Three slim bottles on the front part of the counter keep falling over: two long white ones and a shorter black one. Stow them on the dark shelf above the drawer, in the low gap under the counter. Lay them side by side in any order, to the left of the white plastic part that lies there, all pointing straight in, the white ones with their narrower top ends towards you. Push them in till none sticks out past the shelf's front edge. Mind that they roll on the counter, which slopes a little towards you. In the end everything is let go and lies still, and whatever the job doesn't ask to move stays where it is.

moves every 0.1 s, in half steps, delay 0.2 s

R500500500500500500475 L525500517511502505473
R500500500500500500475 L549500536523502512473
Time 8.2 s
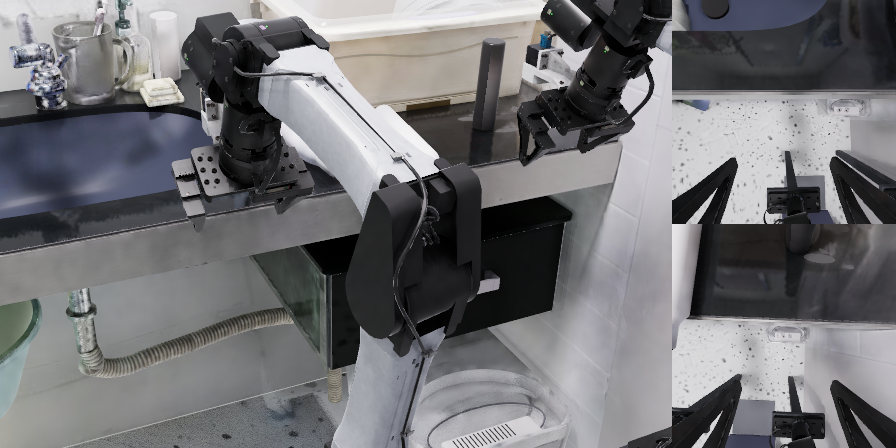C527 R570606507480589542591501541095 L469607462482588544592500538095

R500500500500500500487 L555496542528502515486
L556480549540500518500
L547472558546494519500
L538478553541494517500
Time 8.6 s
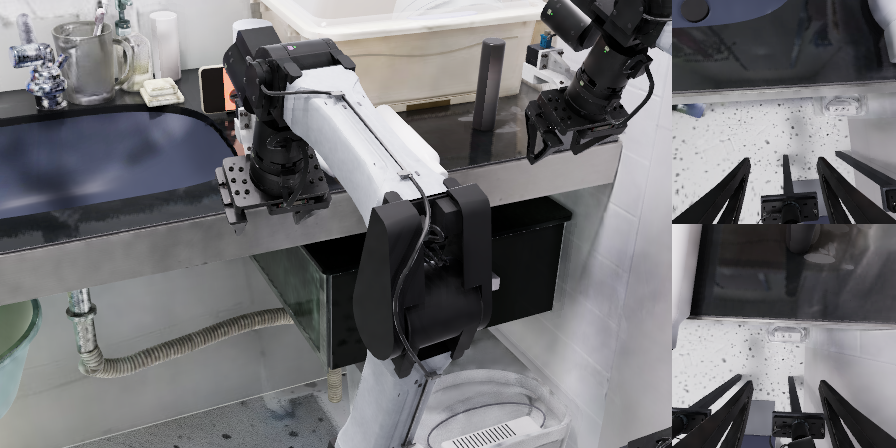C527 R570606507480589542591501541070 L478611466482585549594501533069

L540476557544494516500
L541474560548492516500
L536476552545492514500
L541470552549492514500
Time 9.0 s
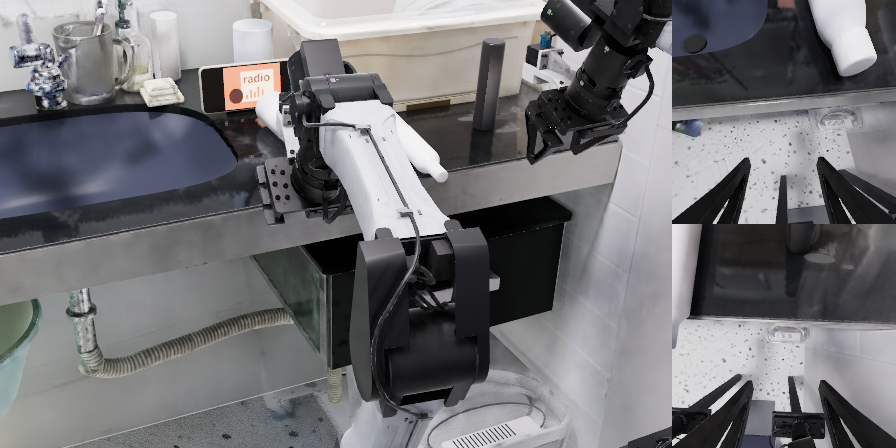C527 R570606507480589542591501541070 L488612472478575563595503530069

L544464554554490514500
L537466546548490511500
L542464544551490510500
L544460545554488510500
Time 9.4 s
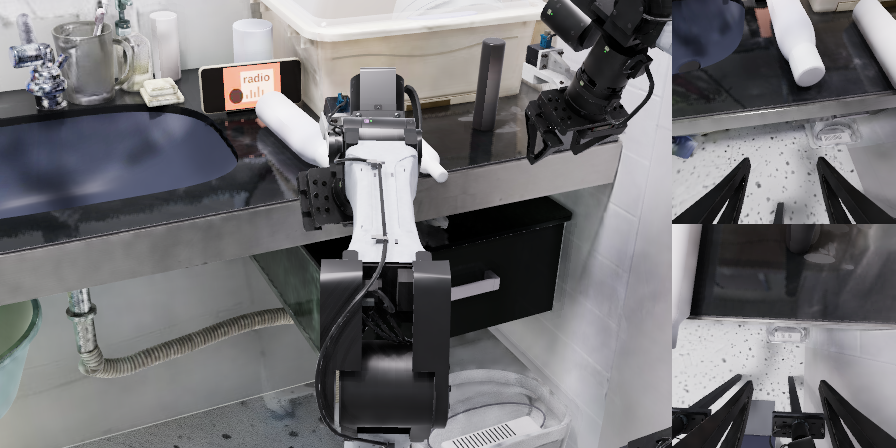C527 R570606507480589542591501541070 L499614478476562575596506527069

L542462537550490508500
L549460536551492506500
L551456535555490506500
L542458528547490504500
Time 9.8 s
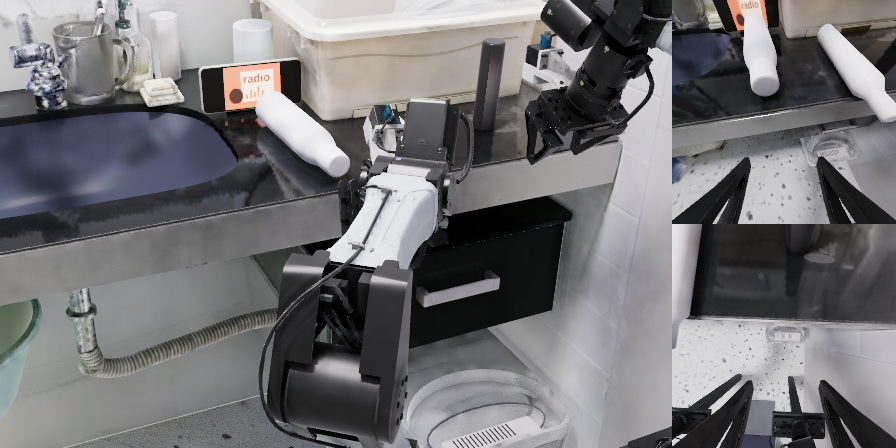C527 R570606507480589542591501541070 L508615483474549583596508525069

L549460527546490503500
L550458526546488503500
L538464517538490504500
L538468513535492502500
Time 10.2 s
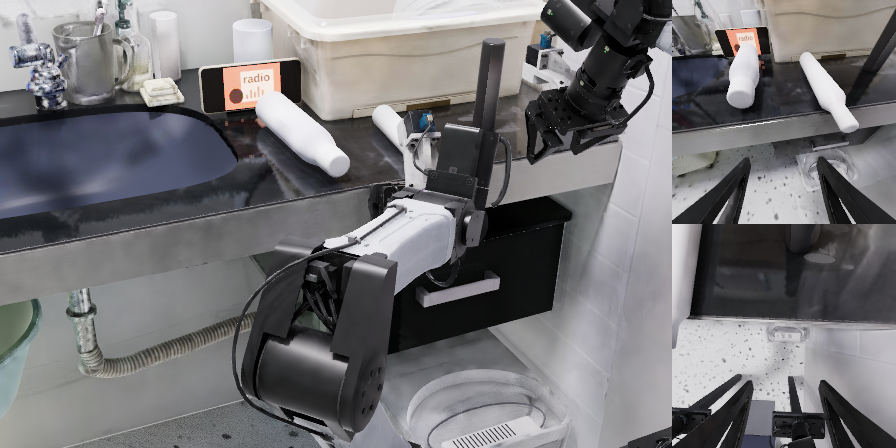C527 R570606507480589542591501541070 L518614488472529591596506527069

L530462511534490499500
L533466510531492500500
L526474507524494501500
L519476503521494499500
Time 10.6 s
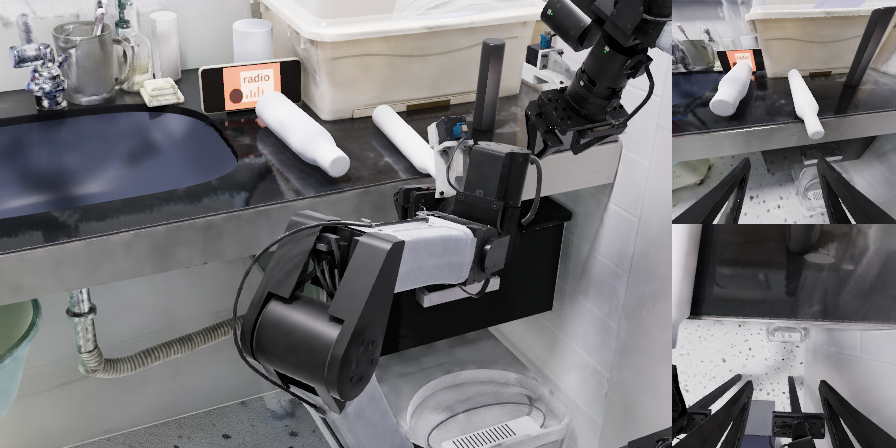C527 R570606507480589542591501541070 L526613490471516594596506528069

L515474501519494498500
L518480500517496498500
L518486500513496500500
L516488499512496499500
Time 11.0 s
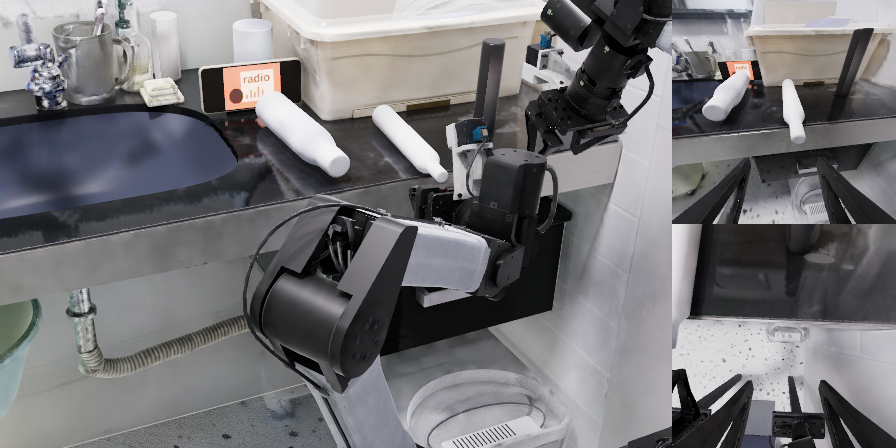C527 R570606507480589542591501541070 L530611491470508595595504530069

L516488499512496499500
L516490499512498499500
L512492499509498500500
L507492499506498501500
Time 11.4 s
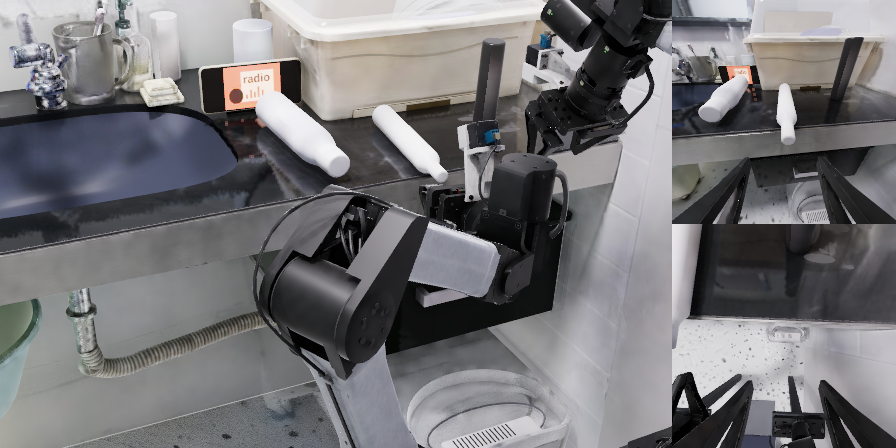C527 R570606507480589542591501541070 L533611491469504595595503531069

L503490499
L501492498
L503494499
L503496499
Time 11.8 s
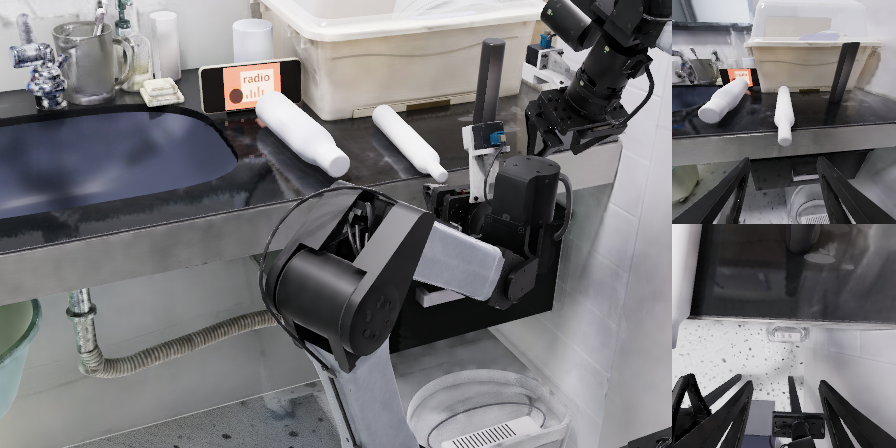C527 R570606507480589542591501541070 L534610491468502595595503531069

hold
hold
hold
hold
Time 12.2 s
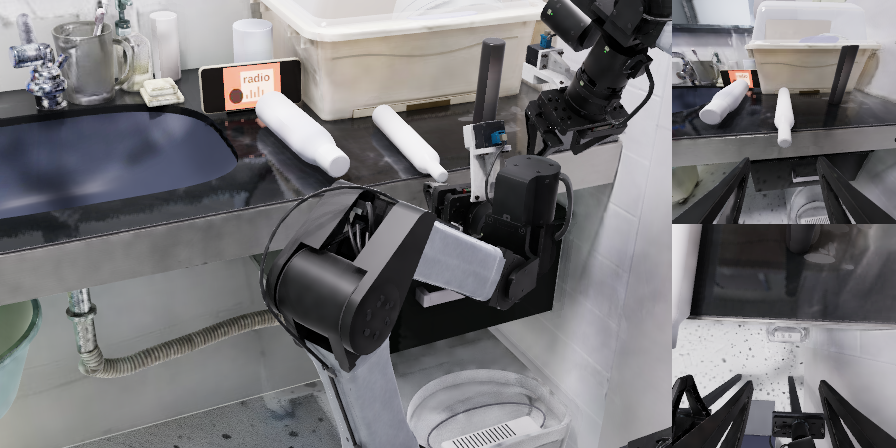C527 R570606507480589542591501541070 L534610491468501595595502532069

hold
hold
L499500529501504498493
L496500556501508498493
L488500579501508498500
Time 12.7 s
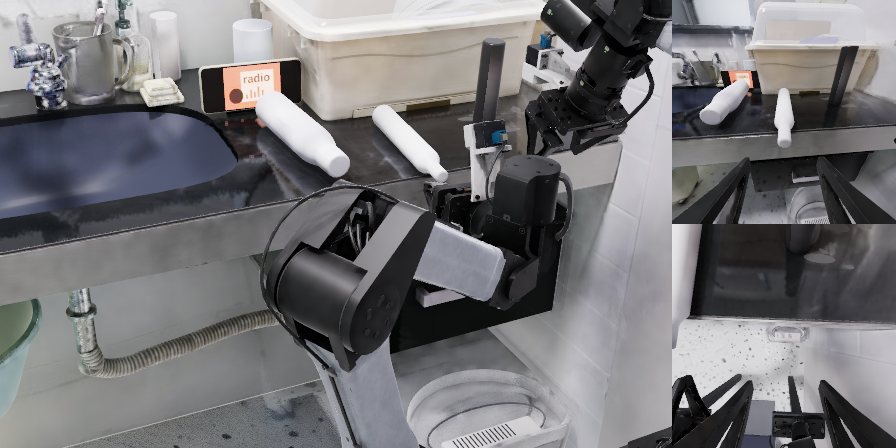C527 R570606507480589542591501541070 L534610491468501595595502532067

L481486589505506496500
L484474584508506493500
L485472578508504493500
L493474553507506495500
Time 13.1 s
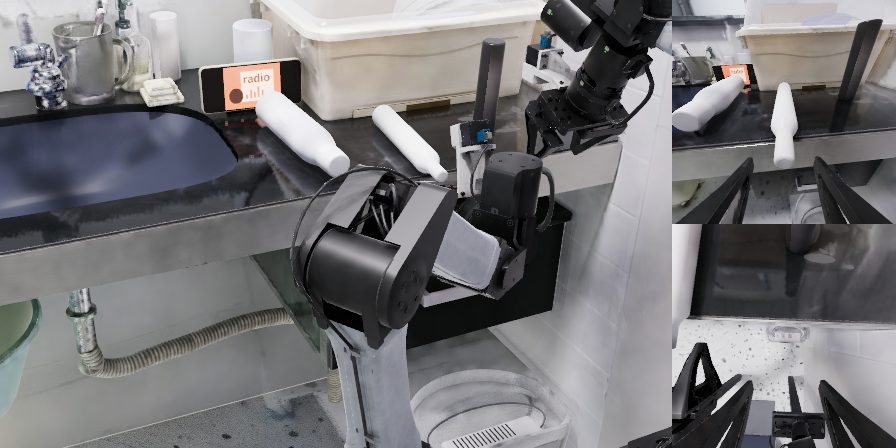C527 R570606507480589542591501541070 L530614502467503594594506533063

L494476538507504495500
L492478538506504496500
L492478538506504496500
L489478539506504496500
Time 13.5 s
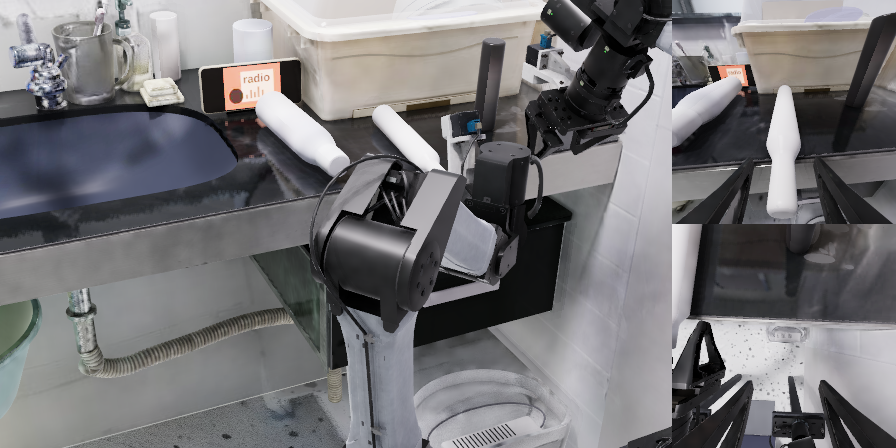C527 R570606507480589542591501541070 L529614507466503594594505534063

L491478540506506496488
L492478538506506496488
L495478540506510496493
L501478541507514495500
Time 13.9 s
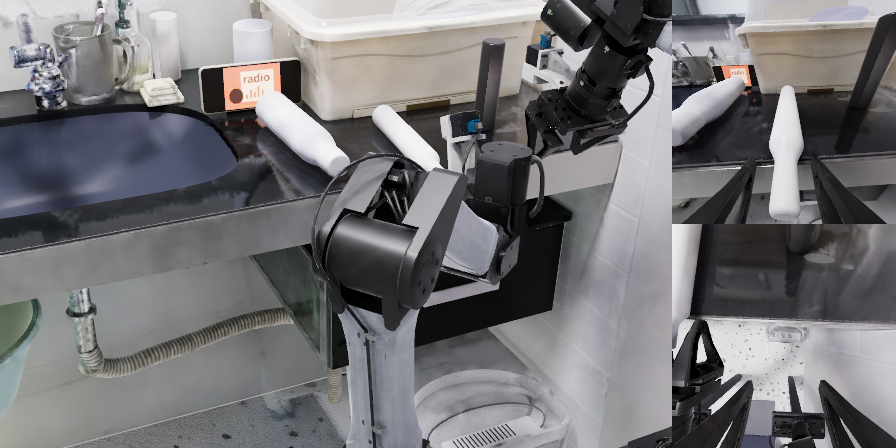C527 R570606507480589542591501541070 L528614507463503593593505537055

L501478541507514495500
L501478541507514495500
L501478541507514495492
L501478541507514495492
L503478542507514495495
L508478542507516495500
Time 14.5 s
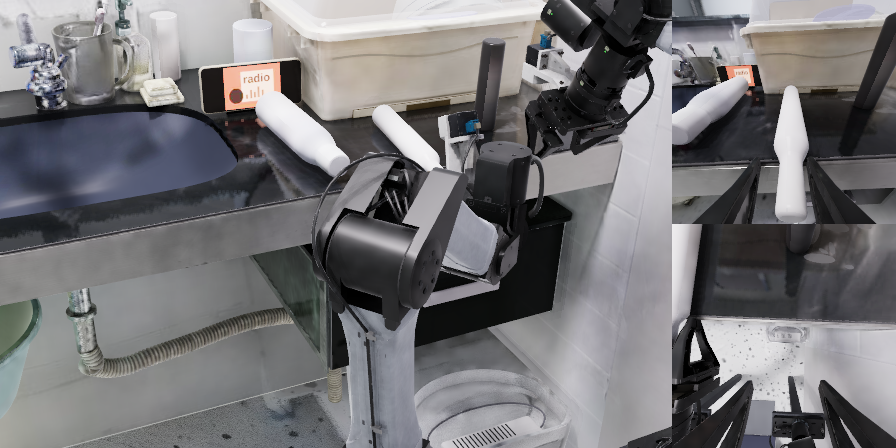C527 R570606507480589542591501541070 L527614507461503592592505539047

L508478542507518495500
L508478542507518495500
L508478542506518496460
L508478542507518495460
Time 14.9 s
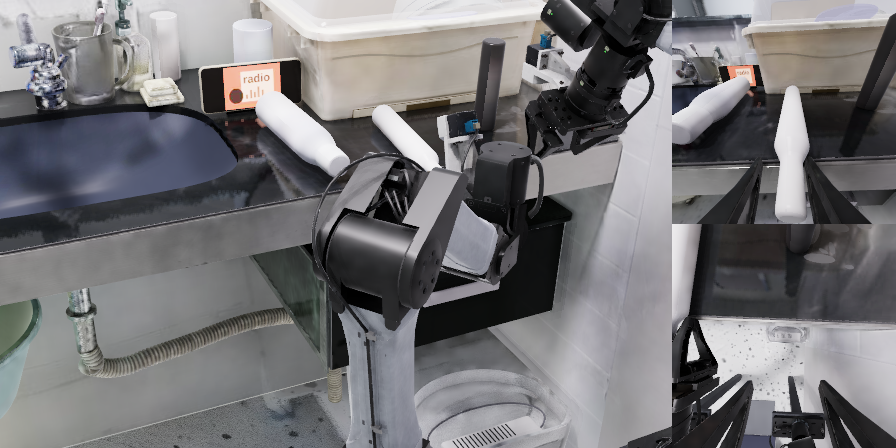C527 R570606507480589542591501541070 L527614507460503592592505539045

L509478543505518496471
L508478542505520496471
L510478541505520496472
L511468539505520496490
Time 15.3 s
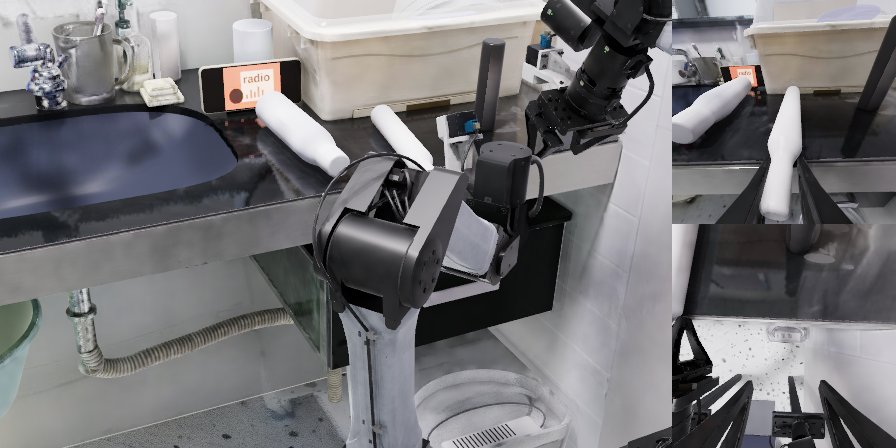C527 R570606507480589542591501541070 L526613507460502591591505540029

L512456538505520496490
L515436528505520496490
L518416518507518495490
L517418520511518492490
L515418519514518489490
L507430513515512488490
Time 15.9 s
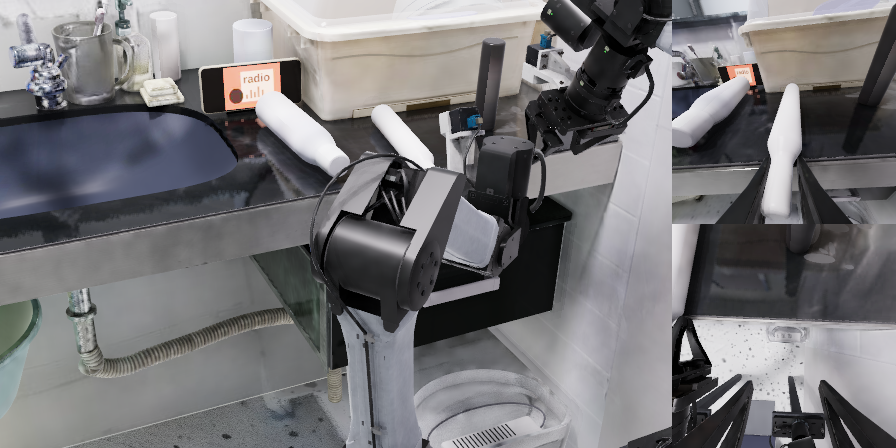C527 R570606507480589542591501541070 L527612507461506592592510538029

L498450504511506492490
L496452500511504492490
L493450501514502491490
L492450498514502491490
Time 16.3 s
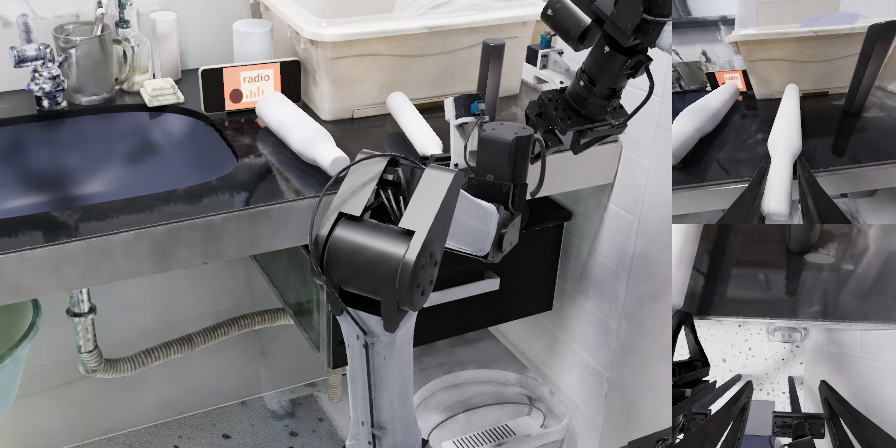C527 R570606507480589542591501541070 L530609510467505594594508533029

L495462497511500492490
L498478499507500495490
L502494501
hold
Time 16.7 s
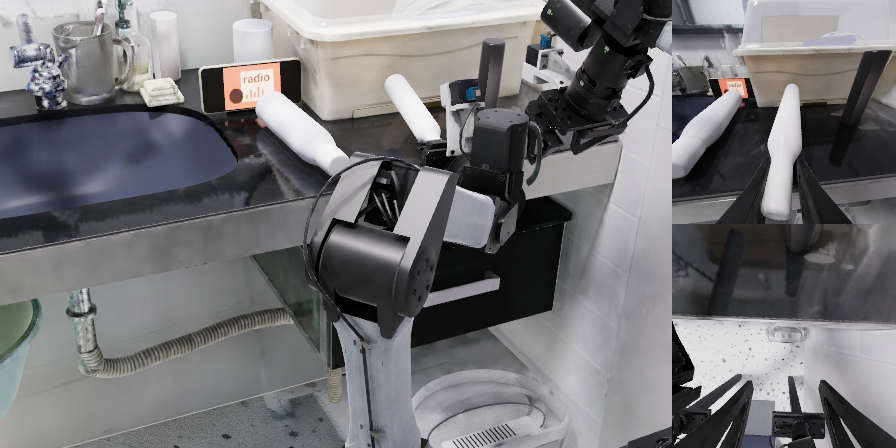C527 R570606507480589542591501541070 L529603509467502595595504532029

L501504503
L501504503
L502504501
L502506501
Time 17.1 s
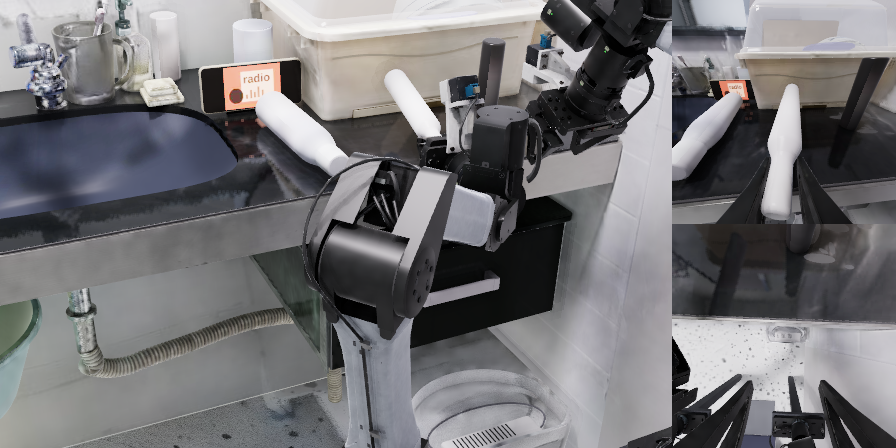C527 R570606507480589542591501541070 L529602509468501595595503532029

L501508503
L501508503
L502508501
L502508501
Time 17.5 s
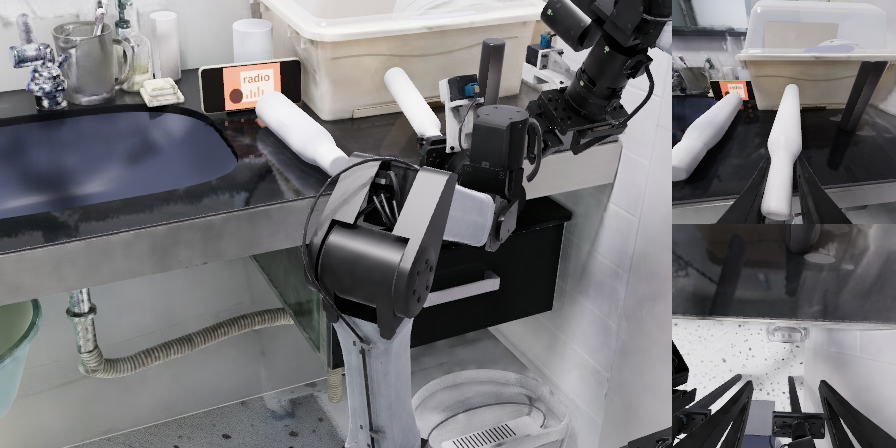C527 R570606507480589542591501541070 L529602509468500595595502532029

L502508501
L502508501
L500506500
L500504500
hold
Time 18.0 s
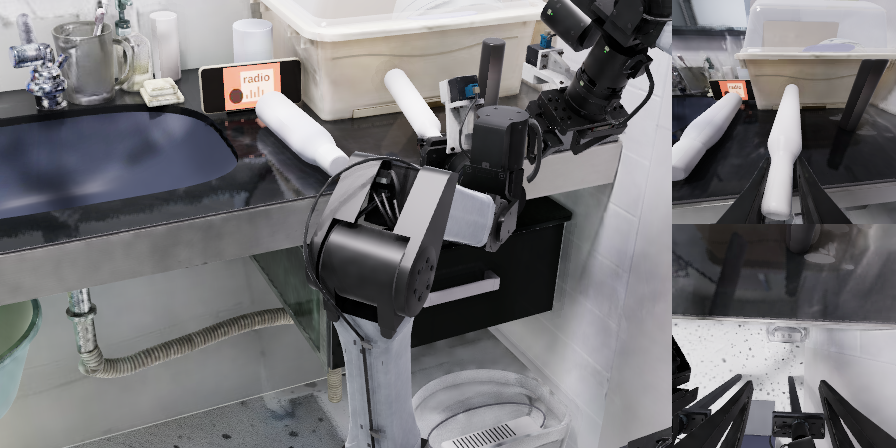C527 R570606507480589542591501541070 L529603510468501595595502532029

hold
L502520492496490500490
L505536487492480498490
L502548483490474497490
L504552479490472497490
L496544482494476499490
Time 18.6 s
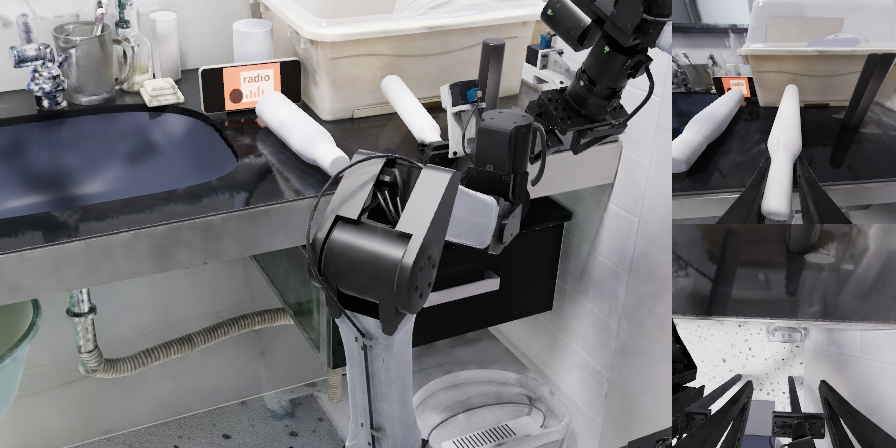C527 R570606507480589542591501541070 L529605509464502593593502536029

L489534486496482500490
L488526489497488501490
L491520491497492501490
L495516493497494501528
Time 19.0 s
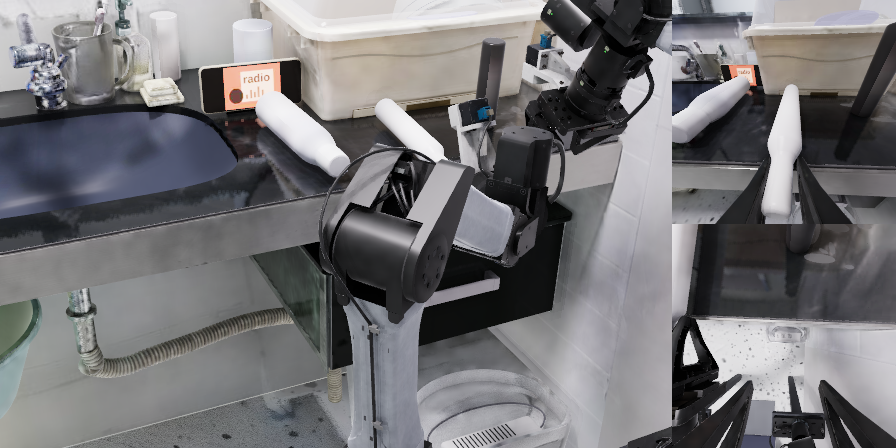C527 R570606507480589542591501541070 L530611508456505590590502544029

L496514494497496501528
L498512495497496501525
L498516495496498503500
L498518495494498504500
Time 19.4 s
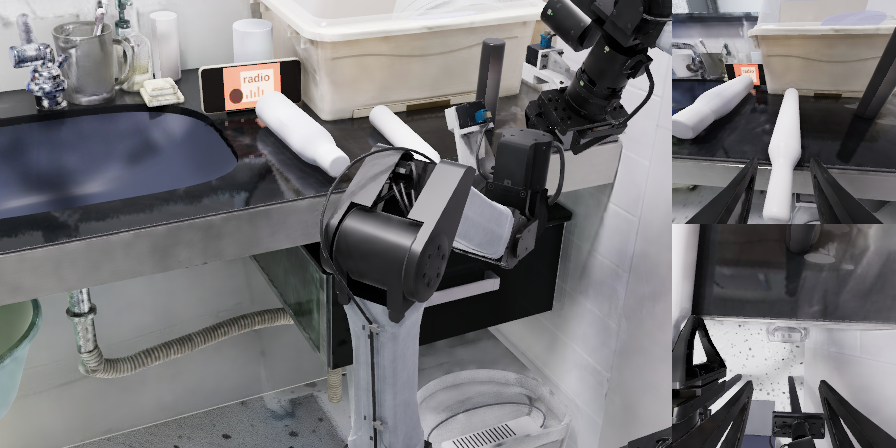C527 R570606507480589542591501541070 L529611507454505589589500546055

L500518496493498505500
L500508500496506507500
L497496505498512508500
L494492515501516507500
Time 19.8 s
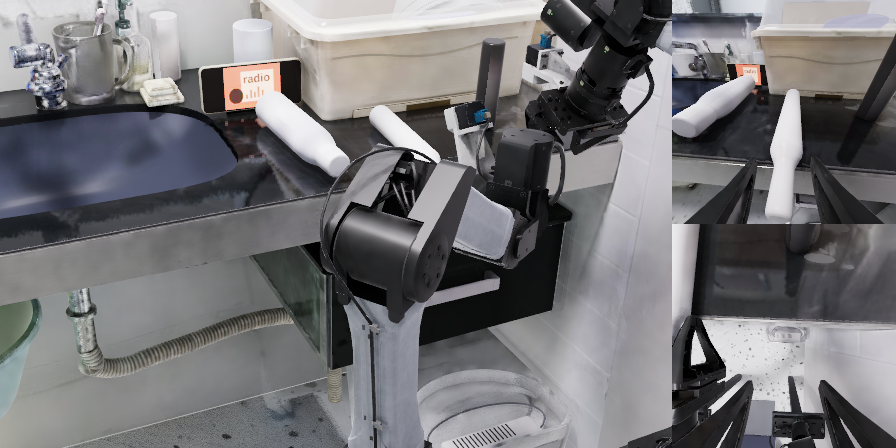C527 R570606507480589542591501541070 L529611507453504588588499547056

L494482520506518505500
L489478521507516504500
L492478520507516504500
L492482516504512505500
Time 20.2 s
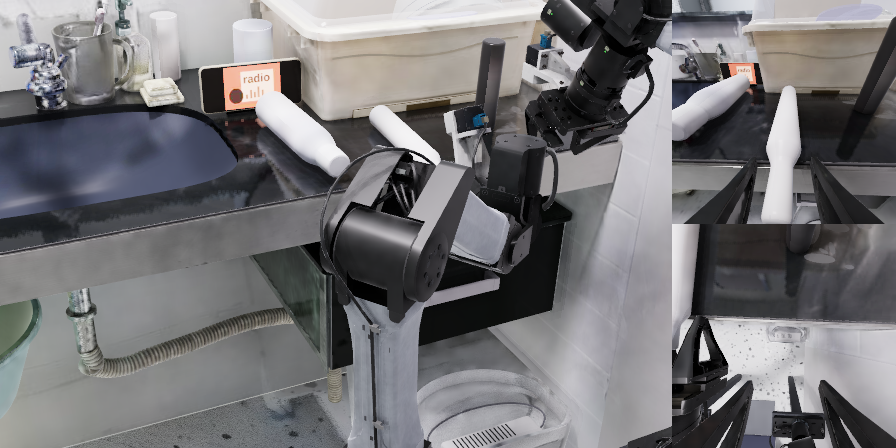C527 R570606507480589542591501541070 L529613508458504591591502542056

L492486516504510502500
L494488517503508504500
L493490514504506502500
L495492511
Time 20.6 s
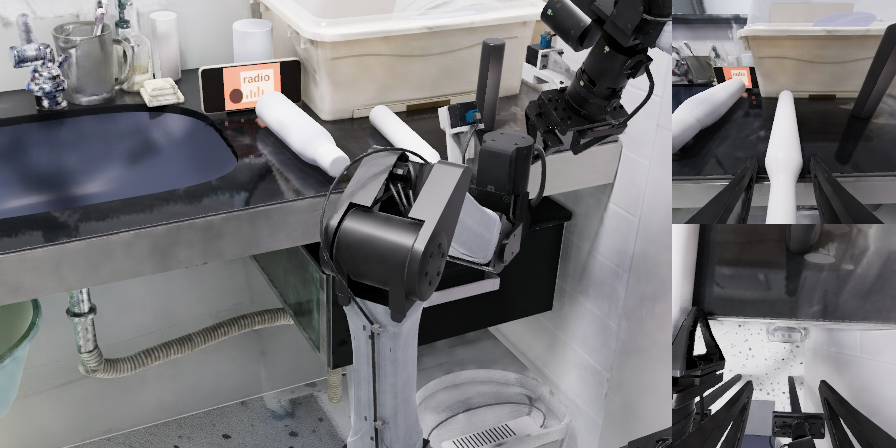C527 R570606507480589542591501541070 L528612510461502592592502539056

L498492508
L499494506
L499494506
L497496505
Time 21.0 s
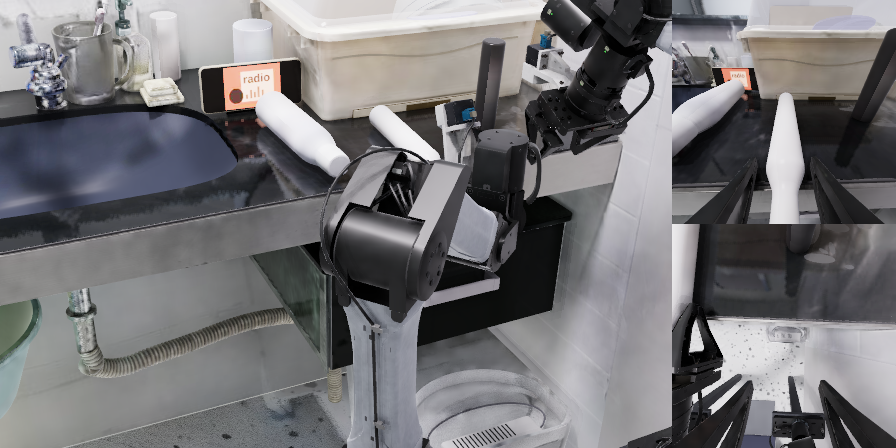C527 R570606507480589542591501541070 L528611511462501593593501538056

L498496504
hold
hold
hold
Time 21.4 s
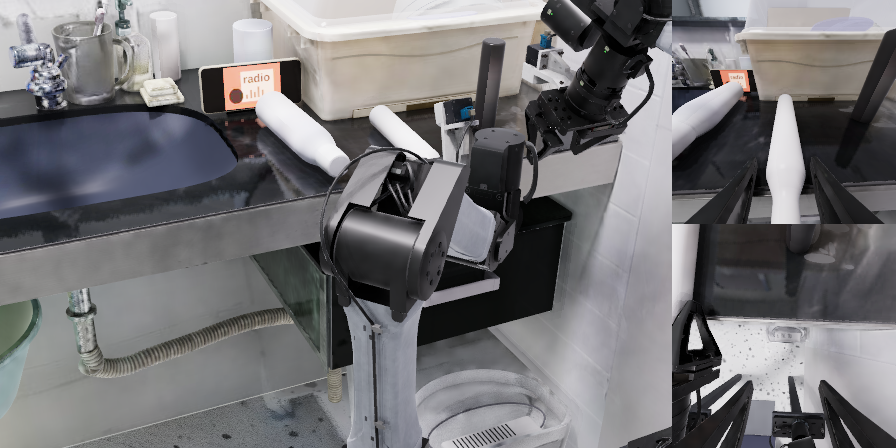C527 R570606507480589542591501541070 L527610512463501593593502537056

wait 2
L497500505500500500492
L496498512500500500492
L497498510500500500488
L501496507500500500492
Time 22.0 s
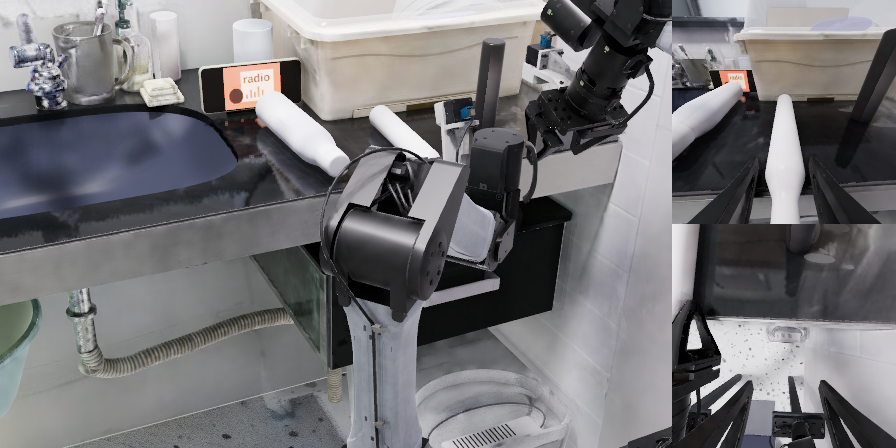C527 R570606507480589542591501541070 L527610512464501593593502536051

L502498505
L504498505
L504498505
L504498505
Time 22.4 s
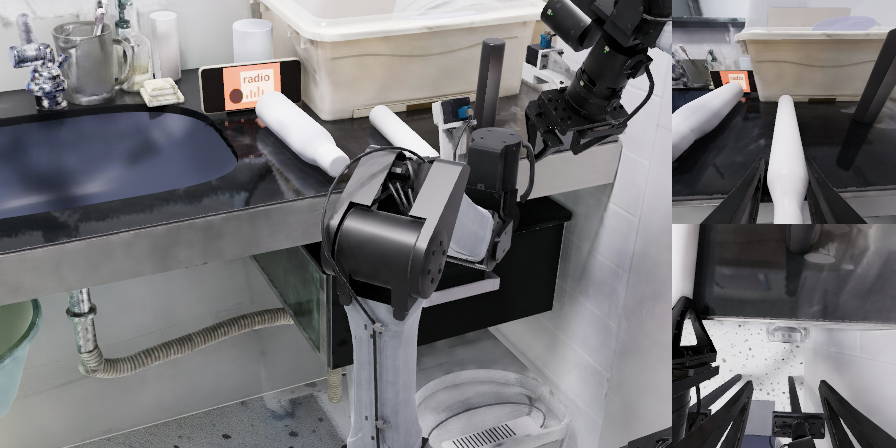C527 R570606507480589542591501541070 L526610513463500593593502537041

L503498504498500499494
L502500501498500499494
hold
hold
hold
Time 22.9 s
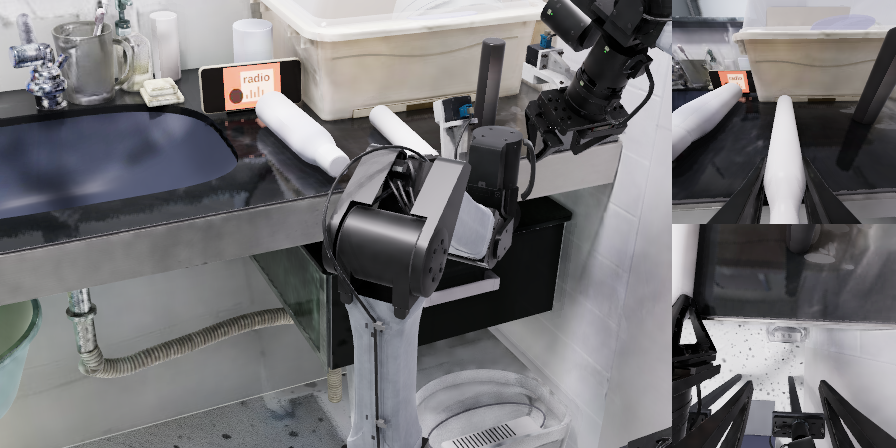C527 R570606507480589542591501541070 L527610513463501593593503537036

hold
L500500500500500500487
L500500500500500500487
L500500500500500500489
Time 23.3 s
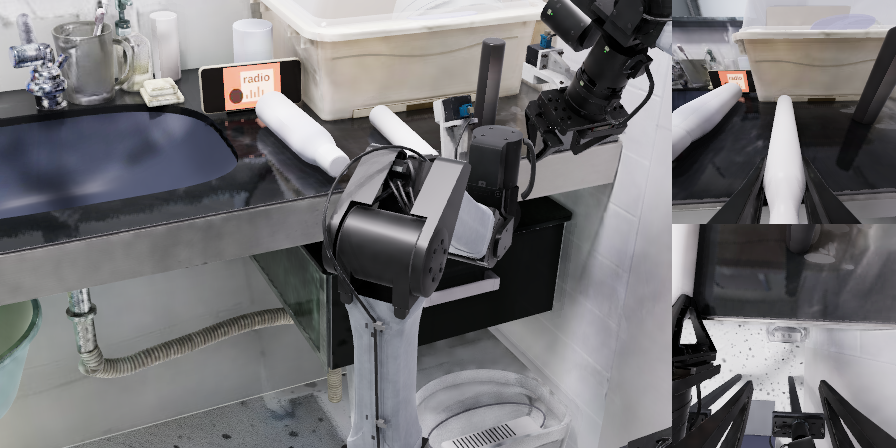C527 R570606507480589542591501541070 L527610514463501593593503537035

L500500500500500500490
L500500500500500500490
L501488498
L500478496
L505460487
L508442475
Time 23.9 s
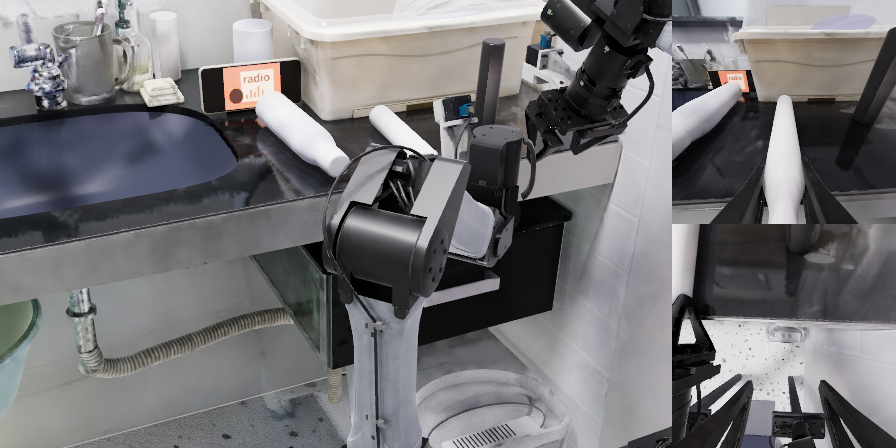C527 R570606507480589542591501541070 L527610514463501593593503537034

L504446475
L502450479506500496490
L497458485510498494490
L495464488510496494490
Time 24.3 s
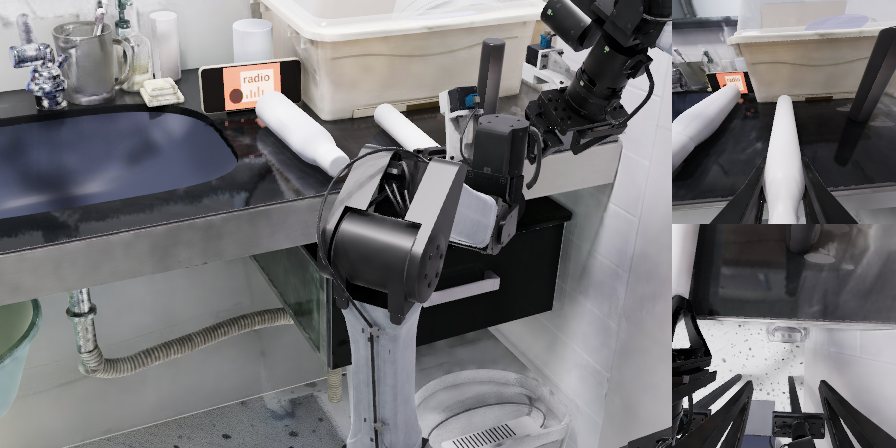C527 R570606507480589542591501541070 L528608513464504593593506535034

L495460488513496493490
L495458488514496494490
L496458491514498494490
L496462494513498493490
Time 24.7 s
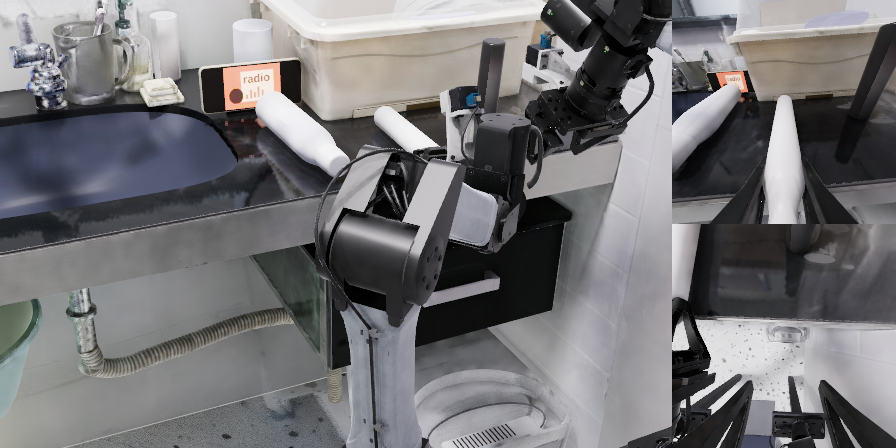C527 R570606507480589542591501541070 L528608512464506593593508535034

L497472496509498496490
L500488500
hold
L502506501
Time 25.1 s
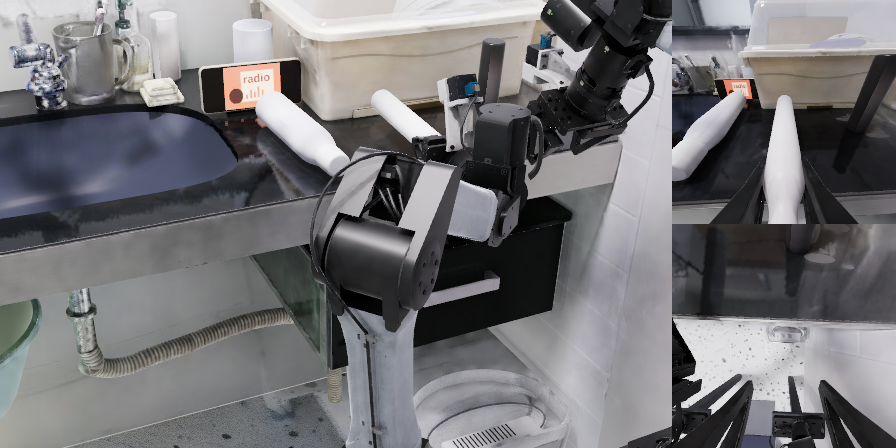C527 R570606507480589542591501541070 L527603511463501593593503537034

L502508501
L502508501
L502508501
L502508501
L502508501
L502508501
L502508501
L502508501
L502508501
L501508503
L499508502
L499508502
L499506502
L511512474503508490490
L523516447507516479490
L524512440508518475490
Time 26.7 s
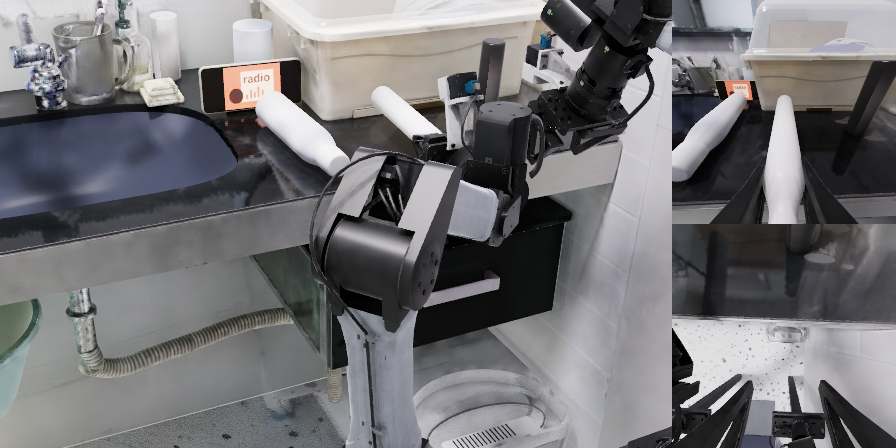C527 R570606507480589542591501541070 L528602511463501593593502537034

L527492431513520466490
L526486428517520459490
L524498436511518465490
L527508435509520464490
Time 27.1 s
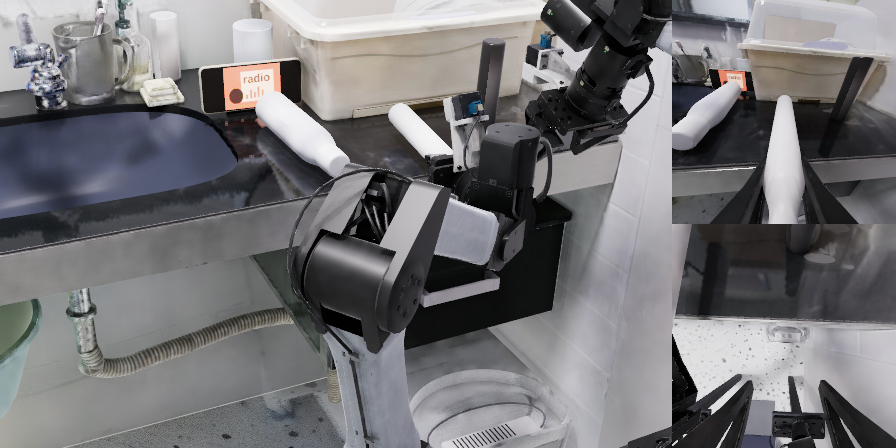C527 R570606507480589542591501541070 L532605502471502596595492529034

L529512431510520463490
L522512439508518468490
L522508435510516463490
L521504432510516458490
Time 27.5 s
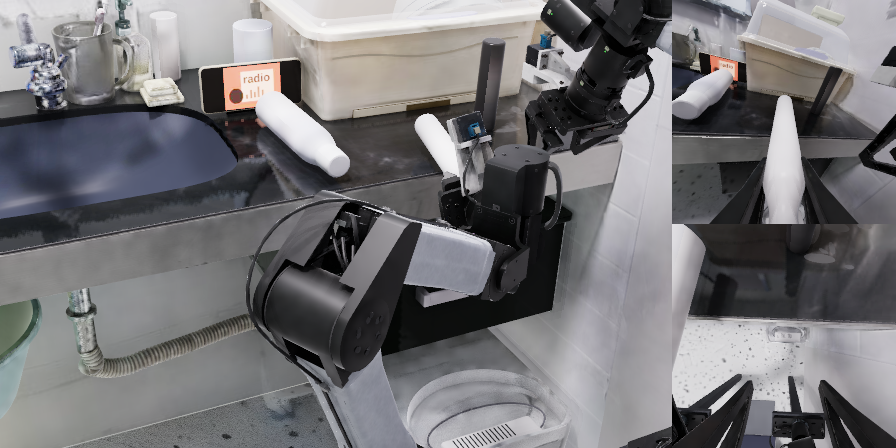C527 R570606507480589542591501541070 L536607492481501598596478519034

L519508440508514463490
L516512438508514459490
L514520438508512454490
L510522446506508462490
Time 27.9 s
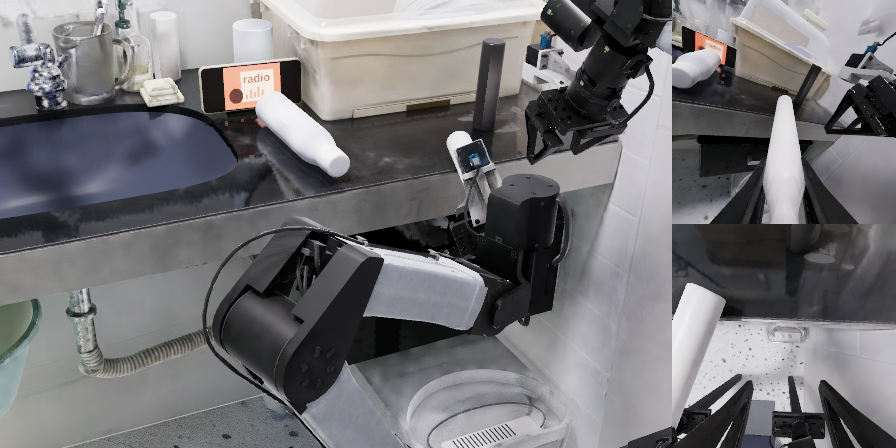C527 R570606507480589542591501541070 L542610480494500600592462505034

L505536460502506461490
L497548471499500454490
L494554477498500456490
L495564484496500455490
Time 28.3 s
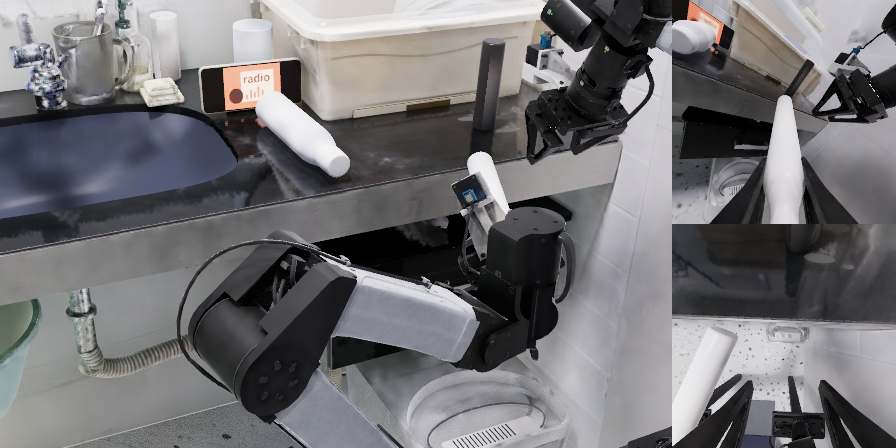C527 R570606507480589542591501541070 L546615472501499600585448499034

L492568494494496454490
L493572496493496456490
L489574508492492451490
L485570520494488445490
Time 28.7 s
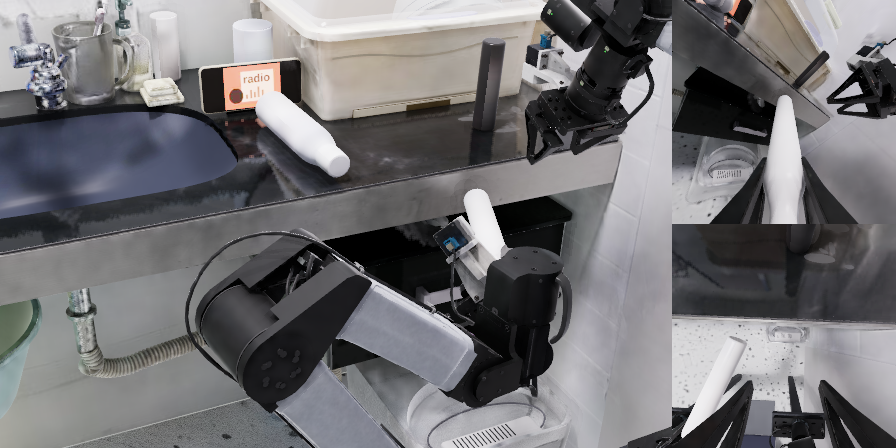C527 R570606507480589542591501541070 L545627470502503600576434501034

L485548521498488452490
L477532540501482449490
L473514558506478445490
L471506577510474442490
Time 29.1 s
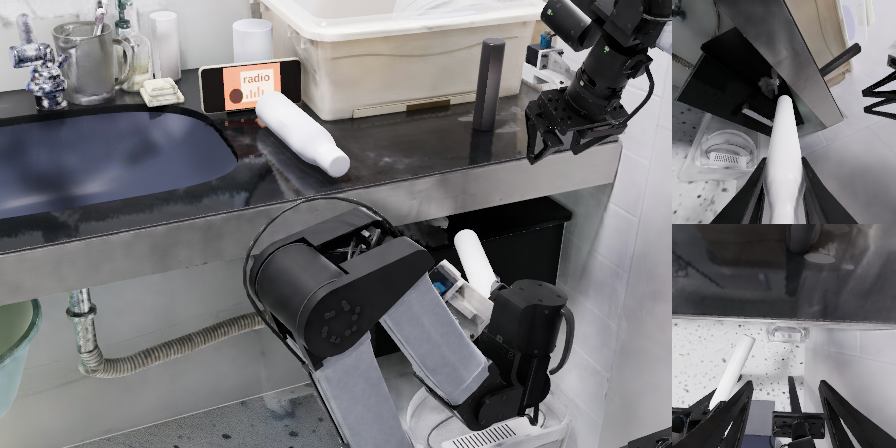C527 R570606507480589542591501541070 L544640472498509600563423508034

L478494587514474442490
L489480564517484450490
L490478567519484454490
L486484571518482455490
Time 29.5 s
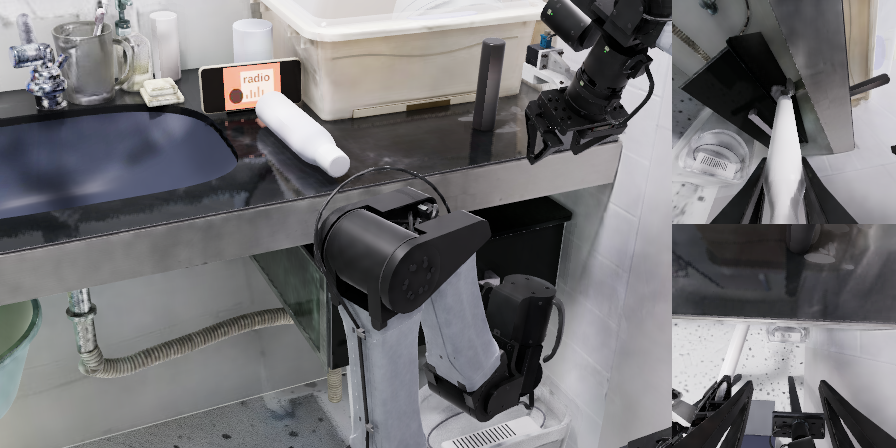C527 R570606507480589542591501541070 L539645483485510598545412516034

L488490568515482463490
L487494570517482464490
L485498573517482462490
L485500573518482464490
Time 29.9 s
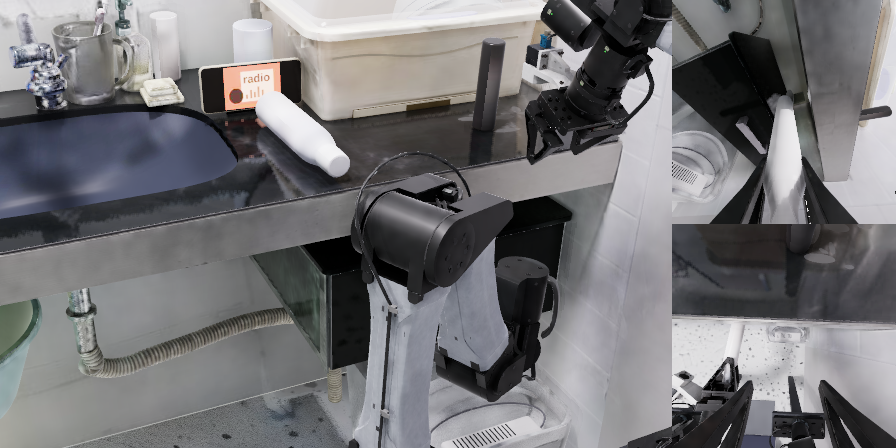C527 R570606507480589542591501541070 L537645492477508597529405514034

L480504578516484468490
L478506578517486471490
L476508586516486472490
L480506564512492477490
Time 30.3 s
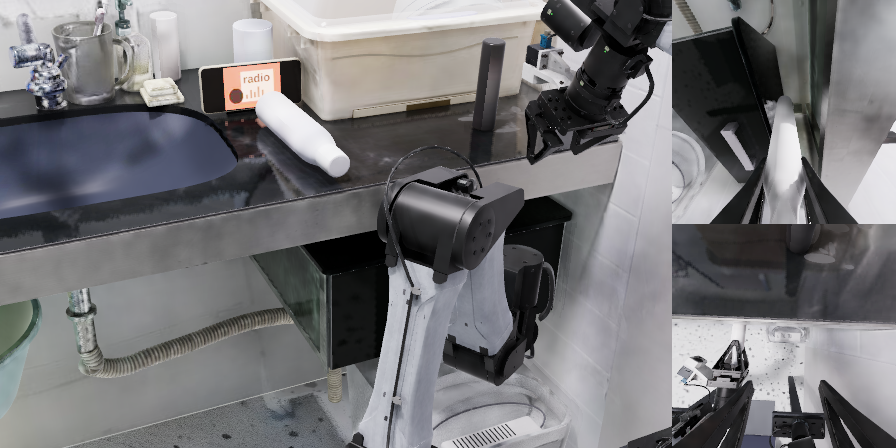C527 R570606507480589542591501541070 L536647504468505595513401509034

L481504558508498484490
L479504559505500489490
L472512571503500495490
L470520577
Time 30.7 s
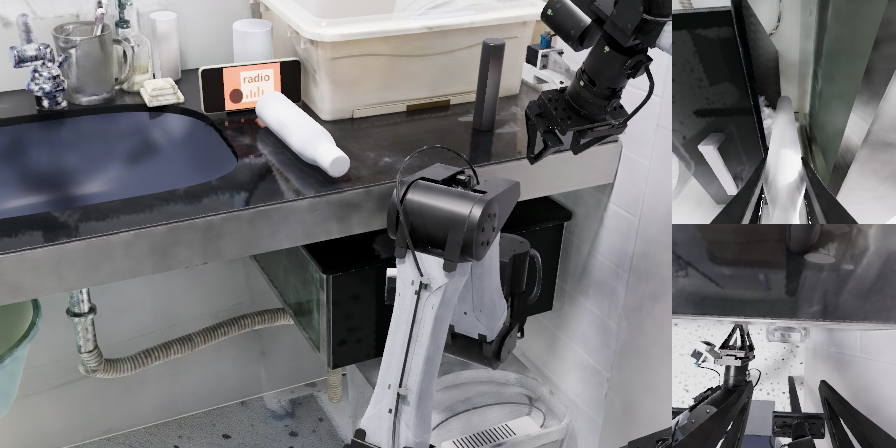C527 R570606507480589542591501541070 L532648515463503593503400504034

L482524553
L493526530
L503522513
L503518508
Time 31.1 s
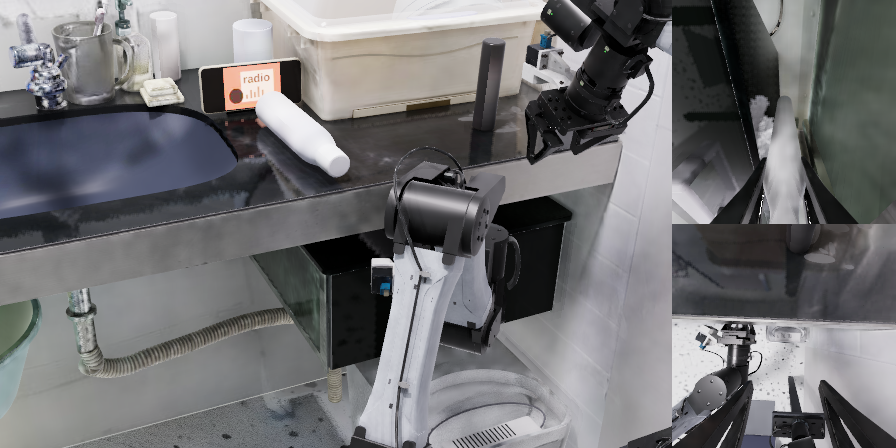C527 R570606507480589542591501541070 L527650524462502592502400503034

L503510508501504498517
L501506507502502496517
L501506507501502498513
L499512506
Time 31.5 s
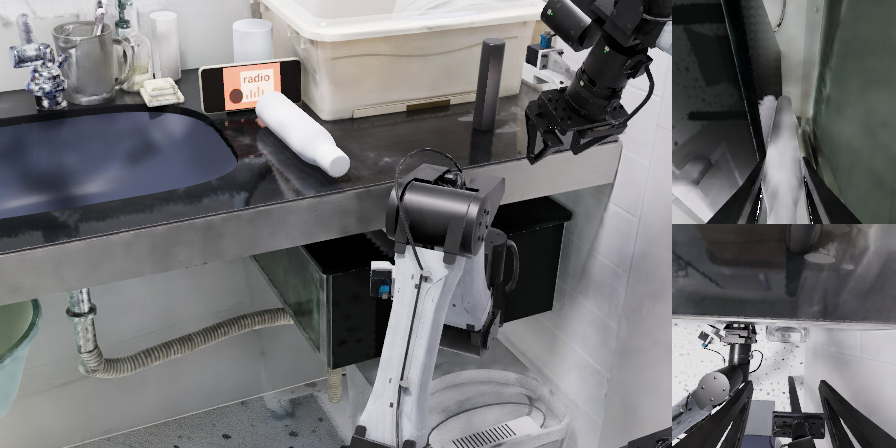C527 R570606507480589542591501541070 L528651525463503593502400504043

L499514506
L498514504
L507512479494498499500
L516508456492496498500
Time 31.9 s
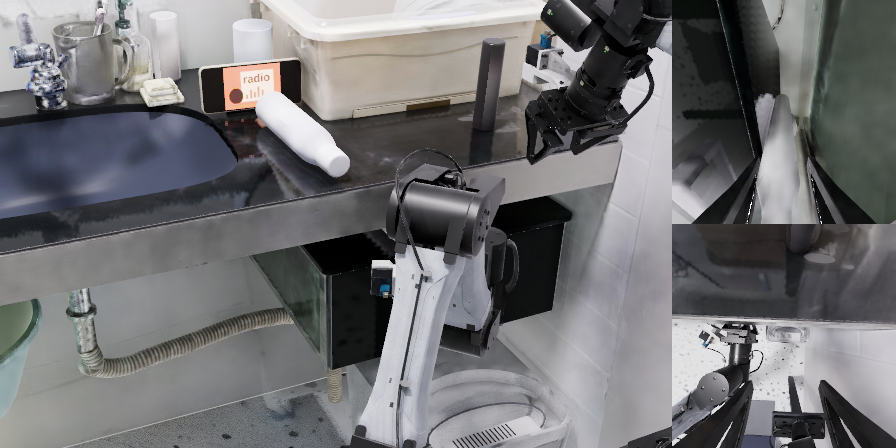C527 R570606507480589542591501541070 L528651525464502593501400502049

L515508454492496498500
L517500446492496498500
L511490447495494497500
L508492446492492498500
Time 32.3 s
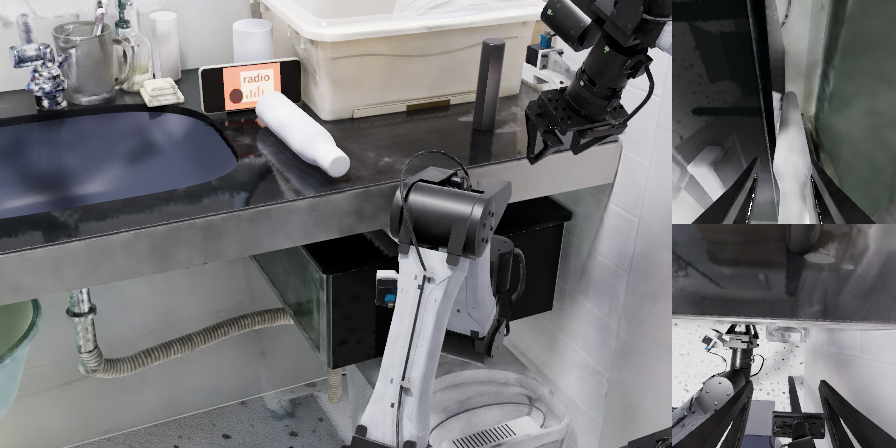C527 R570606507480589542591501541070 L531653522464505593500400505049

L504492453494492499500
L501494458494492499500
L497496462495492502500
L498496465495492502500
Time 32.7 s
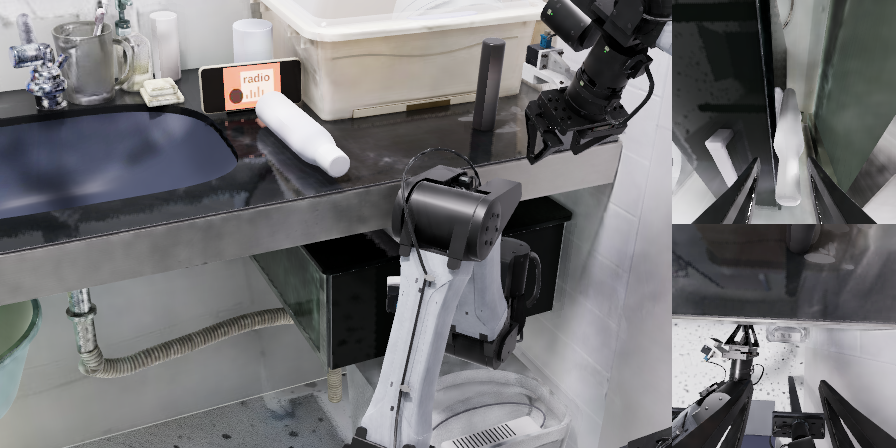C527 R570606507480589542591501541070 L534653516464507593498400507049

L499494466495492502500
L499492468496494500500
L497492467496494500500
L495494470495494502500
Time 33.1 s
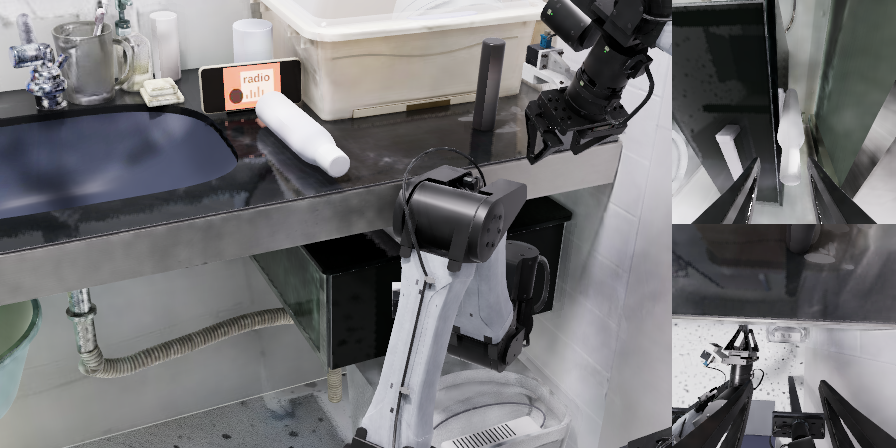C527 R570606507480589542591501541070 L535653513463509592498400509049

L495496475496494503500
L495496479496494503500
L491496482496496503500
L493496483496496503500
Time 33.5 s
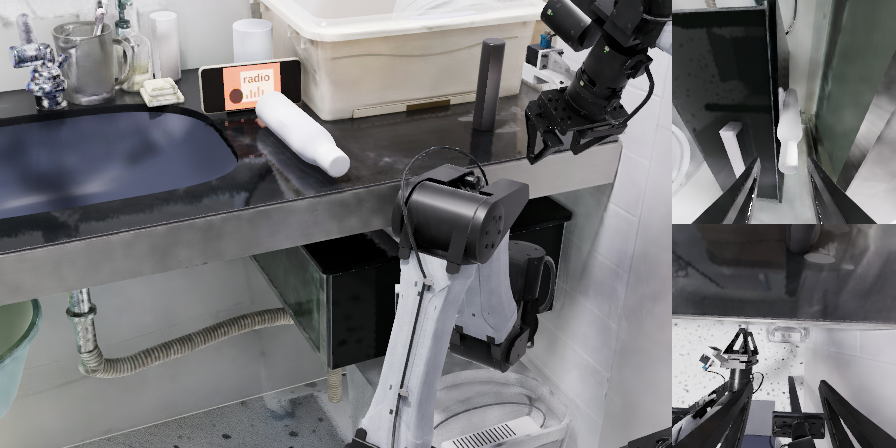C527 R570606507480589542591501541070 L535653511462510592497400509049

L493494483
L492494485
L493492487
L497496492
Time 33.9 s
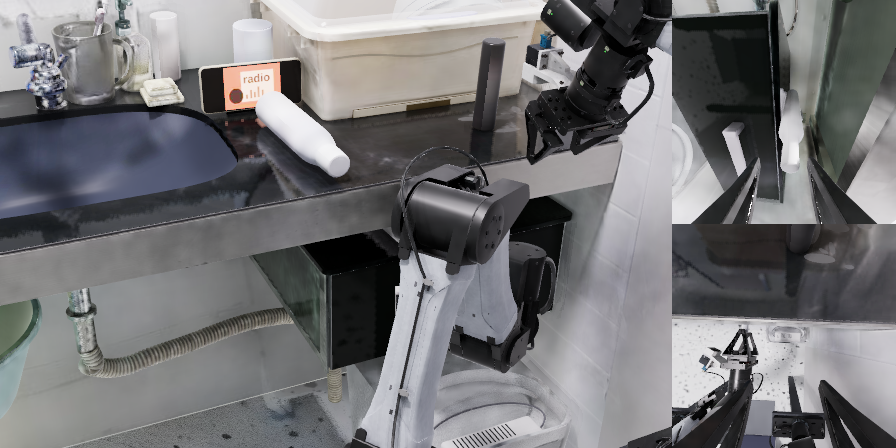C527 R570606507480589542591501541070 L535653510462510592497401510049

L498502495
L499504497
hold
hold
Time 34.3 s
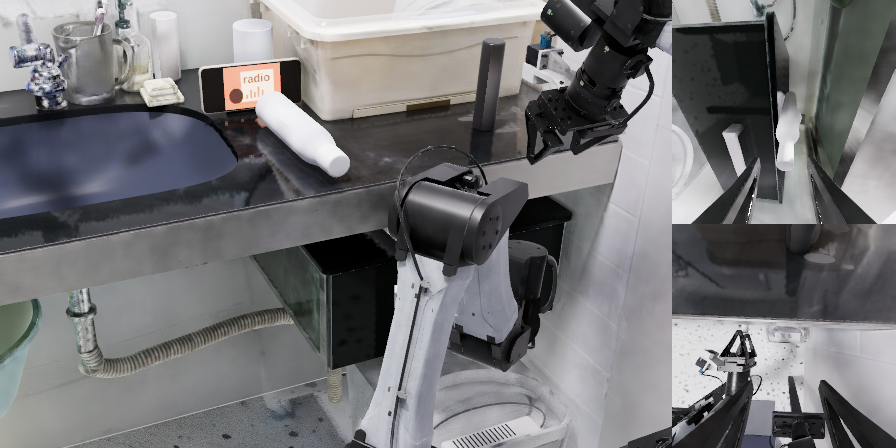C527 R570606507480589542591501541070 L534652509460510591498401510049

hold
hold
L510498494500500500481
L518496487500500500480
L517496489500500500467
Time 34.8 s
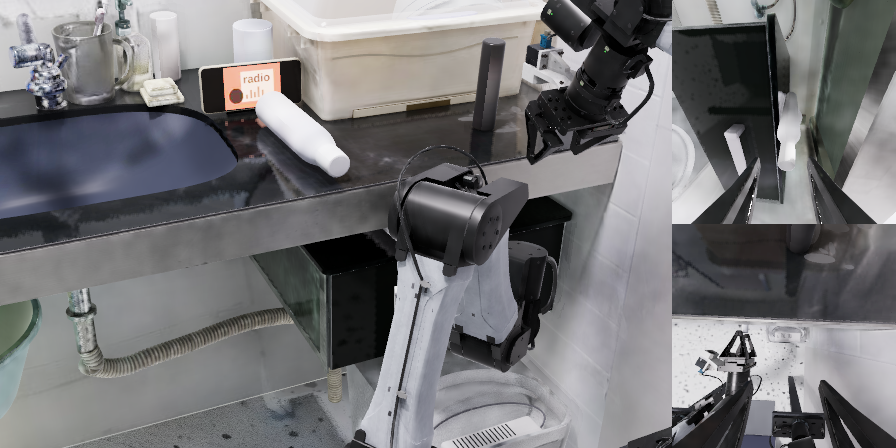C527 R570606507480589542591501541070 L534652508460511591498401511046

L511496492500500500478
L499496497501498498489
L497496501
L497496501
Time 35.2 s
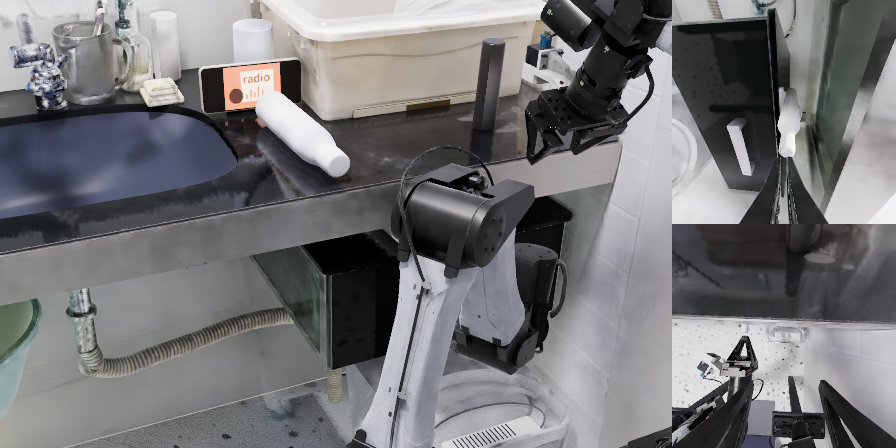C527 R570606507480589542591501541070 L537652507461511591498401511008

L497496501
L496494516502500501500
L493494530504502502500
L491494543
L489496553505504503500
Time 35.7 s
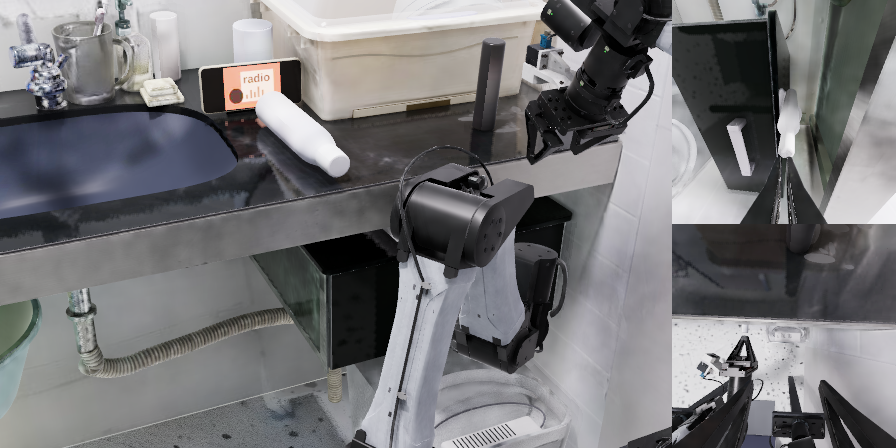C527 R570606507480589542591501541070 L537652507461511591498401511008

L490504555504506505500
L490510554502506505500
L490510554503506504500
L491506556504506505500
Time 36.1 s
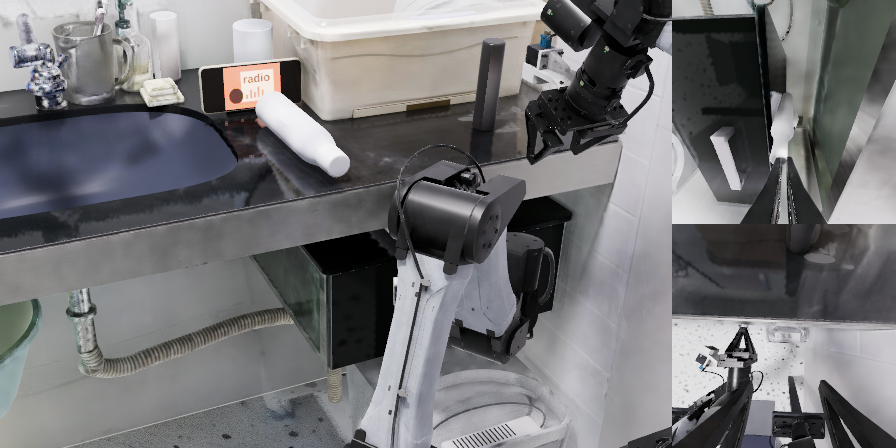C527 R570606507480589542591501541070 L534650512459509591497400508008

L491506556504506505500
L490508555504506505500
L490508555504506505500
L490508555504506505500
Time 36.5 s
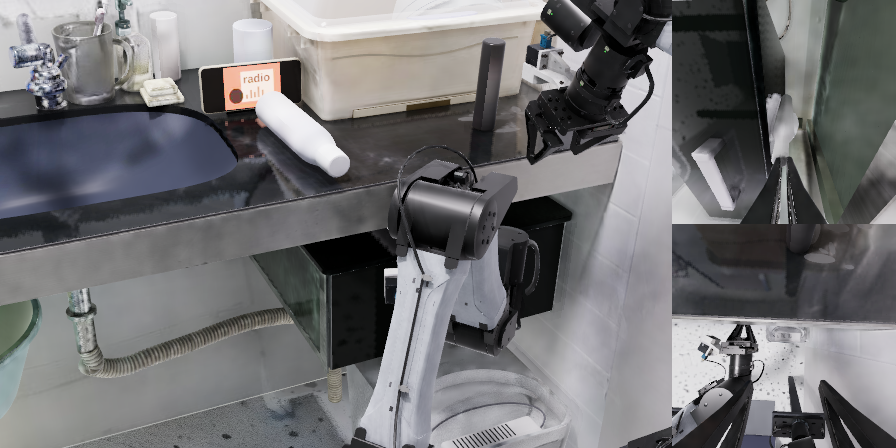C527 R570606507480589542591501541070 L531650519459507591498400507008

L490510555502506505500
L488510554502506505500
L490512551502504505500
L490516546500504504500
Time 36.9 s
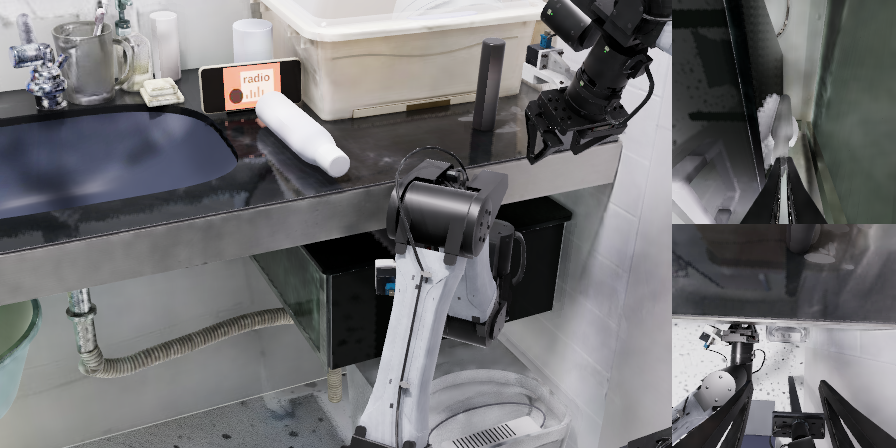C527 R570606507480589542591501541070 L528650526459505591499400505008

L494516533
L498516521
L514514487498504504500
L526514459498504504500
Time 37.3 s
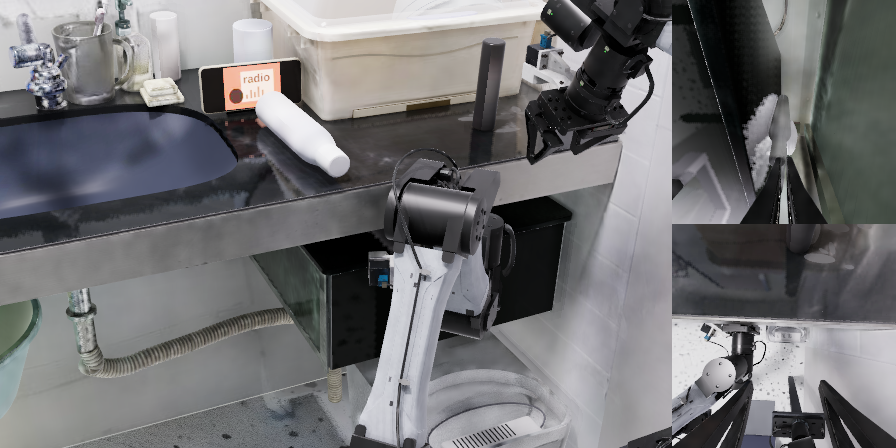C527 R570606507480589542591501541070 L526650531459504591499400503008

L528514445
L533496432499502506540
L529476427504500506540
L520472430503498508540
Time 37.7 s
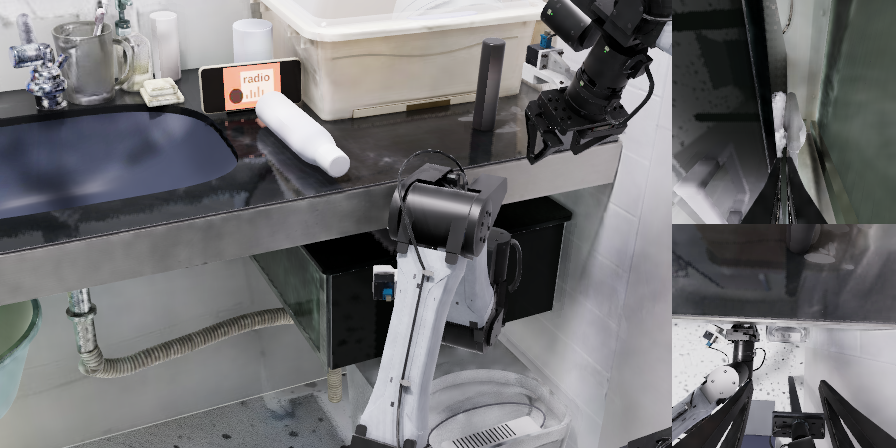C527 R570606507480589542591501541070 L528654526460507591501400508008

L506470431496498521522
L495470435490498533513
L484466440485498542500
L479462449481498546500
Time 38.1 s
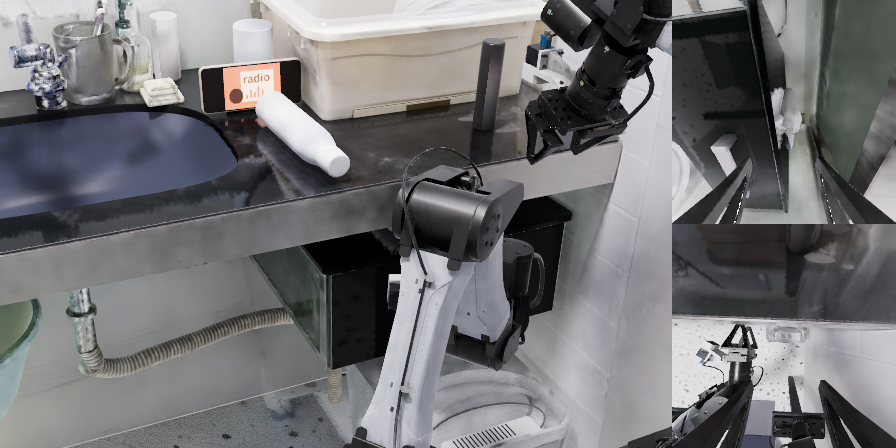C527 R570606507480589542591501541070 L532652513461507592507401510067

L475460460479500550500
L473462466474500554500
L471464474473500558500
L468466479469500560500
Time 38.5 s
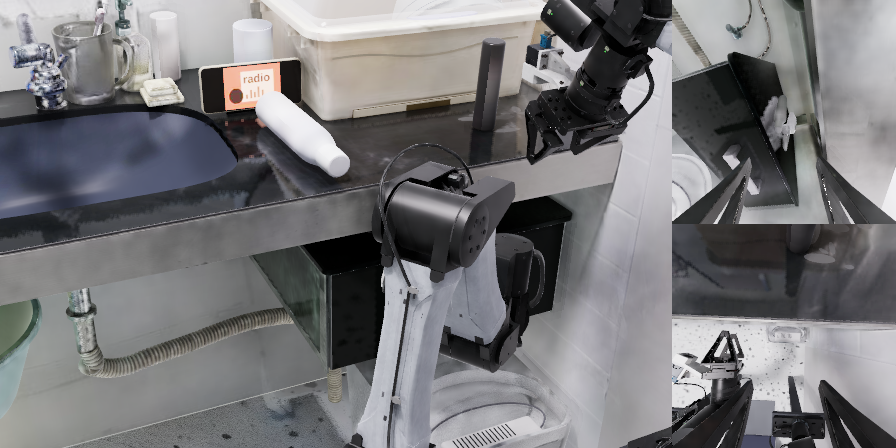C527 R570606507480589542591501541070 L529645505459505591523404516068

L466466483469500560500
L461466484468500562500
L459468488468500562500
L461470489466502561500
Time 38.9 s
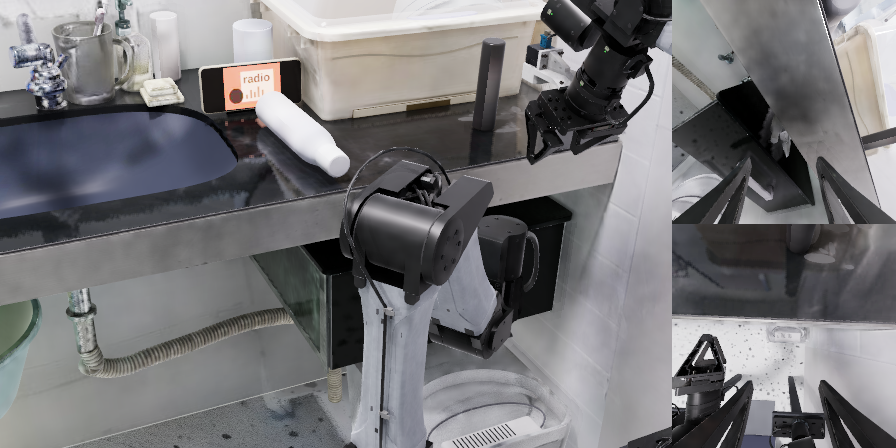C527 R570606507480589542591501541070 L525636501458504591544414524068

L463470490466504561500
L464468491465504563500
L464470491465504563500
L468470492465506563500
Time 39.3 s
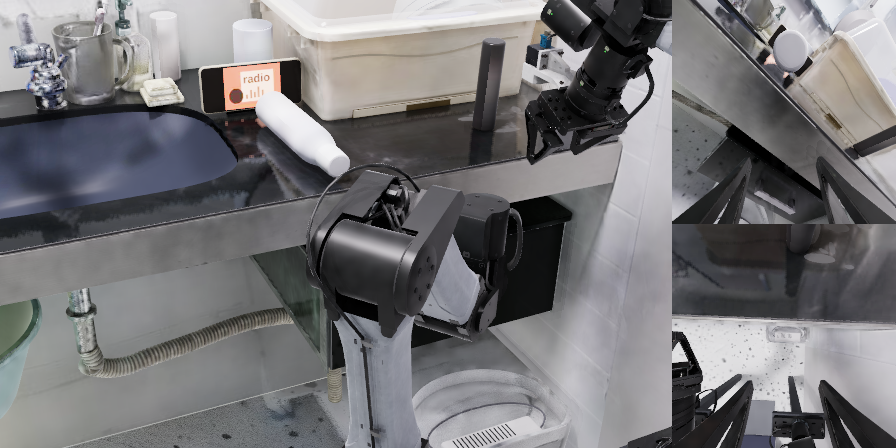C527 R570606507480589542591501541070 L518626497455503589563430534068

L467468494466506561500
L466466496466506561500
L467462499467506560500
L470456502469506560500
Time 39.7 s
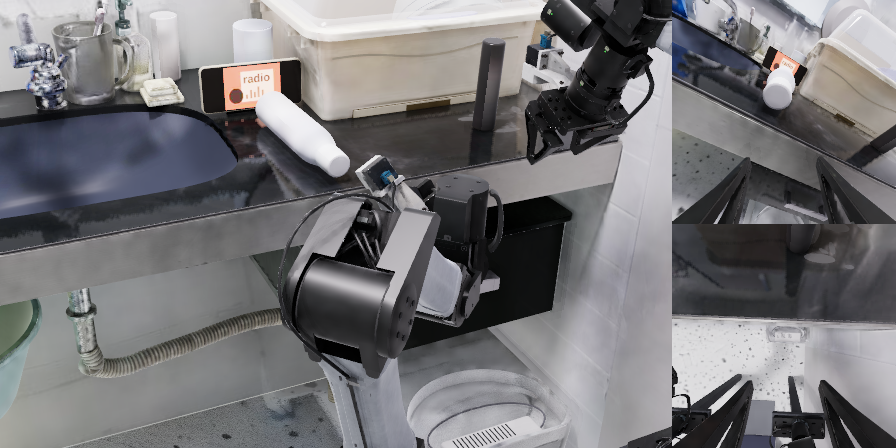C527 R570606507480589542591501541070 L510619494453502588578453542068

L470448502470506559500
L470444502473508558500
L484460505478508543500
L497478510485508528500
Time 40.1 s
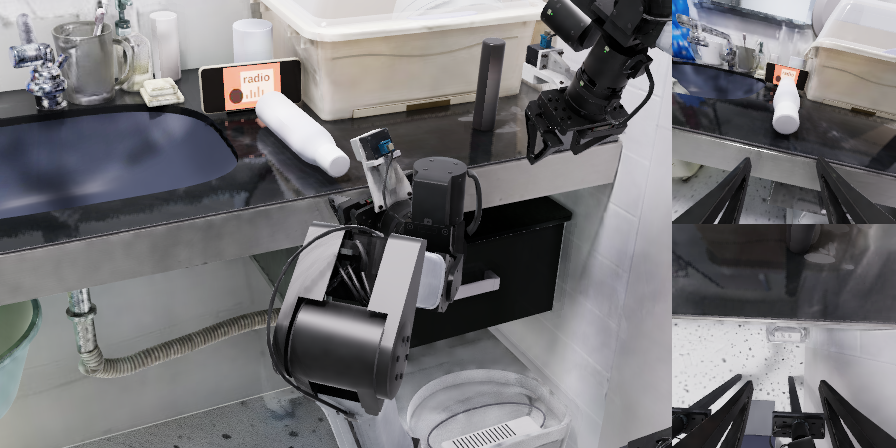C527 R570606507480589542591501541070 L502611492452501587586485548068

L511492514491508518500
L511494514495508511500
L507492513497506505500
L507492513498506504500
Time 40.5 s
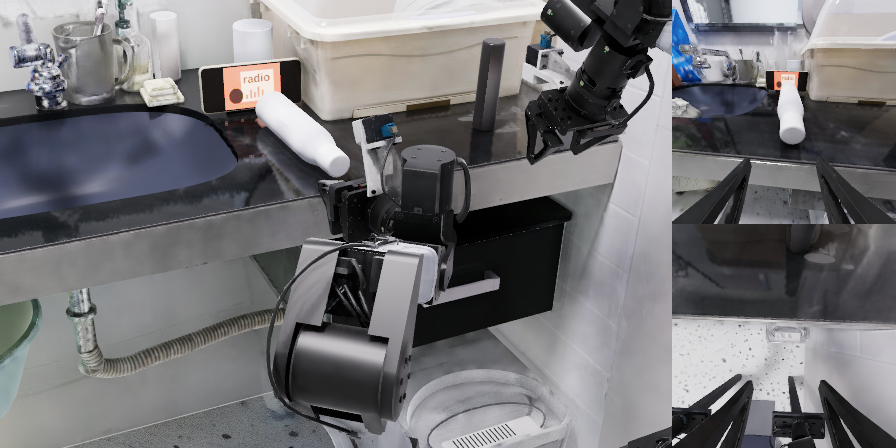C527 R570606507480589542591501541070 L500608491452501588588500548068

L505490512
L503492508
L500496504
hold
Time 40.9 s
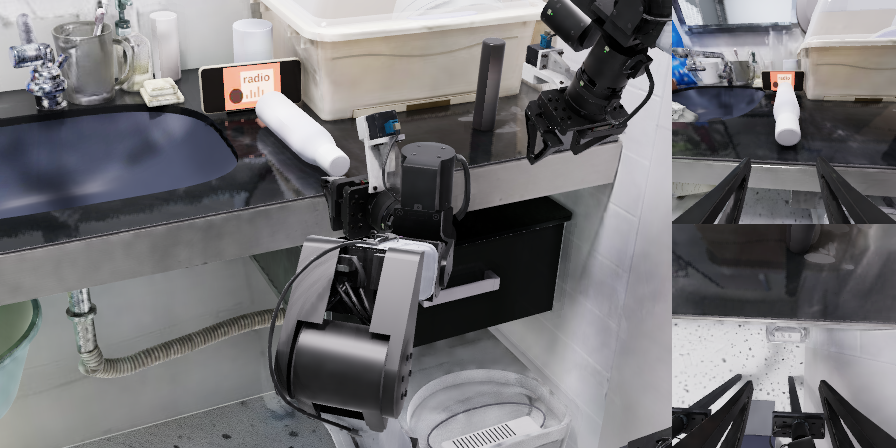C527 R570606507480589542591501541070 L501608492454502589589502546068

hold
hold
hold
L492492529505500498494
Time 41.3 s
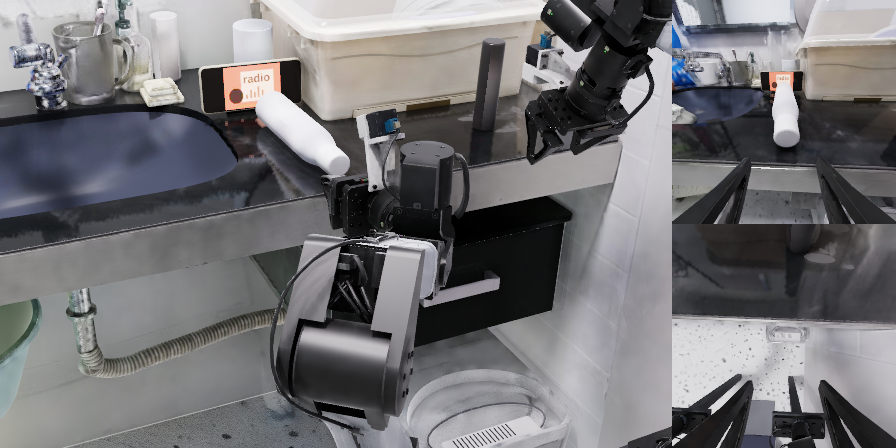C527 R570606507480589542591501541070 L501608493455502589589503545068

L486488558507504499494
L477490576505502498500
L477492571505502498500
L488486545507504499500
L492486529507502499500
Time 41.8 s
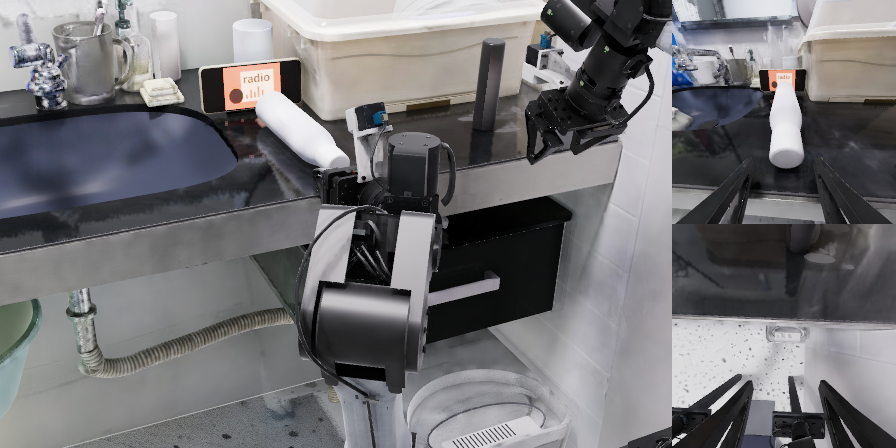C527 R570606507480589542591501541070 L497609501454503588589504546063

L492492520
L492494516
L494498512503500499500
L497500505500500500488
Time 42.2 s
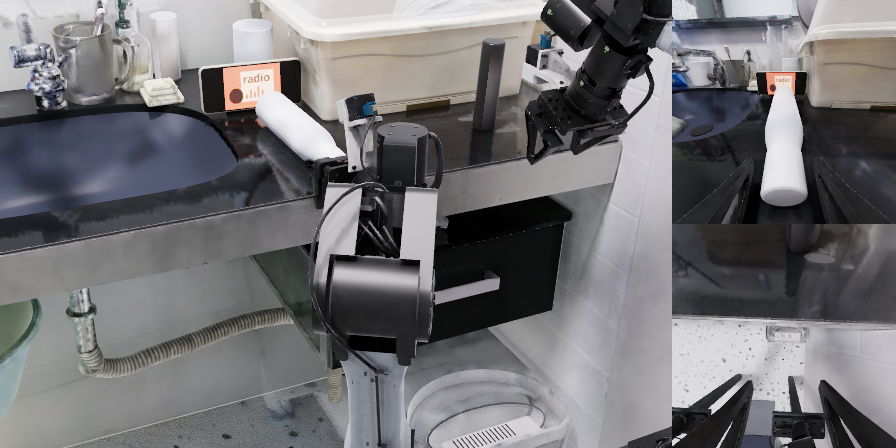C527 R570606507480589542591501541070 L495608506454502589589503546063

L498502504500500500488
L499502502500498500493
hold
hold
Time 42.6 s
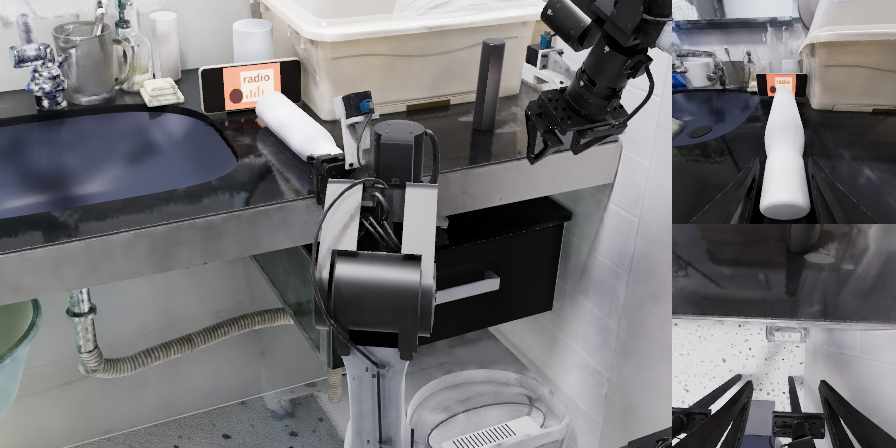C527 R570606507480589542591501541070 L494607508454501589589502546051

hold
L500502500500500500492
L500502500500500500492
hold
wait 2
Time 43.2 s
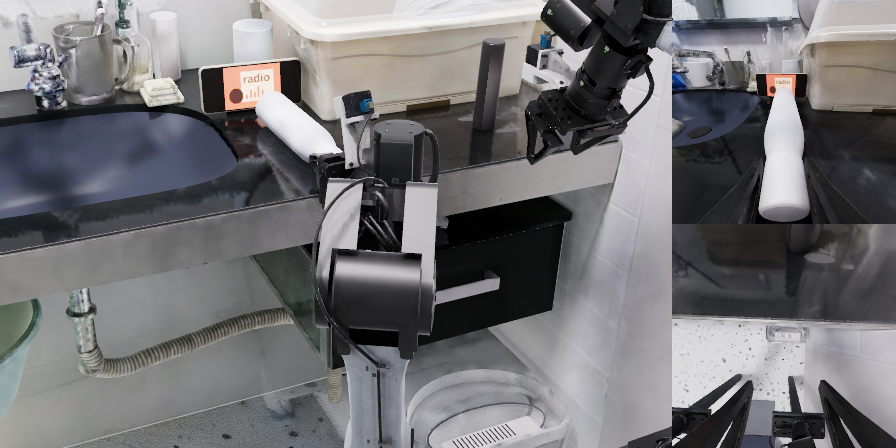C527 R570606507480589542591501541070 L494607508454501589589502546044

hold
L501502498500500500494
L500502500500500500494
hold
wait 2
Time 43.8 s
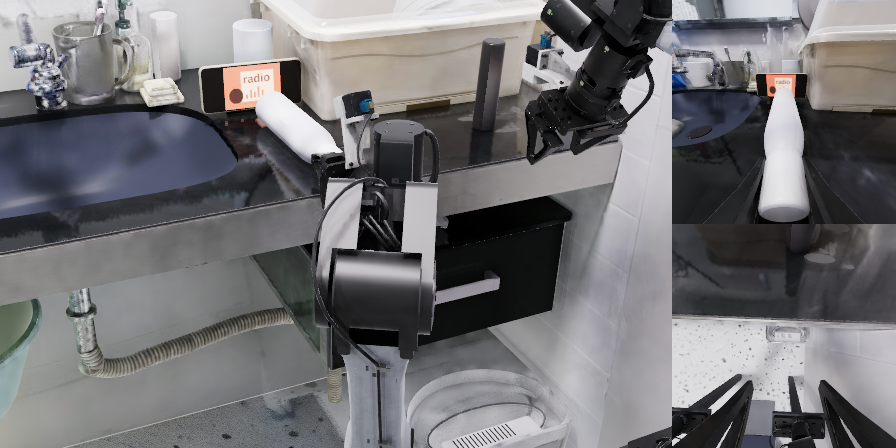C527 R570606507480589542591501541070 L494607508454501589589502546039

hold
L501502498500500500462
L501502498500500500462
L501504498500500500465
L500504500500500500465
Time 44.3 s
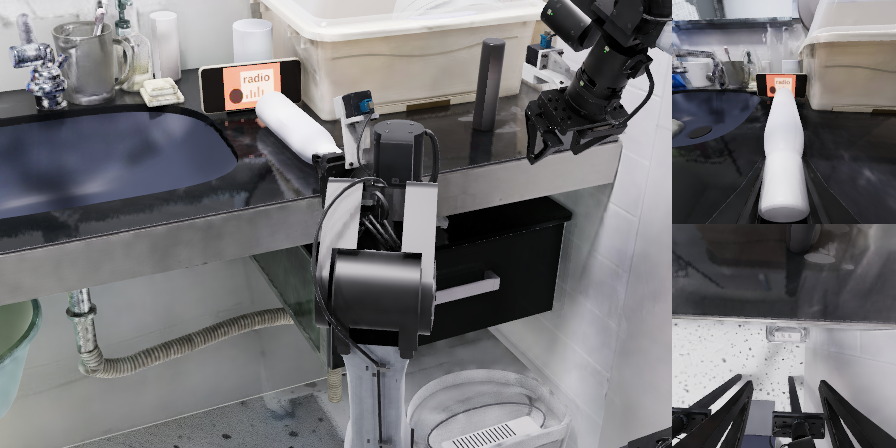C527 R570606507480589542591501541070 L494607508454501589589502546036

L500504500500500500465
L502492496
L503480495
L505460487
L506440476
L505442478
L505446482
L502450487507498499490
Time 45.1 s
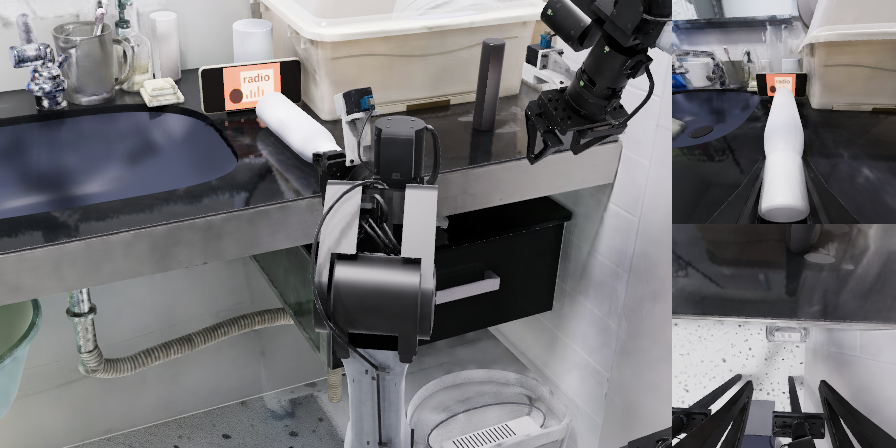C527 R570606507480589542591501541070 L495606507454504589589503546036

L500452491510498498490
L500452491510498498490
L500454491510498498490
L500456491512500499490
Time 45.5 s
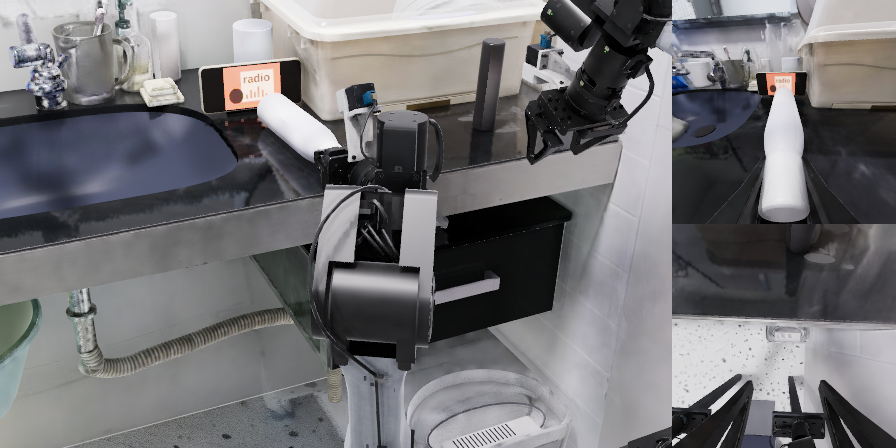C527 R570606507480589542591501541070 L495606506454505589589505546036

L499458493513500497490
L500460496514500498490
L499464497513500497490
L500470500513500497490
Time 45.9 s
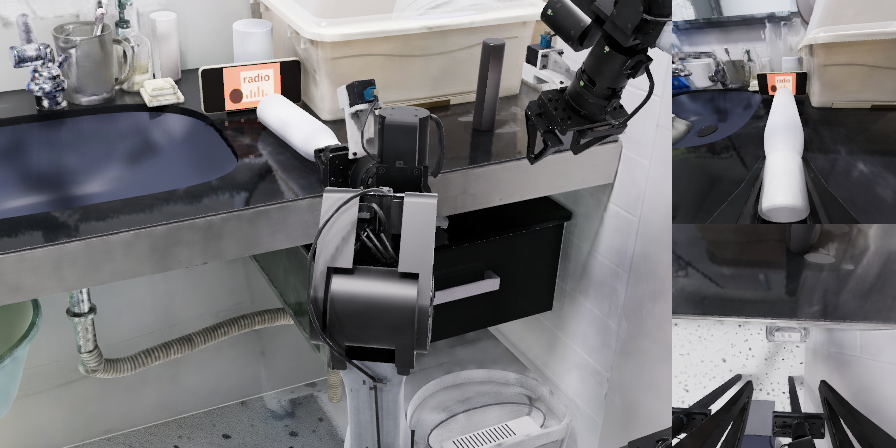C527 R570606507480589542591501541070 L495605506454507588589506546036

L500476500510500498490
L500484500510500498490
L502488501507500499490
L502492501
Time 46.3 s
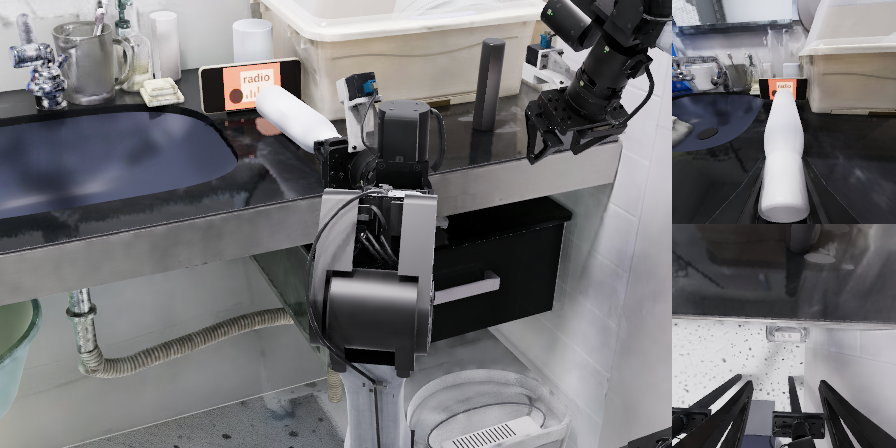C527 R570606507480589542591501541070 L495602505453504588588504547036

hold
hold
L500504500
L500506500
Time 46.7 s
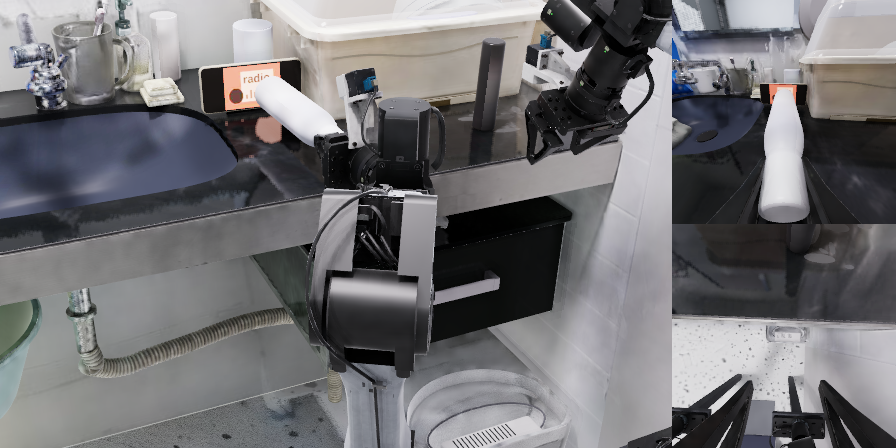C527 R570606507480589542591501541070 L495600505453501588588502547036

L500506500
L500506500
L500506500
L500506500
L502506501
L500506500
R498498504502500501500 L515508483498502499490
R498496508504500502500 L530508464500506500490
R496494512507498504500 L545512442500508500490
R494490515511498505500 L551518432497508501490
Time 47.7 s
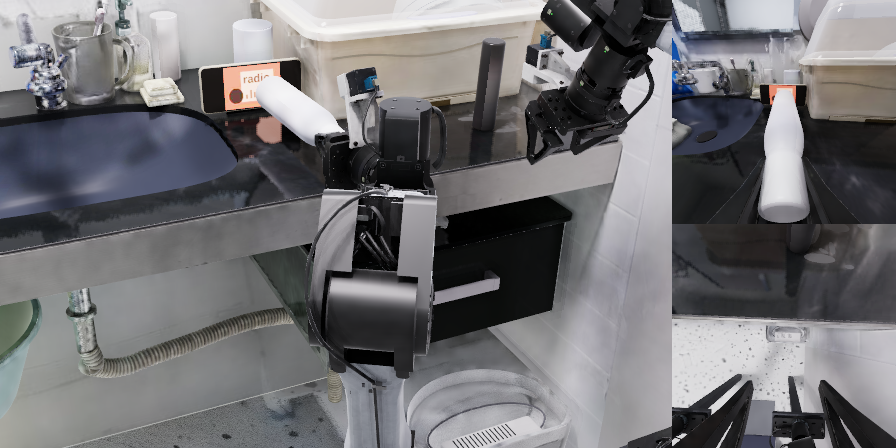C527 R570606507480589542591501541070 L496599504454500589589501546036

R494488517512498506500 L549524431496506503490
R495486518514498507500 L550532433494506504490
R497484519514496507500 L549542435491504504490
R498486517512498506500 L531540457488500505490
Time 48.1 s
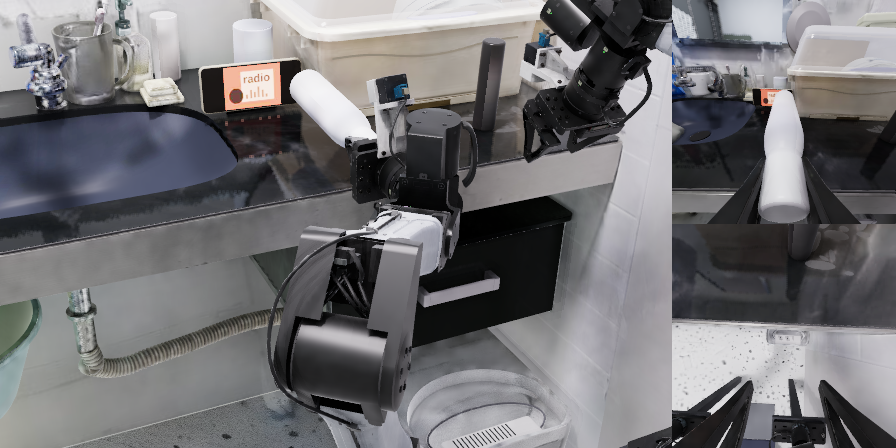C527 R569606508478587544591501542070 L506596494461496592592498539036

R496486516512496506500 L530542459488502505490
R494486517512496508500 L536544456489504508490
R494484520513496509500 L547550443489508508490
R494484515512496508500 L539544459489506508490
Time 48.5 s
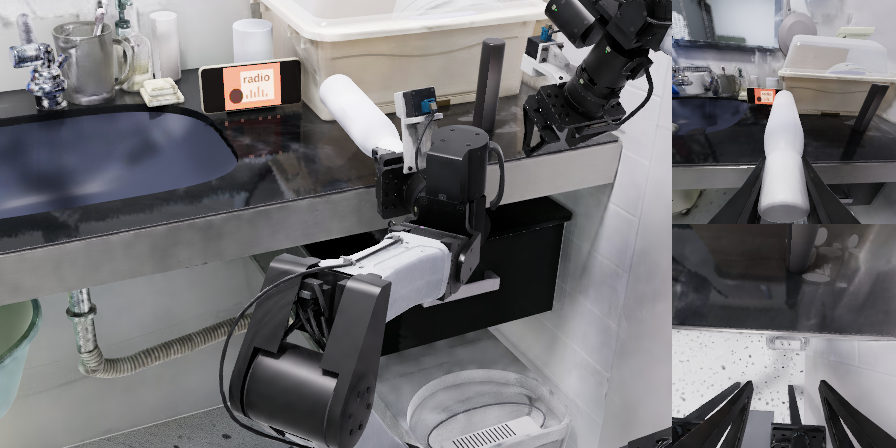C527 R569605510476585547590501543070 L514597485465494594594496534036

R493484514512496508500 L534540459489504508490
R492484516513496509500 L538544457488506510490
R493484519516496508500 L549550444488510510490
R494484517514496507500 L536546460490508511490
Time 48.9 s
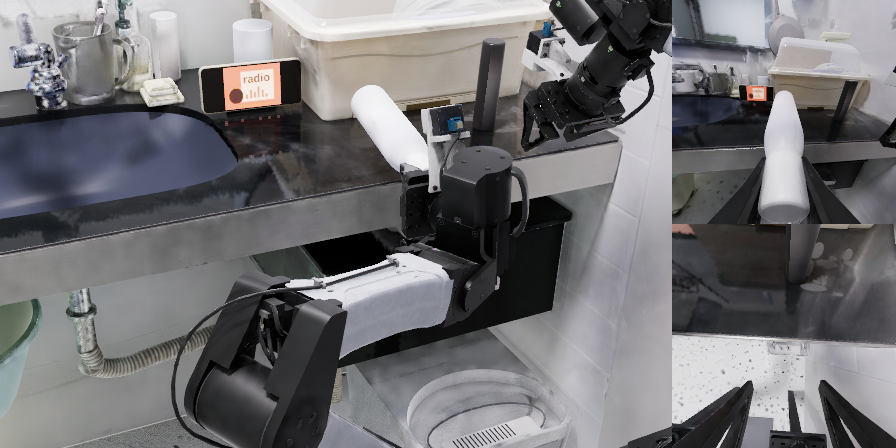C527 R569603512474582550590502543070 L522598477472494596596495527036

R493480519514496507500 L534550461489506512490
R492478520515496510500 L535554457489506512490
R491478522517496511500 L546560445489510512490
R492482516513496509500 L536550460491508513490
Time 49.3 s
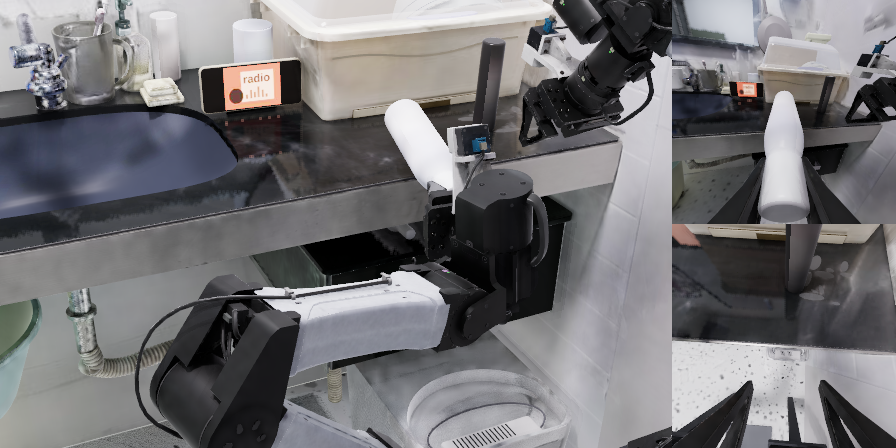C527 R569602514472579554590502544070 L530601469480494598598495519036

R491478518515496510500 L527564469490504515490
R491476522517494511500 L526578471490502515490
R492476525520494510500 L534594464489506517490
R490474524521494511500 L534608473489508517490
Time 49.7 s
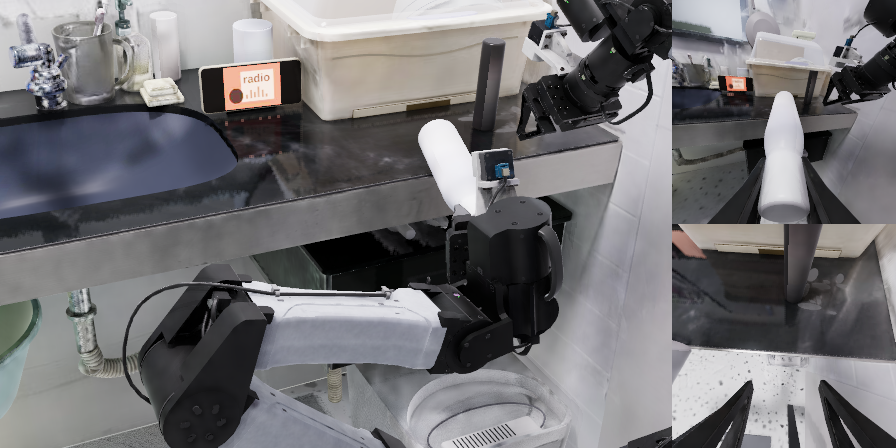C527 R568601516469576557589502545070 L536605461488495599599494512036

R488472523521494511500 L521614486490502515490
R487470525520494513500 L512620495490500515490
R490472520517496511500 L508592497491498513490
R490472520517496511500 L500590504492500512490
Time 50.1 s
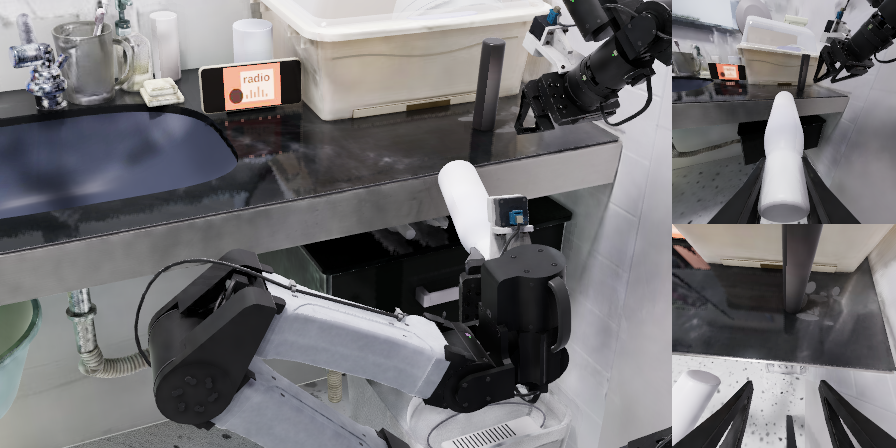C527 R568600519467572561589502546070 L540615456493498600600495507036

R490472520518496509500 L492592512491498509490
R491472522520494510500 L486616518488496514490
R493474519518496509500 L490596515488496514490
R492472520520494510500 L479578532489492512490
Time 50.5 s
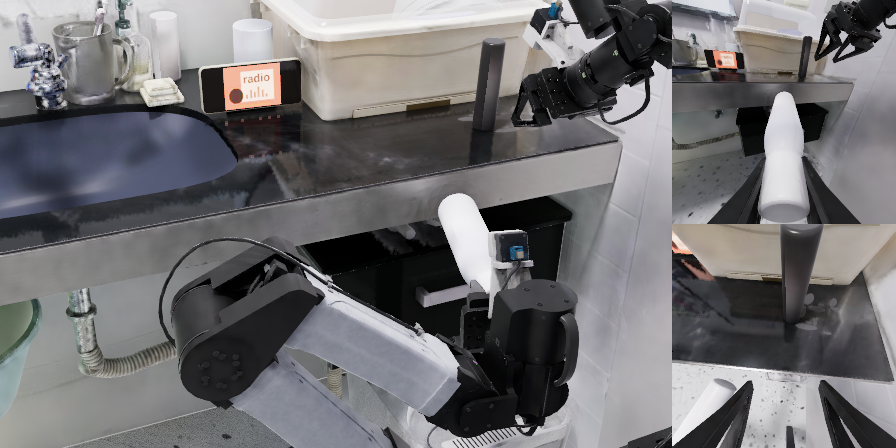C527 R567598521464567565588503547070 L541628457491500600600497509036

R489468521520494513500 L466562548490488506490
R489464526522494514500 L449568564489482508490
R489464526523494512500 L447562567488482510490
R487462525523494512500 L451546569492484507490
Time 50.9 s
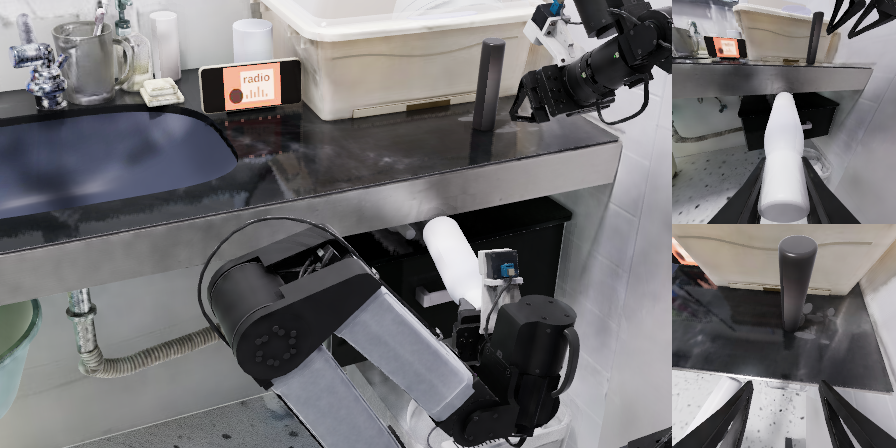C527 R566597524461563568588503548070 L539635462487503599599498513036

R489464521523494512500 L457532566493488505490
R489464521523494512500 L458520568495488504490
R492464520523494512500 L461510572496490503490
R492466516520496510500 L477508553498494504490
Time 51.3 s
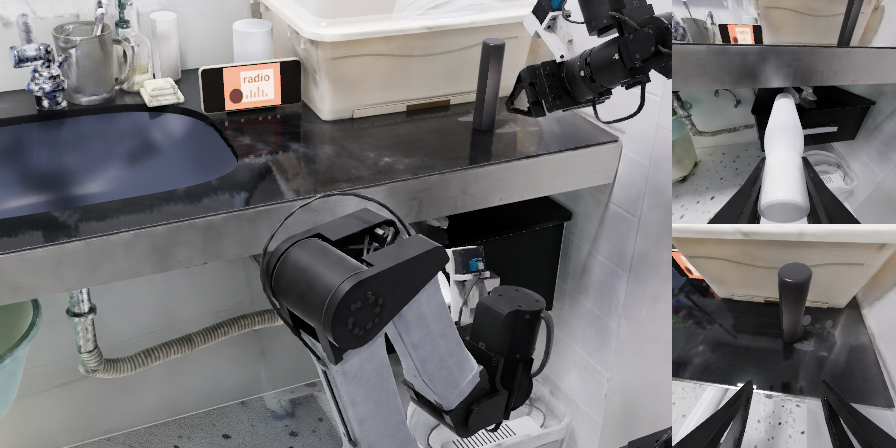C527 R565594527458556571587503549070 L529642474473507596596502527036

R492466516520496510500 L474512554498494504490
R492464516520496510500 L468516558497494505490
R493468514518494509500 L464514560495492504490
R494466517520494510500 L460514565497492505490
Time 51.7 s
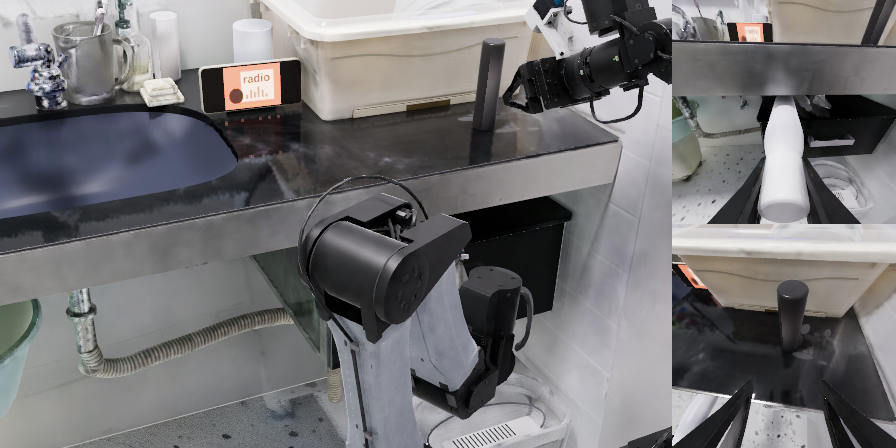C527 R565593529456551574587503550070 L524641482467506594594500533036

R494466517521494511500 L463516568498494504490
R493466519523494512500 L461520576498496504490
R490460520525494513500 L464524574
R490454520525494513500 L471524570
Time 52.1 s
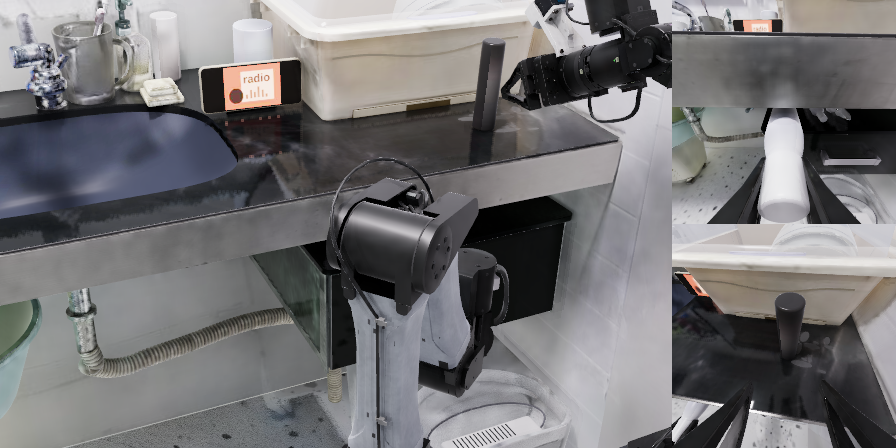C527 R564591532453546576586503551070 L516642494460505591592501540036

R491452522528494512500 L477524571496504503490
R491454522528494512500 L479528572496506503490
R494464517522496509500 L488530550495506502490
R494470508517496506500 L494534524495506502490
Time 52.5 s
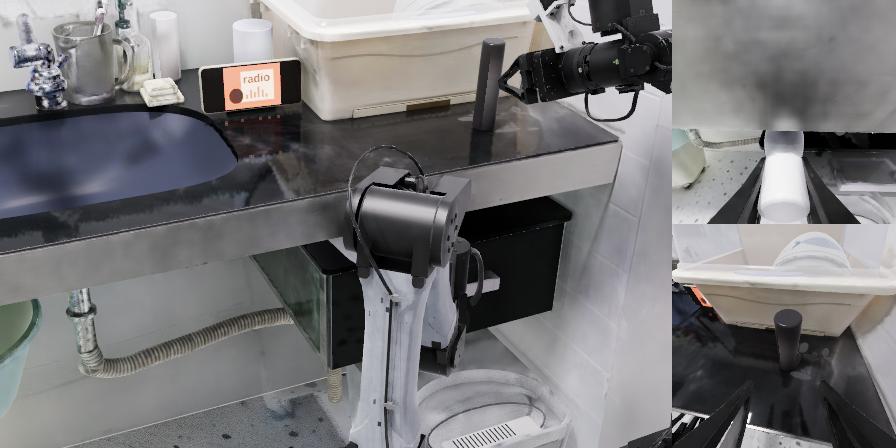C527 R563588535451538578585502552070 L510644505458505591591501542036

R495474504512496506500 L501530507495504502490
R496480503511496505500 L501528503
R496482503509496505500 L497528501495502502517
R499484502510498503500 L497526501495502502517
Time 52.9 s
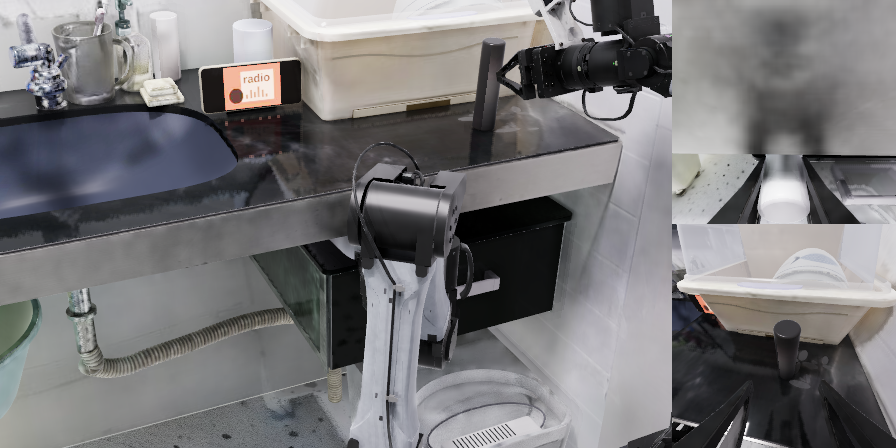C527 R563586536449533580585502553070 L509645509459504591591501541036

R499484502508498502500 L497526501495502502516
R500488500506498501500 L496546500485502503500
R501490498 L495562497477500506500
R501494498 L495564497476500508500
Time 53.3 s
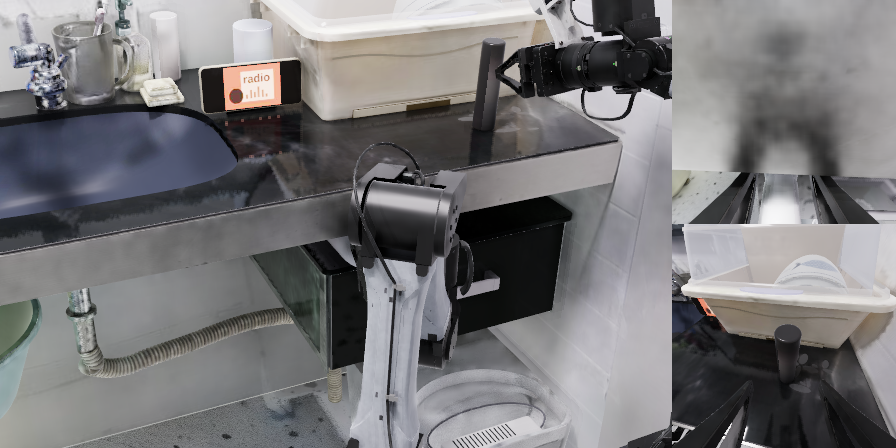C527 R562585536448530580584501554070 L509640510460498591591495540051

L502558479478500507500
L509546464485500508500
L514532455490500506500
L515514463
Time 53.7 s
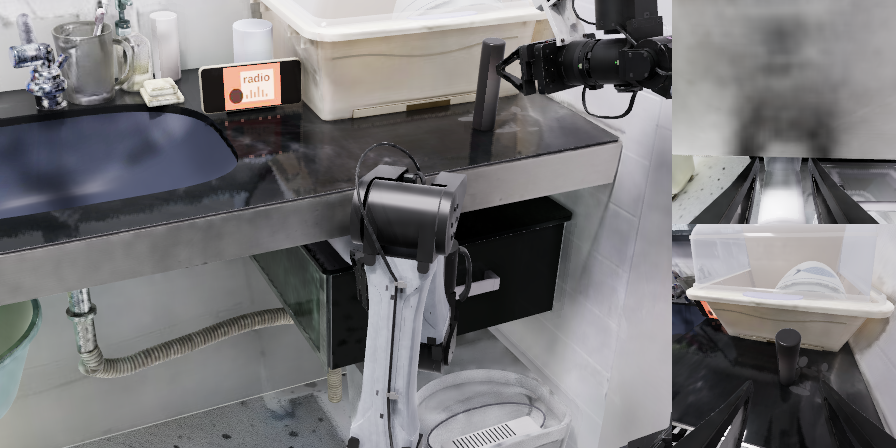C527 R562584536447529580584501555070 L509645510460501592592498540051

L512502468504498502500
L507498470504496500500
L506496471506496501500
L505500473
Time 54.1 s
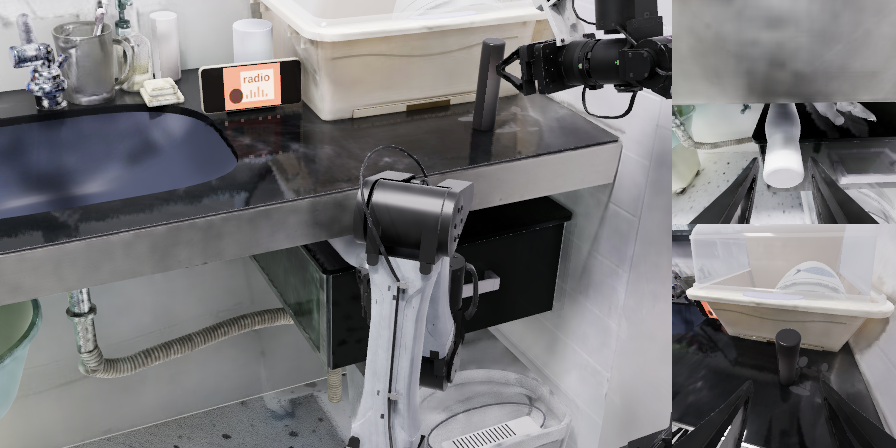C527 R562584536447529580584501555070 L511649505462504592592502538051

L505500473
L505502473
L505502478
L502500483518496460460
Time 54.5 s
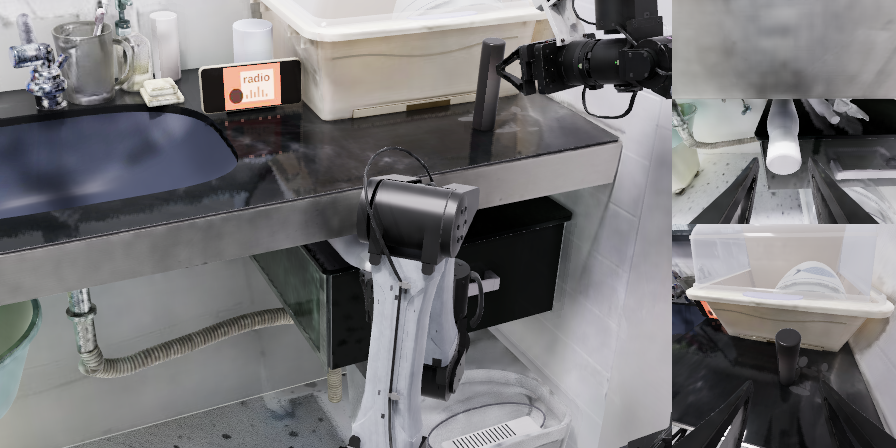C527 R563584536447529580584501555070 L512648502462502592592501538051

L500500487535496419460
L497500487549496383475
L498506490556496365500
L498506490559498355500
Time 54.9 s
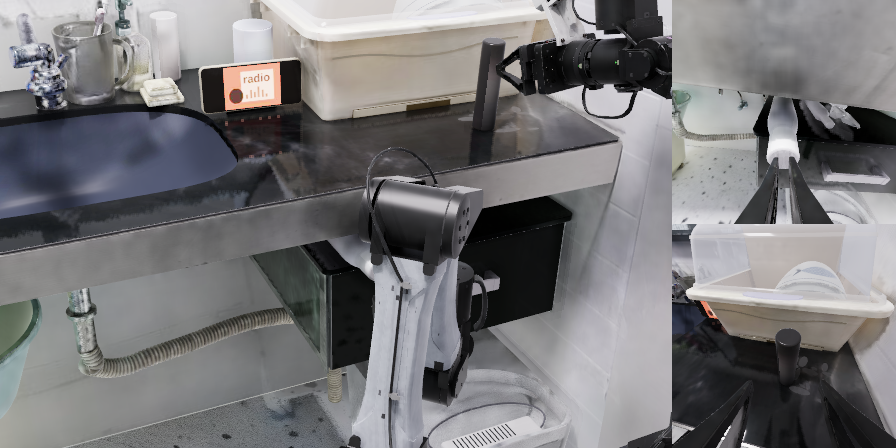C527 R563584536447529580584501555070 L513648500461501592591488538013

L500508491561498351500
L500506491562498350500
L500506491561498347500
L502508492544498388500
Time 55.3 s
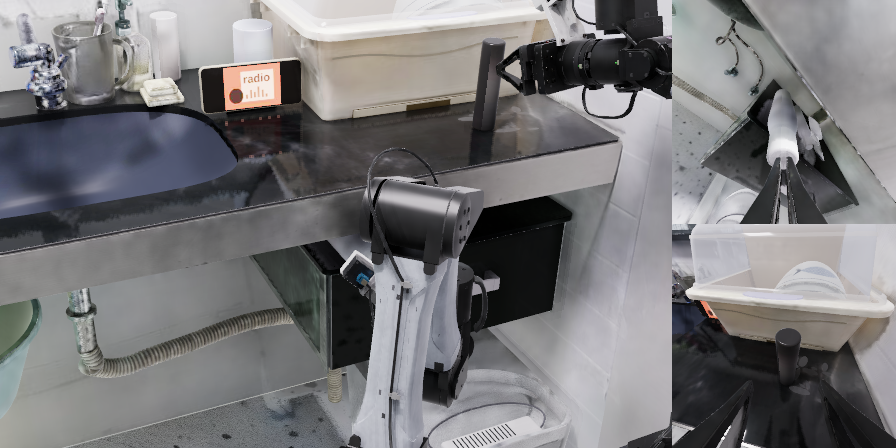C527 R563584536447529580584501555070 L513648500461501592555420524008

L502508492527498431500
L502508492512498463500
L502508492505498482500
L502508492501498489500
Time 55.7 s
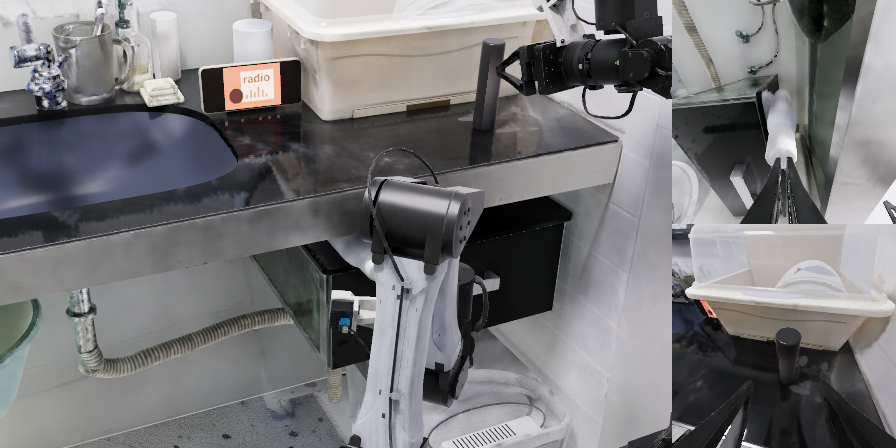C527 R563584536447529580584501555070 L513649500461501592509401505008

L502508492
L501508494
L498508495
L497506496
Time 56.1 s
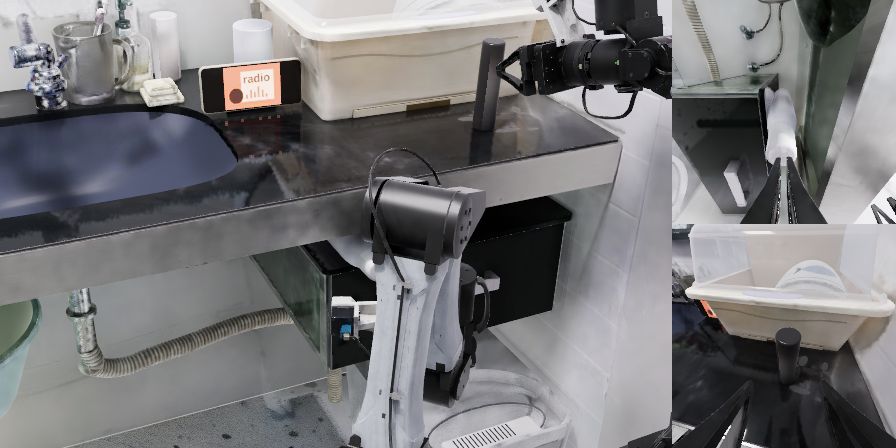C527 R563584536447529580584501555070 L514649500461501592501400501008

L498504499
hold
hold
hold
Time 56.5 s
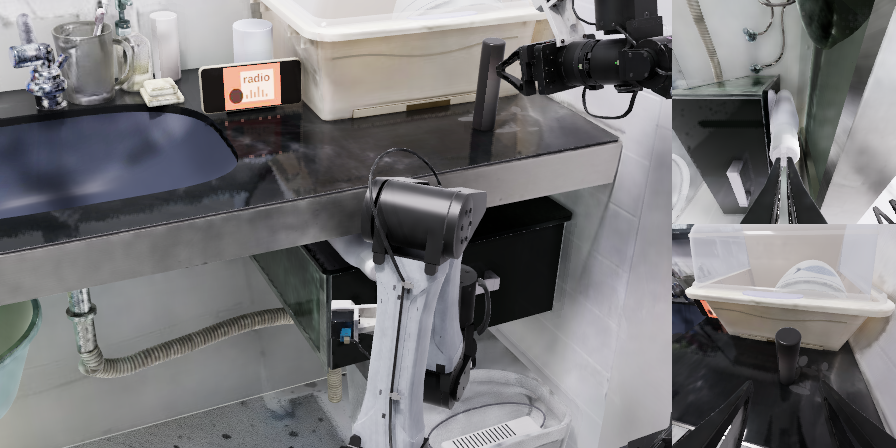C527 R563584536447529580584501555070 L513650499460502592500400502008

hold
L500496500
L500496500
L500496500
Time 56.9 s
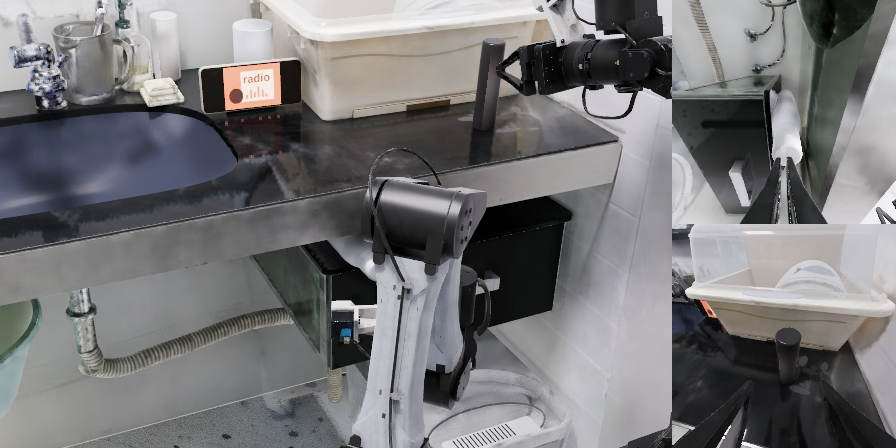C527 R563584536447529580584501555070 L513650499460503592501400503008

L500496500
L500496500
L500496500
L500496500
L500496500
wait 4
L505494498500500500522
L512490499500500500522
R489502526501502503492 L512492499500500500491
R476504551505502503492 L507500499499500502480
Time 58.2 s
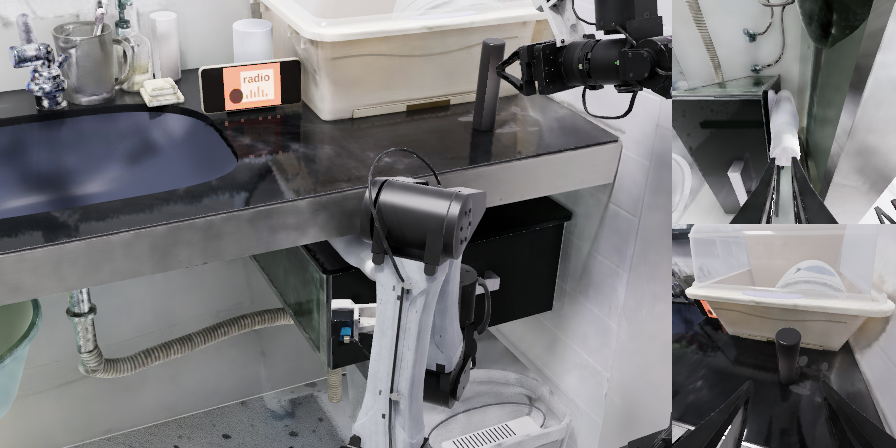C527 R563584536447529580584501555070 L513649499460502592501400502023

R463512571505500503495 L500508518496502503489
R457516575504500502500 L496512534494504504500
R464506556 L489514553493504501500
R474492538507500504500 L485516564493504501500
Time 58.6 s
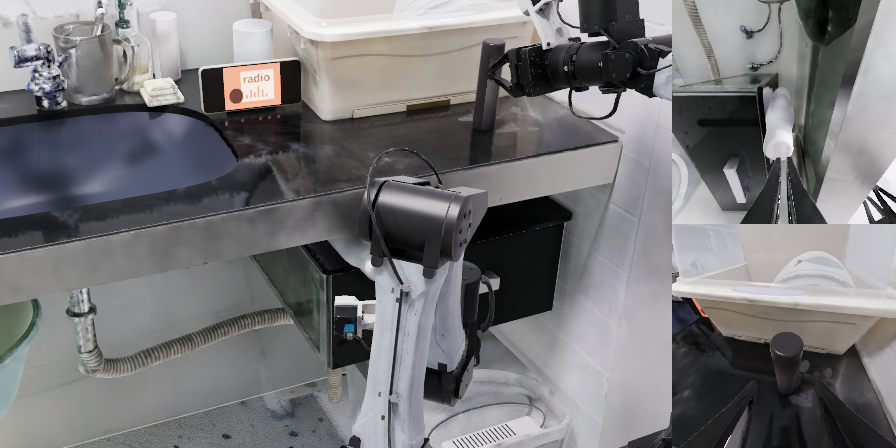C527 R559588543448531579584501555062 L515648499461501592501400501007

R485484521509500505500 L483522568490504502500
R489480512507500504500 L483526568490504502500
R491484509505500503488 L483526568490504502500
R492488507505500503488 L481528567490504502500
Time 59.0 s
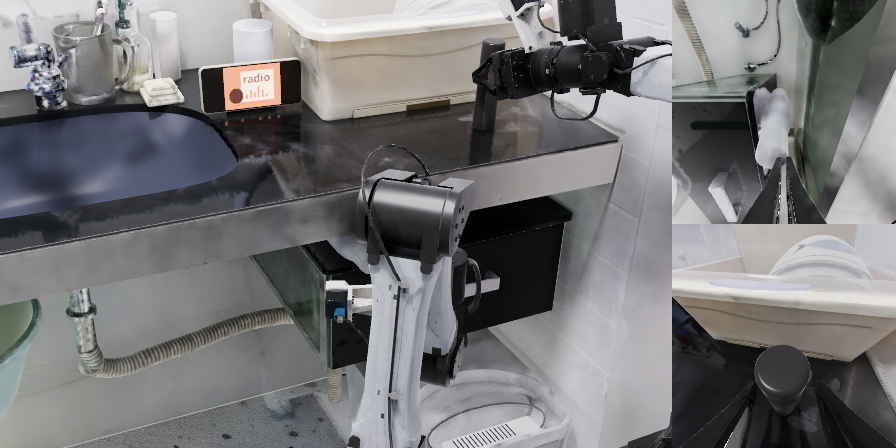C527 R556591549448532579584501555062 L511646506460501592500400501007

R495494506504500502486 L481526567491504500500
R494496504504500502492 L480524566491504500500
R494496504504500502460 L481522558492502498500
R494496504504500502460 L484520548494502499500
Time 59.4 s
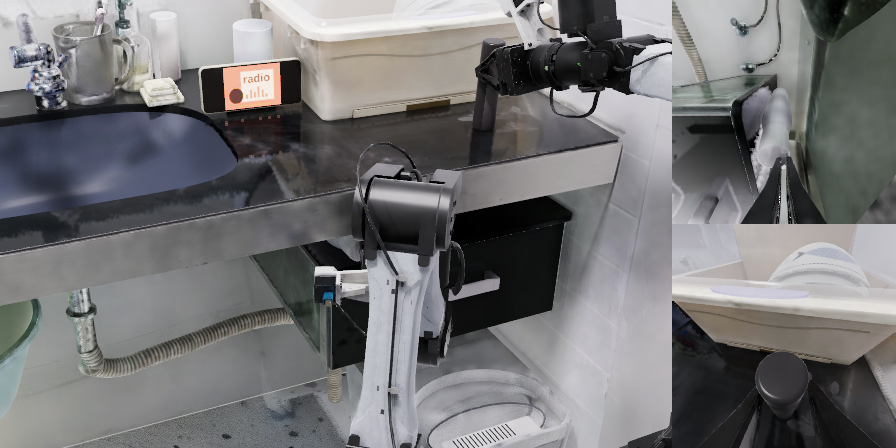C527 R556589550448531580584501555045 L507647516460502592501400502007

R496500503502502501467 L491522531
R496500503502500501467 L494522520
R503478486499500502467 L507522490
R510458471 L518520464
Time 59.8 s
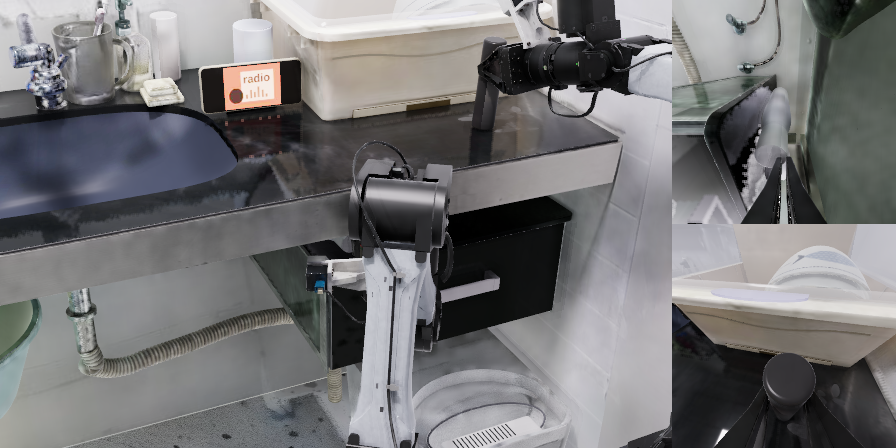C527 R555589550448530580584501555033 L505646522460502592501400502007

R509452455493498510490 L528520438
R509452444489498517490 L535502423
R509460439487496520490 L530480432508498497500
R501472433480494530490 L520478434508504506540
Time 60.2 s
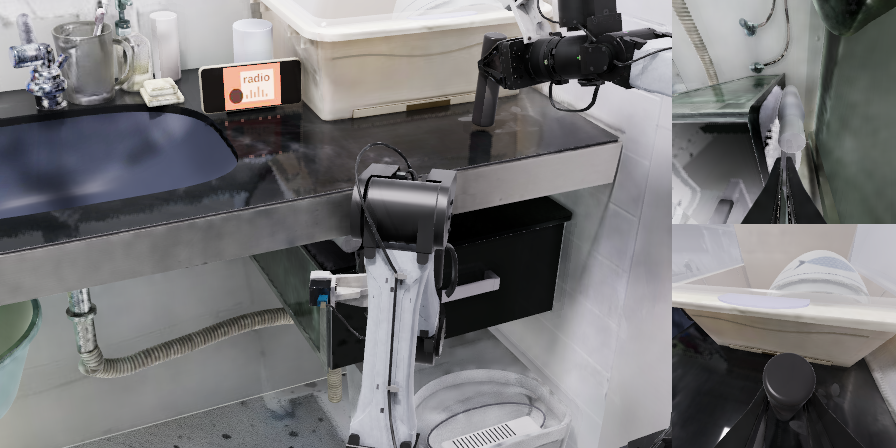C527 R555587549447531579584503555033 L508652515462508592503400509007

R494486429474490538490 L514486433504510518540
R487500428467488542490 L510480437502518530540
R485516429465486543490 L514462451503524538520
R482520434464486540490 L517440466508530542511
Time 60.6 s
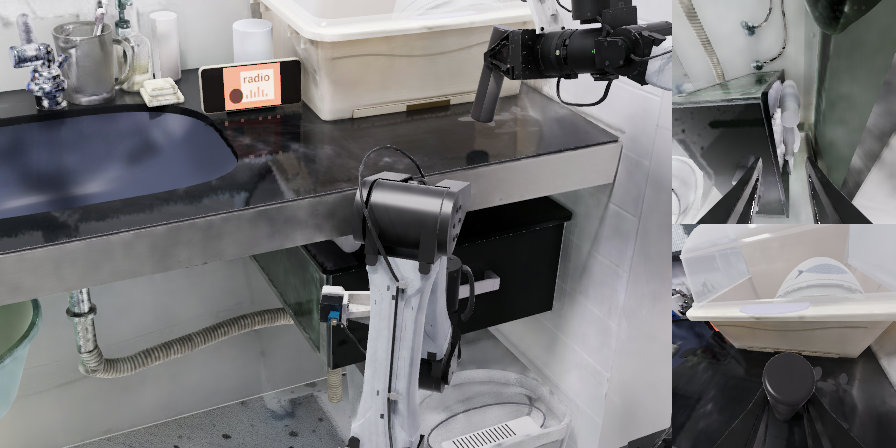C527 R556583543444529577583515554033 L511651505465507593506401509046

R481520436466486541490 L518432473508532545500
R479510440468488540490 L518438478508534547500
R481504441472488542490 L517446480506534550500
R480496443474488543490 L521456481505534552500
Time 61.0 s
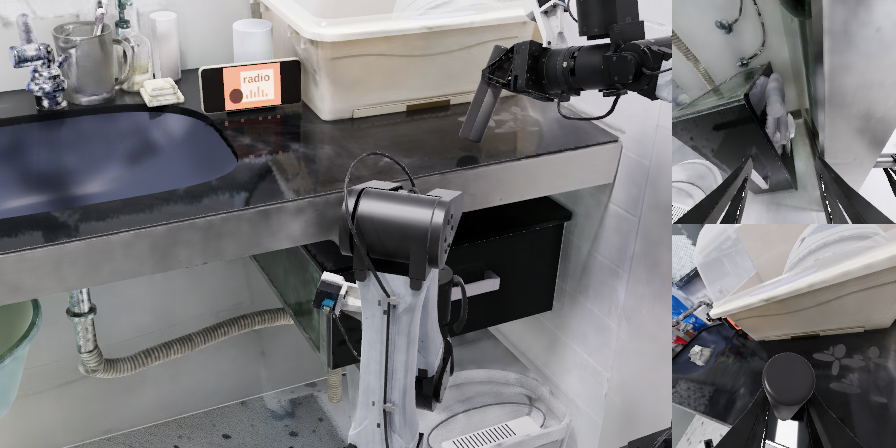C527 R553589534435531569575541552033 L512644496477499597528404506065

R481496445474488541490 L523466481502534553500
R482498448474488541490 L525474482499534554500
R481500450475488539490 L527478482498534553500
R483506451475488539490 L528480481498534553500
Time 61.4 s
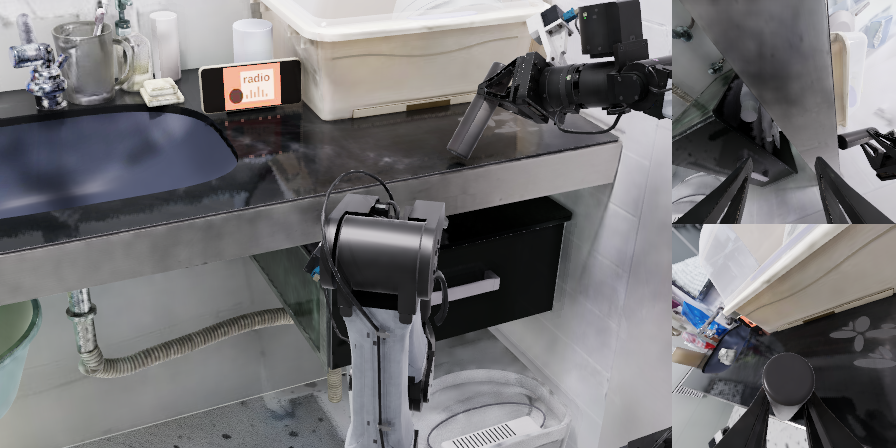C527 R551592528428530563566559547033 L512635493490491599547412496065

R483506451475486539490 L531488480498534553500
R483508451476486537490 L532496478497534555500
R483512451475486536490 L532500478497534555500
R483514451473486535490 L532500476497534555500
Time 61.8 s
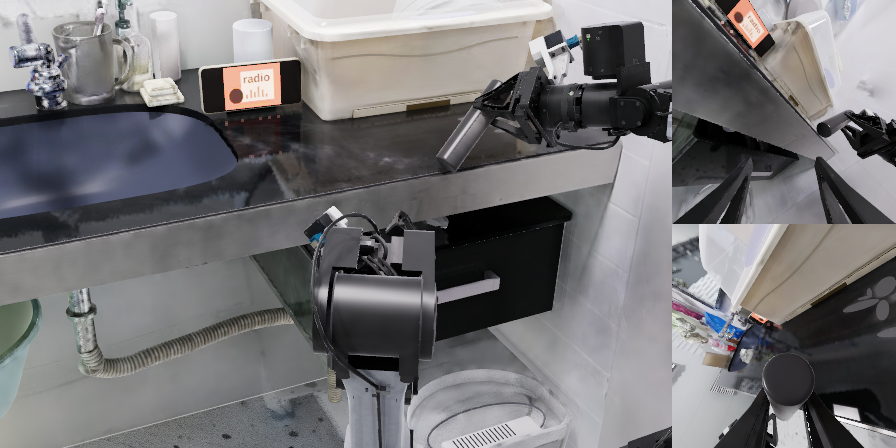C527 R549597522421525556551577538033 L514625488507484598567428483065

R484514452473486535490 L532496474498534553500
R484508452474486538490 L532492474499534554500
R485504450475486539490 L532486474500536552500
R485504450475486539490 L530480473503536551500
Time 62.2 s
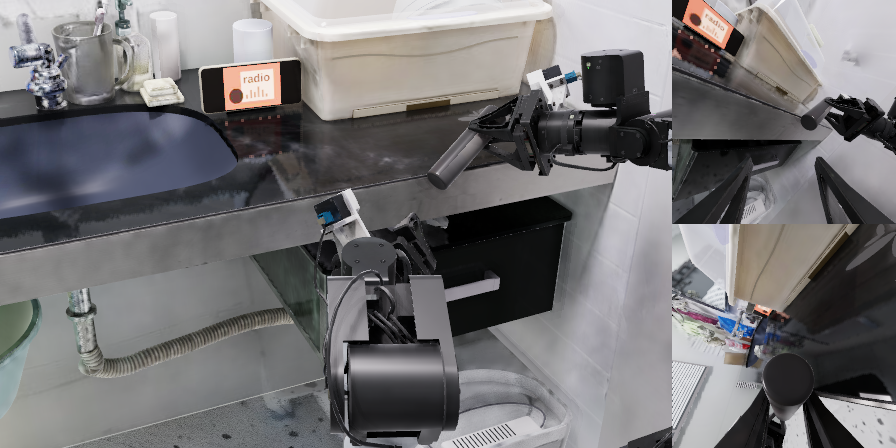C527 R546604517416522549538588527033 L516622484524486596581448472065

R488502449476486537490 L531478471503536551500
R490500450476486537490 L530480468504534549500
R491496452480486535490 L527482469502532544500
R492492460484488530490 L522488475501528537500
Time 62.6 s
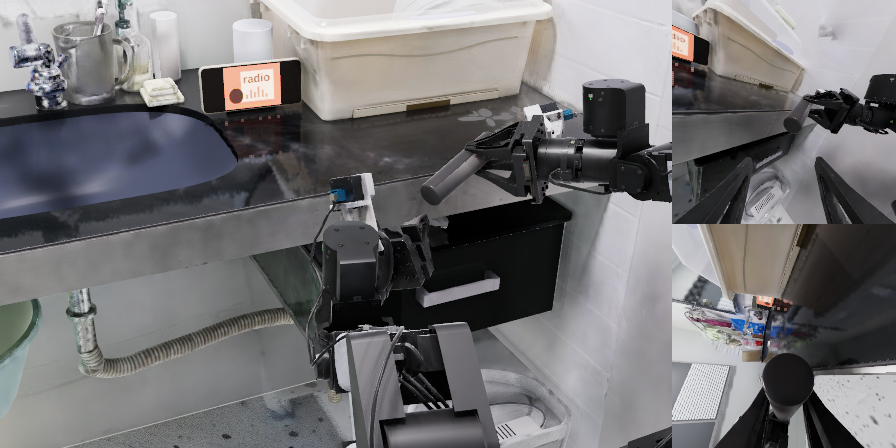C527 R544610511411516543523596513033 L518617479539490591587471459065

R494488463489488526490 L516492481499524529500
R497486467492490520490 L514494485500520522500
R498486470495490518490 L511490488500516518500
R498488470496492516490 L510486489503514515500
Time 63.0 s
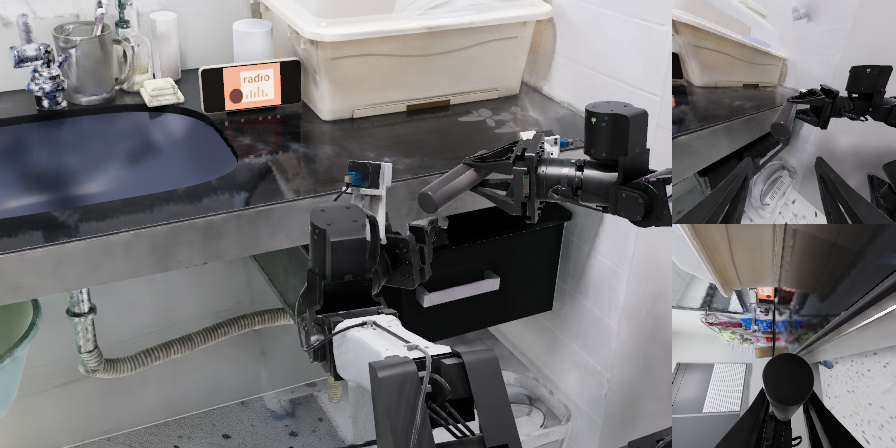C527 R542613507408510539512599504033 L520614476550495587586487450065

R499494472494492515490 L507480490503512515500
R499496472493492514490 L505480491504512513500
R501494476495492513490 L504480493503510513500
R501490480499494511490 L503484495503508508500
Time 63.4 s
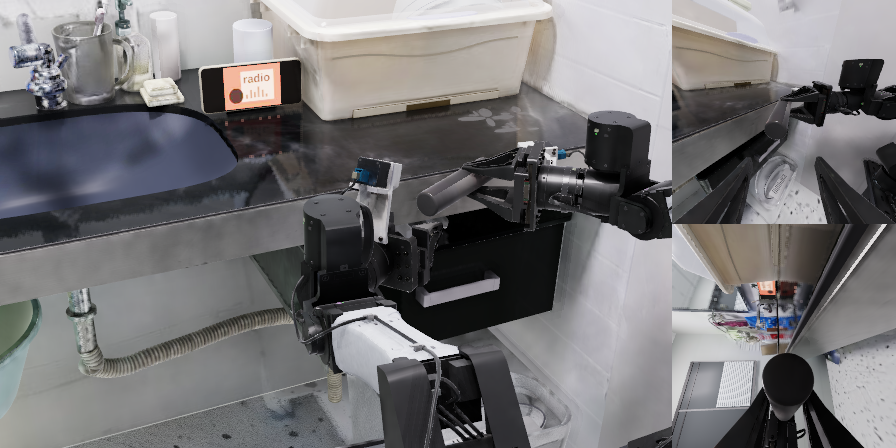C527 R541615504407506536506600499033 L521614474556499583583495444065

R502486483503494508490 L502486496500506504500
R501486485504496505490 L500488500
R503488486504496505490 L499486502
R503490486503496504490 L499484502
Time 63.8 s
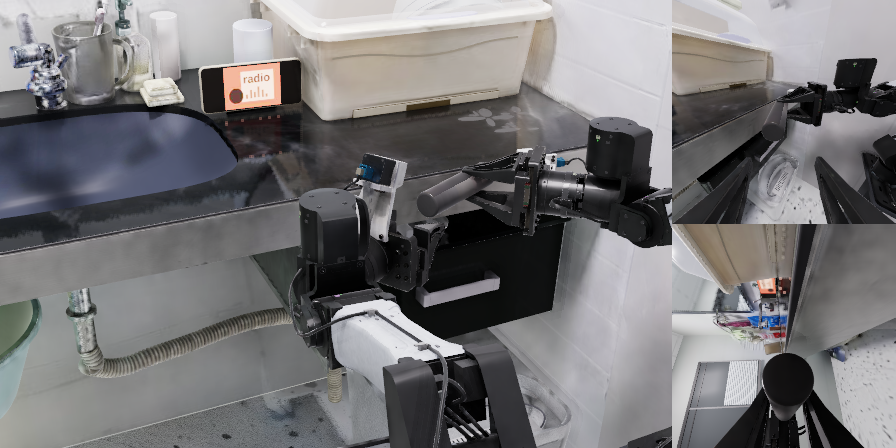C527 R541615503406504535502600496033 L522614473559501581581499441065

R504492488 L499482502
R502496492 L497484501
L497492501
hold
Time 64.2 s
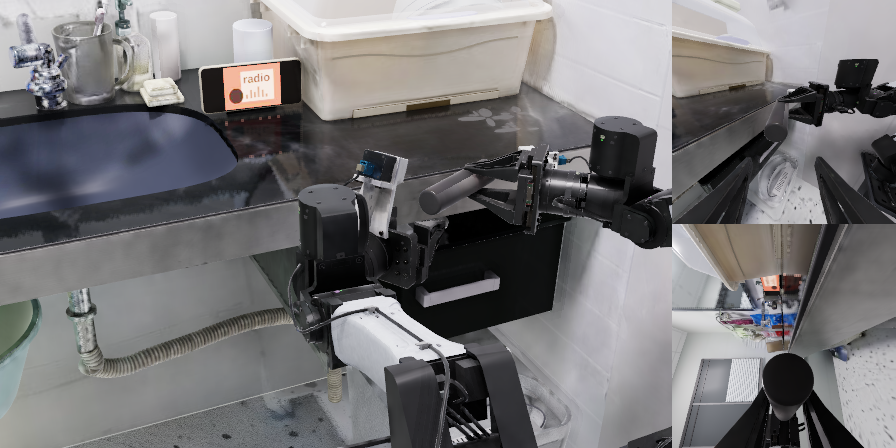C527 R541613501406501533500600497033 L522612472559501580580500441065

hold
hold
hold
L508494529504502500500
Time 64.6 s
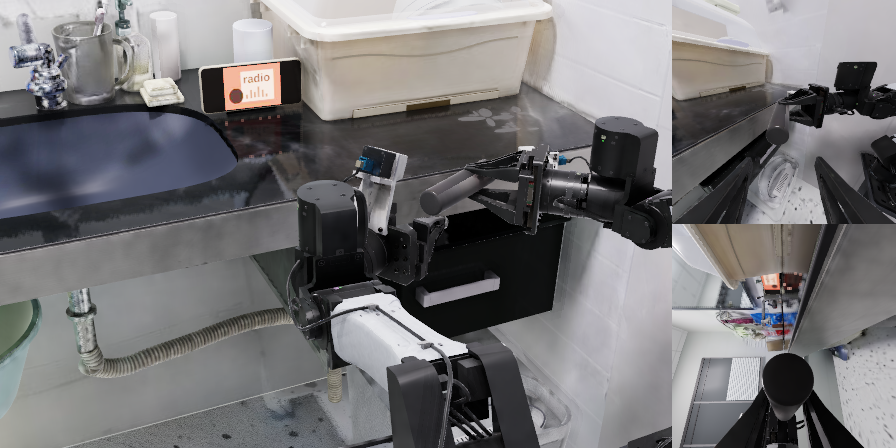C527 R541613501406501533500600497033 L522611472560501580580500440065

L514488557508504502500
L512486556510502503500
L523488557508500502493
L531484554510496503493
L538480549510500503495
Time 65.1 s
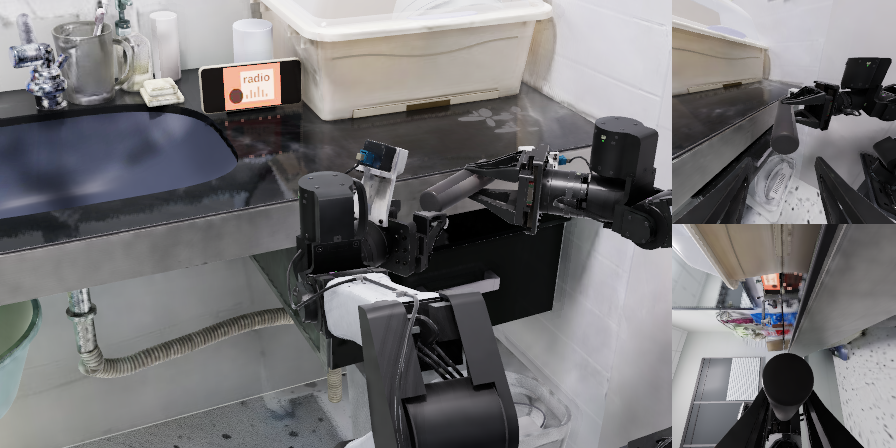C527 R541613501406501533500600497033 L523614480562503578578497438064

L530488542506498501500
L518492527506496501500
L512490515506498501500
L506488510506498501493
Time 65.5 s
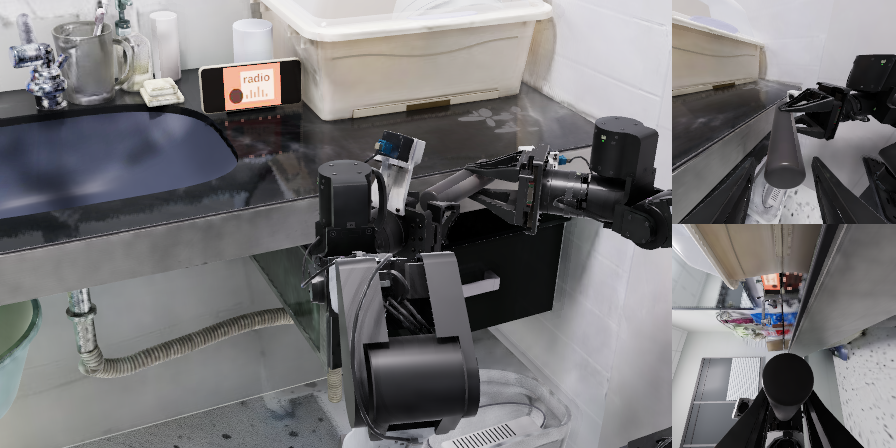C527 R541613501406501533500600497033 L530614486565504576576497435059

L503488508506498501493
L504490506506498501495
L504492505506498501500
L504494505506498501500
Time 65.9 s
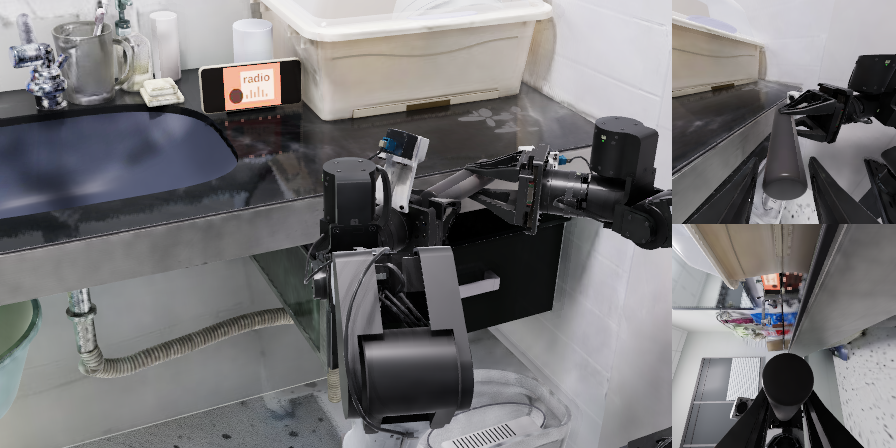C527 R541613501406501533500600497033 L530613487565504576576497435052

L503494504
L500496504504498502493
L499500502502498501493
hold
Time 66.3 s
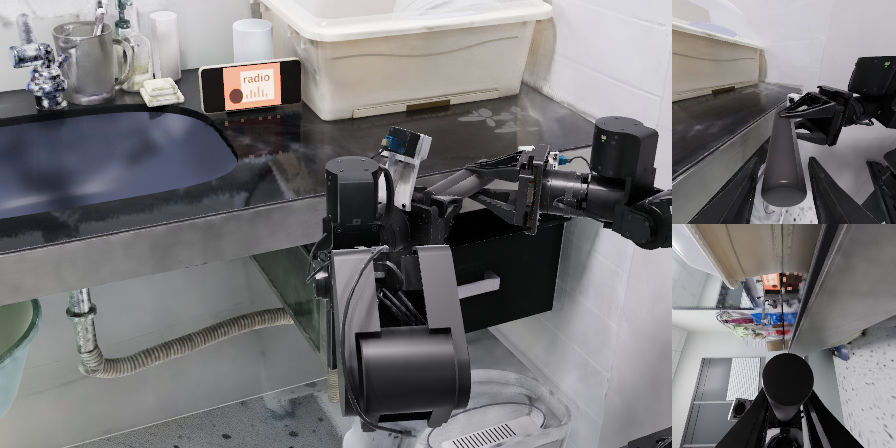C527 R541613501406501533500600497033 L531612487564502577577499436050

hold
hold
hold
L501502498498502499460
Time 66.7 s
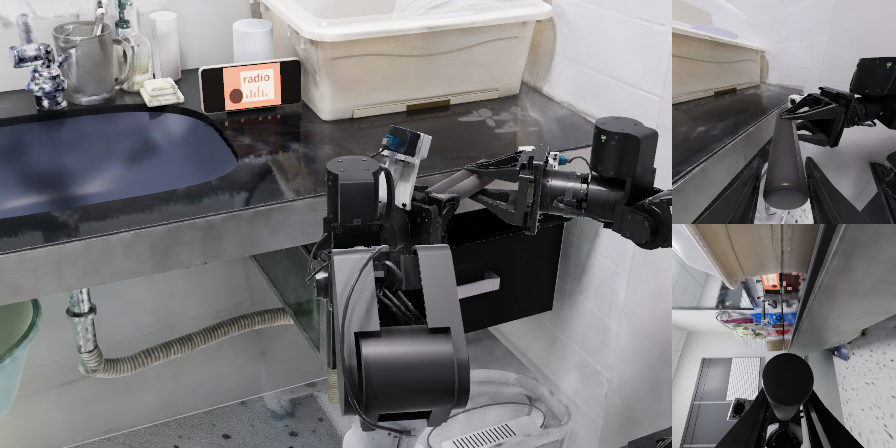C527 R541613501406501533500600497033 L531612488563502577577500437045

L501502498498502499460
L498502499498500499468
L498502499498500499468
L498502499498500499468
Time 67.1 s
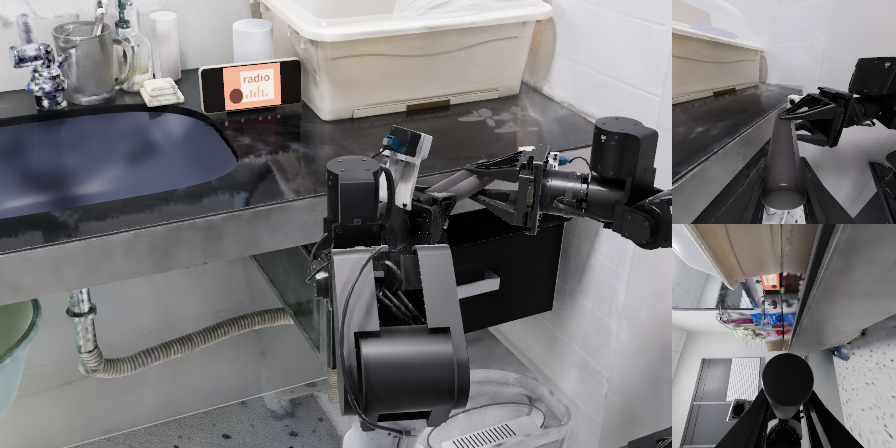C527 R541613501406501533500600497033 L531612488564502577577500436033

R499500502500500500531
R499500502500500500531
R499500502500500500527
hold
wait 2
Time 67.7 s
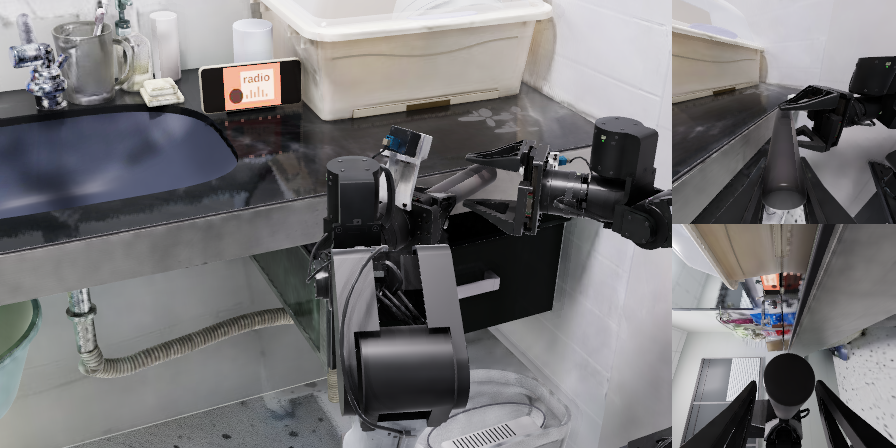C527 R541613501406501533500600497063 L531612488564502577577500436033

R522500493
R546500485
R553502480 L501506498497498496490
R546510481 L501510498496494491490
R535522480494496495500 L502516496491490486490
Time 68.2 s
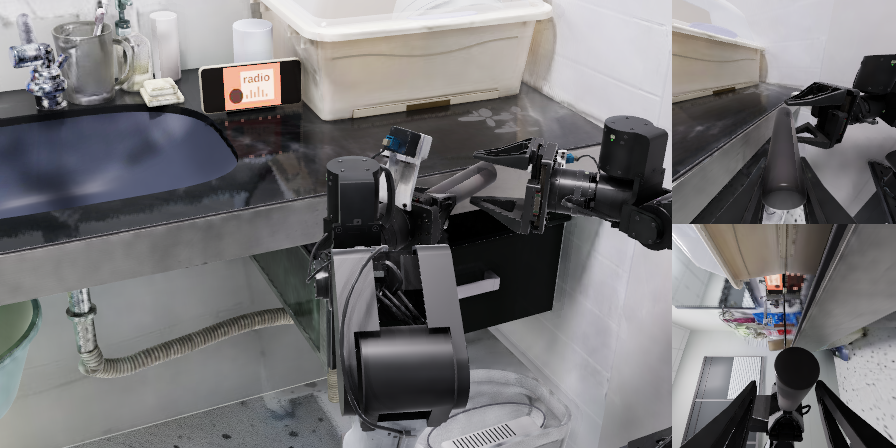C527 R545611500406499534499600500063 L531612488564502577577499436033

R536530483490496493500 L502518496491486482490
R540528483490498493500 L503516495490482475490
R540524483492498494500 L499518493489478469490
R533524483492496494500 L497522492487472464490
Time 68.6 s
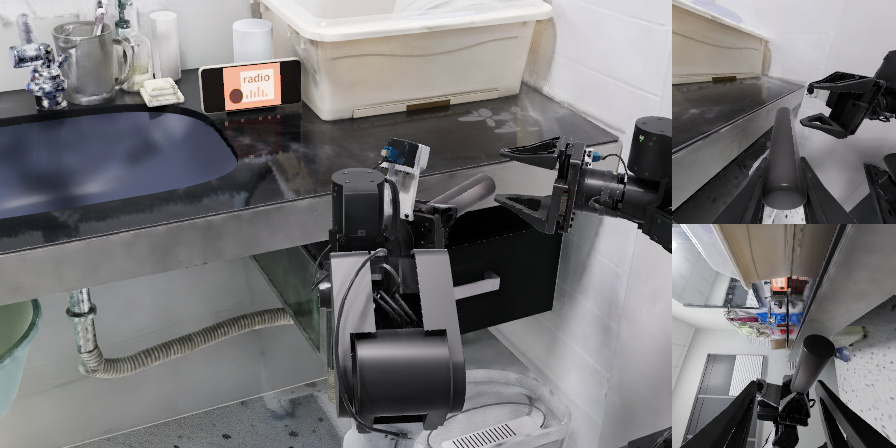C527 R552610497406497534498600501063 L532617487561504579579490439033

R524528488490496493500 L495522493487470460490
R516526490490496493500 L490522493487466455490
R512524495492498494500 L487522495487464455490
R512522499494500495500 L482520495488464453490
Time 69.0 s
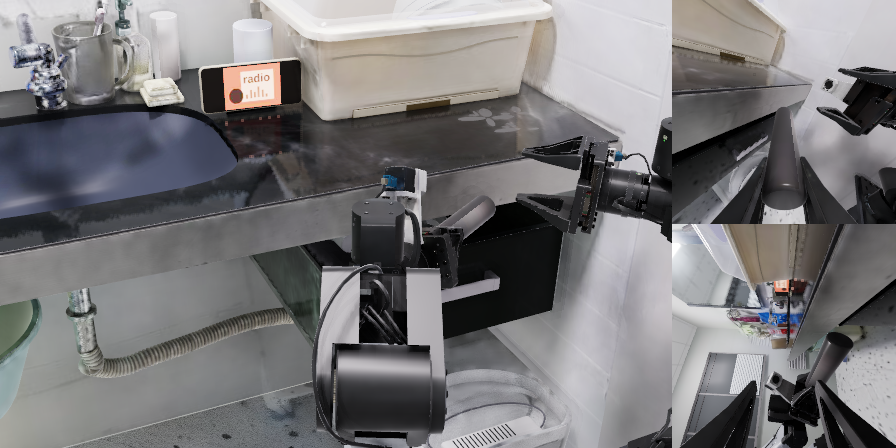C527 R558609495406497535498600503063 L533624485555505584581474448033

R511518501496500495500 L480516494491464452490
R510516503496502495500 L476514494493462452490
R508514502496502494500 L478514495493462452490
R508512502498502495500 L475514501493460452490
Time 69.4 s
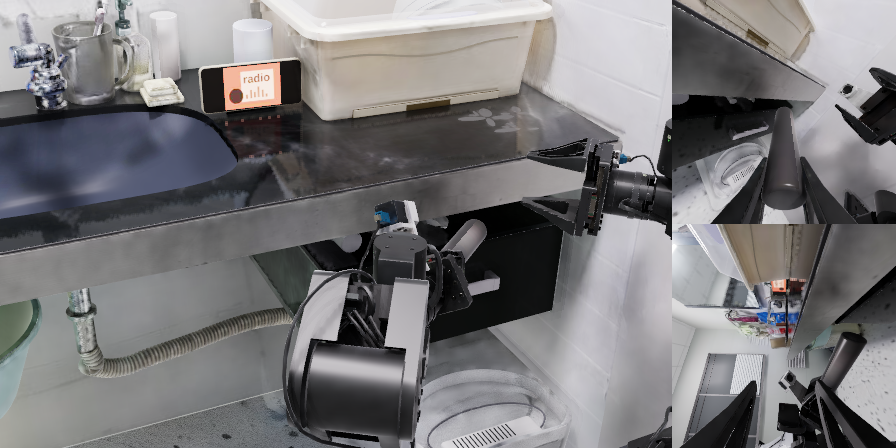C527 R560610495406498534499600501063 L534633483543507590581452465033

R509510505 L470512505493460452490
R509506505 L468508510494458450490
R509504505 L465502516496456451490
R509504505500502496500 L467494521501456451490
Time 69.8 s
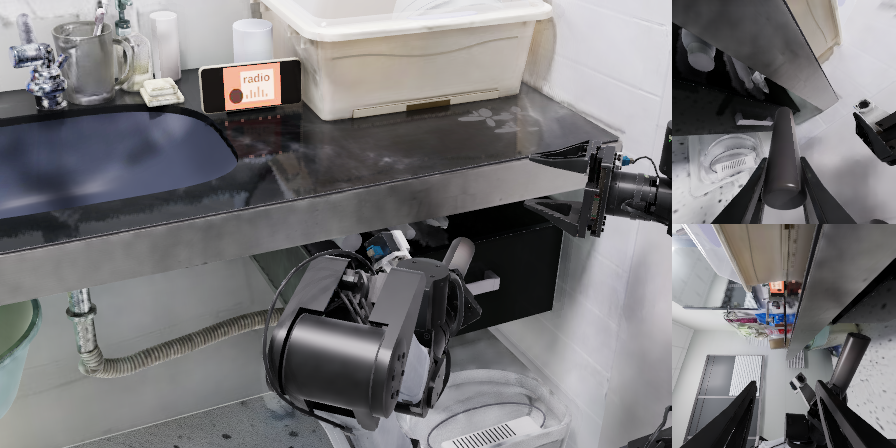C527 R561611495406500535500600499063 L533640481530509595573434483033

R508502506 L466488527503456450490
R506502505 L467480537509454448490
R507498504500502496500 L472468546513454448490
R508496506 L475460552519454449490
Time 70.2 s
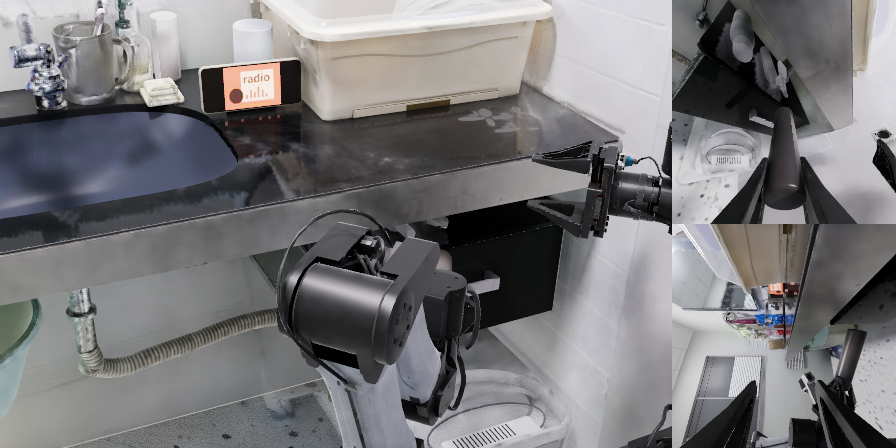C527 R562611496406501535500600499063 L530646483514513598561421502033

R508494506502504496500 L477460553522456448490
R508494506502504496500 L477468553522456448490
R509494505 L480476553523456451490
R511492505503504495500 L479484554523456451490
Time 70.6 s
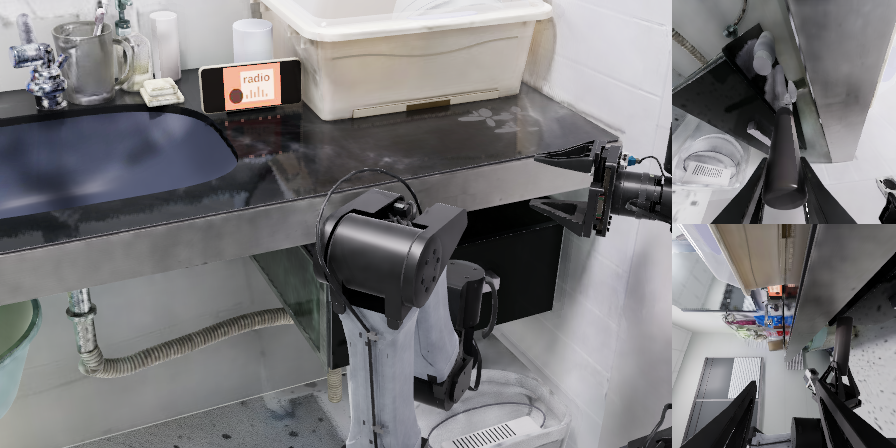C527 R563612496407501536501600499063 L528646491496511599543410512033

R511490505505504496500 L481492555524456454490
R509490505505502496500 L474502563525458456490
R510492503 L471508570523460460490
R510492503 L472506555518470469490
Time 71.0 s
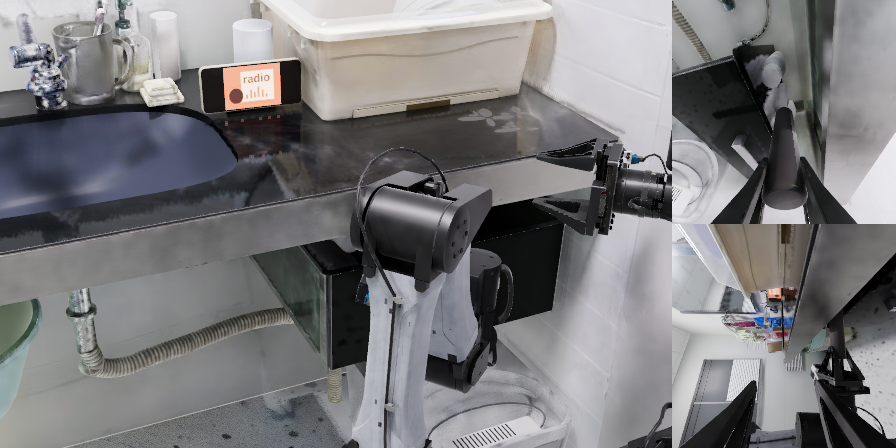C527 R564611497407502538502600499063 L526647502475506597518402511033

R508494502 L470502541514478478490
R504494500 L469498529511486488490
R504494502502502496500 L473502531506492492490
R505494503 L475506535505496496490
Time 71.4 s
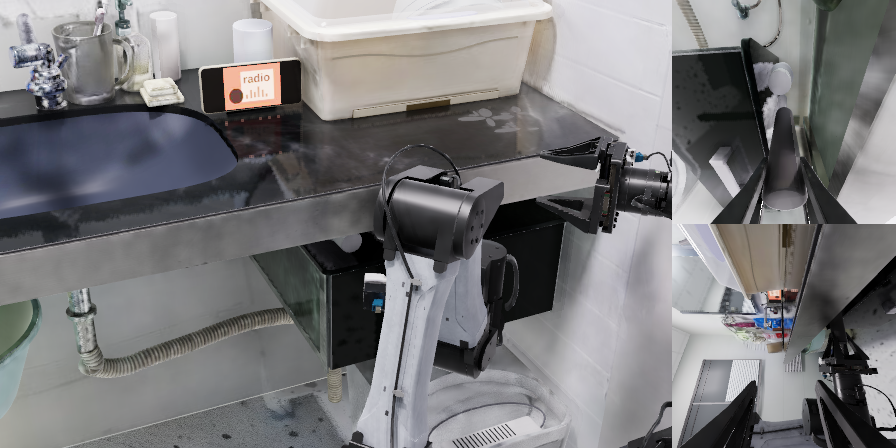C527 R565611498408503538502600499063 L525648511463503593504400505033

R505492503 L481508537
R507494504 L486510540
R505498503 L488510541
R505496503 L487510543
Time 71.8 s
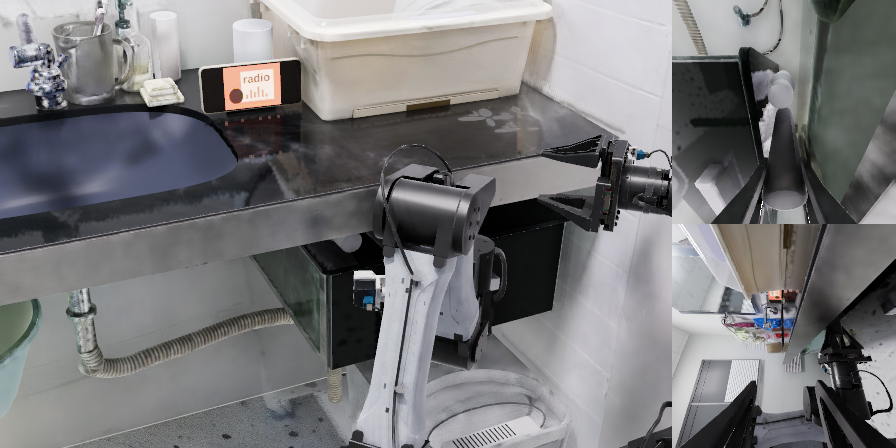C527 R565610498408503538503600499063 L520649516459502591501400503033

R504496502 L491514531
R502496501 L497522519
R502496501 L503524508
L502518505
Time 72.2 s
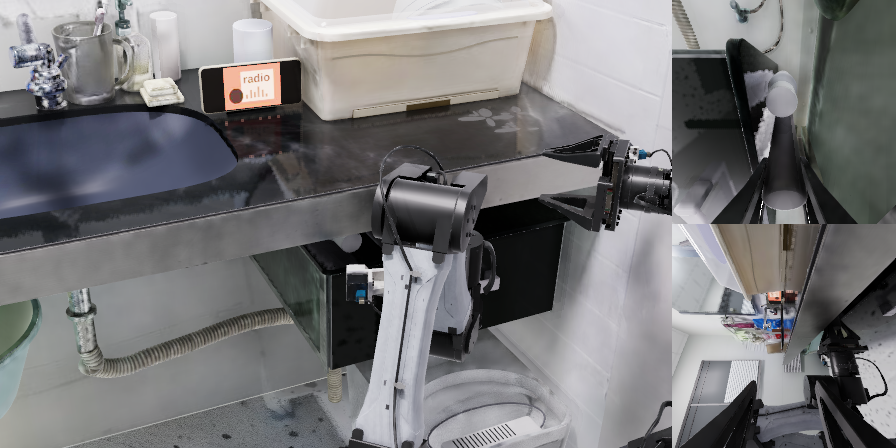C527 R566610498408503539503600499063 L518650521459502591501400502033

L502508505502502501517
L502506505502500501517
L500504504500500500516
L500508504
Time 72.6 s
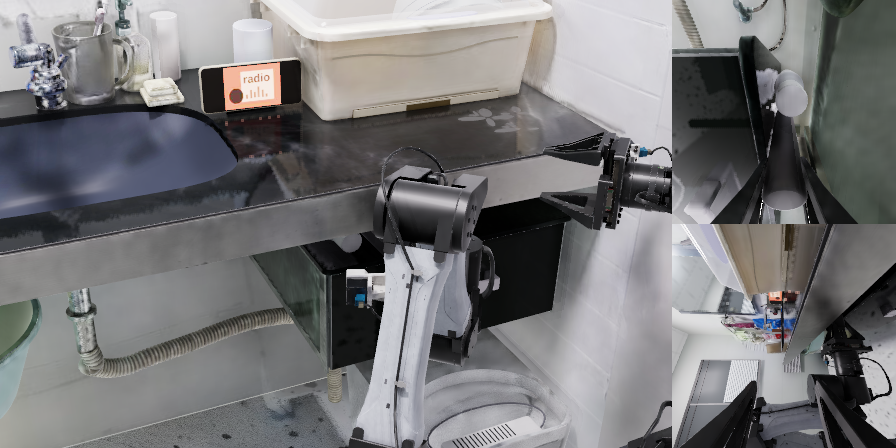C527 R566610498408503539504600500063 L518652521460502592501400503033

L501512503
L501512503
L507510486494500499500
L513506471492500498500
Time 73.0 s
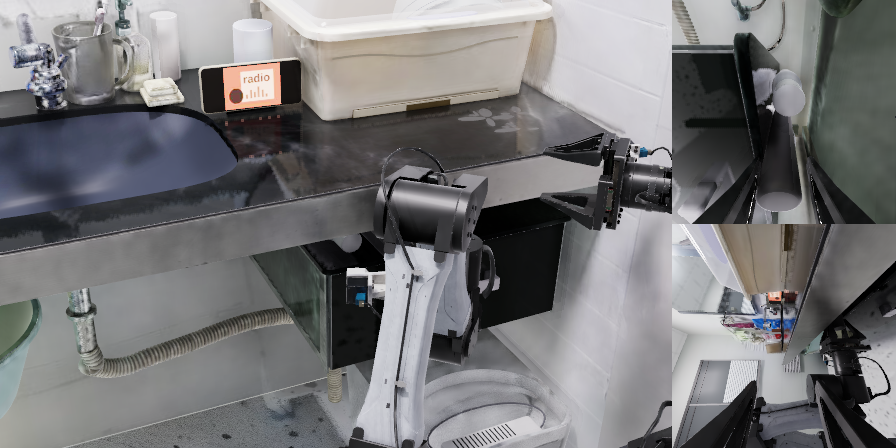C527 R566610498408504539504600500063 L519651521460501592501400502049

L514504460490500497500
L514500460490500497500
L509490464493498496500
L505490469495498497500
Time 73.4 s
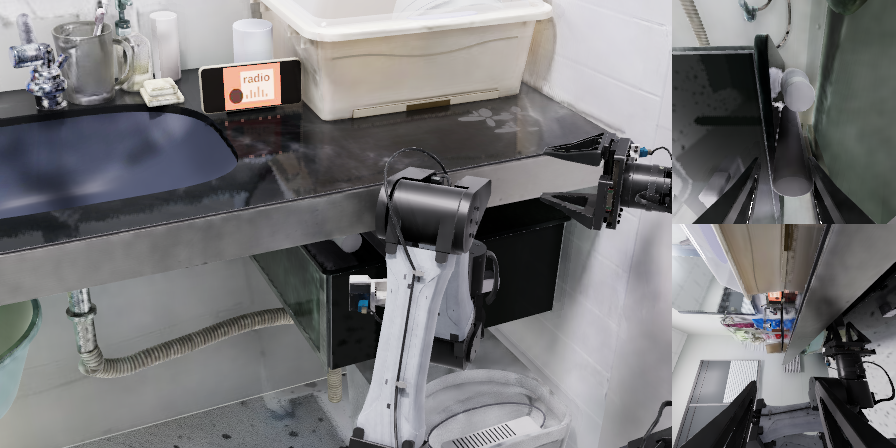C527 R566610498408504539504600500063 L520654519461505592500400505049

L503496468494496499500
L503498468494496499500
L505496469494496499500
L503494468494498499500
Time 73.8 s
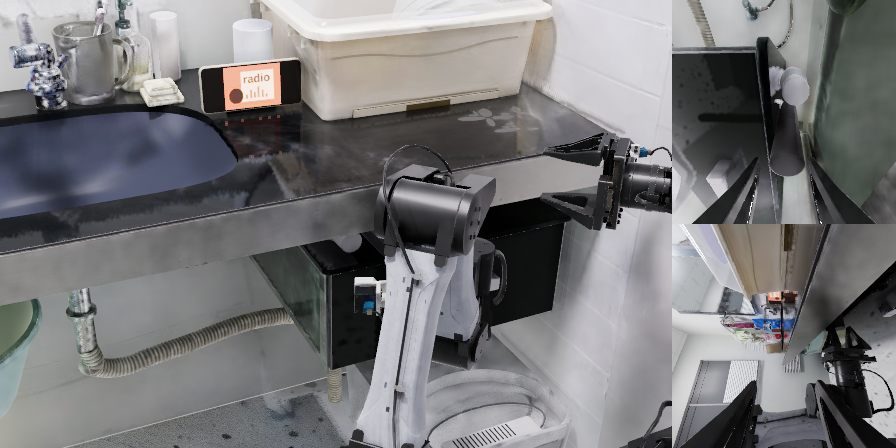C527 R566610498408504539504600500063 L522652516461507592499400507049

L500494473494498499500
L498496479
L498496483
L497498485
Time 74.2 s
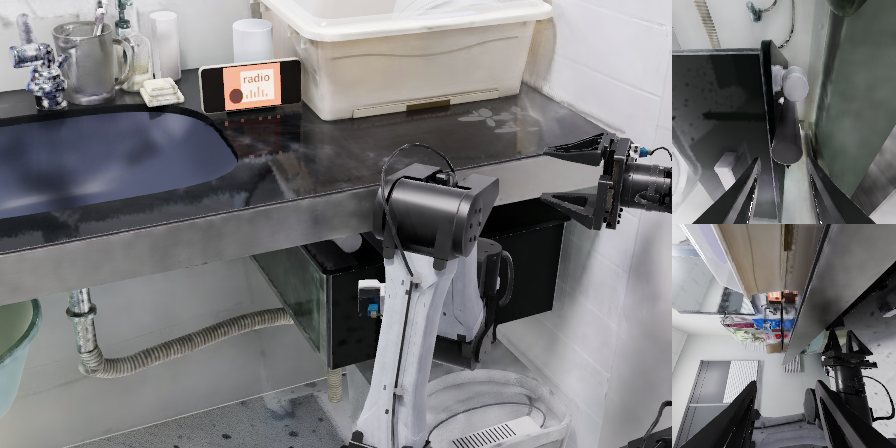C527 R566610498408504539504600500063 L523652513462509592498400509049

L497496485
L497494487
L497496492
hold
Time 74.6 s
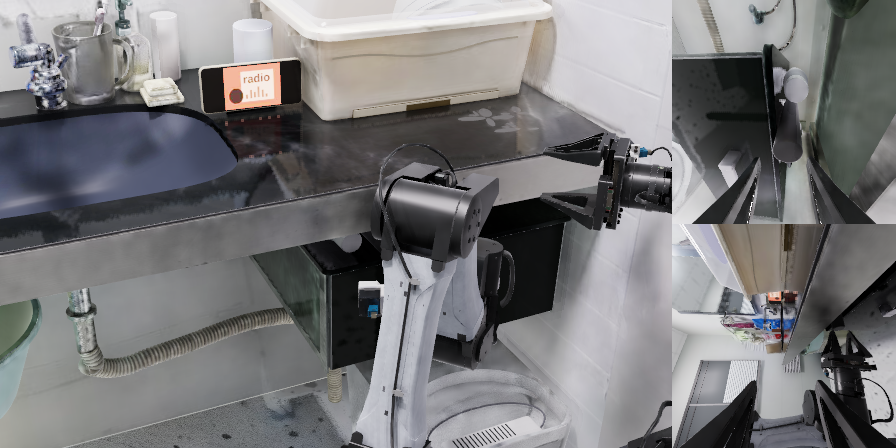C527 R566610498408504539504600500063 L523652512461511592498401511049

hold
hold
hold
hold
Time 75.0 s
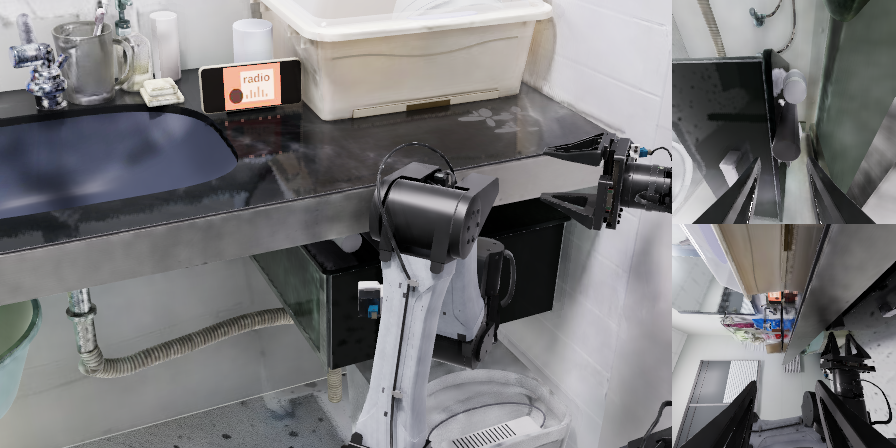C527 R566610498408504539504600500063 L522652511460511591498401511049

L502500501501500498460
L502500501501500498460
L502500501501500498479
hold
hold
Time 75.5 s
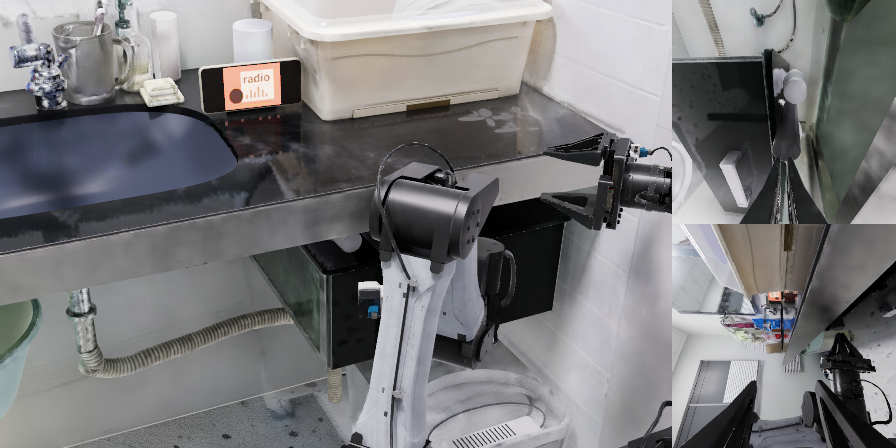C527 R566610498408504539504600500063 L523652511460511591498401511008

hold
L497496514502502501500
L494492529
L489488544505504503500
L486488558509504505500
L480502561505504507500
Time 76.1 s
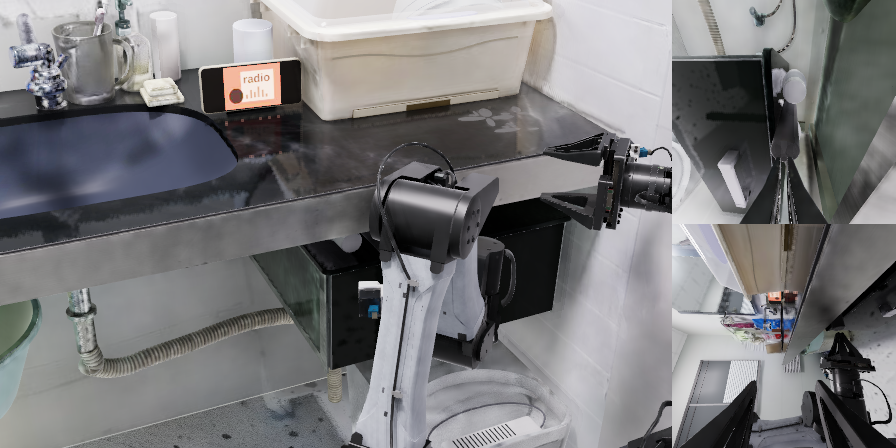C527 R566610498408504539504600500063 L523652511460511591497401510008

L481508562505504507500
L482506561505504507500
L482504561508504506500
L482504552504504505500
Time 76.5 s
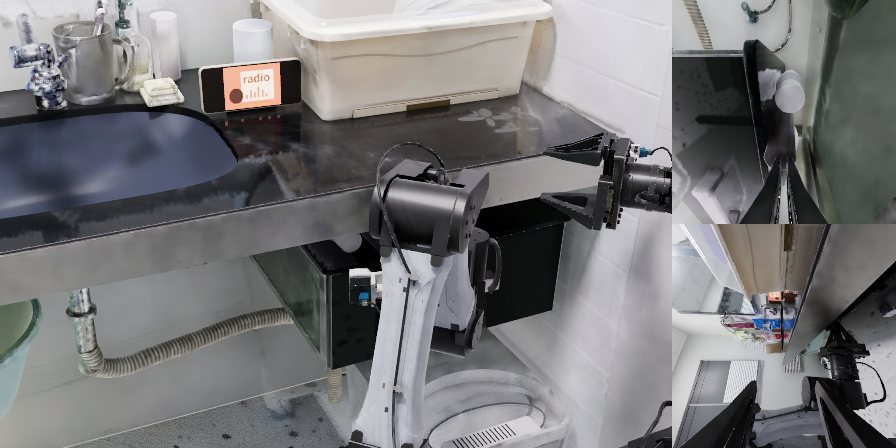C527 R566610498408504539504600500063 L519651519460508591498400507008

L483506543502504505500
L490504529
L494506520500502504500
L509510487
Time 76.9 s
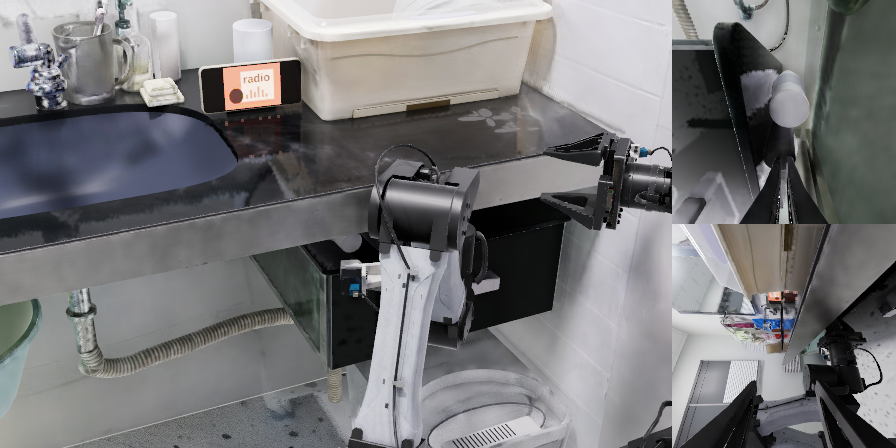C527 R566610498408504539504600500063 L516650526459504591498400504008

L522510457
L517510459
L525494448503502504522
L520472447509500500522
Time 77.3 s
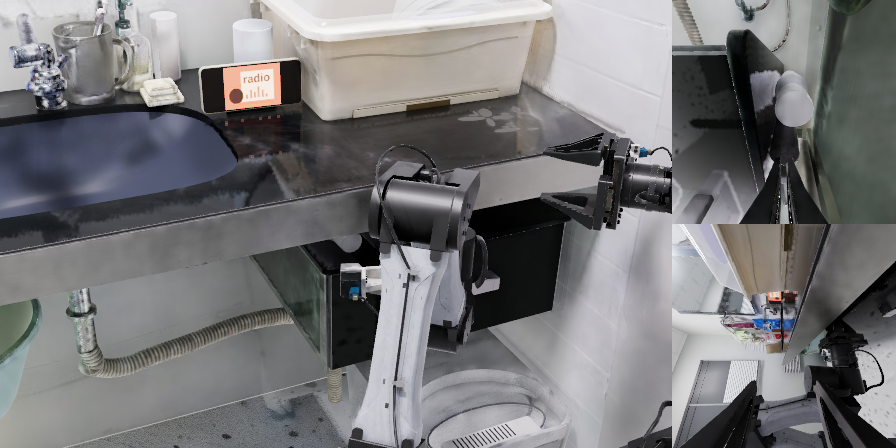C527 R566610498408504539504600500063 L517653523460506591500400507008

L519468440509498500512
L515470454509498500500
L510474463504496497521
L505482469497496496521
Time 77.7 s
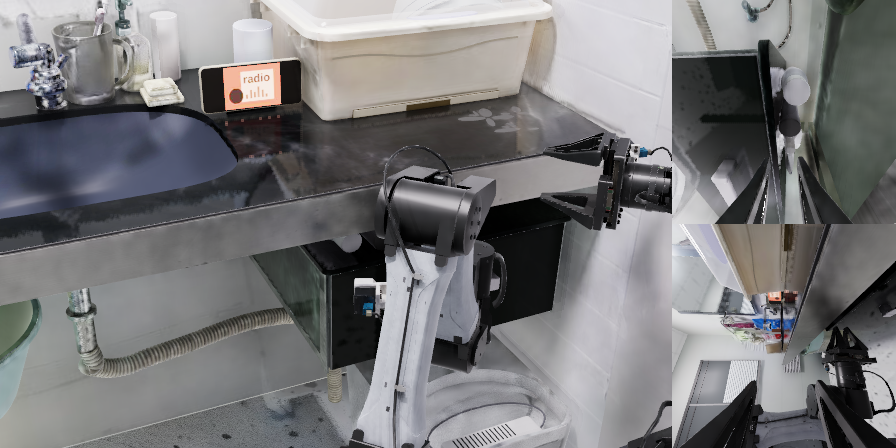C527 R566610498408504539504600500063 L522653514462506592501400507029

L505484469493496496511
L505494473491498495500
L503506477489498499500
L502514479487498500500
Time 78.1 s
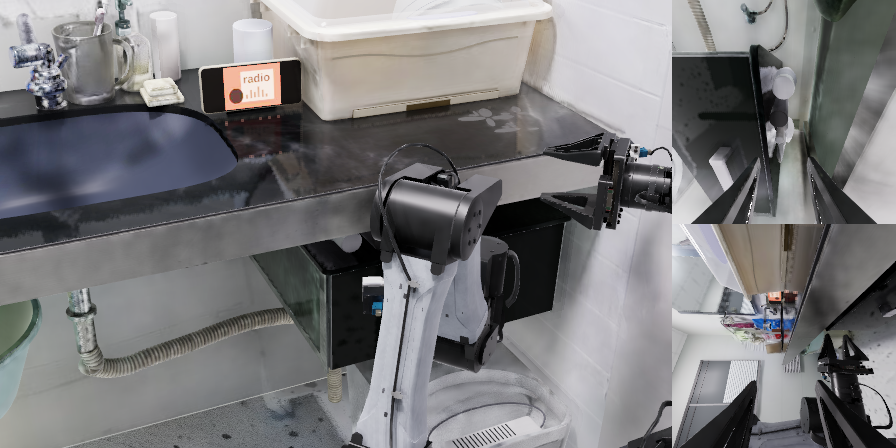C527 R566610498408504539504600500063 L524648510461506592499400506049

L503514481488498501500
L503510481489498499500
L503508481491498500500
L498510486491498500500
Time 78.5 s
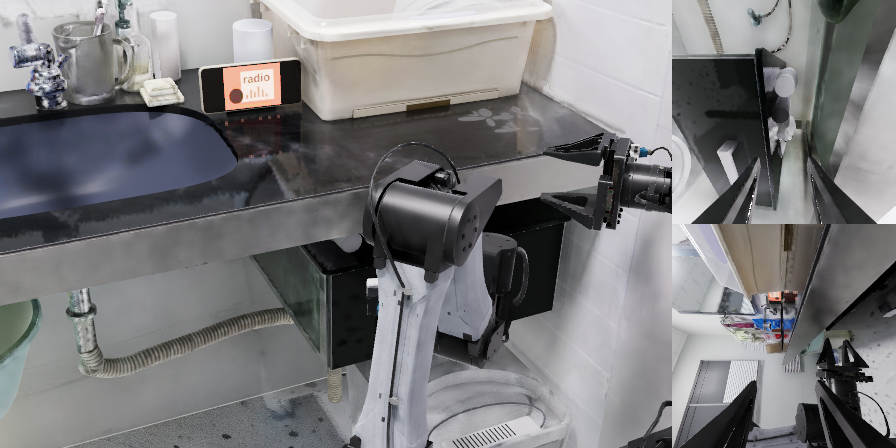C527 R566610498408504539504600500063 L525648506461510592497401510049

L497510492493498501500
L496510495
L496508498
L496504498
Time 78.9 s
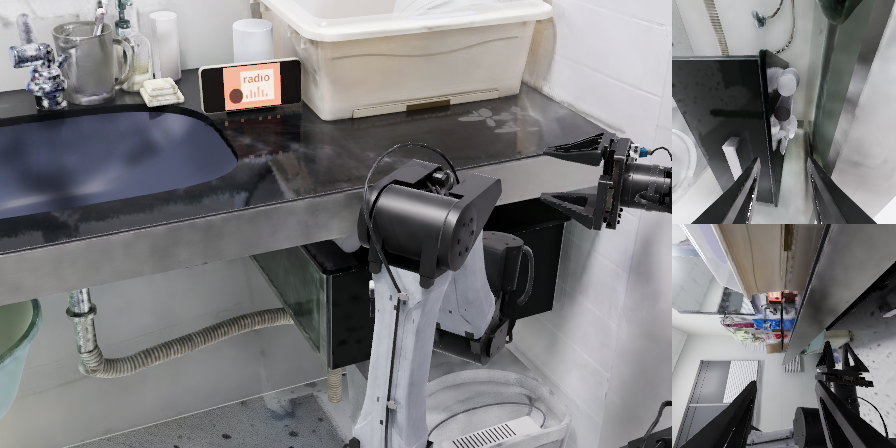C527 R566610498408504539504600500063 L526648505461513591496401513049

L496502498
hold
hold
hold
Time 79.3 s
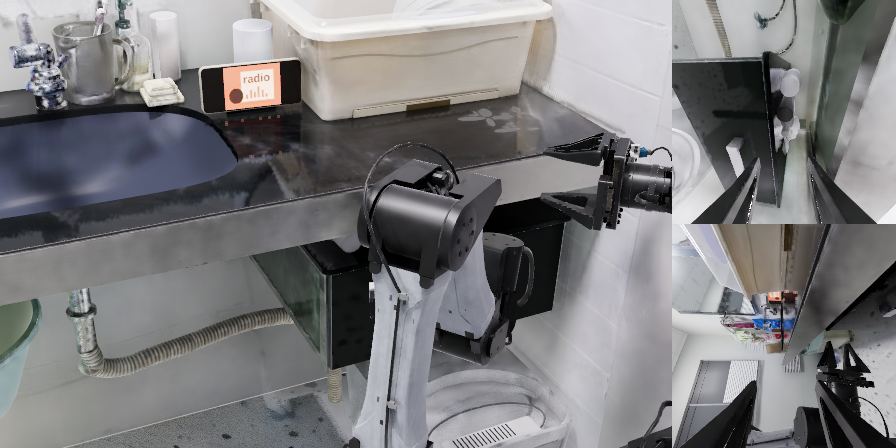C527 R566610498408504539504600500063 L526649504461514591497401514049

hold
hold
hold
hold
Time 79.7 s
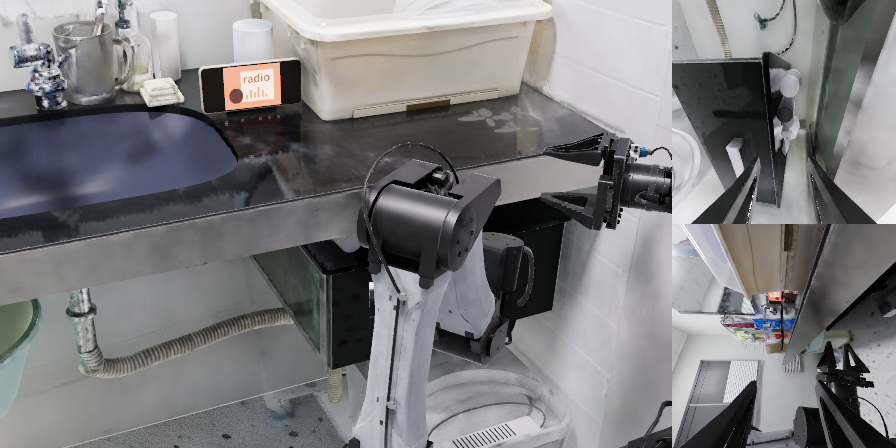C527 R566610498408504539504600500063 L526649504460514591497401514049

hold
hold
hold
hold
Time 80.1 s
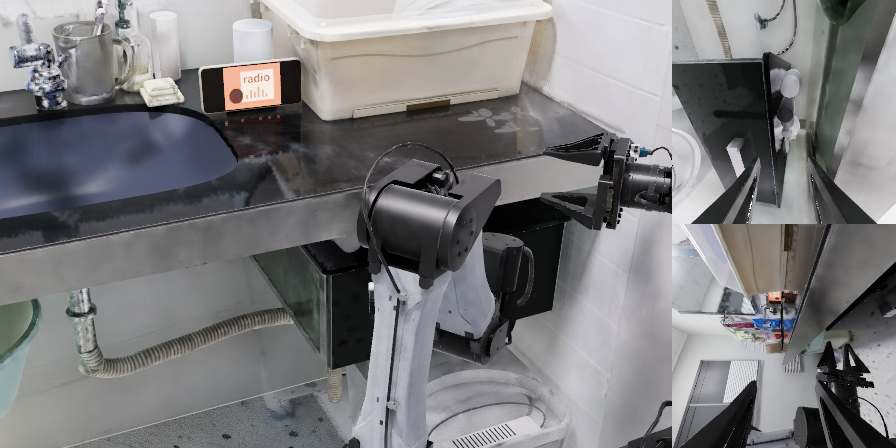C527 R566610498408504539504600500063 L526649504460514591497401514049

hold
hold
hold
hold
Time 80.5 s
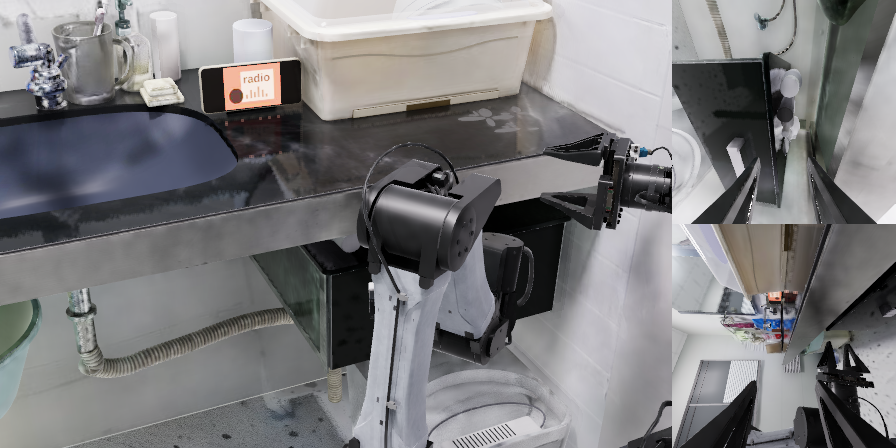C527 R566610498408504539504600500063 L526649504460514591497401514049

done
